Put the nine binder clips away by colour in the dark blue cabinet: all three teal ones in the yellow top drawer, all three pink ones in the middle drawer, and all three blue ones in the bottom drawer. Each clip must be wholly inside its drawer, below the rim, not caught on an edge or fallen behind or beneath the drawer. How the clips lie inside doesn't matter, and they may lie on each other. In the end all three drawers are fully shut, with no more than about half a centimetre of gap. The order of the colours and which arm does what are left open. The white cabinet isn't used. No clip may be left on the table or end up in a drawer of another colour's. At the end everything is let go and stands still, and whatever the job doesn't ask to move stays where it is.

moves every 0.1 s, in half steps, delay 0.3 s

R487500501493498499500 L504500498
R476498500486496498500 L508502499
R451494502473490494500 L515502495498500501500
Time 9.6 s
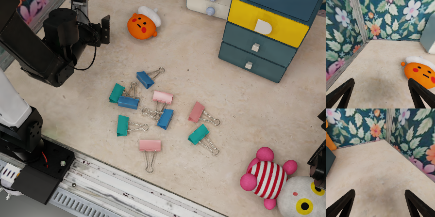C561 R613655328566536566570504428091 L450650406514523596598510484091

R435486502463488490500 L524504494
R426488502455486487500 L522504495498500501500
R426496495448486486500 L514500498
R428508486442486486500 L503498503
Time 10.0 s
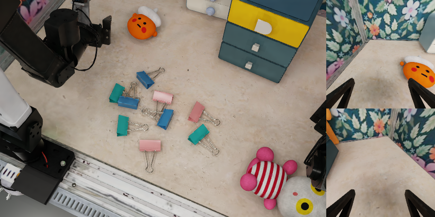C561 R607655329562541567573499432091 L451650405515523596598510482091

R428512481439484485500 L500498504
R430508480441482485500 L498498505
R430506480443482486500 L499496507
R430504480445480485500 L499496507
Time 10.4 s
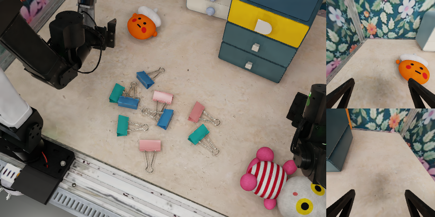C561 R592654331556552565581482445091 L454651404516524596598511481091

R428508481446478487500 L499496507
R429510479447476488500 L501496506
R429510479447476488500 L502496504
R428506481449474489495 L501496502
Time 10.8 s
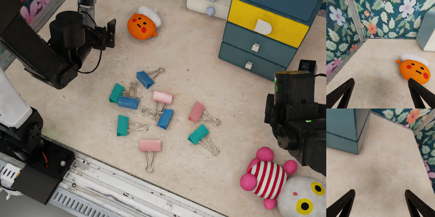C561 R578654332549565558587465465091 L453651404515525596598511482091

R426506485453472492495
R425508483454470494495
R421508485455466496500
R417510486454462499500
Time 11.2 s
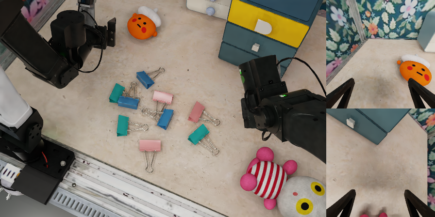C561 R565655332543576548589456489087 L453651404514524596598511483091

R417510486454460499500
R416510487454458500494
R415510485455456502494
R414510483458456503494
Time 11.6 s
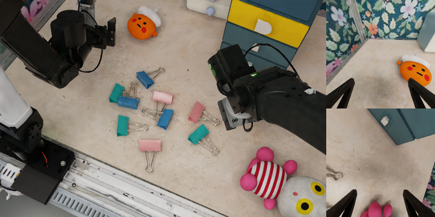C561 R553656333537583541589455511084 L453651404514524596598510483091

R414510483458454503500
R412512484459452505500
R413514486459450505500
R414514483459450507500
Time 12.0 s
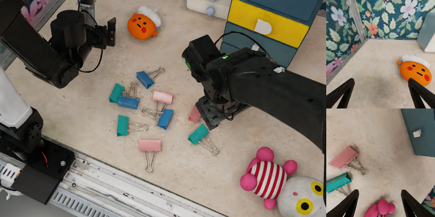C561 R537657334527592530584463540077 L453651404514524596598510483091

R414514483462448508500
R413516481463448510500
R419516481465450511500
R441512480473460508500
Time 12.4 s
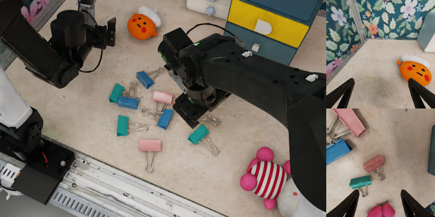C561 R522660335517597520573474563076 L453651404514524596598510483091

R452510480475466507500
R458508479478470505500
R458508484481472506500
R463510481483474505500
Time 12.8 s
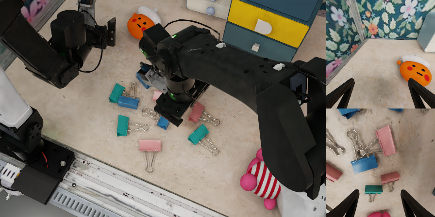C561 R511662336508599511559486579076 L453651404514524596598510483091

R471508480484478503500
R479504483486484502500
R482504484487486501500
R482504484487486501500
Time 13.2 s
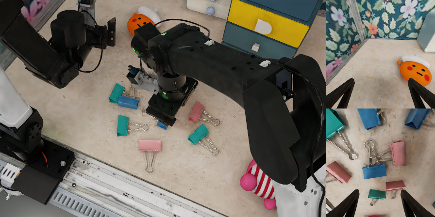C561 R505664336503600506550493586076 L453651404514524596598510483091

R479506483487484501500
R478506484486484502500
R484506483487486501500
R490504483489490500500
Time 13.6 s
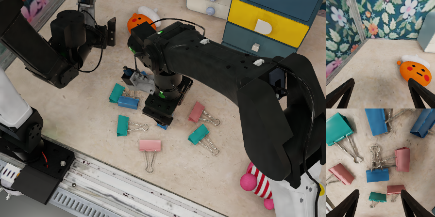C561 R502664336501600504546496589076 L453650404514524596598510483091

R496502480490492498500
R496502482490494498500
R496502482490496498500
R497500484490496498500
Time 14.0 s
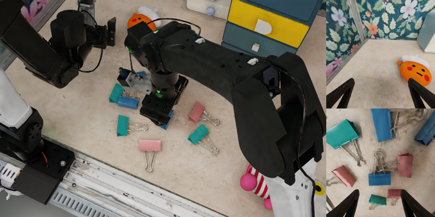C561 R500665337499600502542498591076 L453650404514524596598510483091

R498502486493496499500
R500500489496496500500
R501500493
hold
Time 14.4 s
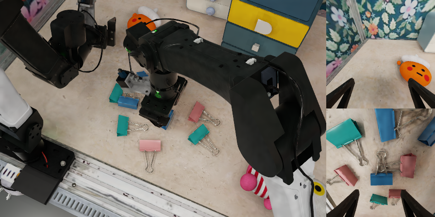C561 R500665335500600500541500591076 L453650404514524596598510483091

hold
hold
hold
R507510501
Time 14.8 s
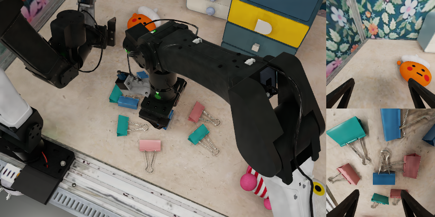C561 R499665334500600498540502592076 L453650404514524596598510483091

R511518506500502500500
R514532507
R511536510
R508538509
R507534512
R508532514
R506524515
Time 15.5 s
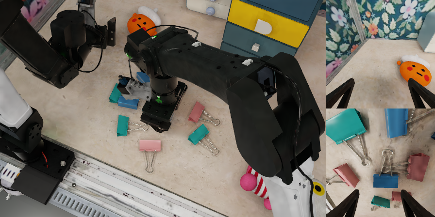C561 R500668333500600498539502592076 L453650404514524596598510483091

R507524512
R507526510
R508528508
R508528508
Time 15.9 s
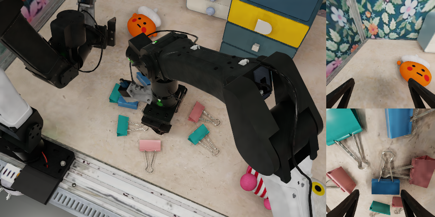C561 R500671334500600498538502592076 L453650404514524596598510483091

R508522508
R508516509
R508512509
R510512507
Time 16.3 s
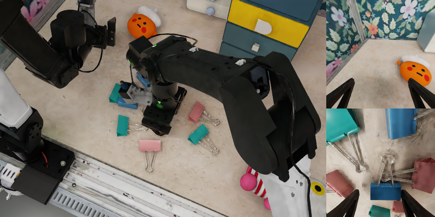C561 R500673334500600498538502592076 L453650404514524596598510483091

R510512507
R510512507
R509510505
R505508502
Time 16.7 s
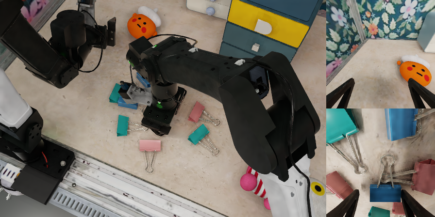C561 R500674334500600499538501592076 L453650404514524596598510483091

hold
hold
hold
hold
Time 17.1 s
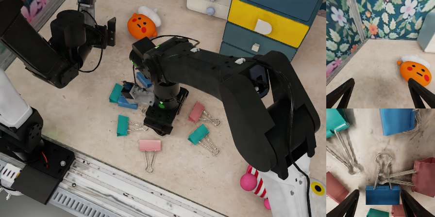C561 R501675335500600498540502592076 L453650404514524596598510483091

hold
R500500500499502498460
R500500500499502498460
R500498500500502500474
R500498500500502500481
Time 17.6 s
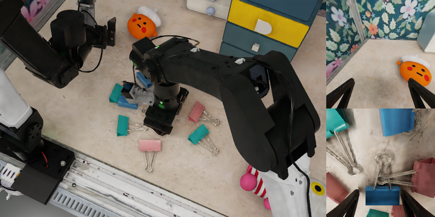C561 R501676335500600498540502592066 L453650404514524596598510483091

R500498500500500500481
R500500500500500500481
R500486500
R500474500
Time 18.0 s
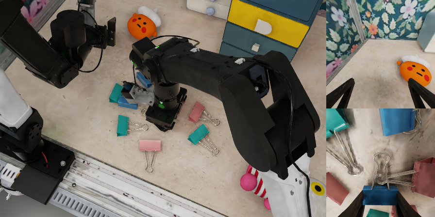C561 R501676335500600498540502592050 L453650404514524596598510483091

R512446501503502501490
R522420506506502504490
R522420510509504505490
R540412515514504507490
R554414518517502508490
R570418515517502508490
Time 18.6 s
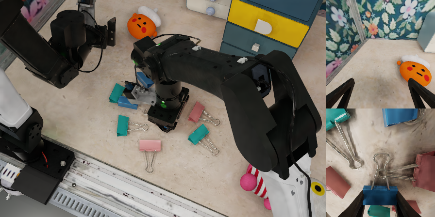C561 R504673334501600496541503591050 L453650404514524596598510483091

R556440508511500506490
R558448507511498506490
R562454508511496504490
R575450506511496506490
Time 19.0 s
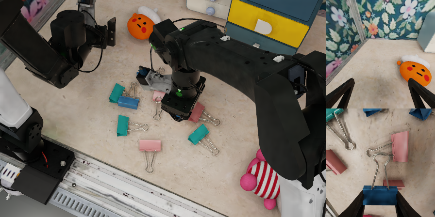C561 R510665336498600501544500590050 L453650404514524596598510483091

R557452510514496507490
R557450510514496507490 L509500492497500499500
R561452510514494507490 L517502484
R572452510515494509490 L523502477497502499500
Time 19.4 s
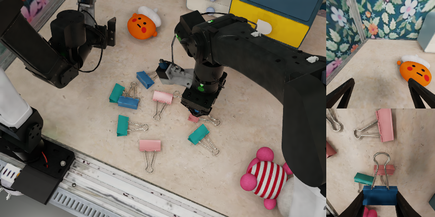C561 R521661337498600502546499589050 L453650404514524596598510483091

R554456509512496508490 L512506482
R552456510514494507490 L522512471494500501500
R552456508514494507490 L538518457491502500500
R559454509514494507490 L552522449491504500500
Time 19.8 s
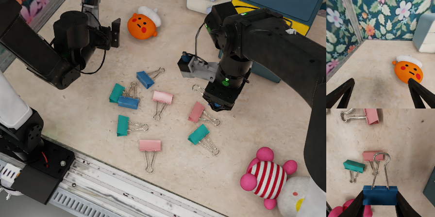C561 R535656339496600506549497587050 L458649402518523596597510480091

R565452509514496507490 L553526452489500500500
R558454507514494507490 L552530460490498502500
R550456504512494508490 L557528466490496502500
R529460502511492506490 L536522482495494502500
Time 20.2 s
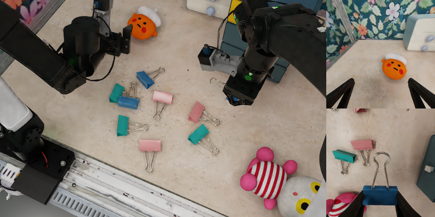C561 R544653341494599509550495587050 L467649396524525594596508473091

R526458504511492506490 L537522486495492502500
R525456507513494505490 L546524484495494502500
R533450510515494504490 L565524480493498503500
R526450510515496504490 L546520486495498502500
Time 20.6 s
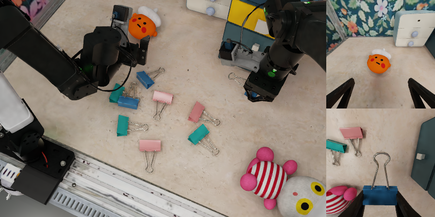C561 R553651342492599511551495586050 L478652390528528592595507469091

R523450512517496504490 L541522489495496504500
R520450511515494504490 L546528486493496505500
R526450510515496504490 L565530480493498505500
R520452511515496504490 L549524483495498504500
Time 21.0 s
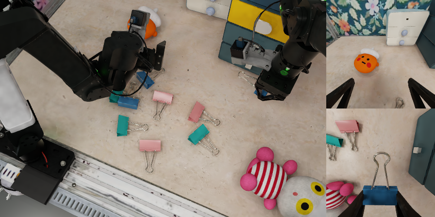C561 R558650342491599511551495586050 L488653386532529590594506465091

R517456508514496502490 L544526485496496506492
R517456508514496502490 L546528486494496507492
R522454510514496502490 L565530480494498507500
R517454510514496502490 L547526484496500506500
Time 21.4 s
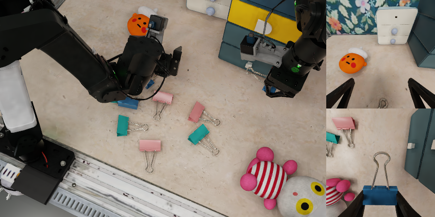C561 R563647343489599513551494586050 L499655383534531589593505462089

R515456509514496502490 L543530483496498506495
R514458507512496503490 L546534484495498509495
R518458507514496502490 L566534482496500506500
R515460509514496502490 L549528483496500506500
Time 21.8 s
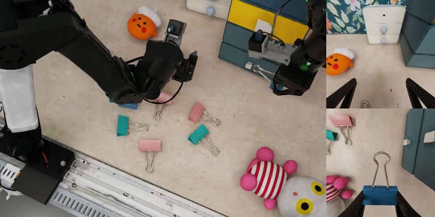C561 R566646343489598515552493585050 L510656380537532587591504459082

R512462508512496503490 L545532482497500508495
R513458510512496503490 L547534484497498508495
R518456512514498502490 L567536479497500508500
R515464509512498501490 L547534482497500508500
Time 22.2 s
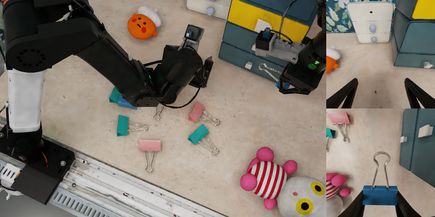C561 R570645343488598516552493585050 L521658377540534585590503456077

R514468507510496502490 L546534484497500508495
R514468507510496502490 L548538485498500510495
R519466509512496501490 L566540482497502508500
R514472507510496502490 L547538482498502510500
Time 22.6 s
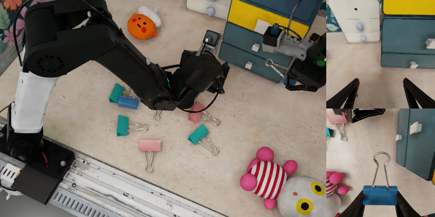C561 R572642344487598518553491584050 L531660374543534583588502453074

R511474506508496503490 L537538486498500510500
R510474509508496503490 L533538490498500510500
R511474510508496503490 L538538492499500507500
R510478509508496503490 L533538490499500507500
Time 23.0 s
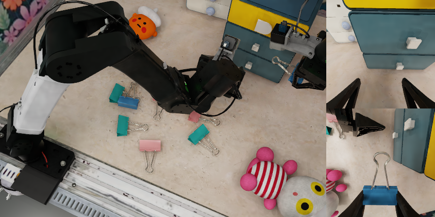C561 R576641344487597520553490584050 L542662371546536581587501451069

R507480506507496501490 L525536491498500510500
R504480505507496501490 L519534494498500510500
R502480505507498501490 L511532495499498507500
R503480507507498501490 L509534496499498507500
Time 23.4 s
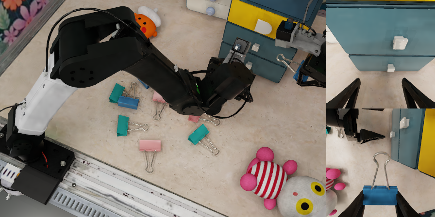C561 R578639345486597521553490584050 L549663370547536581586501449069

R506478508507498501490 L511536495499500507500
R506478508507498501490 L514534496499500507500
R506480508508498503490 L514532498499500507500
R505482507507498501490 L512532497499500507500
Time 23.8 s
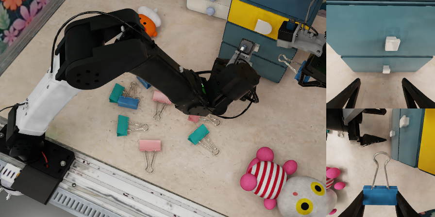C561 R578639345486597521553490584050 L552664370547536580586501449069

R502482505507496501490 L507532497499500507500
R499482507505496502490 L502532495500500509500
R499482507505496502490 L500532496500500509500
R499482507507498501490 L500530496499500507500
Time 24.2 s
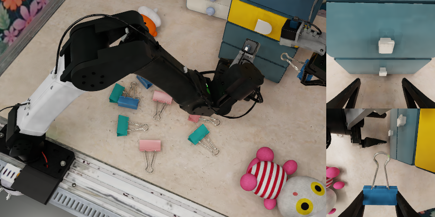C561 R580638345486597521553489584050 L554664370547536580586501449069

R500484504507498501490 L500530496499500507500
R500484504507498501490 L499530494499500507500
R499486503 L498526495499500507500
R499486503 L497516497
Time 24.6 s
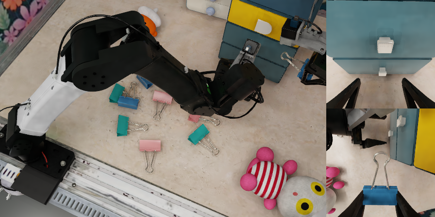C561 R579638345485597521553490584050 L554665370547536580586501449069

R499488503 L498504501
R500488500
R500490500
R500492500
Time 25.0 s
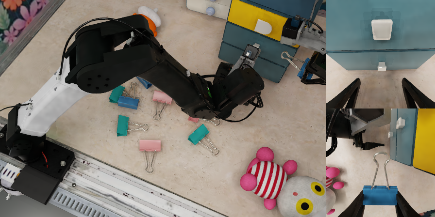C561 R579638346484596522552489584050 L554668369546539580586504448069

hold
hold
hold
hold
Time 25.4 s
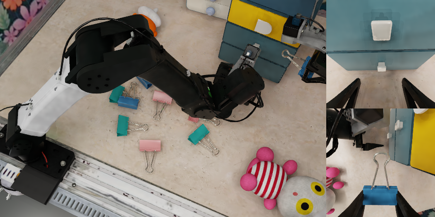C561 R579636346484596524552488584050 L554668369546539580586504448069

L503498507500500500493
L506498515500500500493
L516498526500500500493
L522500534
L520504535
L514506531
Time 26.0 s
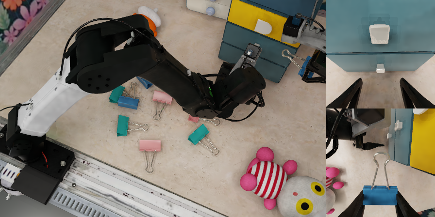C561 R579636346484596524552488584050 L555668370547538580586503448063

L506508515499504507481
L503508503499506507481
L501508497500504504475
L499506498500504504484
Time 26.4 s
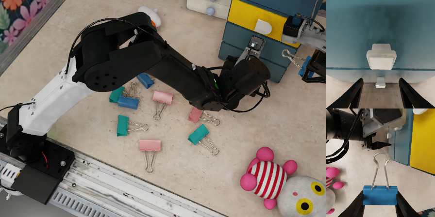C561 R579636346484596524552488584050 L558667375546537581587501450059

L500506500500504504468
L500506500500504504475
L501506497500504504488
L501506497499504503488
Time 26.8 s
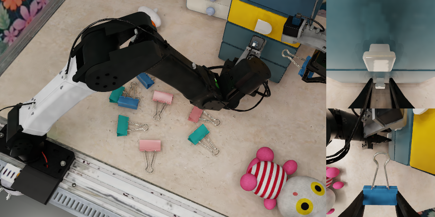C561 R579636346484596524552488584050 L558667375546538581587502450020

L501506497499504503488
L496506491
L491506484
L474506461
L455506443
L442506423
L439506416
L450506437
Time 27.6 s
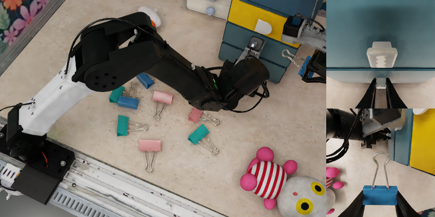C561 R579636346484596524552488584050 L557667374546537580586502449014

L450504437
L447504434
L450504441
L448504436
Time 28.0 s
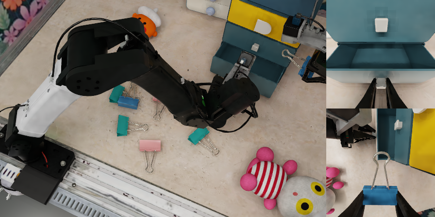C561 R579636346484596524552488584050 L550667363547537580586502449014

L446502432
L452502445
L457502451
L462502458
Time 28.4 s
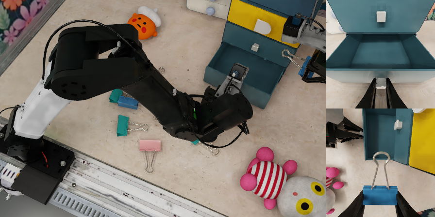C561 R579636346484596524552488584050 L544667353547537580586502448014

L464502463
L468502468
L474502481
L478502486
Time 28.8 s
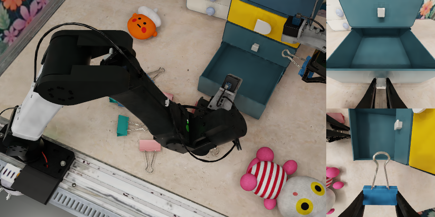C561 R579636346484596524552488584050 L540667346547537580586502448014

L480502489500500504528
L480500489500500504528
L481500491500500504540
L486492493500498500525
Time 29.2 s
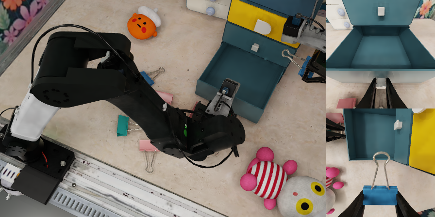C561 R579636346484596524552488584050 L539667344547537580586502449017

L489486494500498496515
L493482494499496494500
L486476482502496495500
L478472475
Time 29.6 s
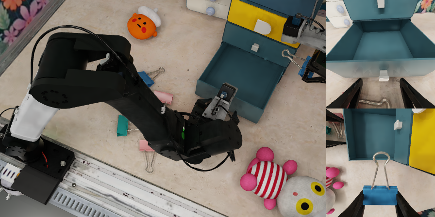C561 R579636346484596524552488584050 L537670343546540579585506447062

R486510502500500496490 L459452487
R472520506503500492490 L446434506503496497500
R474520505503502492490 L452442521505494496500
R457528512506502489490 L454444535505494496500
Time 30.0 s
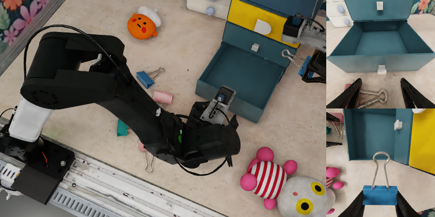C561 R579636346484596524552488584050 L535667338548540578584504446065

R451530522511504484490 L451454548504494500500
R440540527511504480490 L441452559505494502500
R458528525511506484490 L462456543
R472532532512508484490 L462462538
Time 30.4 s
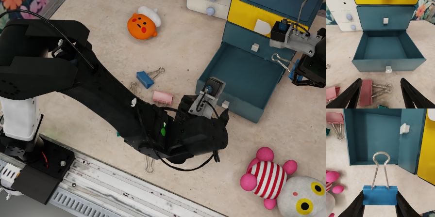C561 R575640346486596523551487585050 L529658338549539578584502446065

R478540538513510481490 L455474542
R471554539512508477490 L441474550503504503500
R471548534510506483490 L458470543
R485558535505508482490 L460470539503504497500
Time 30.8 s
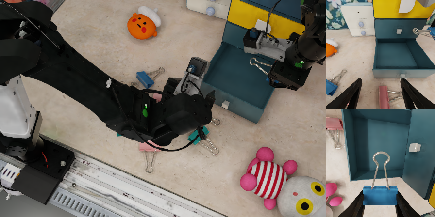C561 R565646349494596526549480585050 L519651347547538580586502449065

R498564531503510481490 L456474539503506497500
R498574531502510479490 L441476545502506499500
R494564522501506482490 L456478539503504497500
R499558518501506487490 L460478533502506495500
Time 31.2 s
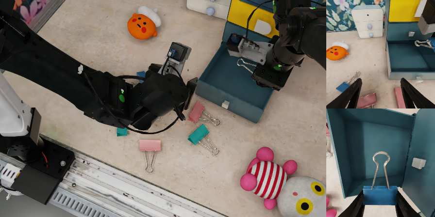C561 R560651353501596530547474584050 L511648353546538580586504449065

R506552513502506490490 L454484534503508497500
R507558510502504490490 L439486540504508498500
R504554505499504492490 L456482535505506496500
R502546505499502494490 L461482530505508496500
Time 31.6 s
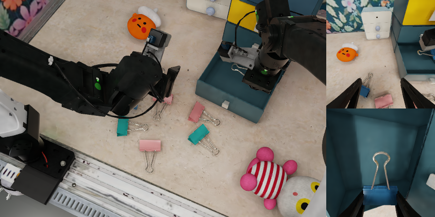C561 R559659357509595529547470583050 L499646360546538580586504449065

R500536504 L455486531503508497500
R499534503 L438486538503508497500
R500534500 L455486531504508498500
R499530498 L458496523503512501500
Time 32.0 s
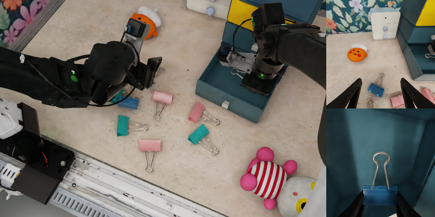C561 R560665358511595529547469583050 L488645367546538580586503449065

R499526498 L453504523502512504500
R500524496 L436504528502510504500
R500524496 L455498522502512504500
R500524496 L460500518502516504500
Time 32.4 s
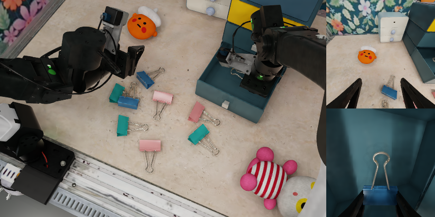C561 R560666358511595530547468582050 L478642373546536581587501450065

R500520496 L453506518500516504500
R499512498 L442506521501514502500
L439502520503516501500
L446502517503520501500
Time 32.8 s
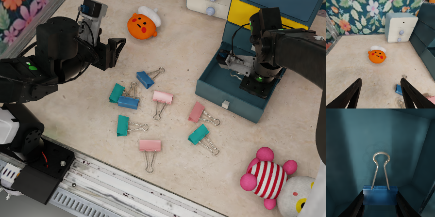C561 R560668358512595529547469582050 L466642379545535582587501452065

L466502508503520501500
L472500506503522501500
L470498507504522500500
L455498513504518500500
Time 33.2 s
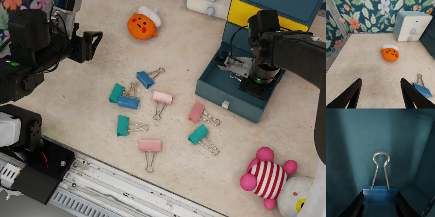C561 R560669358513595529547468582050 L451643384542536584589501455065

L460496513506518499500
L470486511509520500500
L475476513513520501500
L477468517518518501500
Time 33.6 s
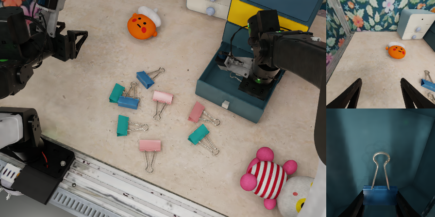C561 R560669358513595529547468582050 L442645386543538582589499454065

L476466519518516501500
L474468520519516503500
L470466522519514503500
L470466522519514505500
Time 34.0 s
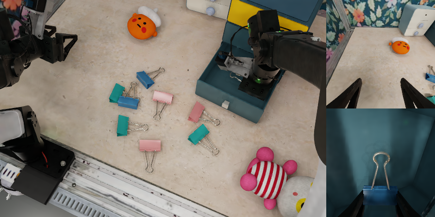C561 R560669358513595529547468582050 L435648387546540579587496451065

L472468521519512505500
L481470517518512505500
L485472515517512504500
L486472517517510504500
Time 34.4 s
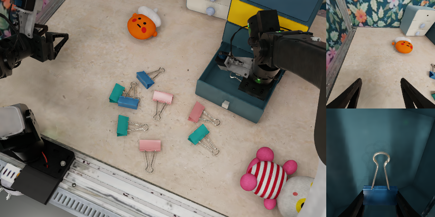C561 R560669358513595529547468582050 L429648388547539579587496450065

L484476518514508502500
L484474518515508504500
L488472516515508504500
L486472517515508504500
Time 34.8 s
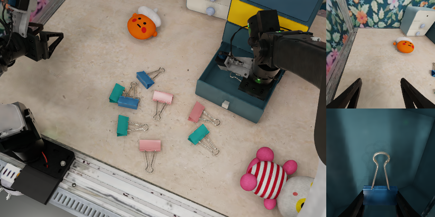C561 R560669358513595529547468582050 L426649389549538579586496449065

L485476515513508505500
L487478515512508503500
L492478512511506504500
L498480510510506502500
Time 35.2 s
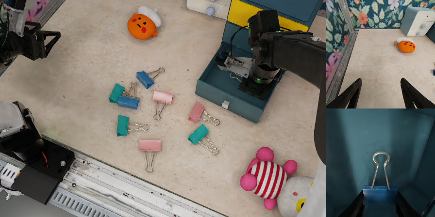C561 R560669358513595529547468582050 L424648390549537579586497448065

L500480509510506502500
L498480510510506502500
L498480510510506502500
L497484508507504501500
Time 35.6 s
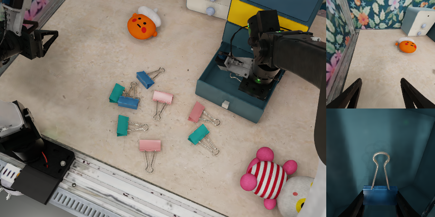C561 R560669358513595529547468582050 L423648390549537579585498448065

L498490505505504502500
L499494503
L499496503
hold
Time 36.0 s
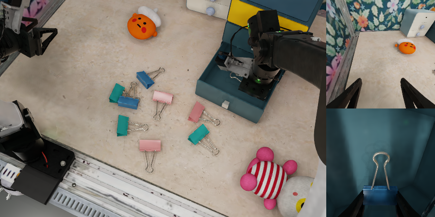C561 R560669358513595529547468582050 L423646391550535579584500446065

hold
hold
R500498500500500500515
R500498500500500500515
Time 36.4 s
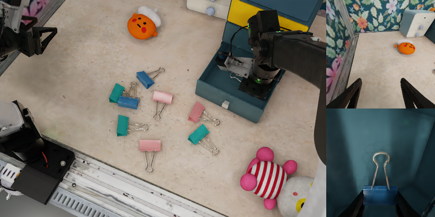C561 R560669358513595529547468582050 L423646391551534579584501445065

R500498500500500500513
R500496500
R500484500
R499472498
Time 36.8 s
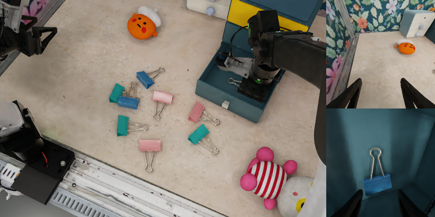C561 R560669358513595529547468582063 L423645391551534579584501445065

R497446499504496500500
R495418502512492501500
R489388500521480502500
R486368498529470501500
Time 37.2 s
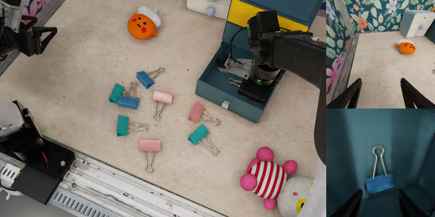C561 R560670356513596526547471583064 L423645391551534579584501445065

R462370484522458501500
R441388465511450500500
R418430464495450498500
R409452472488452497500
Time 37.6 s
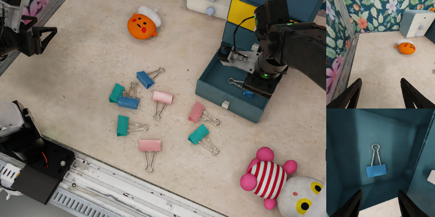C561 R559656355511593535541464584064 L423645391551534579584501445065

R416462487488460497500
R419480499488464497500
R418500503485466496500
R414510507485466496500
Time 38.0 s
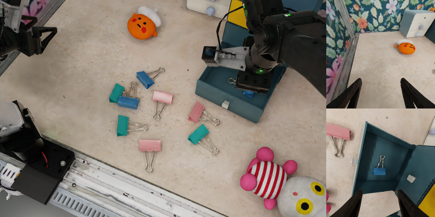C561 R547645351504593536519463591064 L423645391551534579584501445065

R440504507491474500500
R440504513494476501500
R436506519494474501500
R419510529494468501500
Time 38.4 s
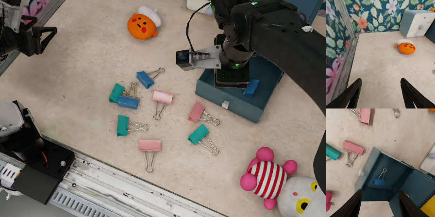C561 R535645351502595531503469595064 L423645391551534579584501445065

R429512523495472502500
R433516521496472502506
R434516525497472503506
R420520533497468503500
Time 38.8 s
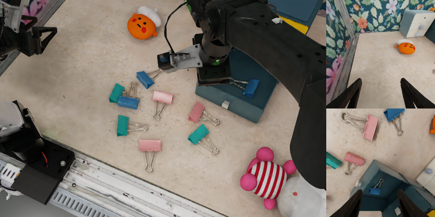C561 R525647354500596527490473596064 L423645391551534579584501445065

R432518525497472503500
R434522525497470503500
R434526525497470503500
R424530531499466503500
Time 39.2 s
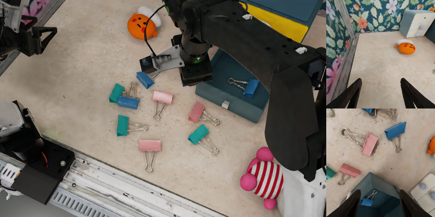C561 R513653359497597524476476594070 L423645392551534579584501445065

R435528522497470503500
R441528515496470502500
R447522514497472503500
R449520518497474503500
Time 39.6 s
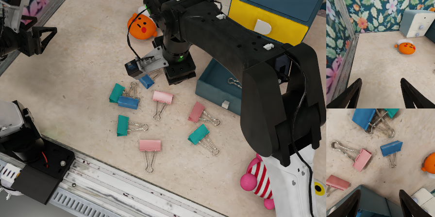C561 R503658363494597523463477590070 L423645392551534579584501445065

R453520512497476503500
R459518507495478504500
R469512503495482504500
R474508505497484503500
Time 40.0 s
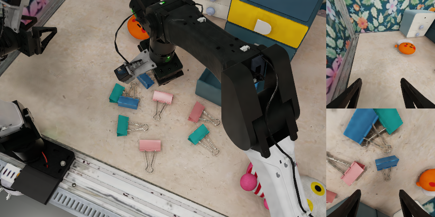C561 R495663366491597521452478585070 L423645392551534579584501445065

R477506503497486503500
R477508502497486503500
R477508502497486503500
R477508502497488503500
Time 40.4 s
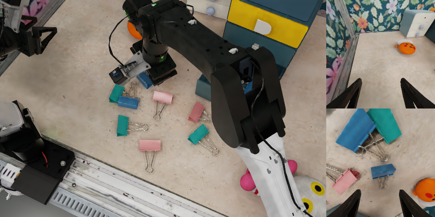C561 R491665367490598519447478582070 L423645392551534579584501445065

R477508502497488503500
R482504499497490503500
R488502499497492503500
R492500497497494503500
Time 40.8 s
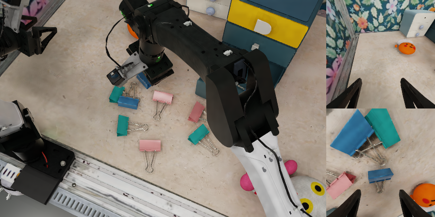C561 R488667368489598519443478579070 L423645392551534579584501445065

R491498500497496503500
R491498500
R491498500
R495502498
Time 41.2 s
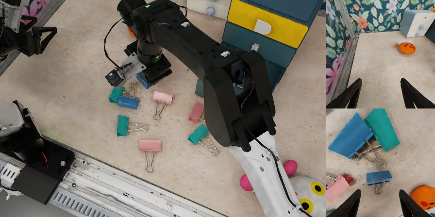C561 R487667368488598518441478578070 L423645392551534579584501445065

R497502497
hold
hold
hold
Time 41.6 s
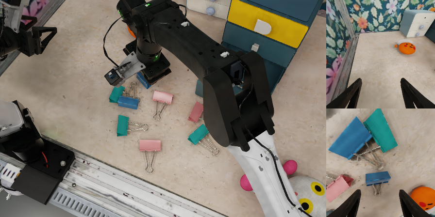C561 R486667368487598517441478577070 L423645392551534579584501445065

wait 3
R499506503
R495510504500504500500
R495518504
R495520504
R495520502
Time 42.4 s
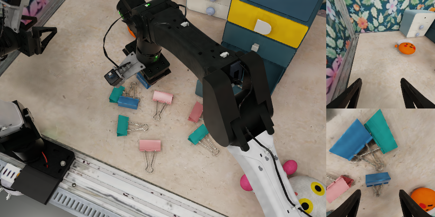C561 R486667368486598517440478577070 L423645392551534579584501445065

R495520504
R493516505
R495518504
R497522503
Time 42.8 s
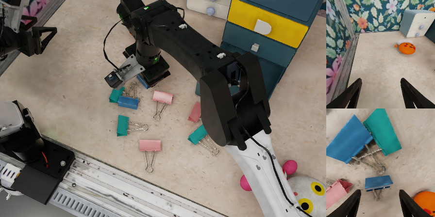C561 R486670368487598516440480577070 L423645392551534579584501445065

R498520501
R499518498
R501516497
R501514497
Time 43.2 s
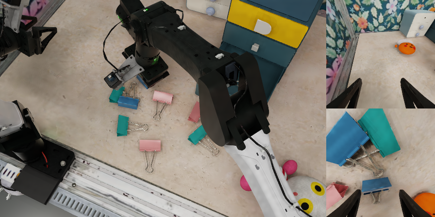C561 R485671369486598517440478577070 L423645392551534579584501445065

R501514497
R501512497
R501508497
hold
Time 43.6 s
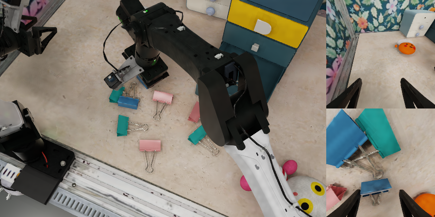C561 R485672369486598517441478577070 L423645392551534579584501445065

hold
R501496502
R501496502
R501496502
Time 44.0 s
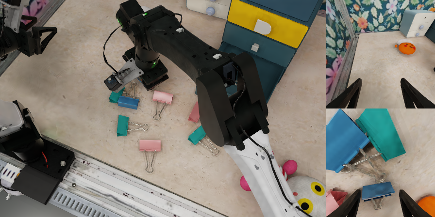C561 R485674368487598516441479578070 L423645392551534579584501445065

R501496502
R501496502
R501496502
R501496502
R501496502
R501496502502500499460
R501496502500502500460
R500496500500500500479
R500496500500500500479
R500496500500500500479
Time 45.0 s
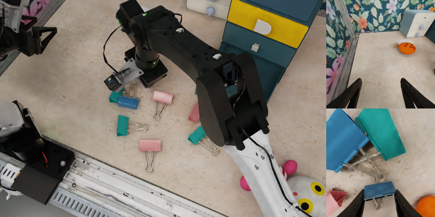C561 R485674369487598516441479578052 L423645392551534579584501445065

R500484500
R502472499
R510440493500508500490
R522414486499514498490
R549392483498528496490
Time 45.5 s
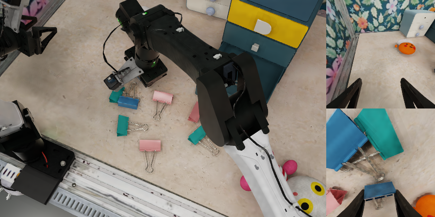C561 R485673369487598517442479578052 L423645392551534579584501445065

R571372482498540496490
R588376485501546497490
R596388490503548497490
R593416494503544497490
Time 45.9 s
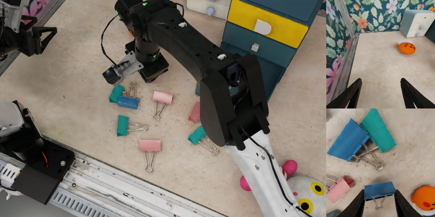C561 R487667368489598516445481581052 L423645392551534579584501445065

R599446491499544494490
R599464487499544494490
R587468488500540496490
R590464495505540496490
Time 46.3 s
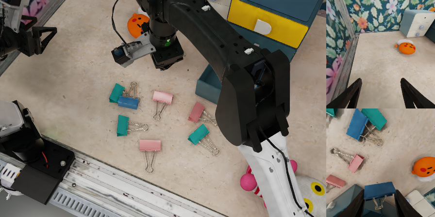C561 R499651367495598519465481592052 L423645392551534579584501445065

R590460502510542498490
R581466501510538498490
R585474504514540498490
R587480510516542497490
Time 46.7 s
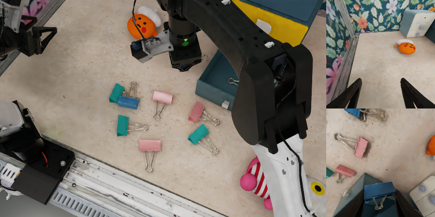C561 R512650364504599516483485597052 L423645392551534579584501445065

R578484507514538498490
R577494516517540499490
R578508518519542498490
R567510514517536499490
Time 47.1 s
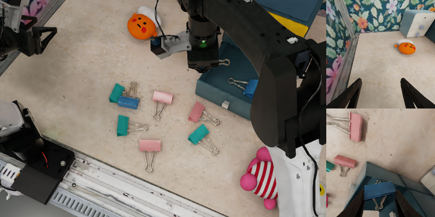C561 R524650363510598516501484599052 L423645392551534579584501445065

R557520521518534501490
R544522525521530502490
R535524524521528502490
R526520524518522501490
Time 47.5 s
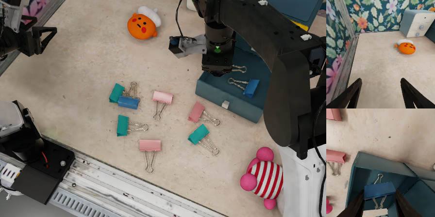C561 R535655364516597516518481597052 L423645392551534579584501445065

R520512526516516502490
R519512522513512501490
R517518514509508500490
R519524509504508500490
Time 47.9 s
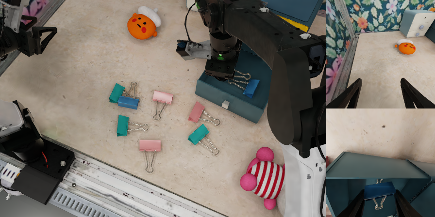C561 R539662366518597518529477593052 L423645392551534579584501445065

R516520506504506500490
R517522508503506501490
R518526505
R518528505
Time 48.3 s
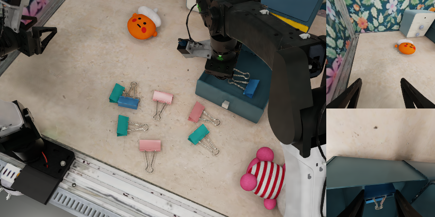C561 R539663368518596522532473591052 L423645392551534579584501445065

R516528502
R515524500
R513520499
R513516499
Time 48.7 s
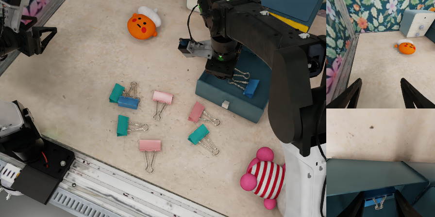C561 R540665369518596523532472590052 L423645392551534579584501445065

R513516499
R514516498
R512514497
R508508499
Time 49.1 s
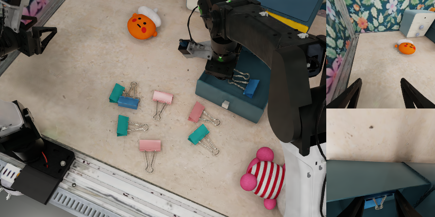C561 R540666369518596523533472590052 L423645392551534579584501445065

hold
hold
hold
hold
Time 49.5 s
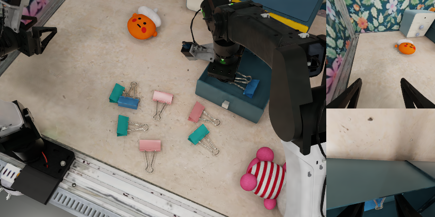C561 R542667369518596522534473590052 L423645392551534579584501445065

hold
R499500498499500498514
R499498498499500498513
R499498498500500500511
hold
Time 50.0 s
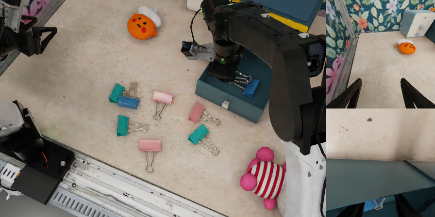C561 R542667369518596522534473590053 L423645392551534579584501445065

R498486496
R496474495
R493450490503504501500
R491424489506512504500
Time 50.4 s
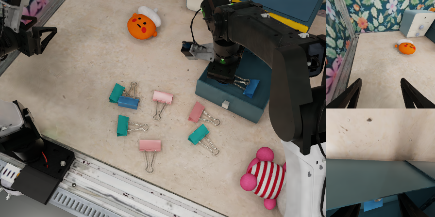C561 R542667369518596522534473590064 L423645392551534579584501445065

R488400492513526510500
R480380494520536515500
R465374489522544521500
R454378485519548524500
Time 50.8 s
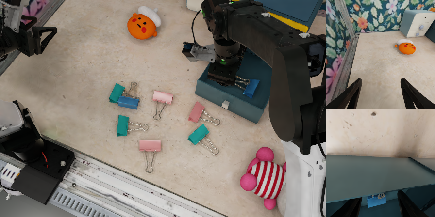C561 R542666366519596518538476589064 L423645392551534579584501445065

R436400478514550527500
R424418470508550529500
R411444463505550531500
R405462463503550531500
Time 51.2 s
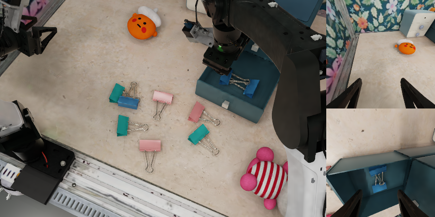C561 R539653366517596523557472577064 L423645392551534579584501445065

R424474470502540525500
R423486475502540523500
R420498478502542523500
R424502481501536522500
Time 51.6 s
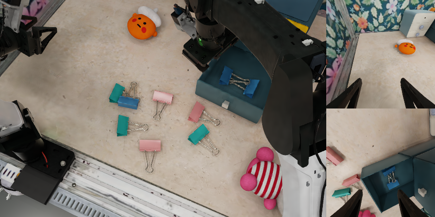C561 R528647362512597522574476563064 L423645392551534579584501445065

R419512479501538522500
R415516481502540523500
R424512486503536521500
R420518487503538523506
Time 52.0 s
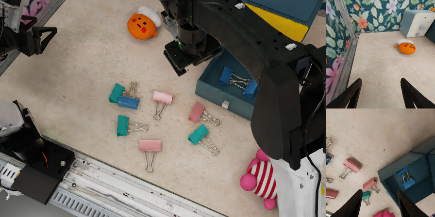C561 R517648358508598521586483548064 L423645392551534579584501445065

R417524486503540523506
R423524490505538522500
R419532485503538521500
R418538483501538522500
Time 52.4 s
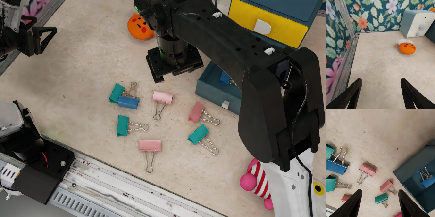C561 R506652354504598518594490533067 L423645392551534579584501445065

R424540486500536520500
R426536485498534521500
R433528486499532518500
R439520490499528518500
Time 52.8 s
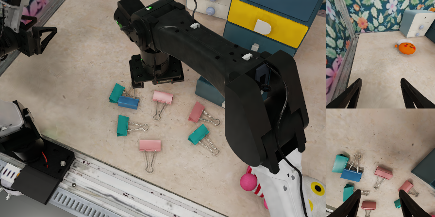C561 R495657351500598519599497515069 L423645392551534579584501445065

R444514492500522515500
R450506496502518514500
R459498501503514512500
R460492503503510512500
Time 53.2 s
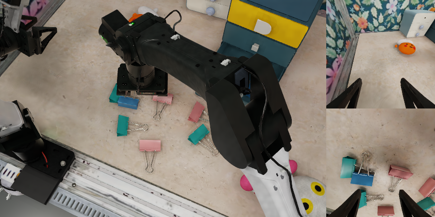C561 R486664348497598517600503498069 L423645392551534579584501445065

R462490504503508512500
R463492501503508512500
R462494499502508510500
R461494500502506510500
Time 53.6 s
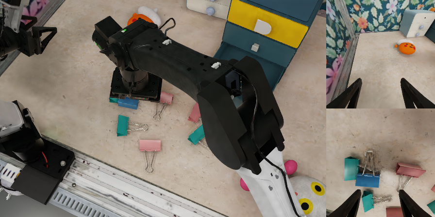C561 R483666347496599517599506490069 L423645392551534579584501445065

R465494500502504510500
R472490501503502507500
R477488502503500507500
R479488503505500507500
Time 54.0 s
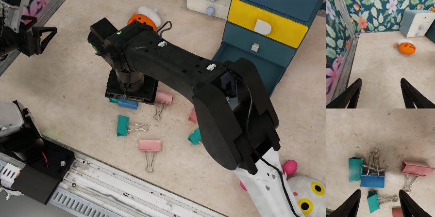C561 R479667346494598517599508485069 L423645392551534579584501445065

R479488503504498505500
R481488502504498505500
R484488503502498505500
R490492502
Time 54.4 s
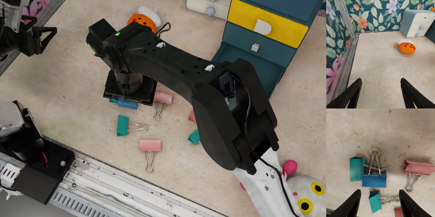C561 R479667346494598517598509483069 L423645392551534579584501445065

R495496504
R499498503
hold
hold
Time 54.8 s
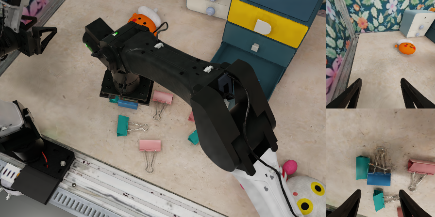C561 R476666346492598518598511484069 L423645392551534579584501445065

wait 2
R502506504
R500512504500498500500
R499522507499498498506
R499528507499498498506
R501530506
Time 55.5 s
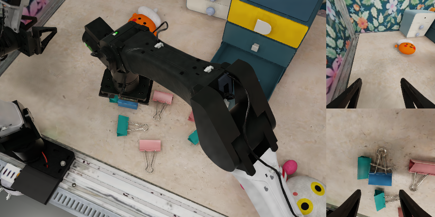C561 R476666346491598518598512485069 L423645392551534579584501445065

R501524508
R502518505
R503522503
R504528500
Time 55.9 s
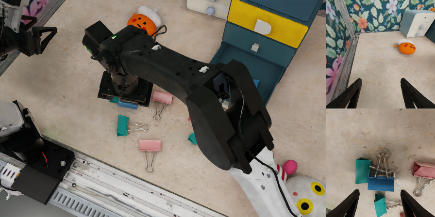C561 R475669347491598518598512485075 L423645392551534579584501445065

R506528499
R509526496
R511522495498498495500
R511518495
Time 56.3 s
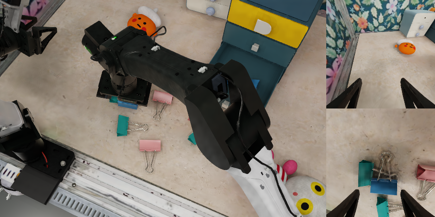C561 R474670348489598519598514485075 L423645392551534579584501445065

R513518494
R513518494496498495500
R511516495
R505508498
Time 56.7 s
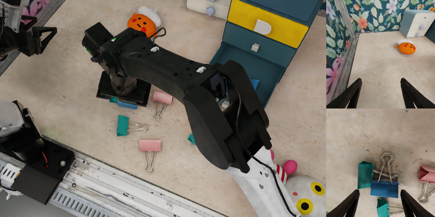C561 R474671348489598519598514485075 L423645392551534579584501445065

R503504497
R503502497
R504502498
hold
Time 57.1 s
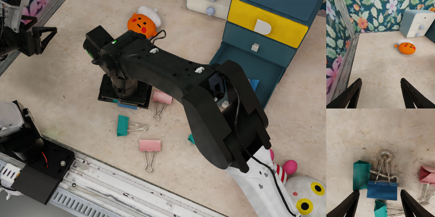C561 R474673348490598518598512486075 L423645392551534579584501445065

hold
hold
R502500499500500500460
R502500499500500500460
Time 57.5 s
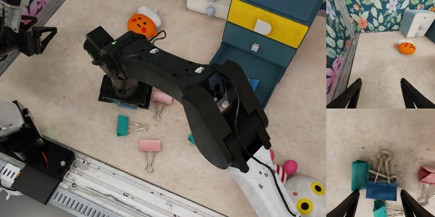C561 R475673347491598518598512486075 L423645392551534579584501445065

R502500499500500500474
R500498500500500500480
R500498500500500500480
R500498500500500500480
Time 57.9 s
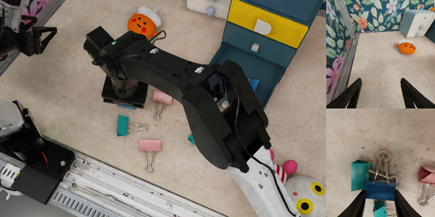C561 R475673347491598518598512486051 L423645392551534579584501445065

R501486497
R503474497
R517446495502494499490
R531418495505488498490
R565396498508474494490
R588378507515462494490
R596384515516458493490
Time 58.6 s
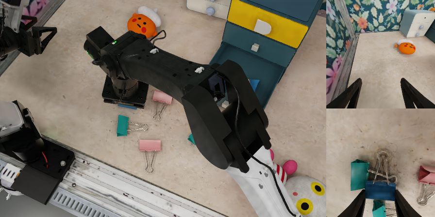C561 R475673347491598517598511487051 L423645392551534579584501445065

R591400517516458493490
R577422512516458491490
R576436508513458490490
R577438510515456489490
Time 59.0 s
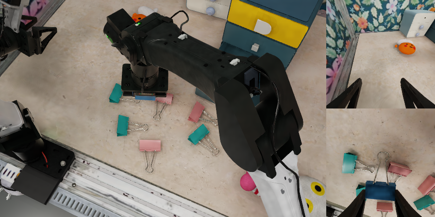C561 R489660347493598517600507502051 L423645392551534579584501445065

R574434513516460491490
R574434515516460493490
R578436518518458492490
R573442516516460493490
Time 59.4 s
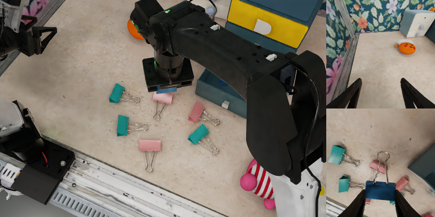C561 R502655348495598518598501521051 L423645392551534579584501445065

R574448520516460493490
R573452522516458493490
R571456521516460493490
R572462525517458495490
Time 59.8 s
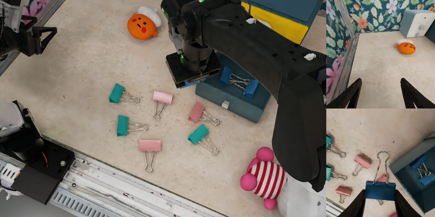C561 R514650349496598520593497536051 L423645392551534579584501445065

R572468529519458494490
R570472530520458496490
R566484532520456496490
R561494534520454496490
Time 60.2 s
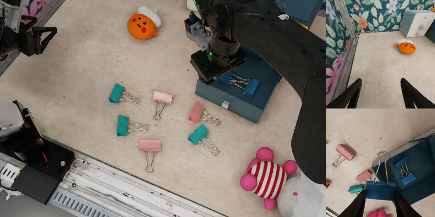C561 R528649352498598521585491551051 L423645392551534579584501445065

R553496536520456496490
R540506537519456494490
R528512538519458494490
R515518535517462495490
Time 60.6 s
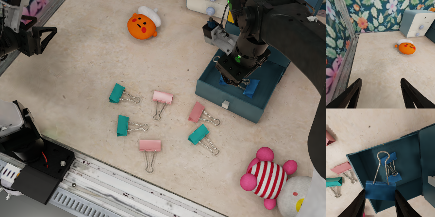C561 R544652354499597522573486567051 L423645392551534579584501445065

R504508529514472498490
R499512527513480501490
R493516525512486501490
R494522520508490503490
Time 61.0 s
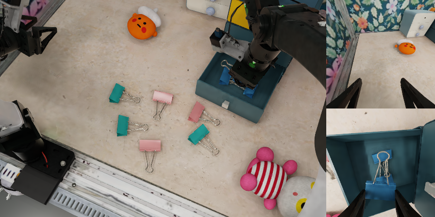C561 R550657357499597526559480578051 L423645392551534579584501445065

R495518519508494503490
R495514519508496503490
R495506518508496503490
R495506518506498504490
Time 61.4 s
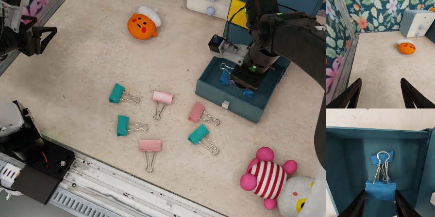C561 R551661358499596527553477582051 L423645392551534579584501445065

R496508515506498504490
R495512513504500505490
R497510512504500505490
R495502513507500506490
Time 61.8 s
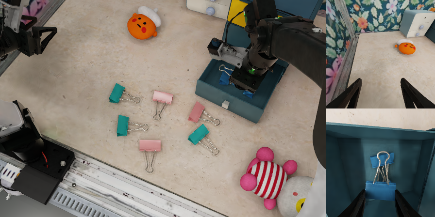C561 R551663359499596528552476582051 L423645392551534579584501445065

R495496513507500506490
R494494511507500506490
R493490514507500506490
R492490512504500505490
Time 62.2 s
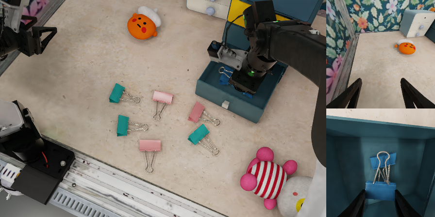C561 R551665359499596528552477582051 L423645392551534579584501445065

R494490511504500505490
R495492509
R497492508
R499492507
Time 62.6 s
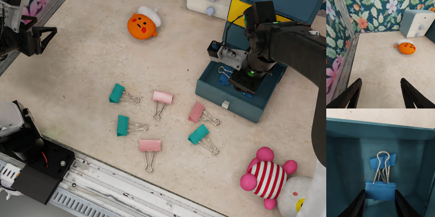C561 R551665360498596529552477582051 L423645392551534579584501445065

R501492506
R500494504
R500494504
R500494504
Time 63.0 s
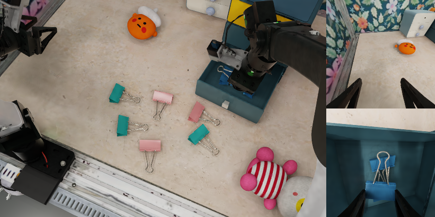C561 R550665360496595529552477582051 L423645392551534579584501445065

R499494503
hold
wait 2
R501500497500500500515
R501498497500500500515
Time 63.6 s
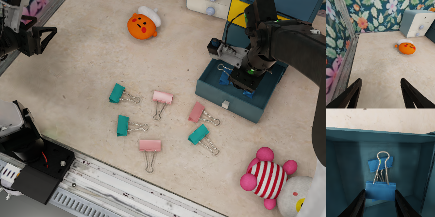C561 R550664361496595530552476582051 L423645392551534579584501445065

R501498497500500500512
hold
R500488496
R498476496
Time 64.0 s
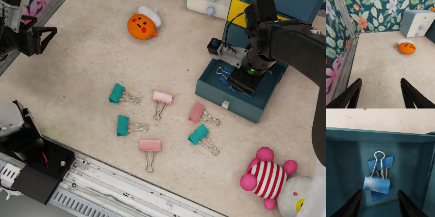C561 R550664361496595530552476582064 L423645392551534579584501445065

R495450493498498501500
R492424492
R474406490497492503500
R459404481492488508500
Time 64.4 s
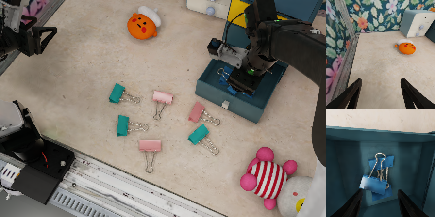C561 R550664360496595529552477582064 L423645392551534579584501445065

R439426475486488508500
R417450466483486510500
R418474462480488509500
R415498465478490510500
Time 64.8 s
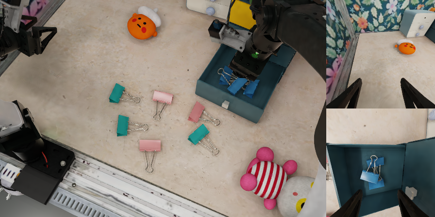C561 R548650363494595531551476583064 L423645392551534579584501445065

R415516472477492508500
R409530477475494509500
R403538479477494508500
R405540483482494508500
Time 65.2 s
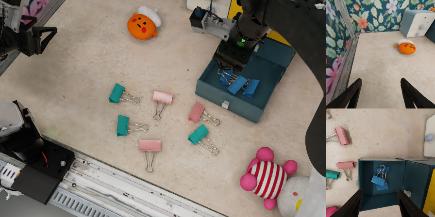C561 R535642360487595528546481587064 L423645392551534579584501445065

R406542485484494507500
R432534489487496506500
R432536490489496505506
R429540492490496507506
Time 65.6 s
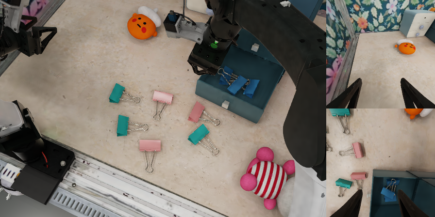C561 R521645359483596520542489590064 L423645392551534579584501445065

R414546494490494507500
R428542495492496506500
R427544497492496506500
R425542498494496507500
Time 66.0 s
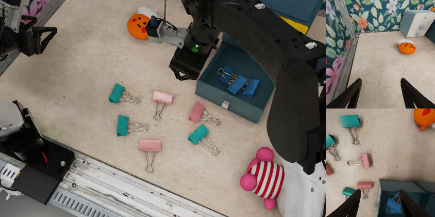C561 R512648358480597517540493591070 L423645392551534579584501445065

R411546502495494509500
R426542495494494507500
R426544495494494507507
R424542496496496506507
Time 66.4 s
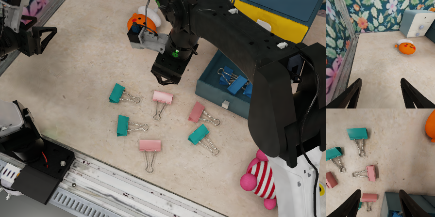C561 R500654358477596513537496593070 L423645392551534579584501445065

R411546497496494506500
R425542494495494504500
R424544492495494504500
R428544490495496504500
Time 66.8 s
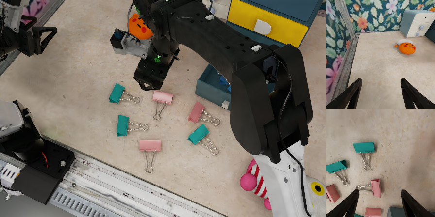C561 R489658358473596512534498594076 L423645392551534579584501445065

R427544493496496506500
R436542489495496504500
R449546488495496502500
R460546494
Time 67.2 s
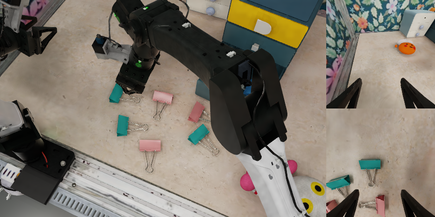C561 R478662358471595511531499595076 L423645392551534579584501445065

R467546495
R472544495496498502500
R473540492
R474534492
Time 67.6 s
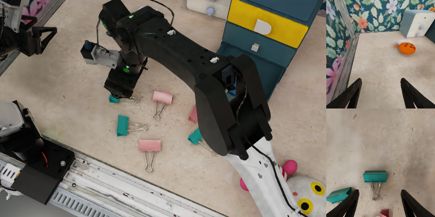C561 R471666357469595510530500595076 L423645392551534579584501445065

R477536493
R480538494
R482542493
R483540492
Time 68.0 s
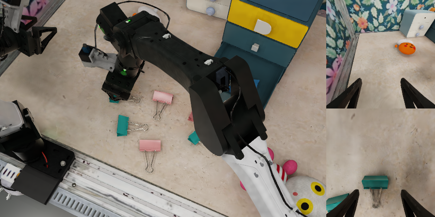C561 R469669358469595510530500595076 L423645392551534579584501445065

R485536491
R486532489
R488532488
R490532487
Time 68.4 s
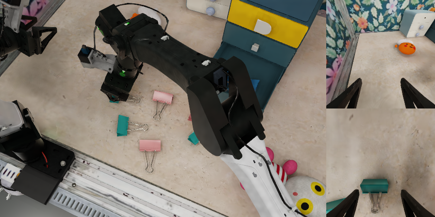C561 R468671358468594510530500595076 L423645392551534579584501445065

R488530488
R491528489
R494518492
R498504496
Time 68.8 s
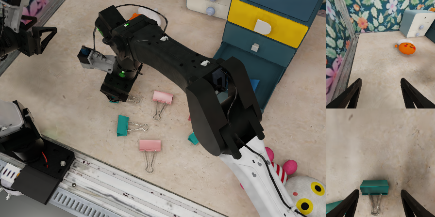C561 R468672358468594510530500596076 L423645392551534579584501445065

R501496502
R501496502
R503496501
R503496501
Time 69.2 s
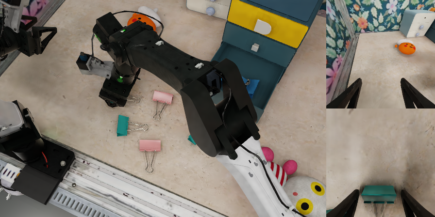C561 R467675356469595508529502596076 L423645392551534579584501445065

R503496501
R503496501
R503496501
R503496501
R503496501
R503496501500500500460
R502496499500500500460
R502496499500500500472
R503498501500500500481
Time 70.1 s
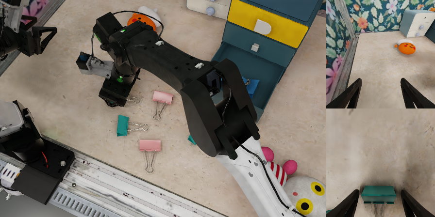C561 R466675357469595508529502596067 L423645392551534579584501445065

R503498501500500500481
R502498499500500500481
R503484497
R507472497
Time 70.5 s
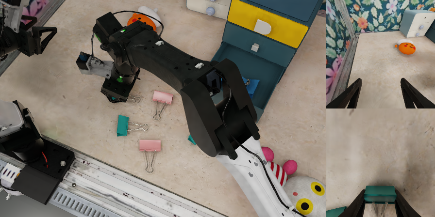C561 R466675356468595508529502596050 L423645392551534579584501445065

R525448491501500502490
R541426484503502503490
R540420487504500505490
R549420492510502509490 L513498501
R560436491511500510490 L524496500
R574454480508500508490 L533492501
R550460495510500509490 L526494499
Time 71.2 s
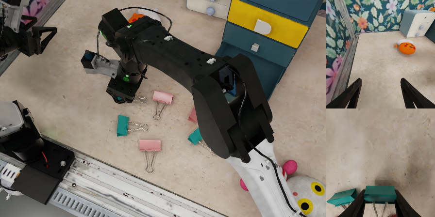C561 R472668353469595507530503595050 L423645392551534579584501445065

R546456500514498511490 L540494497497494499500
R549456496514498511490 L556494493497492499500
R563456485512498512490 L574492489497494499500
R551458497513498510490 L550494493497490499500
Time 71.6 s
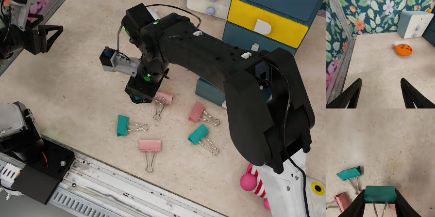C561 R484663349468594508532503595050 L428644392552534578583502444065

R552458499514498511490 L542498492496486500500
R553460496514496511490 L547502484496486500500
R567464484511496510490 L563502474496488500500
R555466491510496509490 L544506481493486499500
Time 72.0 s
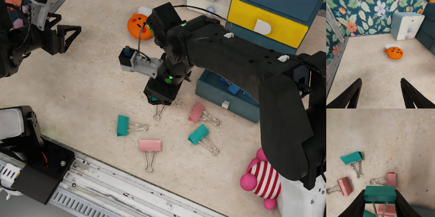C561 R495658346465593511534501594050 L440642389555534576581502441065

R554464494512496508490 L535514480491482500500
R555468491510496509490 L537520475489482500500
R568470481510496509490 L553518466491484500500
R558472488510496507490 L535516476494484501500
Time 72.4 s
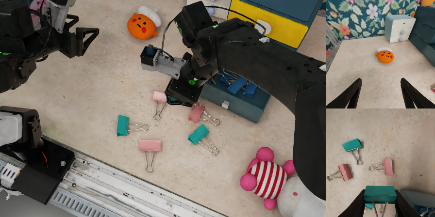C561 R506654343462592514535500594050 L453639385556533576580502440065

R556470488510496509490 L528518479494480501500
R560472487508494509490 L530518478495478502500
R571476477506494508490 L547516468496482502500
R558478483507494506490 L531512480498482501500
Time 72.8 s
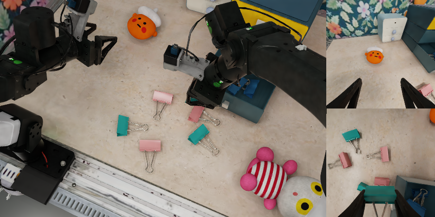C561 R517650340460590518537498593050 L464640378558535574579500438065

R552480479505494507490 L525508487500478500500
R554484478505492507490 L532500488503478497500
R562484473503494507490 L555492476504482494500
R552484479504494505490 L541480489507482490500
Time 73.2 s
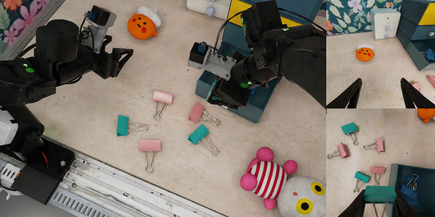C561 R528647339458588522539496592050 L474643371557539572578500438065

R543484479505492507490 L543472494510480487500
R541486480503492507490 L548468490509480485500
R547490477501492508490 L566472477509484485500
R539490480502494505490 L551474486507484486500
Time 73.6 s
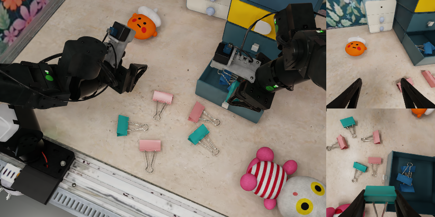C561 R539645337456586525540494591050 L482649364554544571579502438065

R531490480502492505490 L547476488506482484500
R529490481502492505490 L552482484507482486500
R535490480503494507490 L567488473505486487500
R530490484502496505490 L553486481505488487500
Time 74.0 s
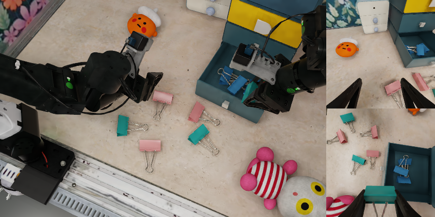C561 R547644335454585526540494591050 L491650359554543572579503439065

R524490485502494505490 L549488483505486487500
R521490484502494505490 L552492479505486487500
R527488486503494507490 L567502468504488489500
R519488489502494505490 L551498477502488490500
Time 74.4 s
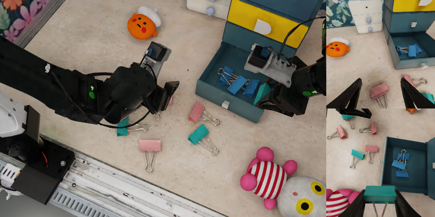C561 R553643334453584527541493591050 L501651353554542573580502440065

R516488491502494505490 L548500481502488490500
R516486493502494505490 L549508478503486492500
R523486497502496505490 L561520469505488496500
R519486498502496505490 L544518476505490498500
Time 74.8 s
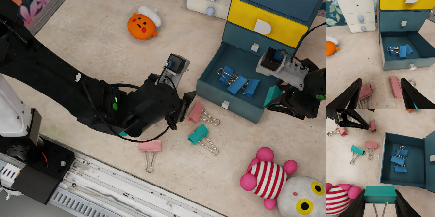C561 R558643332452583528540493591050 L512653348554541573581500441065

R515490500502496505490 L540522482505488498500
R516492497501496506490 L543526483506488499500
R521494497501496506490 L557536475507488501500
R514494498501496506490 L539528480505490502500
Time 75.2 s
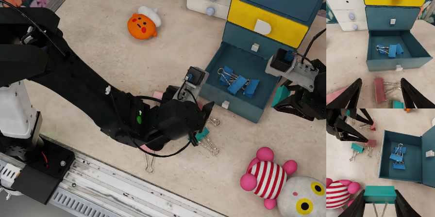C561 R562641331451582529540491591050 L522657342554541574581498441065

R518494496501496506490 L537530495508488503500
R524492496501496508490 L540536511511484506500
R521492497501498506490 L532530512511486506500
R523492497501496506490 L522522530510488507500
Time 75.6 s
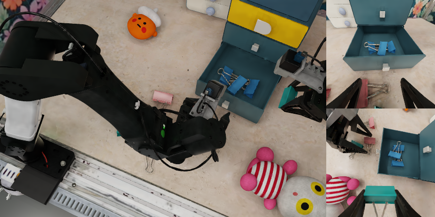C561 R565641331451582530541491591050 L531662338553540574582498442065

R524490494500496509490 L514506551510488507500
R532490493500496509490 L529498570509490505500
R534490492500496509490 L536502582507492506500
R518492492500496509490 L526506559504498505500
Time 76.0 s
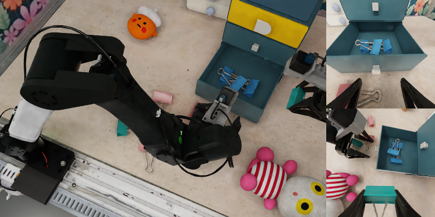C561 R570641330450581531541490591050 L538667338551540577583500445065

R508492494500496509490 L531506556504500505500
R504494494499496507490 L537504560
R503494497499496507490 L543502564
R501494497499496507490 L545502572
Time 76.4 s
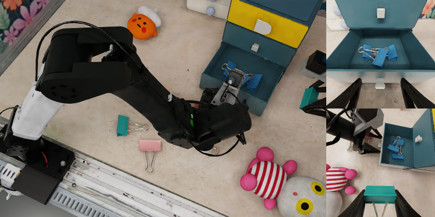C561 R576640329450580532542490590050 L543667350547539579586502449065

R499496498499498507490 L543502568
R497496499499498507490 L542504565
R497496499499498507490 L528504544
R497496499499498507490 L522504536
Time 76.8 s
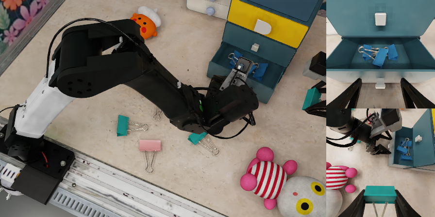C561 R577639329449580532541490591050 L549667360546539579586502449065

R497496499498500505490 L520504531
L523506532
L518508531
L512510527
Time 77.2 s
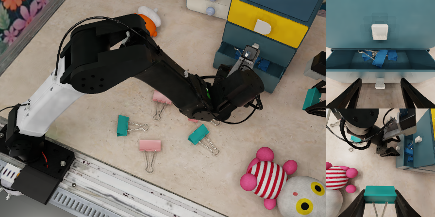C561 R577639329447579532540490591050 L554667367547539579586502448065

L510512524
L506512519
L506512519
L506512519
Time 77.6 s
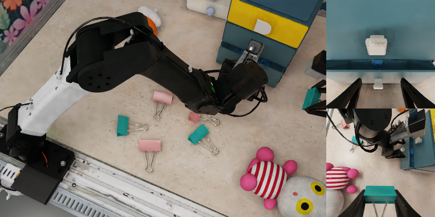C561 R576639328446578531540491591050 L557666371548538579585501448065

L509512520
L505512517
L502512510
L499512507
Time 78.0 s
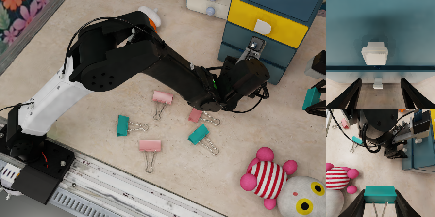C561 R576639328446578531540491591050 L558666373548538579585501448065

L499512507
L499512507
L499512507
L498510505
L498508505
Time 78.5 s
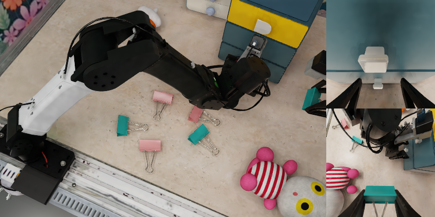C561 R576639328446578531540492591050 L559666374548538579585501448065

L498502505
L497498503
L497498503
L497498503
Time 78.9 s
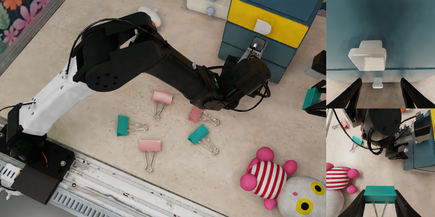C561 R576639328446578531540492591050 L559668375547539579585503448065

L497498503
L497498503
L497498503
L497498503
L497498503
L497498503
L490498491
L482496479
L475472463
L471446445
L481384447499502494500
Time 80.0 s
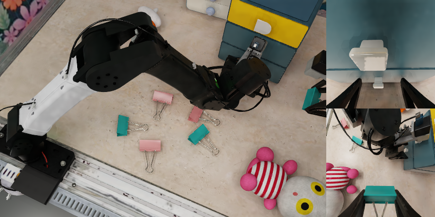C561 R576639328446578531540491591050 L558668375546539580586504448065

L493334450500504489500
L499316463498504490500
L495326474
L505366491
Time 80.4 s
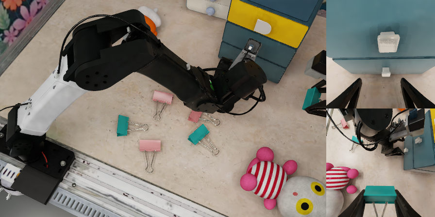C561 R576639328446578531540491591050 L553667372543540581586508450065

L510402502495504504500
L507450506495504509500
L503482503495506509500
L504500500495506509500
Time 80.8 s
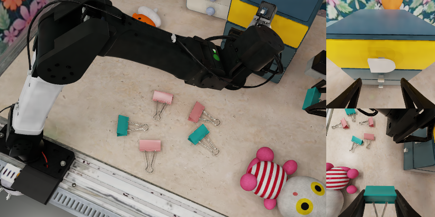C561 R576639328446578531540491591050 L556636371546535581587502450065

L509504492496508506500
L513502485495510504500
L514506483495510504500
L512508482495510504500
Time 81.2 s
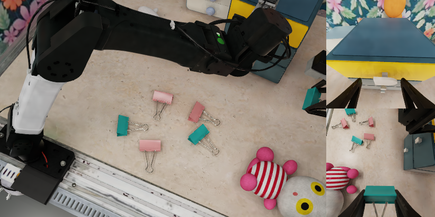C561 R576639328446578531540491591050 L555631375544536582588503452065

L512508482495510502500
L512508482495510502500
L512508482495510502500
L510506483496508502500
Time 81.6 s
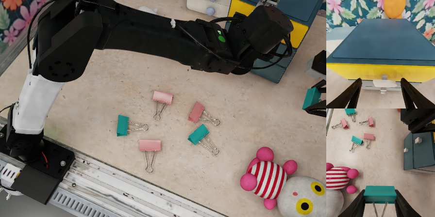C561 R576639328446578531540491591050 L556631375544536582588504452065

L507502486498506501500
L505500491
L502498495
L500498496
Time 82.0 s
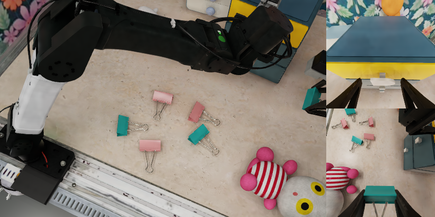C561 R576639328446578531540491591050 L556632374545538581586504450065

L500498496
L501498497
hold
hold
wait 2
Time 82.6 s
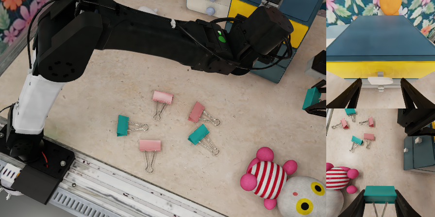C561 R576639328446578531540491591050 L557632373546539580586504449065

L502496505
L504496509
L506496515500502500492
L508496518500502500492
L506500515500502500479
L503504512498502501483
L500506511498500501476
L500506511498500501484
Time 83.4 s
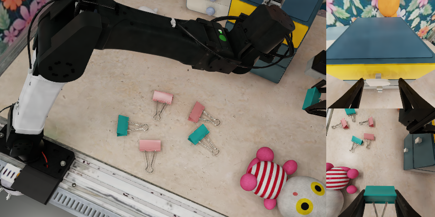C561 R576639328446578531540491591050 L558631373548538579585504447053

L500506511500500500468
L500506509500500500475
L503504503500500500488
L504504500500502500488
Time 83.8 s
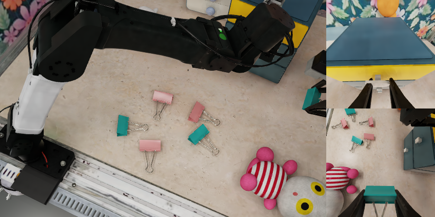C561 R576639328446578531540491591050 L558631374548538579585504447020

L503504501500502500488
L498504495
L493504488
L476504465
L459504442
L440504424
L433504412
L443504429
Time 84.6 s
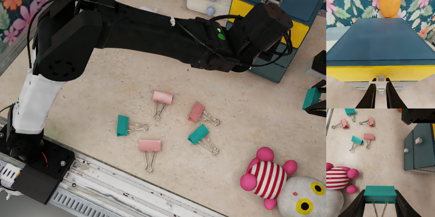C561 R576639328447579531540491591050 L557631374548537579585503447014

L443504431
L439504426
L442504434
L441504430
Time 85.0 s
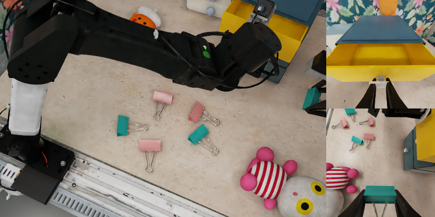C561 R576639328447579531540491591050 L551631364549537579585502447014

L437502427
L445502439
L449502444498498505490
L452500451
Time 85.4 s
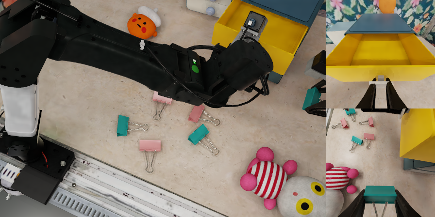C561 R576639328447579531540491591050 L545631354549537579585502447014

L455502457
L458502464
L467500475
L470500482
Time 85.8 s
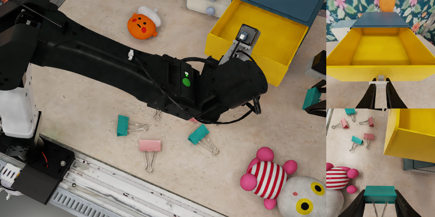C561 R576639328447579531540491591050 L540631347549537579585502447014

L471500484500500504528
L472500486500500504528
L472500486500500504540
L474492492501498502525
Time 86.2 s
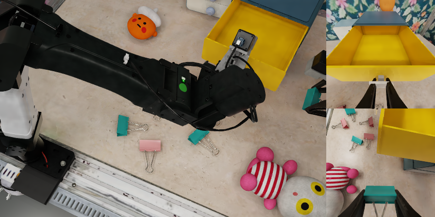C561 R576639328447579531540491591050 L539631344548537579585502447014

R495484509499500498490 L479488492500498500515
R492466517500502496490 L484486494
R489442525499504494490 L482490488
R481428526499506492490 L478492484
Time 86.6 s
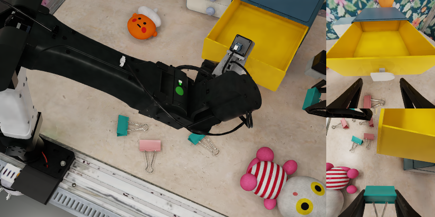C561 R577639329447579531541491591050 L537632342548539578584504446063

R477420523497508493490 L473490479
R480448509494506496490 L477488488504494498500
R479448507491508495490 L462486499503494497500
R478446510490508493490 L447488508503496497500
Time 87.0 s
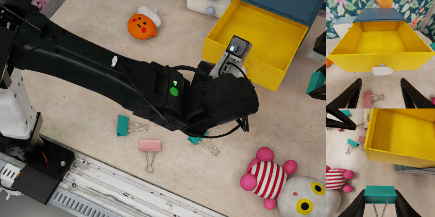C561 R576629334451580535541486590050 L535631339550540577583503445065

R474428520492508492490 L432486510
R481450513493506494490 L455482507
R476466515489508494490 L453486518501500493500
R468476521486508493490 L441494530499500494500
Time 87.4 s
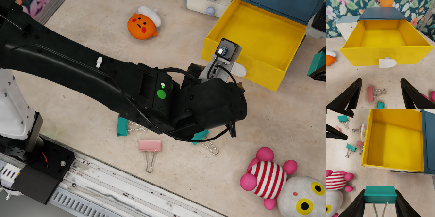C561 R574621337455582536543485589050 L531630338550540577583503445065

R457466536487508490490 L425498542498502495500
R468472527490508493490 L452486534499502492500
R466488528488510492490 L461484535498506490500
R459506531485512491490 L459492536497508493500
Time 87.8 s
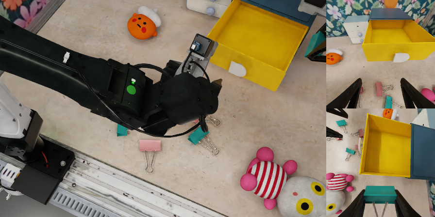C561 R569610343460585535544484588050 L519629340551540576583501444065

R444510547486510489490 L444498547498508495500
R455510537490508491490 L460490537498508495500
R461518537492510491490 L463490534499510494500
R461524537492512491490 L461494535498512495500
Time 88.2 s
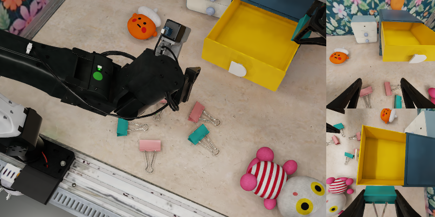C561 R562607349465588532545485588050 L508628346552540575583497444065

R452530550492512491490 L446500546498512495500
R458526543495508493490 L463494536498510495500
R460532539495508493490 L467494530499512494500
R460534539498508495490 L464500531498516496500
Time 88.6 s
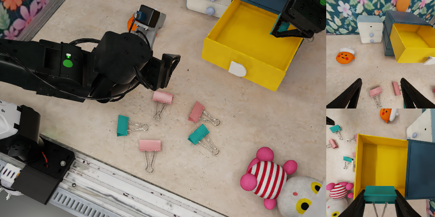C561 R554610355470591529547488588050 L498627354554540574582493443065

R451536552501508493490 L446504541498514496500
R457530545502506495490 L465498529498514496500
R463536545504506498490 L470502522499518498500
R470540542506506499490 L464512522496520500500
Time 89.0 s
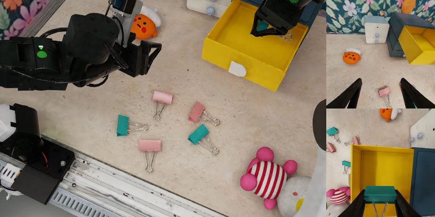C561 R547616360473593525549491587050 L489627361556540572582488443065

R468544542506506499490 L450516531496516500500
R472560536 L447510528497518497500
R480564535505502502490 L453510523497524497500
R492554527 L472512510497524499500
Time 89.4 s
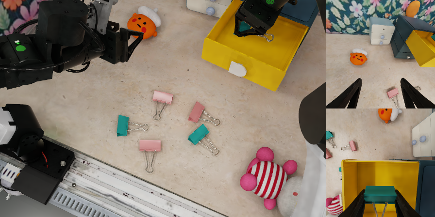C561 R541622365474594524550492586050 L479626368558539572581484444065

R496534526509502500490 L476510506499526498500
R498518525512500501490 L475510502498528496500
R498508521512500501490 L461510511500522496500
R498500514509500500490 L462508508500522496500
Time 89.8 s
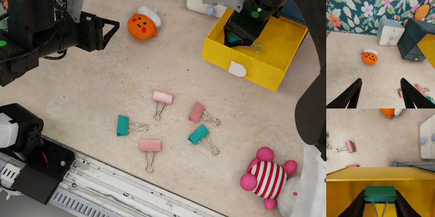C561 R538632367475594522551494586050 L467627375558540571581481444065

R499492512509500500490 L475506498502524495500
R498492510507500501490 L479506496502524495500
R499492507507500501490 L479506496503522497500
R499492507507500501490 L479506496501520497500
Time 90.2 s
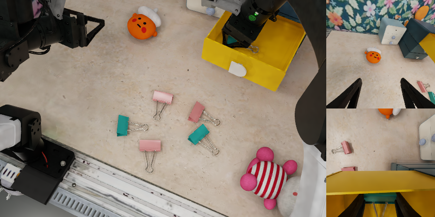C561 R538635369474594523551493586050 L458629378561539569579478442065

R500492504 L479506496503518497500
R499490503 L477500497503518497500
R498488501 L476494500505516498500
R499488498 L479488503507516497500
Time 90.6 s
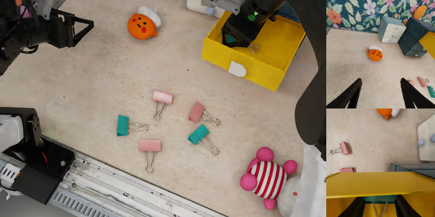C561 R538635369474594524551492585050 L452631379564539566576476440065

R501490497 L488480503510516498500
R499494498 L492474506512514497500
L492474508510514498500
L491474508510512498500
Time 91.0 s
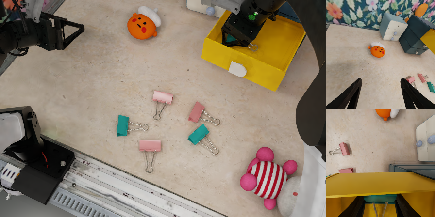C561 R538634370474593526551490585050 L446634379566540563575473439065

L489474509510510498500
L494476507510510498500
L495478509508510499500
L493478510508508499500
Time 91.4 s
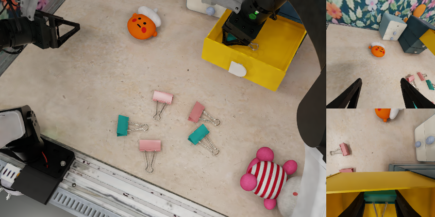C561 R538633370474593527551490585050 L444633380568540561573471438065

L495478509508508499500
L499478507508506499500
L502480505508508499500
L502480505508506499500
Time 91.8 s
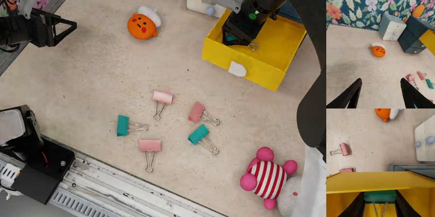C561 R538633370474593527551490585050 L442633381569539561572471437065

L501480506508506499500
L501480506508506499500
L501482506508504499500
L501490502504504500500
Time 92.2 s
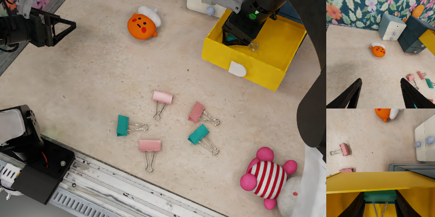C561 R538633370474593527551490585050 L442633381569539560572472436065

L501494502
hold
hold
hold
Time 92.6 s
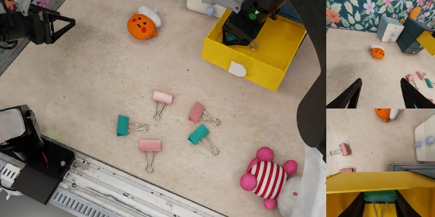C561 R538633370474593527551490585050 L442630381571537560570473434065

hold
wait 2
R500502500500500500515
R500500500500500500515
R500500500500500500513
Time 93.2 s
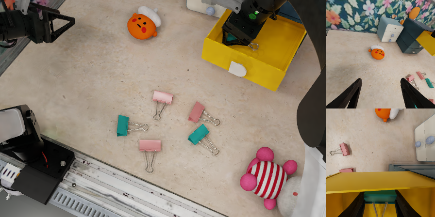C561 R538633370474593527551490585050 L442630382571537560570474433065

hold
R499488498
R498476496
R495450493
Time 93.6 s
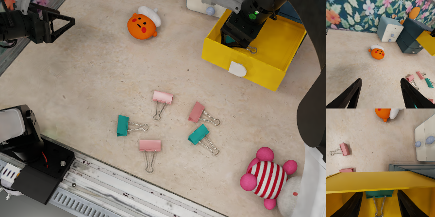C561 R538633370474593527551490585064 L442630381571537560570474433065

R492428492504502498500
R490422487504504498500
R488428477501506497500
R484434463500508496500
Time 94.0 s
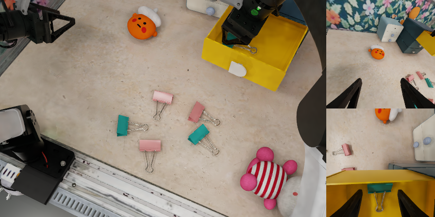C561 R538628369474592528552489585064 L442630381571537560570473433065

R483436457499510494500
R478446440499512494500
R473446429502514495500
R476452425503514497500
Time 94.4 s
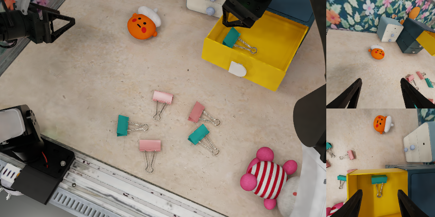C561 R535614367474591533554485583064 L442630381571537560570473433065

R475468424505514498500
R476490425504514498500
R472508427504514498500
R479500461509510500500
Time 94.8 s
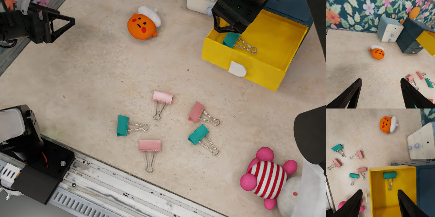C561 R530608356476592532557486581064 L442630381571537560570473433065

R480510474512510501500
R481522476512512501500
R476540460507510501500
R479520477512508501500
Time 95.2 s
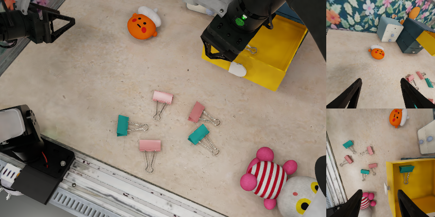C561 R525611343478593529560489580064 L442630381571537560570474433065

R484522488512508503506
R486534493512510503506
R486556482507510501500
R485538491509508500500
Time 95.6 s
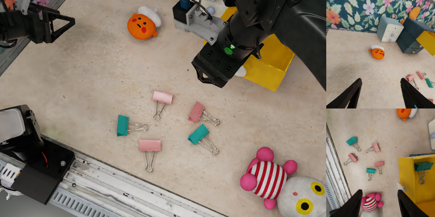C561 R522619335479594527562492578066 L442630382571537560570474433065

R488538503509508500500
R492544508509508500500
R496562502504508498500
R495548502504506498500
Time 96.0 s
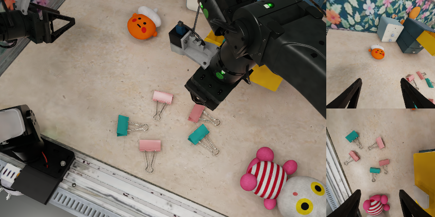C561 R521630330480595524564494577070 L442630382571537560570474433065

R494548507504506498500
R496556511503508497500
R498576505498508495500
R498566505498506495500
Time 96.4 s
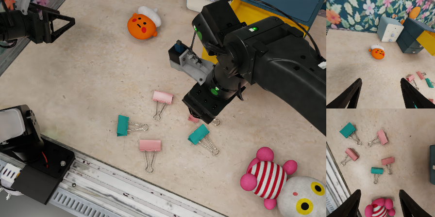C561 R520640327482596521567496575070 L442630382571537560570474433065

R496566506496506495500
R496558506498506496500
R497558503497506497500
R496554502496506495500
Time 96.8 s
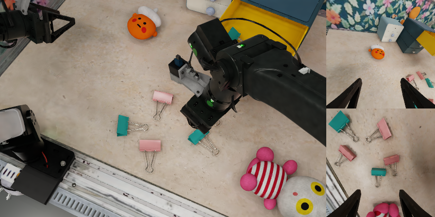C561 R521650326484597517569498572070 L442630382571537560570474433065

R495544502
R495532504499502498500
R496528502
R496524502499502498500
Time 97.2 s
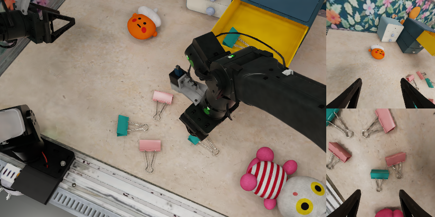C561 R521659325486598513571500570070 L442630382571537560570474433065

R497526499
R497526499
R498528496498500496500
R497526497497500497500
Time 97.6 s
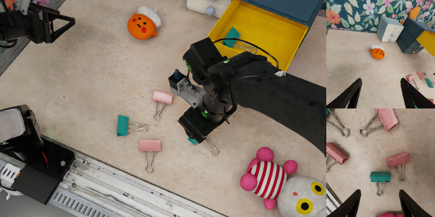C561 R521662325487598513572501569070 L442630382571537560570474433065

R497520499
R497514499
R497508499
R497508499
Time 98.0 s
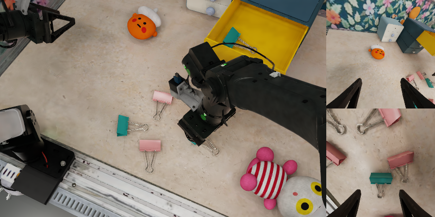C561 R521665324487599511573502568070 L442630382571537560570474433065

R497508499
R497508499
R497506499
R500506500
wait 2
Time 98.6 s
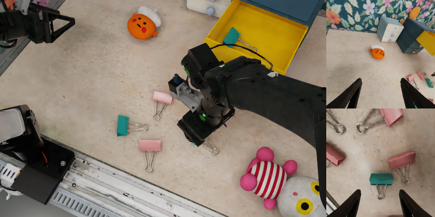C561 R520666324488599511573502568070 L442630382571537560570474433065

hold
hold
R501508502
R499516503502502499500
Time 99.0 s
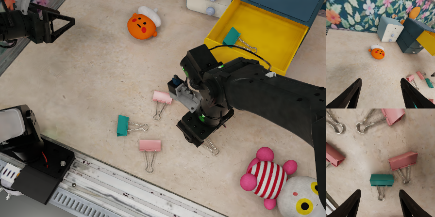C561 R520667324488599510573502568070 L442630382571537560570474433065

R499524503
R500526504
R497522508
R498518510
R497516508
R497514508
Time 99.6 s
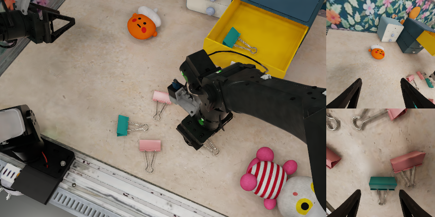C561 R520671324488599510573502568070 L442630382571537560570474433065

R499516507
R498514505
R500508504
R500502504
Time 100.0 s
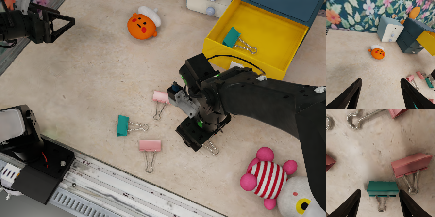C561 R520674324488599510573502568070 L442630382571537560570474433065

R498498505
hold
hold
hold
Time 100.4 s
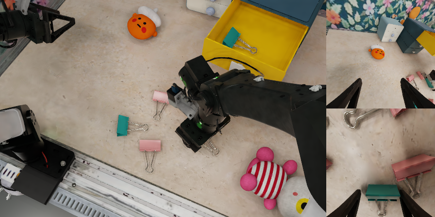C561 R520675324488599510573502568070 L442630382571537560570474433065

R499498503500502500460
R499498503500502500460
R499498503500502500479
R501500502500500500481
R501500502500500500481
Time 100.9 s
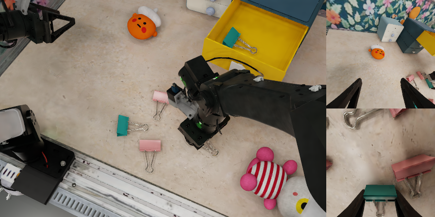C561 R520675325488599511574502568051 L442630382571537560570474433065

R500500500500500500481
R502486499
R502474499
R505438496504496498490
R505402498506494499490
R505362498515488500490
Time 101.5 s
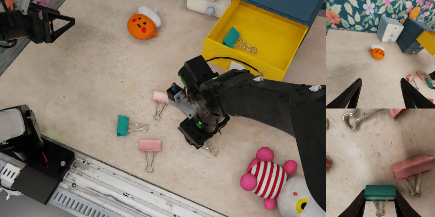C561 R520675325488599510574502567050 L442630382571537560570474433065

R505340498520484500490
R511336495516480497490
R517342495512480493490
R527350501509480490490
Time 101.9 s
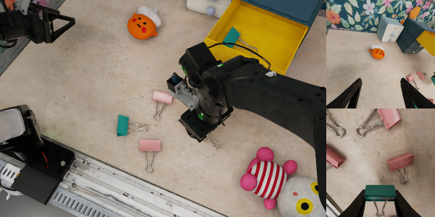C561 R520662326488598514573499569050 L442630382571537560570474433065

R535354504508480488490
R547362517509480490490
R554372529506480489490
R567400547503480488490
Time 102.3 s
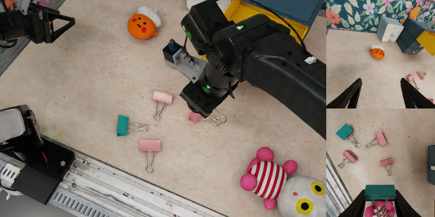C561 R519637329486596523567492574050 L442630382571537560570474433065

R570422559501478487490
R569454557498478490490
R563474553498478495490
R554488548495478498490
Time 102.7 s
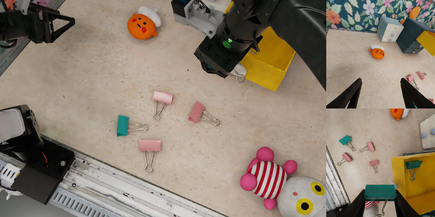C561 R525615339487594531561483577050 L442630382571537560570474433065

R530492528496480502490
R524506531497480503490
R528520534496480506490
R530524548497480508490
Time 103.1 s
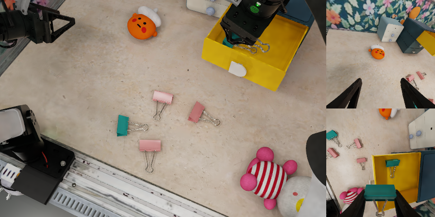C561 R536610352489595531556480580050 L442630382571537560570474433065

R532544552498482510490
R522552540500482509490
R511548530502480510490
R502530525504484509490
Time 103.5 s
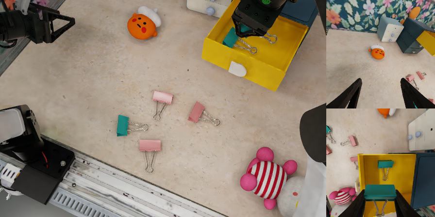C561 R542614358487595528552483584050 L442630382571537560570474433065

R502526523507488510490
R499528518506490508490
R501532513503492507490
R501516513506492508490
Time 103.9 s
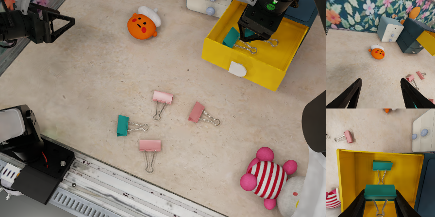C561 R545622362484596525547485587050 L442630382571537560570474433065

R501506513508494508490
R500504511508494508490
R501506506505496507490
R502506505505496507490
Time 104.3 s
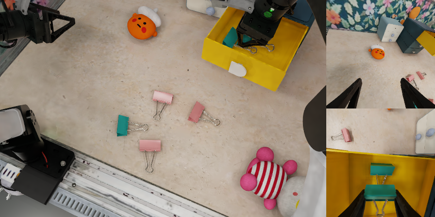C561 R545628364482596523545487588050 L442630382571537560570474433065

R502504505505496507490
R502502504505496507490
R501496502505498507490
R500492500505498507490
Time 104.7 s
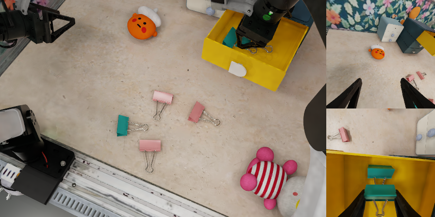C561 R545631365482595524544486589050 L442630382571537560570474433065

R500488500505498507490
R499486498505498507490
R501486497505498507490
R501486497504498505490
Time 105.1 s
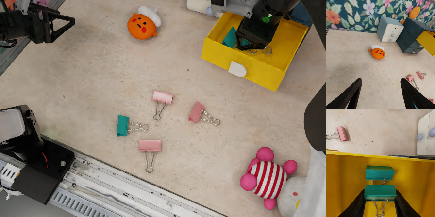C561 R545633366482595524544486589050 L442630382571537560570474433065

R499482498503498503490
R497480499
R497484499
R499488498
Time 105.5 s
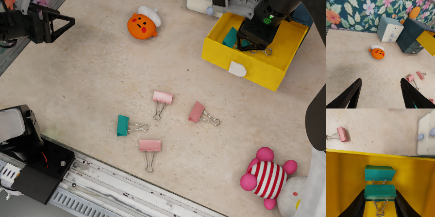C561 R546633366480595524544487589050 L442630382571537560570474433065

R500490500
R500494500
hold
hold
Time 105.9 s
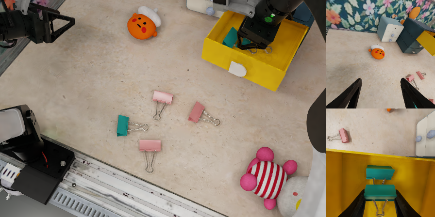C561 R545632366479595525544486589050 L442630382571537560570474433065

hold
hold
hold
hold
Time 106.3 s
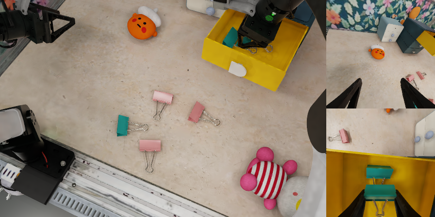C561 R545631366479594525544486589050 L442630382571537560570474433065

R500502500500500500516
R500502500500500500516
R500500500500500500512
hold
R499488498
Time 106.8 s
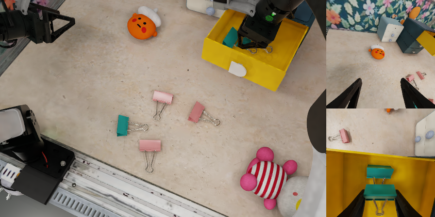C561 R545631365479594525544486589058 L442630382571537560570474433065

R496478495
R493452488500502500500
R489438481498506501500
R482432469498512501500
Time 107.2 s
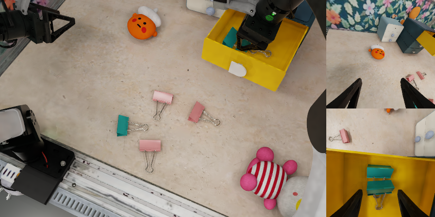C561 R545630365479594525544486589064 L442630382571537560570474433065

R473436459494518501500
R458450444491518500500
R453446438495520498500
R449458433496520495500
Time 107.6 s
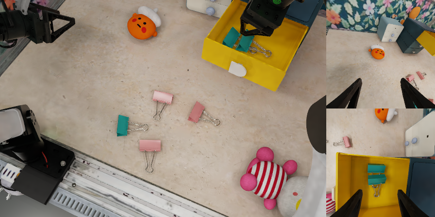C561 R544617365478593531546481587064 L442630382571537560570474433065

R447464434499518494500
R449470439501518493500
R450486441499516492500
R449502444498514490500
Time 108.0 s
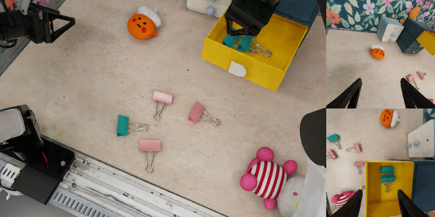C561 R534608356480593531550482585064 L442630382571537560570474433065

R446510447497512488500
R462512462498512490500
R461512467502510490500
R458516464501510488500
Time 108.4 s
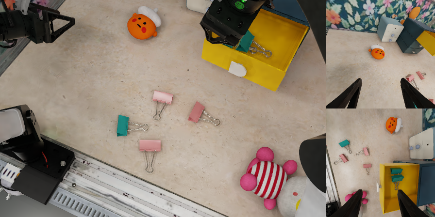C561 R523604345482593533551480584064 L442630382571537560570474433065

R444518457503506488500
R454512470505506491500
R457520473504506489500
R454522474504506489500
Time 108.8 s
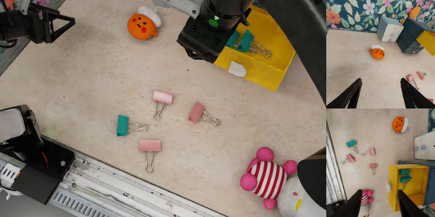C561 R516604339486593533550478584064 L442630382571537560570474433065

R441528469505504487500
R450526476504502489500
R452538484501502488500
R449550488500502485500
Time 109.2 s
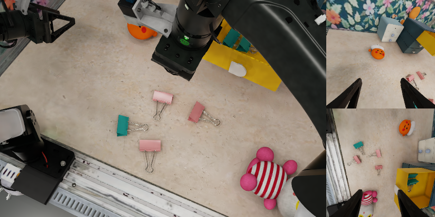C561 R505606331488594533546476585064 L442630382571537560570474433065

R435562487498498481500
R442558488497498484500
R446560496498496486507
R445556500499496487507
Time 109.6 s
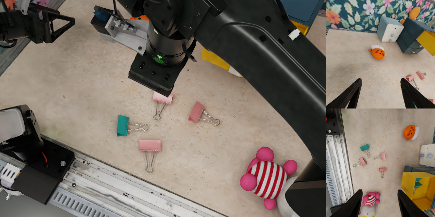C561 R496608325489594533542474587064 L442630382571537560570474433065

R433564497498492486500
R441558500499492487500
R447568508496490486500
R453572516494490487500
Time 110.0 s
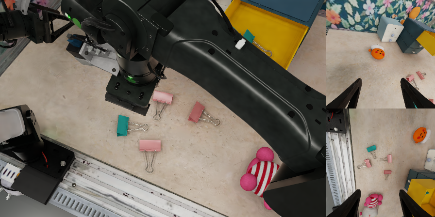C561 R488615321493595529536475590070 L442630382571537560570474433065

R445582520493484488500
R454572514493486490500
R461578515490484491507
R466580522488482492507
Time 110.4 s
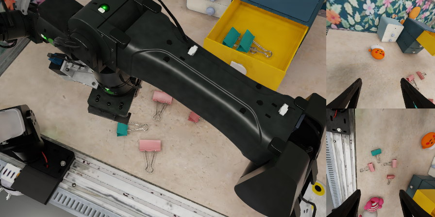C561 R480624321497597526530476593070 L442630382571537560570474433065

R465592531486478493500
R472584525486482493500
R482588530486484493500
R489588533485486496500
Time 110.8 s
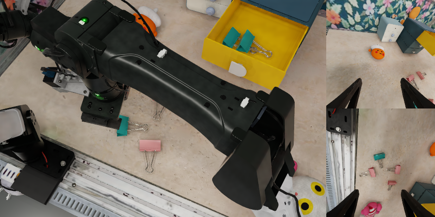C561 R475633323498598520521480596077 L442630382571537560570474433065

R489598535483484496500
R493588529485488496500
R494594522483488496500
R494596516483486496500
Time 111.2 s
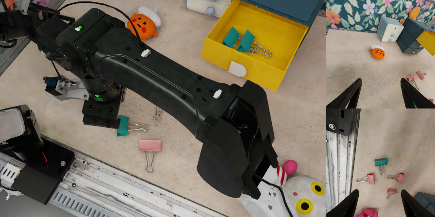C561 R472643326499599514514486598077 L442630382571537560570474433065

R498600514483486496500
R502596510484490494500
R506592504486492493500
R506582499488494492500
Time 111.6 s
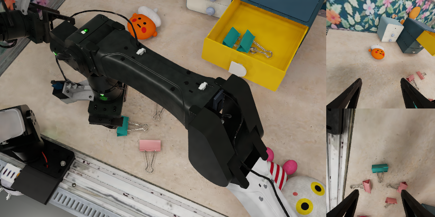C561 R471654331498600507508493599077 L442630382571537560570474433065

R507578497489496494500
R507574497489496494500
R511572495490498491500
R509566496490498491500
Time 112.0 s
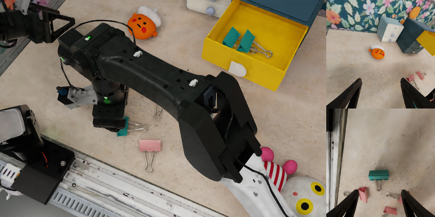C561 R471662332498600503505497600077 L442630382571537560570474433065

R511558495492498492500
R512558493492498492500
R514558492492500492500
R513556494492500492500
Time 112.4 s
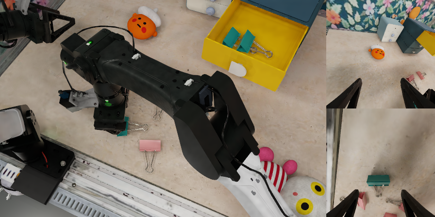C561 R471666332498600502504499600077 L442630382571537560570474433065

R511550495492500492500
R511546495492500492500
R515546494492500492500
R515546494492500492500
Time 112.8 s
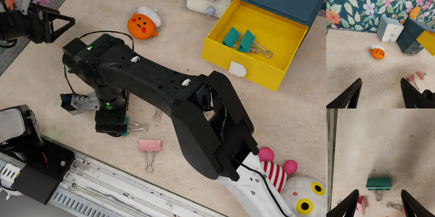C561 R471669332498600501503499600077 L442630382571537560570474433065

R515544494492500491500
R513538494492500492500
R508526494495500493500
R505506496
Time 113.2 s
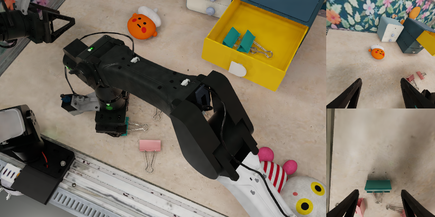C561 R470670333497600501503499600077 L442630382571537560570474433065

R501496497
R501496497
R501496497
R501496497
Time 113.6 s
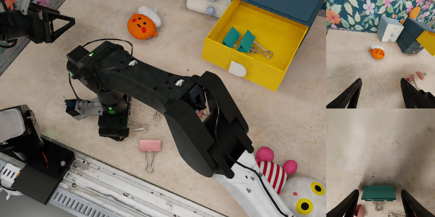C561 R472675332501600498503502600077 L442630382571537560570474433065

R501496497
R501496497
R502496499
R500496500
R500496500
R500496500
R501496502501500502460
R501496502501500502460
R499496503501500502472
R496494502501500502481
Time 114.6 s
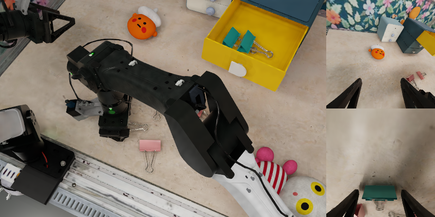C561 R472675332501600498503502600068 L442630382571537560570474433065

R496494502501500502481
R498494501501500502481
R498482501
R498468501
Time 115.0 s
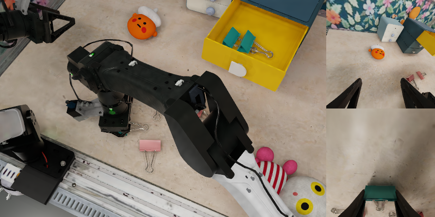C561 R472676332502600497503503600050 L442630382571537560570474433065

R499430503504500505490
R499392503507500506490
R506354508516502511490
R517332508521502513490
R540330511523504512490
R554338518524504509490
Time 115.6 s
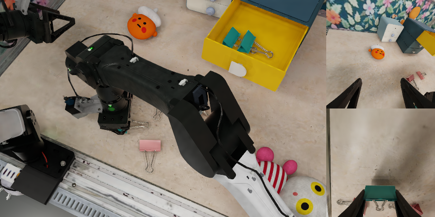C561 R472669332501600498503502600050 L442630382571537560570474433065

R574354529525506507490
R586368536525506502490
R598380540524504500490
R603386544524502500490
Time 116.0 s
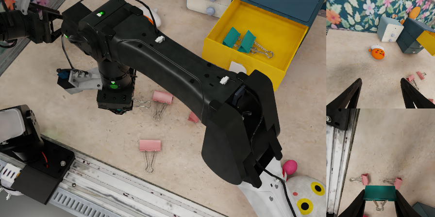C561 R477643333492599508505492600050 L442630382571537560570474433065

R612396547524502500490
R617402547524500500490
R605420541521498502490
R592438536518496501490
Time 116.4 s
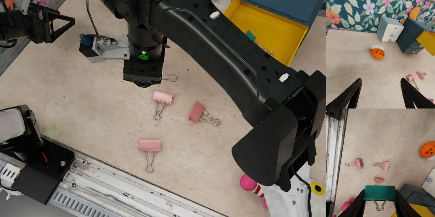C561 R492625338491598518509483598050 L442630382571537560570474433065

R580452533515494500490
R551470521511494500490
R550478519507494501490
R557480521506494504490
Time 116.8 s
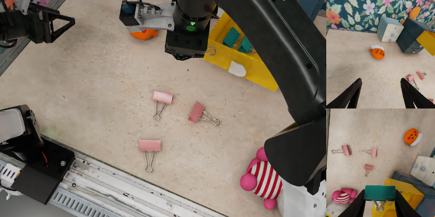C561 R508614345490596527512474596050 L442630382571537560570474433065

R570478526507496506490
R555480522507496506490
R551486521507494506490
R554494522507492506490
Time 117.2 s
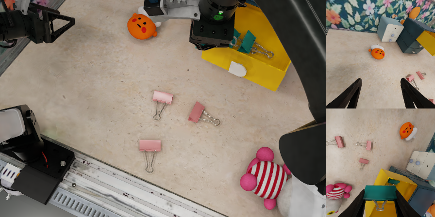C561 R518610348490595530511471595050 L442630382571537560570474433065

R564500526506494508490
R554496529508496508490
R549504531508494508490
R547514532506492508490
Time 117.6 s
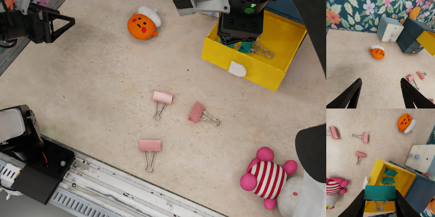C561 R532610351489595529512472595050 L442630382571537560570474433065

R550524530503494507490
R551534537501496508490
R538538536501496506490
R522540536499494507490
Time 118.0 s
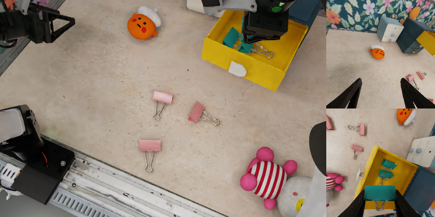C561 R542612354487595528513473595050 L442630382571537560570474433065

R511546535498494505490
R506550534498496505490
R503550531
R503542531
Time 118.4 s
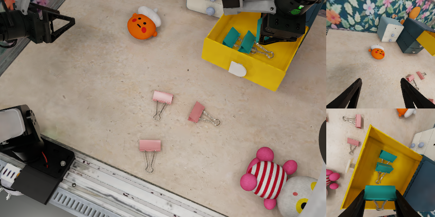C561 R550616356485595528514474596050 L442630382571537560570474433065

R502536530
R501530528
R501530526
R501532526
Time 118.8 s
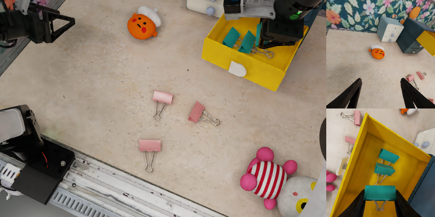C561 R551621358484595526513476596050 L442630382571537560570474433065

R502536525
R503534523
R501526522
R500522520
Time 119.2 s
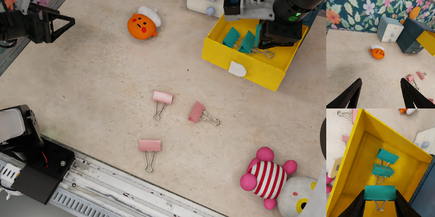C561 R552623359484595527513475596050 L442630382571537560570474433065

R499520518
R498520516
R498520516
R499518513
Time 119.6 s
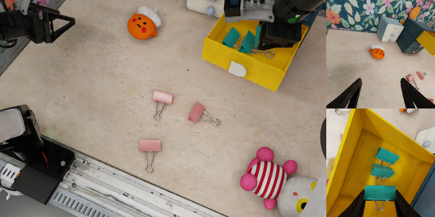C561 R552625360484595527513475596050 L442630382571537560570474433065

R500510509
R500500504
hold
hold
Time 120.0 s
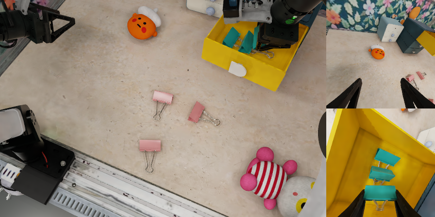C561 R552627361483595526513476596050 L442630382571537560570474433065

hold
R500498500499500498516
R500496500499500498516
R500496500499500498512
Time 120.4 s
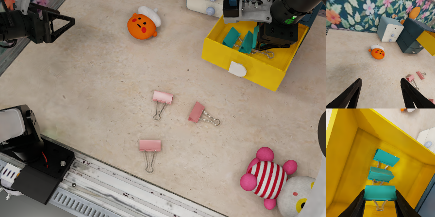C561 R552628362483595526513476596050 L442630382571537560570474433065

R500496500
R498486495
R495478489
R491456480501504497500
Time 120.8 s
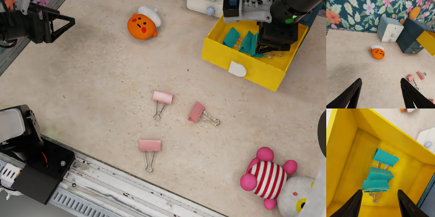C561 R552627362483595526513476596064 L442630382571537560570474433065

R488440473500506496500
R483422466503512492500
R476410460507518490500
R463416446508526488500
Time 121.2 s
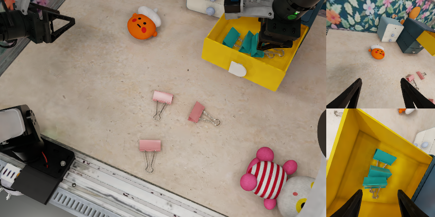C561 R552625362483595527513475596064 L442630382571537560570474433065

R456420434510532487500
R449440429510534487500
R448460431512534488500
R452484436510534489500
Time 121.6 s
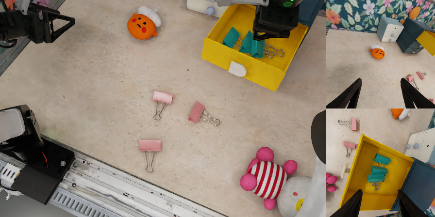C561 R546613358488594531517472594064 L442630382571537560570474433065

R455514448508532488506
R455528463510530487506
R456536469511530486500
R473518483516524491500
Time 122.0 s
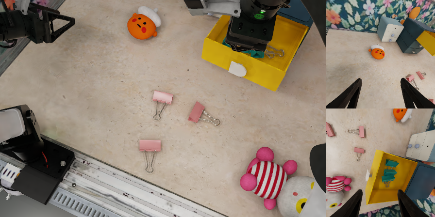C561 R535608347496594533523469592064 L442630382571537560570474433065

R477520493516524491505
R478528494516524491505
R470544491515524489500
R475532493514518492500
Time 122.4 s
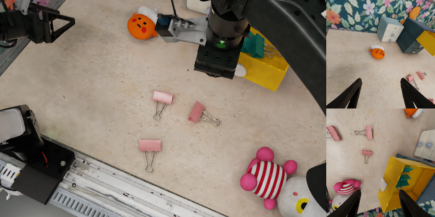C561 R525617339506595530528469591071 L442630382571537560570474433065

R485538505510518493500
R489552516508520492500
R487578515501520488500
R487568510501514488500
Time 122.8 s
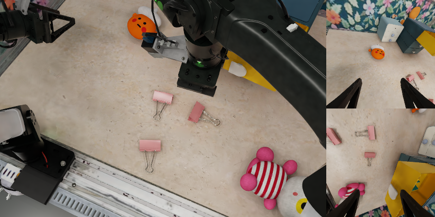C561 R520624337513594531532466588074 L442630382571537560570474433065

R492568512498512490506
R498566516497512493506
R499578518492512492500
R503568512493510494500
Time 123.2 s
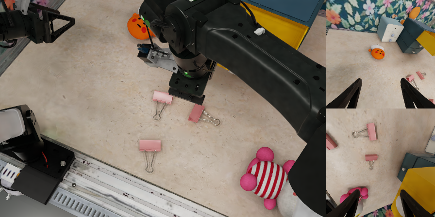C561 R518635337519594527537467587075 L442630382571537560570474433065

R506570508489510496500
R509572511487510499500
R512574512483510501500
R512584508478508501500
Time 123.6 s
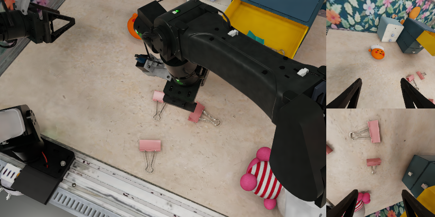C561 R517646339523595522538471588080 L442630382571537560570474433065

R510578502477506503500
R507568501480504504500
R506556499485502505500
R506546499491500504500
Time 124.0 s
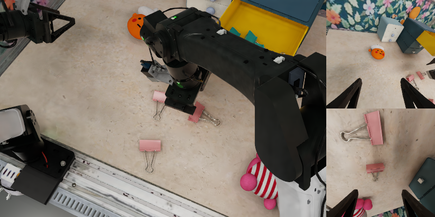C561 R518657341523597512542479588080 L442630382571537560570474433065

R505536498495500502500
R507534495
R508534494493500499500
R508532494493500499500
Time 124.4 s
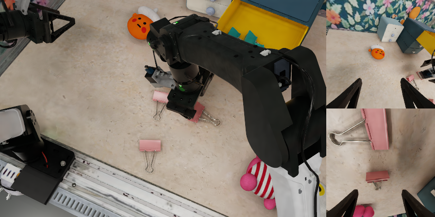C561 R519665342521598504545487589080 L442630382571537560570474433065

R511530495495500498500
R510526493
R512528493
R510524493
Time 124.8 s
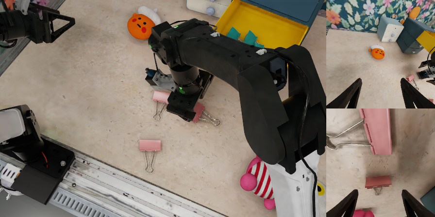C561 R519669342520598502545489589080 L442630382571537560570474433065

R510520493
R510516493
R509512492
R511512491
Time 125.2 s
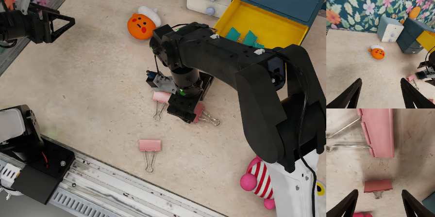C561 R519671342519598503545489589080 L442630382571537560570474433065

R511512491496500495500
R509510492
R507506495
R505502498
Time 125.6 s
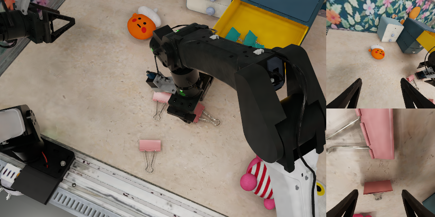C561 R519672342519598502545489589080 L442630382571537560570474433065

R504500498
hold
R502500499500500500460
R502500499500500500460
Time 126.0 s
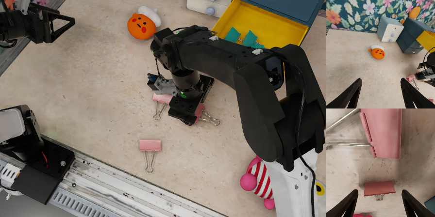C561 R520673341520598501545490589080 L442630382571537560570474433065

R502498499500500500469
R500498500500500500480
R500498500500500500480
R500498500500500500480
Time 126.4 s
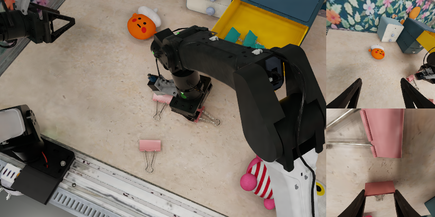C561 R520673341520598501545490589051 L442630382571537560570474433065

R500486500
R497472499
R500444489505500498490
R501416482512500497490
R497416488514500498490
R509410476520500500490 L513500501
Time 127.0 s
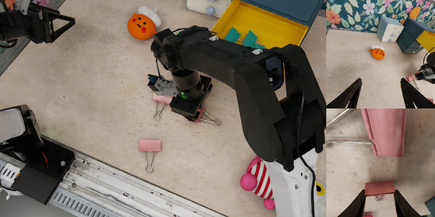C561 R521673340521598499544491589051 L442630382571537560570474433065

R520418461520500500490 L526498499502498499500
R531420447522500499490 L536498502
R537418455524500505490 L550500495503494503500
R540420463526500508490 L559500496502490505500
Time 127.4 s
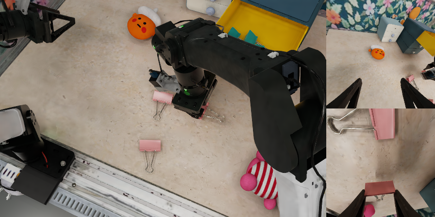C561 R523664338522597503544487589051 L443630382571537560570473433065

R545426467524500509490 L567498494503488507500
R533442481519500509490 L543498503504484505500
R542448486518500507490 L538502501504478505500
R550448485517500510490 L539506494504476505500
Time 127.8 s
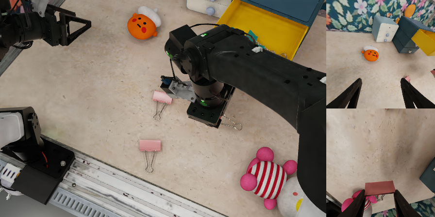C561 R530654328521597510544481588051 L454629378573537557567475430065

R561444475517498510490 L555502480505480507500
R546448484516498511490 L535498491506480504500
R542452486515496513490 L529500496506474504500
R547460484512494512490 L534502492507474506500
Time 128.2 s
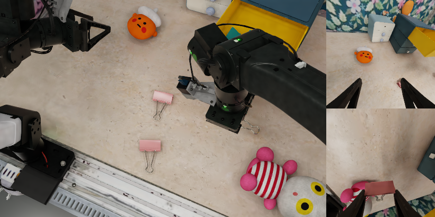C561 R538647323518597516546477586051 L465629374572539558568478430065

R558458479511496515490 L551504477507476506500
R540460487512494512490 L531500491508476503500
R533464490510492513490 L526498499508472503500
R534472492507492512490 L530494500510470502500
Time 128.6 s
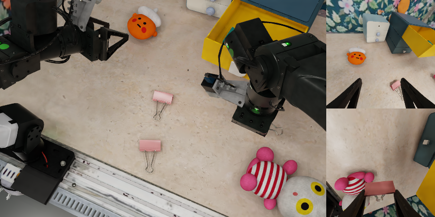C561 R549641320515597520548475584051 L476629367571539559569482430065

R542472490508494514490 L551490482512476501500
R530472493509494511490 L538478492512478497500
R522474495509490511490 L538462501514474492500
R523476498507490512490 L543456499516472491500
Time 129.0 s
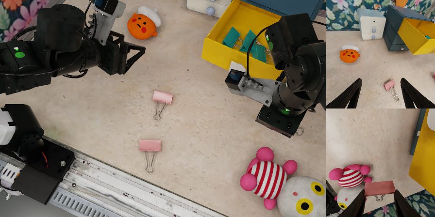C561 R558637318511597523550475583051 L484633360567543560571486431065

R530476500508492514490 L564458483514478492500
R521474502509494511490 L546462491511480491500
R514472507511492510490 L541470495511478491500
R514468511512492512490 L548466490511478491500
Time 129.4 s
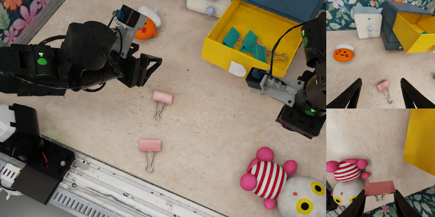C561 R565636317507597524552476582051 L493633355563544564574491433065

R522466514514494511490 L566470477512480493500
R516466517513494510490 L552472484510482493500
R511472519510492509490 L547474488510482493500
R511476519508494509490 L552476488510480493500
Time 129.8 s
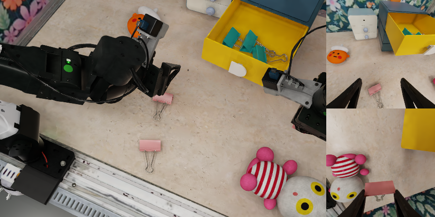C561 R570636316504597523553479582051 L501633351560544567576494435065

R516476521508496509490 L568480476509482496500
R511476519510496507490 L549484483508486499500
R509476520510494507490 L545488487509484500500
R509478520510496507490 L547490488510482502500
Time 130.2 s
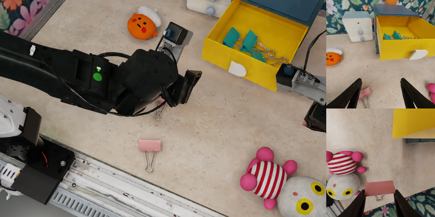C561 R575634316500597523554480582051 L514632345558542570578496438065

R516478521508498508490 L565494480511484504500
R520480526508498508490 L571498488512484508500
R525480528508498508490 L569498502512482508500
R515480524508496508490 L542496512510482509500
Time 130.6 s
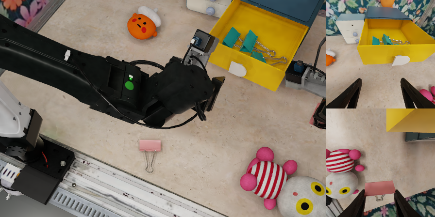C561 R579634317498597523555482582051 L525631341556540572580497440065

R515482524508496508490 L526498530510486507500
R518482525506496508490 L517500549510488507500
R527484527506498508490 L528498569509490505500
R530486528505498507490 L540498581509492505500
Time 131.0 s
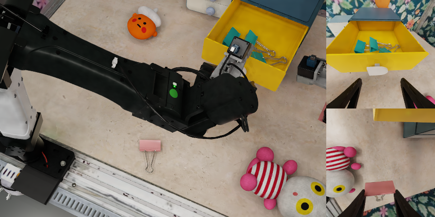C561 R584634319496598522556484581051 L538631339553540575582499443065

R521484523507498506490 L548496579505496502500
R512482521507496506490 L554494577
R503480516509496505490 L547496567
R498480514509496505490 L548496569
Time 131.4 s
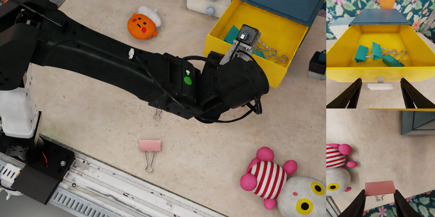C561 R589635322494598520557487581051 L542632349548540578585502447065

R495480513508498503490 L546496565
R495480513508498503490 L545496563
R495480513508498503490 L534496542
R495482513508498503490 L528498534
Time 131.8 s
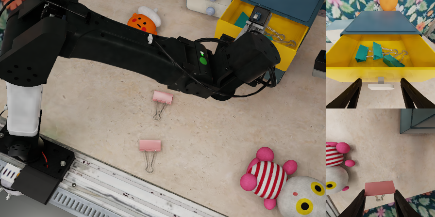C561 R591635322492598520557488581051 L549632360547540579585502448065

R494484511508500503490 L526498530
R497490508 L526498534
R497494503 L522500534
R499496503 L517500530
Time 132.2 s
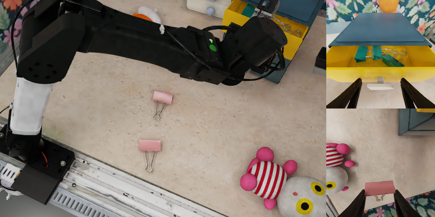C561 R591634323492597521556487582051 L553632367548540578585502447065

L516500526
L513500520
L511500519
L512502521
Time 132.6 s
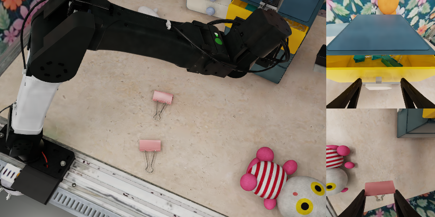C561 R590633324490597523556486581051 L556631371548539578585502447065

L512502523
L509504520
L504504514
L502504510
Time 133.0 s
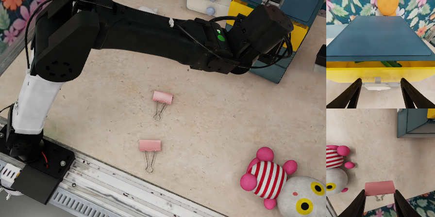C561 R590633324490597523556486582051 L558631373549539578584501446065

L502504510
L502504510
L501504508
L501504508
L498504505
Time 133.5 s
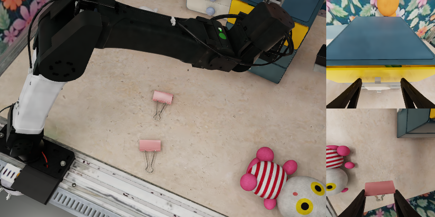C561 R590633324490597523557487581051 L559631374549539578584501446065

L498502505
L495500504
L497500503
L497500503
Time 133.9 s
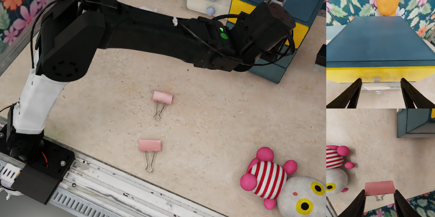C561 R590633324490597523557486581051 L559632374549539578584503446065

L497500503
hold
hold
L492498491
L487498480
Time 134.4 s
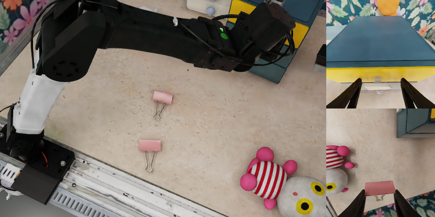C561 R590633324491597523557486581051 L559632374548539579584503447065

L476514460
L465528445502502499500
L472540447504502494500
L487530460504502485500
L499518478506500480500
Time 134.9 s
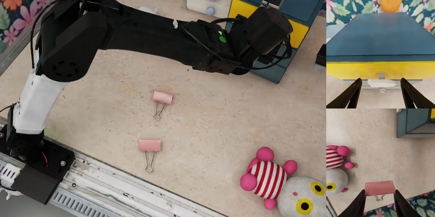C561 R590633324491597523557486581051 L557634375546539580585505448065

L502510490505500481500
L508516499504500485500
L512524501502502490500
L511532504
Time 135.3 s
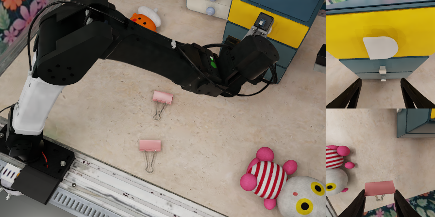C561 R590633324491597523557486581051 L553644369546538580585507448065

L507530501
L506522504
L505516502
L508512503
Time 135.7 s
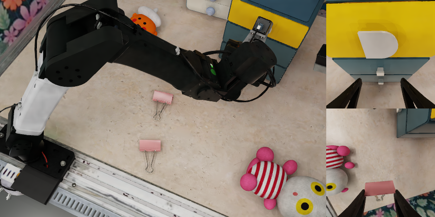C561 R590633324491597523557486581051 L555646370547534581586504448065

L512508503
L515506504499506498500
L515500500499506498500
L515498495498508496500
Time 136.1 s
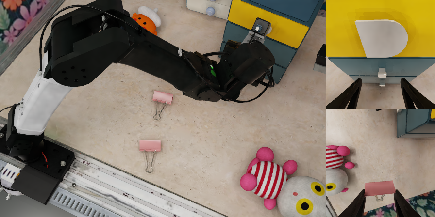C561 R590633324491597523557486581051 L555649372546534582586504449065

L513496490498508496500
L513498490498508496500
L513498490498508496500
L511498491498508496500
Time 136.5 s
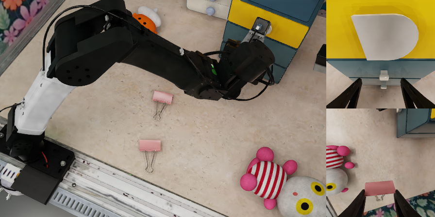C561 R590633324491597523557486581051 L555649373546534582586505450065

L509500492498506496500
L508502492
L504502494
L500504496
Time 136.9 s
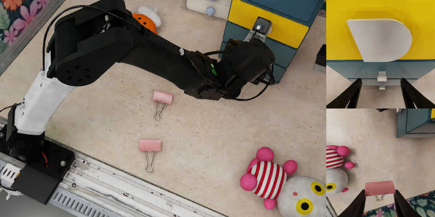C561 R590633324490597523557486581051 L556649373548533581586504448065

L499504498
L497504499
L497504499
L497504499
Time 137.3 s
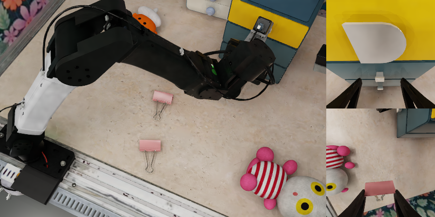C561 R590633324490597523557486581051 L557649373549533581585503447065

L496504502
L496504502
L496504502
L497504499
L497504499
L501506506
L502506514
L505508517499500503492
L510504522500502500492
L510494517499502498480
L511484510501502497484
L512478503502502495475
L513476501502502495483
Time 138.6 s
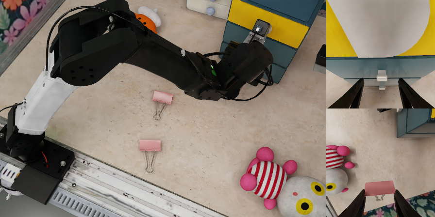C561 R590633324491597523557486581051 L556652374548535581585505447053

L513476501502502495468
L513476501502502495476
L511476504503500497488
L509478505503500497488
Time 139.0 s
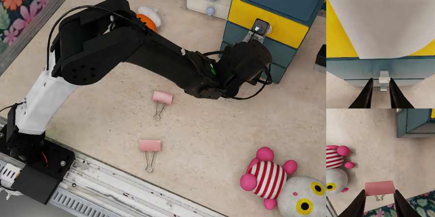C561 R590633324491597523557486581051 L556653375548535580585505447020

L508478503503500497488
L502478495
L497478488
L478478466
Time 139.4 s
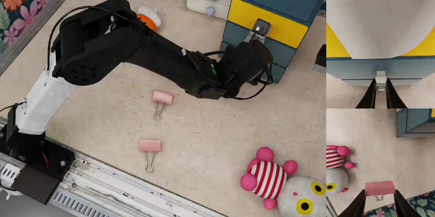C561 R590633324491597523557486581051 L557653375549535580584504447014

L459480446
L443480425
L435478417
L448478437
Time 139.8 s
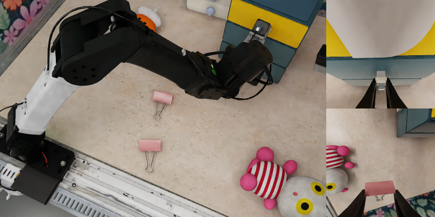C561 R590633324491597523557486581051 L557653374549535580584504447014

L448478437
L445476435
L448476442
L446476436
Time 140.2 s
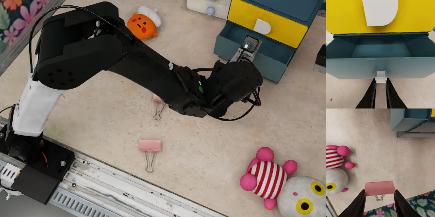C561 R590633324491597523557486581051 L549653362549535580584504446014

L444476433
L452476445
L455474452
L460474459
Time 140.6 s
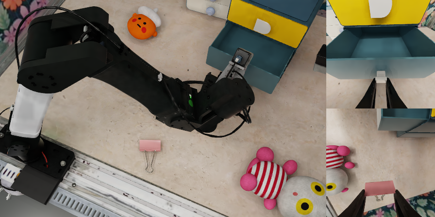C561 R590633324491597523557486581051 L543653353549535580584504446014

L462474464
L467474471
L475474483
L477474488
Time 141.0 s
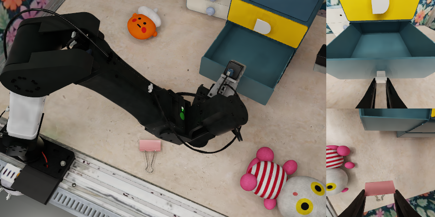C561 R590633324491597523557486581051 L539653346549535580584504446014

L479474492503498497528
L479474492503498497528
L479476492503498497540
L477490497502498499525
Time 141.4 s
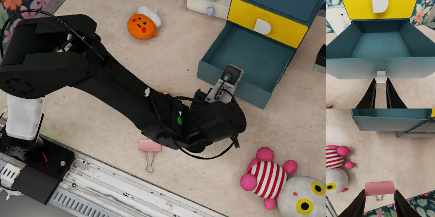C561 R590633324491597523557486581051 L537653343549535580584504446017

R485496511498500496490 L477504497502498504515
R471494524498498495490 L481510495
R452486541496500491490 L483504486
R443476554497502488490 L480498478
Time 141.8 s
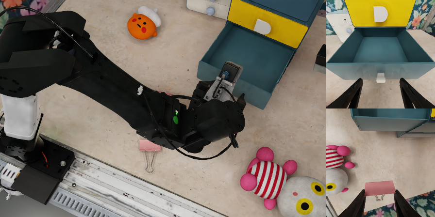C561 R590633324491597523557486581051 L536648342550533580584502446063

R442472563497504488490 L473496475
R465482544496508491490 L478498484
R466488541494510492490 L462502497496498502500
R460486544492510491490 L446506506495498502500
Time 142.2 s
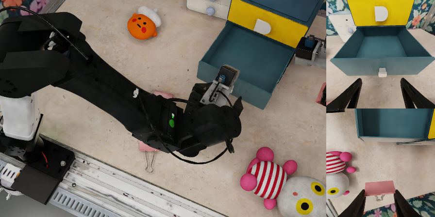C561 R581631329494597521553485584051 L534648340550532580584503446065

R444480557493506488490 L432506510492500501500
R457486547493506490490 L453504508494500501500
R459494540493508490490 L450508520491502500500
R457498541493508488490 L442516532489504500500
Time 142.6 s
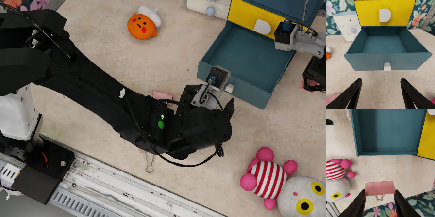C561 R574627337499598520552484584051 L529646339550533580584503446065

R442498552492506486490 L427520543487506499500
R452500545493504490490 L451510533488506497500
R456508539493506490490 L460506528487508495500
R453514538493508490490 L459512531486510498500
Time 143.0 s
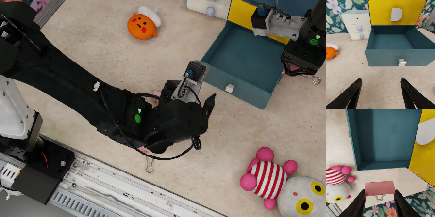C561 R565625344504598517552483584051 L518646342550534580584501446065

R444516547493508490490 L443518540486512498500
R450516540494504492490 L459514531488510499500
R454528534495506493490 L466512526488514499500
R455536533497506493490 L466514526486514498500
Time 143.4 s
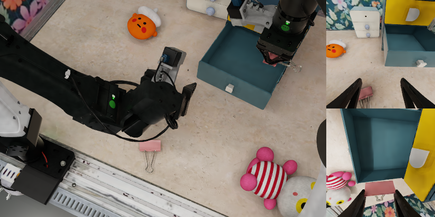C561 R558625350508598515551483584051 L510646348551536578584497446065

R447544543497506493490 L452518534486514498500
R447562548499504494490 L449516538486514498500
R457576547500506496490 L453518532487516499500
R475568537502506495490 L468516521487518499500
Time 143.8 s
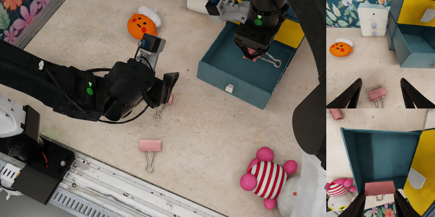C561 R549628356510599514551483584051 L500646355552539576584494446065

R491572539503506497490 L469520518487518501500
R498578540 L466526517486520502500
R501572537 L459530520486518502500
R504562533 L463528516486520502500
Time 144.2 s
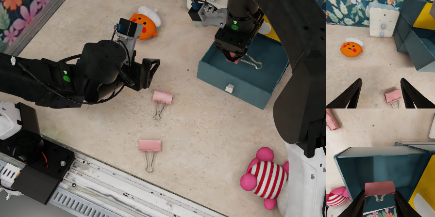C561 R541638361513598512552483584051 L489646365553540575584488447065

R503542527 L473526508486520502500
R503528521 L478526505486520502500
R503522516 L481526502486520502500
R503522512 L481526502486520502500
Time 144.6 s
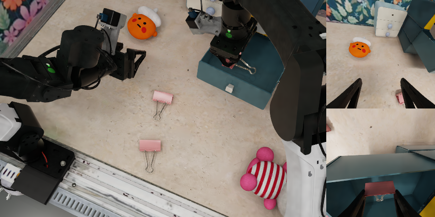C561 R541646364513598512552483584051 L480647372553542573584485448065

R504520509 L481524502487518501500
R504514505 L483522501487518499500
R503504501 L483522501488518499500
R503498501 L487520499488518499500
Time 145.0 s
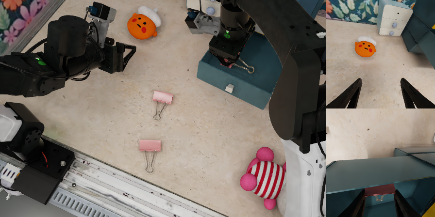C561 R540648366513598514552482583051 L474648376554545571583483447065

L495518493488516499500
L499518492488516499500
L501516493488514499500
L497514497490512498500
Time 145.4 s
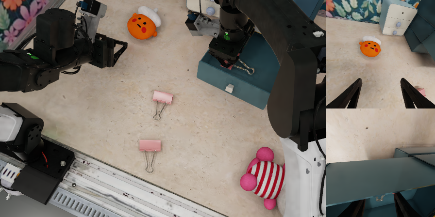C561 R541650366514598513552482583051 L468649379556546569582482446065

L499510498492512497500
L503506497492512497500
L504504498494512496500
L503502501494512496500
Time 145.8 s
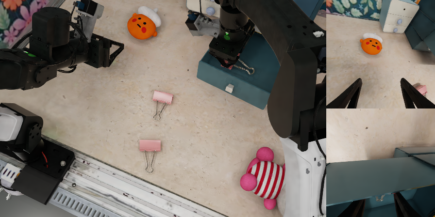C561 R541650366514598513552482583051 L466650380557548567581481445065

L504502500494510496500
L510498498496510495500
L514496496496510495500
L512494497496508495500
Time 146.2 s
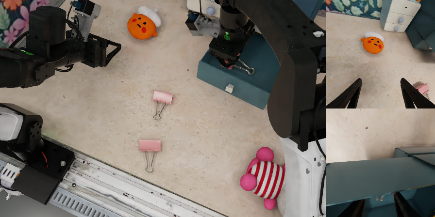C561 R541650366514598513552482583051 L464652380557549566581480445065

L512494497496508495500
L513494499497508497500
L511494500498506496500
L506496499
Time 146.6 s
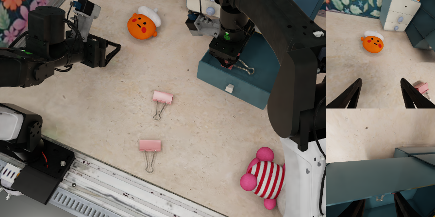C561 R541650366514598513552482583051 L464652380558550564580479444065

hold
hold
hold
hold
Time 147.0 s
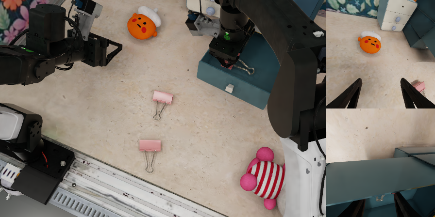C561 R541650366514598513552482583051 L466651380561549562578478442065

hold
R498498501503500501515
R498496501503500501515
R499496498501500502512
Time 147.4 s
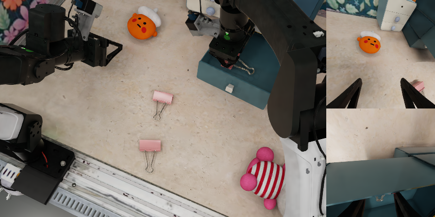C561 R541650366514598513552482583051 L466651380561549562578477441065

R499496498
R498484495
R494474492
R493448484503500501500
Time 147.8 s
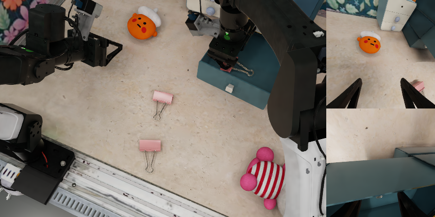C561 R541650366514598513552482583064 L466651380561549562578477441065

R488422479507502501500
R499396478513508505500
R509384476517512508500
R513396459514522511500
R512412442509532516500
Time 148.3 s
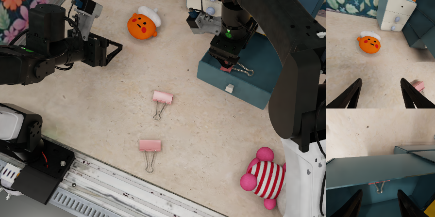C561 R541645365514598513553481583064 L466651380561549562578477441065

R492450427503540516500
R470484417496542517500
R456506425492538517500
R438518433492534517505
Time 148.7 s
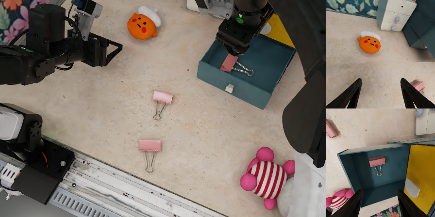C561 R543628359511597521562477575064 L466651380561549562578477441065

R429520437494534516505
R427520434496536515500
R445510459500528511500
R444510463500528511500
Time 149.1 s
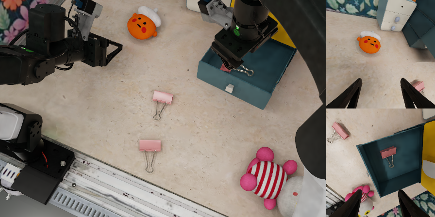C561 R539629347509598516575483563067 L466651380561549562578477441065

R440516463500528511500
R428526451499530512500
R419528446497530512506
R420528452499532512506
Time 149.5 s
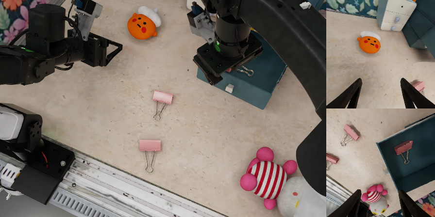C561 R531632339508599512584487553069 L466651380561549562578477441065

R422528456499532512500
R438522468500526509500
R438526468498526510500
R434534470497528508500
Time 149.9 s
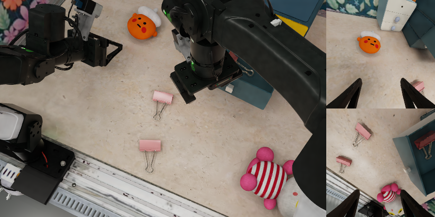C561 R520637331507599509589490544074 L466651380561549562578477441065

R427548462494528507500
R436544469493522505500
R439558475493524503505
R439570476491526504505
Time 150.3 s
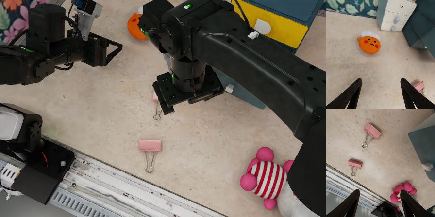C561 R511640325504600508594493533074 L466651380561549562578477441065

R431580473490528502500
R442568477492522501500
R449572483493524503500
R458580488493526503500
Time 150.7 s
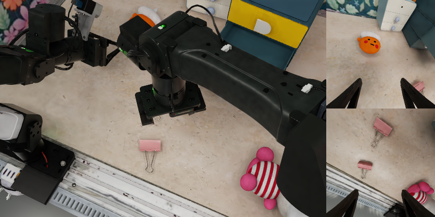C561 R502646321502600506597496523079 L466651380561549562578477441065

R460586489493528503500
R462578488492522501500
R470570491495516502500
R475560493496512502500
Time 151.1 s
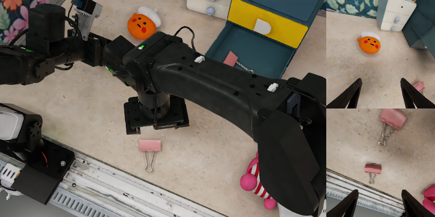C561 R495655318501600503599499512079 L466651380561549562578477441065

R484558494496510502500
R486554493496508500500
R487548490496506500500
R488544492495504498500
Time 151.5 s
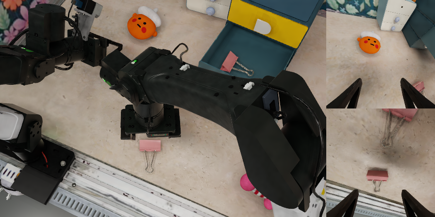C561 R492664318499600502600501503079 L466651380561549562578477441065

R490536491
R492538491495500498500
R493538488
R494540487494500496500
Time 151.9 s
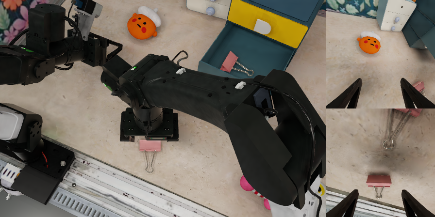C561 R491668318498600502600502500079 L466651380561549562578477441065

R497538488494500496500
R497532488496500495500
R497528488496498495500
R497524488496498495500
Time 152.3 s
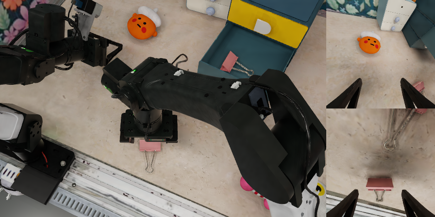C561 R491670319498600501600502500079 L466651380561549562578477441065

R497524488496498495500
R497524488496498495500
R499520487496500495500
R500514491
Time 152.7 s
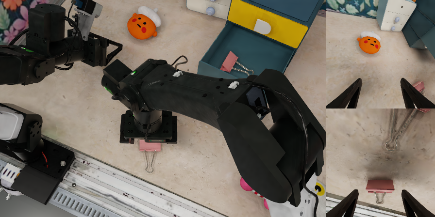C561 R490671319498600502600502499079 L466651380561549562578477441065

R501504497
hold
hold
hold
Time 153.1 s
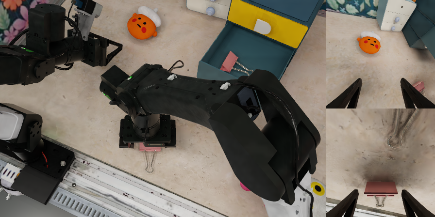C561 R490674317500600500600500500079 L466651380561549562578477441065

R500500500500500500460
R500500500500500500460
R500500500500500500470
R500500500500500500481
R500500500500500500481
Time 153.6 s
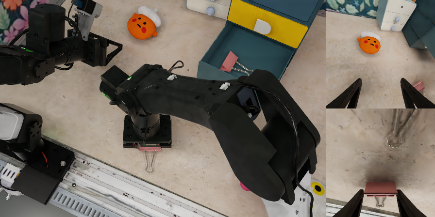C561 R490674317500600500600500500060 L466651380561549562578477441065

R500500500500500500481
R500488500
R500474500
R506442504502494499490
R511410510504488498490
R529378526508476499490
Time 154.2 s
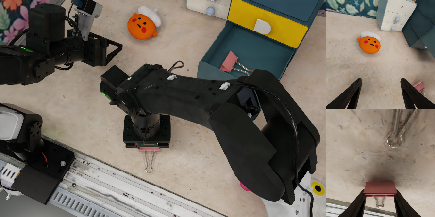C561 R490674317500600500600500500050 L466651380561549562578477441065

R552358538512466497490
R576350549513458494490
R595354557514456492490
R604368557512452488490
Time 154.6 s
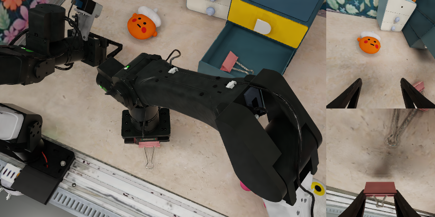C561 R491666318501600499600499506050 L466651380561549562578477441065

R607376554511448486490
R610384556511444484490
R612388560512442484490
R606406556511446484490
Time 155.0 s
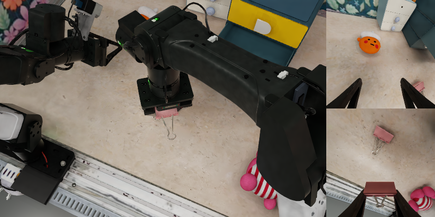C561 R502647328502600505597497522050 L466651380561549562578477441065

R596426549509450485490
R587444543506452484490
R560462528503462488490
R558476533501464488490
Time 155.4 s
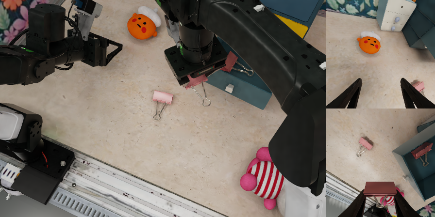C561 R518633340506599511590490543050 L466651380561549562578477441065

R562488542501464487490
R574492555501464487490
R559492544503472488490
R555502541501472488490
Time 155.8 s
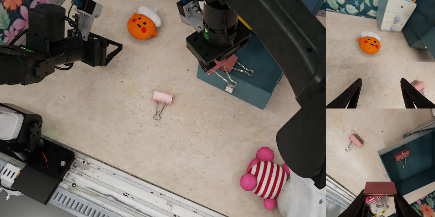C561 R527628345508599513581486557050 L466651380561549562578477441065

R556512543500468489490
R563522553500466489490
R564538555500468489490
R552542549502468490490
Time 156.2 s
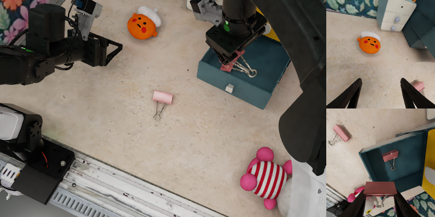C561 R537630352512599512573483567050 L466651380561549562578477441065

R537542539500470491490
R525532526501476493490
R514530522502482495490
R514528516503488497490
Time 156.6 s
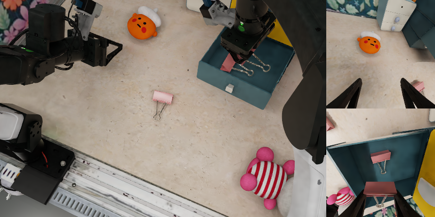C561 R546636358514598511563482576050 L466651380561549562578477441065

R513526514504490498490
R512522512504494498490
R512514512504494498490
R512506512506496499490
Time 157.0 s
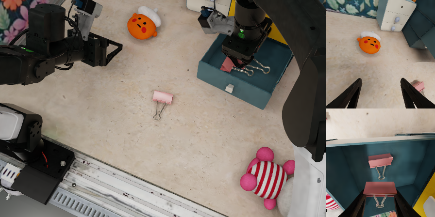C561 R547643359515598510556483581050 L466651380561549562578477441065

R510508509505496498490
R511510506
R510508507
R510500509506498499490
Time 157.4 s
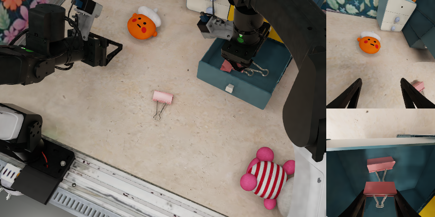C561 R547646360515598511554483582050 L466651380561549562578477441065

R510494509
R510488507
R510486507
R511486504
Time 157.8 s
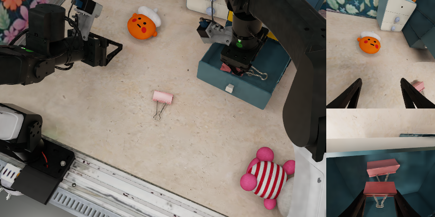C561 R547650360516598510554483583050 L466651380561549562578477441065

R511486504
R508488503
R505488502
R503488501
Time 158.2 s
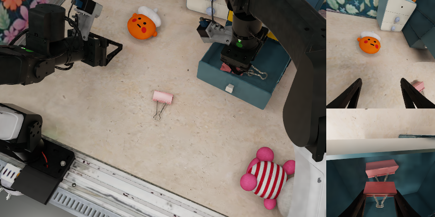C561 R547650360516598511554482583050 L466651380561549562578477441065

R500486500
R500488500
R500492500
hold
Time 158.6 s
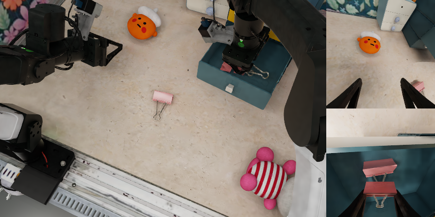C561 R548650361516598511553482583050 L466651380561549562578477441065

hold
hold
R500502500498500501516
R500500500498500501516
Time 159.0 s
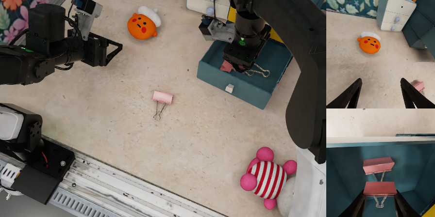C561 R549648361516598513553481583050 L466651380561549562578477441065

R500500500498500501513
hold
R498488501
R499478503
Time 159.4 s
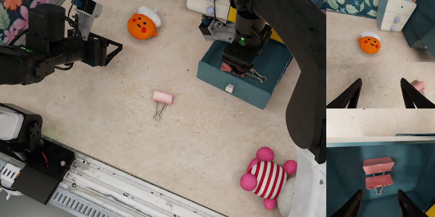C561 R549648361516598513553481582064 L466651380561549562578477441065

R496454502503504501500
R497440497504506500500
R488432488507518501500
R481428478511526500500
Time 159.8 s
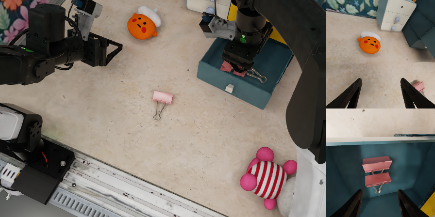C561 R549645362515598514553480582064 L466651380561549562578477441065

R463428461512538503500
R441422450516544506500
R425434443514546511500
R423450444512548512500
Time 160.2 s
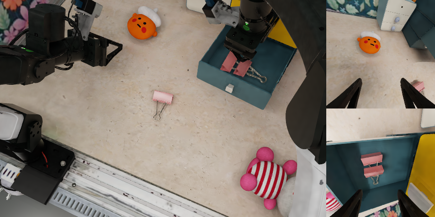C561 R548636361516597517560476577064 L466651380561549562578477441065

R437470451507544512500
R436490454505546511500
R431500458505546511500
R432502460505542511500
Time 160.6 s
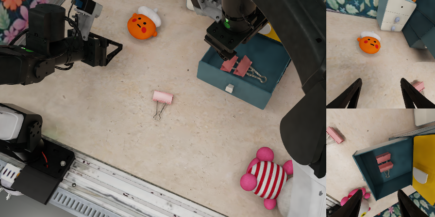C561 R538627354516597520571475565064 L466651380561549562578477441065

R430516465505544511500
R431532472505546511500
R438538477503544512500
R434552490505544511506
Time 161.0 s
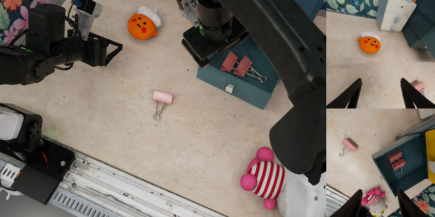C561 R525627347514597519584478549064 L466651380561549562578477441065

R434564503506544513506
R436574509505542511500
R437590517502540510505
R439598525502542510505
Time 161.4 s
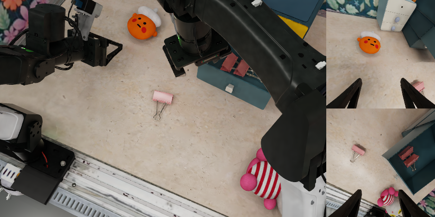C561 R518630343514597519592481534067 L466651380561549562578477441065

R442596528502540510500
R447600528501540513505
R449602527502540514505
R454598525502538514500
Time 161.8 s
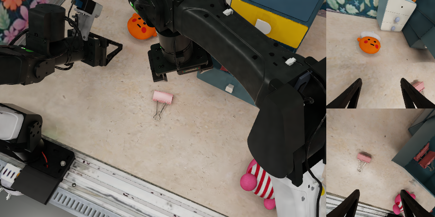C561 R509640345513597519598484513074 L466651380561549562578477441065

R458602523500536515500
R462598519499534518500
R467594515498532516500
R475572509497524512500
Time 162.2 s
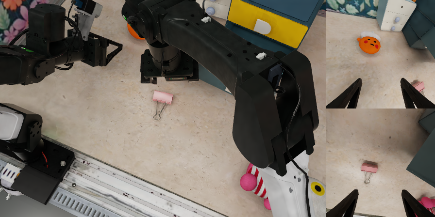C561 R504652350511598518599490495079 L466651380561549562578477441065

R480564509498518510500
R486562504497514508500
R489564500496510506500
R493562499495510504500
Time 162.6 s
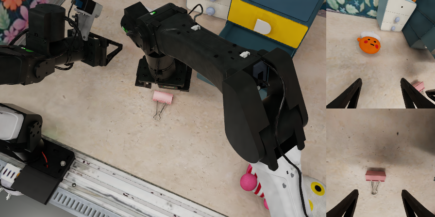C561 R501661351507598517598496483079 L466651380561549562578477441065

R495558502496508502500
R496552502496508502500
R498552501496506500500
R499552498496506500500
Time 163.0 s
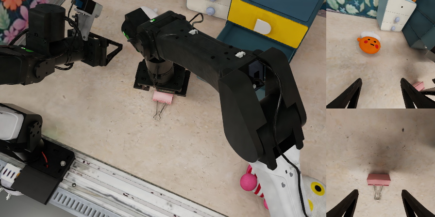C561 R499666352504598518598500479079 L466651380561549562578477441065

R499554498496504500500
R500548496495504498500
R501542497495504498500
R501538497495504498500
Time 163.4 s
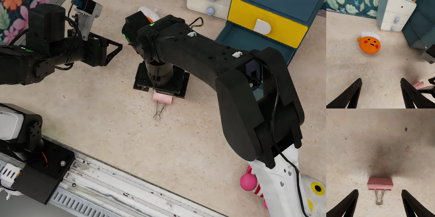C561 R499669353503598518597501477079 L466651380561549562578477441065

R500534496495504498500
R500534496495504498500
R500534496495504498500
R500528496
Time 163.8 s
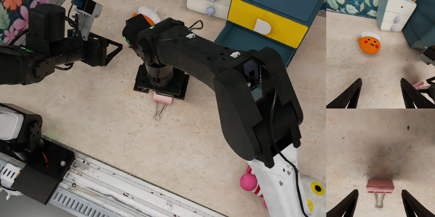C561 R498670353503598518597501477079 L466651380561549562578477441065

R500518496
R501506497
hold
hold
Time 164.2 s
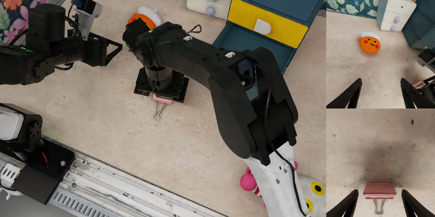C561 R499674352505599516597499476079 L466651380561549562578477441065

hold
hold
R500498500500498500460
R500498500500498500460
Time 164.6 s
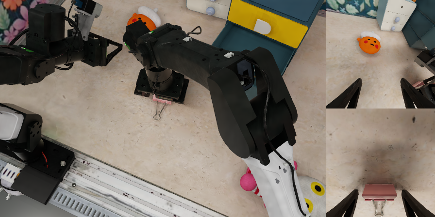C561 R499675352505599516597499475079 L466651380561549562578477441065

R500496500500498500470
R500498500500500500481
R500498500500500500481
R500498500500500500481
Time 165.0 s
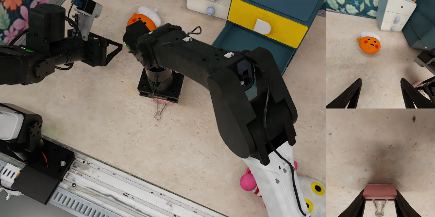C561 R499675352505599516597499475050 L466651380561549562578477441065

R499484498
R499470498
R501432493503494501490
R500396489503488503490
R508354483508478503490
R513320479513468505490
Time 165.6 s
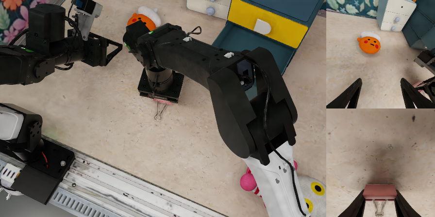C561 R499675352505599515597499475050 L466651380561549562578477441065

R512356482511474504490
R527364477511472504490
R544376470505470502490
R570372469505464502490
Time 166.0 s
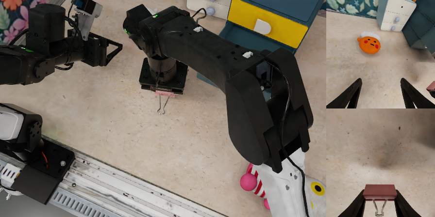C561 R500662349504599516598499482050 L466651380561549562578477441065

R588364472509460505490
R592386486510460507490
R586420493507460506490
R578450498504460505490
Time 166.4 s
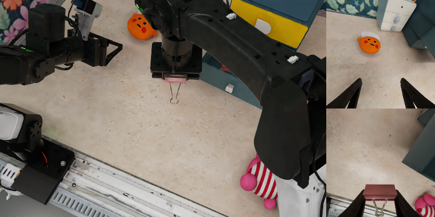C561 R508641346499598520600502497050 L466651380561549562578477441065

R572474505502460505490
R571480512505460507490
R570478520508460509490
R546476515510466509490
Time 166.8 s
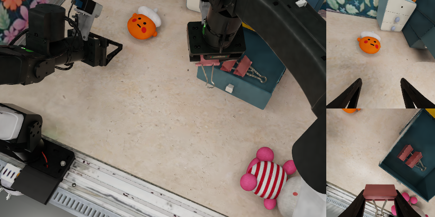C561 R524629348493597523599505510050 L466651380561549562578477441065

R541482519513468510490
R544490525516468511490
R555496530516466512490
R543490527517474510490
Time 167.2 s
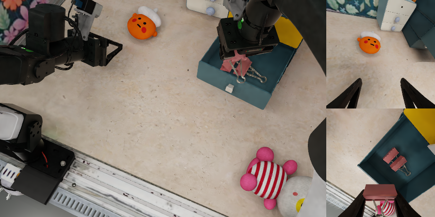C561 R538630351488597520597507522050 L466651380561549562578477441065

R530504524520472511490
R518520521521470513490
R515524520521470513490
R510512522525478511490
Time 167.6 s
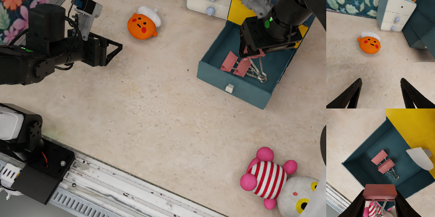C561 R548632354482596522595510531050 L466651380561549562578477441065

R500500524526482508490
R487496519523486507490
R486490517520488506490
R485486515518490507490
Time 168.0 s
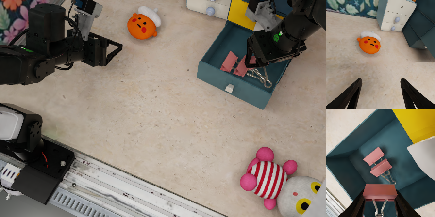C561 R553641355476595521591514540050 L466651380561549562578477441065

R489480514518492505490
R490482511516494506490
R489482509515494504490
R491486508513496505490
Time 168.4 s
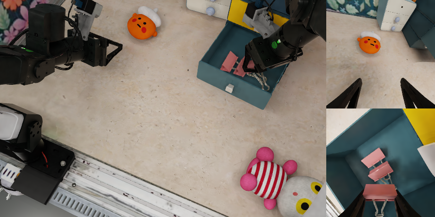C561 R552645355474594523589514543050 L466651380561549562578477441065

R491484508512496503490
R491478510512496503490
R491474510512496503490
R491472508512496503490
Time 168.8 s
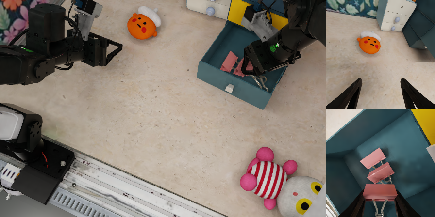C561 R552647355473593524589514544050 L466651380561549562578477441065

R491474508512496503490
R492474506511496504490
R492476506511496504490
R493484503506496504490
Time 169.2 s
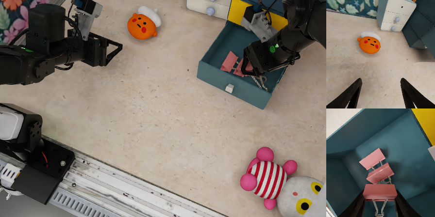C561 R552647356473593525589513544050 L466651380561549562578477441065

R495492502
hold
hold
hold
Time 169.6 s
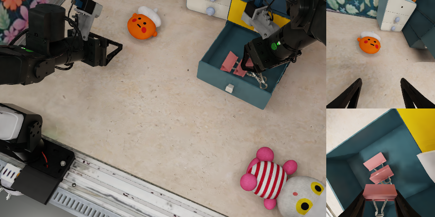C561 R551644357471591529588513546050 L466651380561549562578477441065

hold
R501502502500502500516
R501500502500502500516
R501500502500502500513
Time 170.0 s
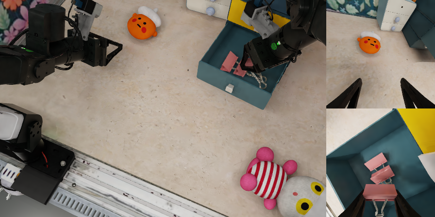C561 R551644357471591529587513547050 L466651380561549562578477441065

hold
R501490502 L517502490
R501478502 L537502479503498501500
R504462500 L557502466507498501500
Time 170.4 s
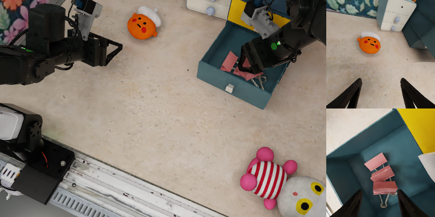C561 R551644357471591529587513547064 L466651380561549562578477441065

R507450497501502497500 L564502461510494502500
R509448492501502497500 L558504463510488502500
R510462487 L536502482510484502500
R519462479501504497500 L532502484510480502500
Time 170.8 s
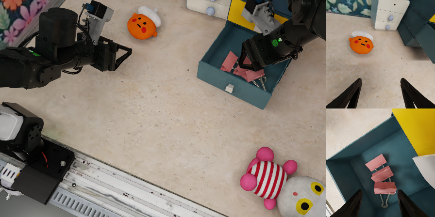C561 R551641357471591530587513547064 L474651375563549560575479438065

R527458473505504496500 L537498479512480501500
R535452469506504493500 L553496466512484501500
R529460472504502494500 L539488480511484500500
R531476471 L543478488514480496500
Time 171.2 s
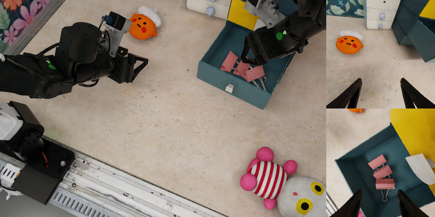C561 R551636357471591530588513547064 L482652369562548562576483437065

R535488471498502496500 L549474483515480494500
R542488471 L562478468515484495500
R532490473 L547480477514484496500
R527498473 L542478481514482496500
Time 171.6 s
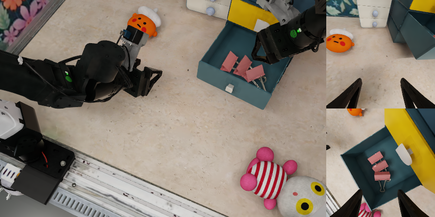C561 R556630353473590534589510545064 L492653361559547565577488438065

R523508472 L546480475514482496500
R527514473496498502500 L558486463513484499500
R522510475 L544490472511486500500
R519508479 L540492476512484501500
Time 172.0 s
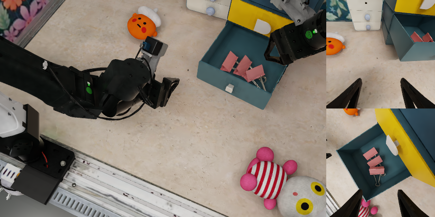C561 R561628351474590536590508544064 L502652354558544569579492439065

R517508479499498503500 L540496472512484503500
R519512479 L552500460514486507500
R516510482 L538502468512490508500
R515510485501500502500 L538502477512488508500
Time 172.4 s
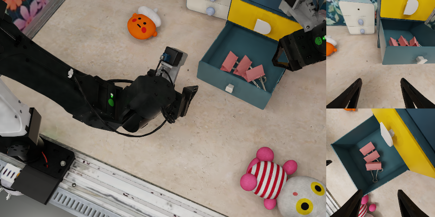C561 R565629348474590535590509543064 L513650348557539572580493441065

R515508485502500504500 L544504481513486510500
R517510484 L559504474513488510500
R513506490 L539508479511490510500
R516508486502498504500 L527508492509490511500
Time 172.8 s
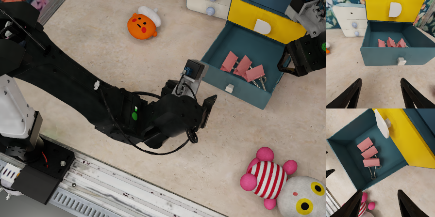C561 R568631346473590534590511542064 L523649341555536575582496442065

R519510483 L523510503509490511500
R517510484 L519510505509492511500
R517510484502498504500 L504512505507494512500
R517510484502498504500 L491512504507494512500
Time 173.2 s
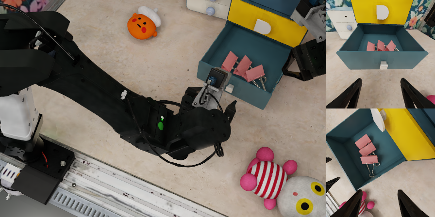C561 R571633345472590534590512542064 L533648337553533578583498444065

R517508484 L491512504505494511500
R515508485 L493510503504496509500
R511506484502498504500 L493510503504496509500
R511506484 L492512501503498507500
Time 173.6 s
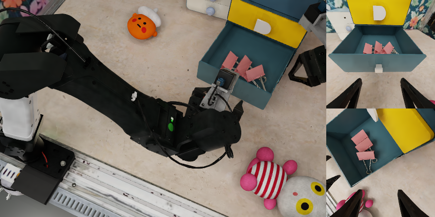C561 R575634342471589535590513541064 L535648338552533579584499445065

R511506484 L494508501502498505500
R506504489
R506504489499498503500
R508504488
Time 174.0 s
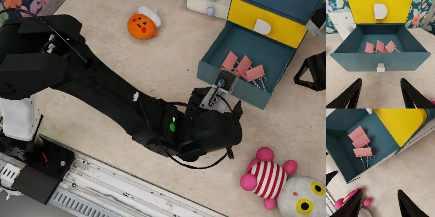C561 R577636341471589535590514540064 L534649338549533580584503447065

R506504489
R501504488
R496504491
R496504491
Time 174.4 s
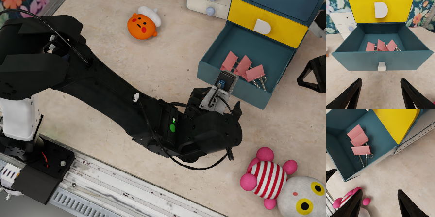C561 R578636340470589535590514541064 L534649338549534581585504447065

R496504491
R496504491
R496504491
R496504491
R497504493
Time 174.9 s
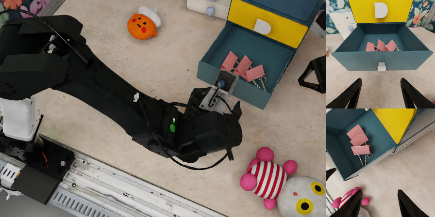C561 R579636340470589536590514541064 L534649338549534581585504447065

R500500496
hold
hold
hold
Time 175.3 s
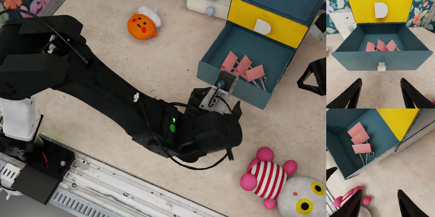C561 R578637339469589534590516541064 L534649338549534581585504447065

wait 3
L508500509
L514500518
L525500537
L532500552
L541502569
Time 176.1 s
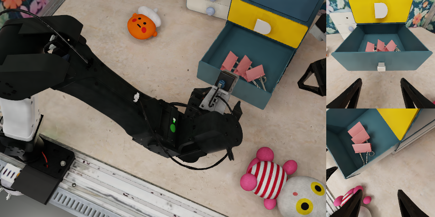C561 R579636339469589534590516541064 L534649338549533581585504447065

L550502574
L542502551501506502500
L543502553501508502500
L545500557501508502500
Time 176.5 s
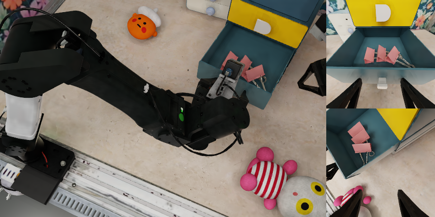C561 R579636339469589534590516541064 L539649346547533582586503449065

L546500560500506500500
L547498571
L545500568
L545500563500506500500
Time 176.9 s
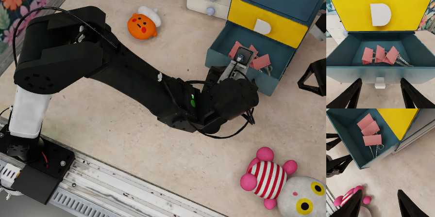C561 R579636339469589534590516541064 L544650353548533581586504448065

L532500543498508501500
L526500534499508503500
L524502529499506503500
L525502533
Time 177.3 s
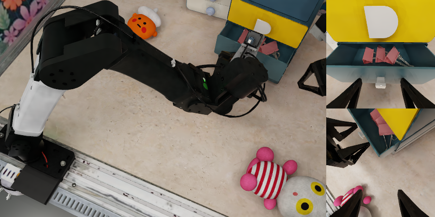C561 R579636339469589534590516541064 L552650365547533582586503449065

L519508533
L513510529500504504500
L509510525500504504500
L507510521500504504500
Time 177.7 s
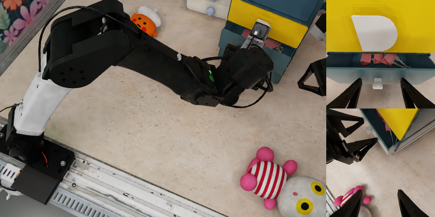C561 R579636339469589534590516541064 L556649369548532581586502448065

L507508521500504504500
L508508523500504504500
L509508525
L506508519
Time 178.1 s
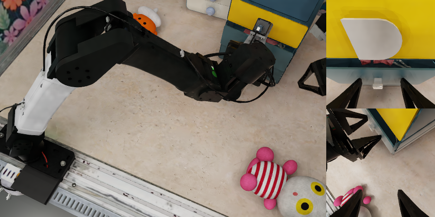C561 R579636339469589534590515541064 L557649372549532581585502448065

L504508514
L500508511
L500508511
L500508511
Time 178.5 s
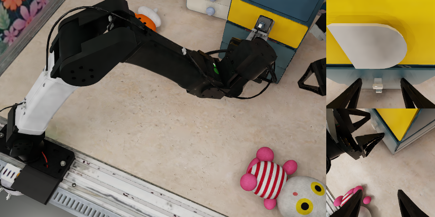C561 R579636339469589534590515541064 L558649374549532581585502448065

L500508511
L500508509
L500508504
L501504502
hold
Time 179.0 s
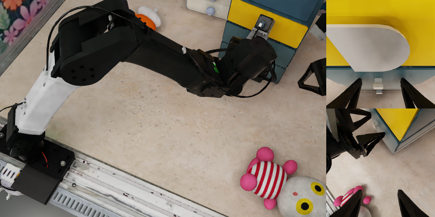C561 R579636339469589534590515541064 L558649374549533581585502447065

hold
hold
L494498487
L488498477
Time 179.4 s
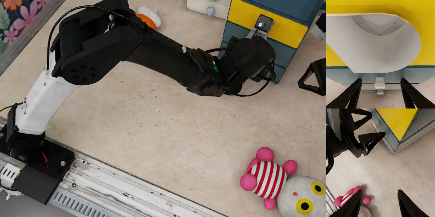C561 R579636339469589534590515541064 L558650375549534580585504447065

L476496460
L466492452
L465476445
L473452453501496488500
L475444467502494486500
L474450476503492488500
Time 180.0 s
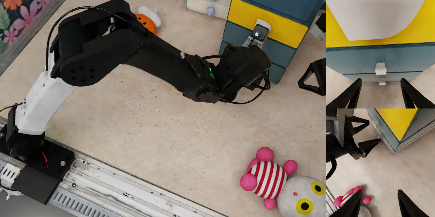C561 R579636339469589534590515541064 L555655371549537579583508445065

L471462480502492490500
L473466479503494492500
L475466478503494492500
L478464479502494490500
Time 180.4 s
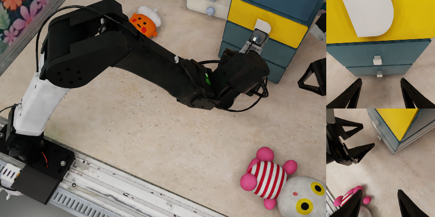C561 R579636339469589534590515541064 L553652366550536579583506445065

L479462481502494490500
L480464485502494490500
L480466489500494491500
L483470492501494493500
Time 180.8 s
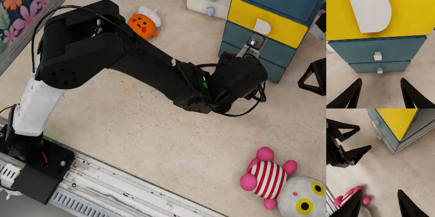C561 R579636339469589534590515541064 L552652364550536579583507445065

L483472492501494493500
L483474492502494495500
L483474492502496495500
L487476495502496495500
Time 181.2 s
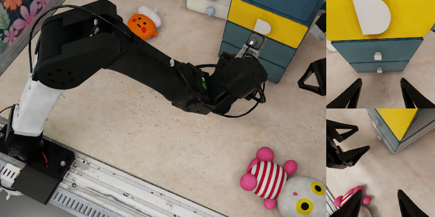C561 R579636339469589534590515541064 L552651363550536579583506445065

L492484497
L496494502
L498504501
L500504500
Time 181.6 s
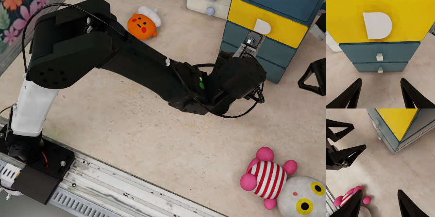C561 R579636339469589534590515541064 L550648362549534580584504446065

L499504498
hold
hold
hold
hold
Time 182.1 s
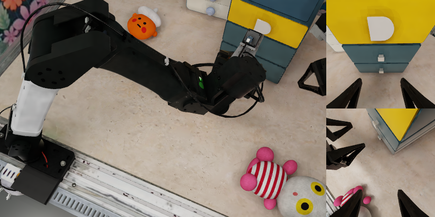C561 R579636339469589534590515541064 L549647362549533581585504447065

hold
hold
hold
hold
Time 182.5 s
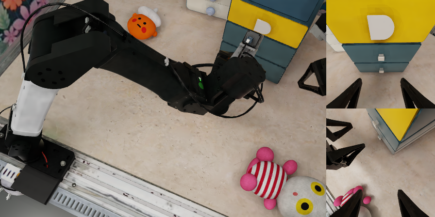C561 R579636339469589534590515541064 L549647362549534581585504447065

hold
hold
hold
hold
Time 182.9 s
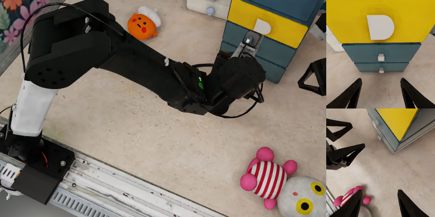C561 R579636339469589534590515541064 L549647362549534581585504447065

hold
hold
hold
hold
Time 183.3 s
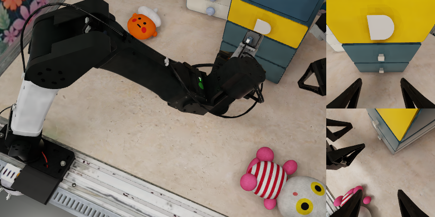C561 R579636339469589534590515541064 L549647362549534581585504447065

done
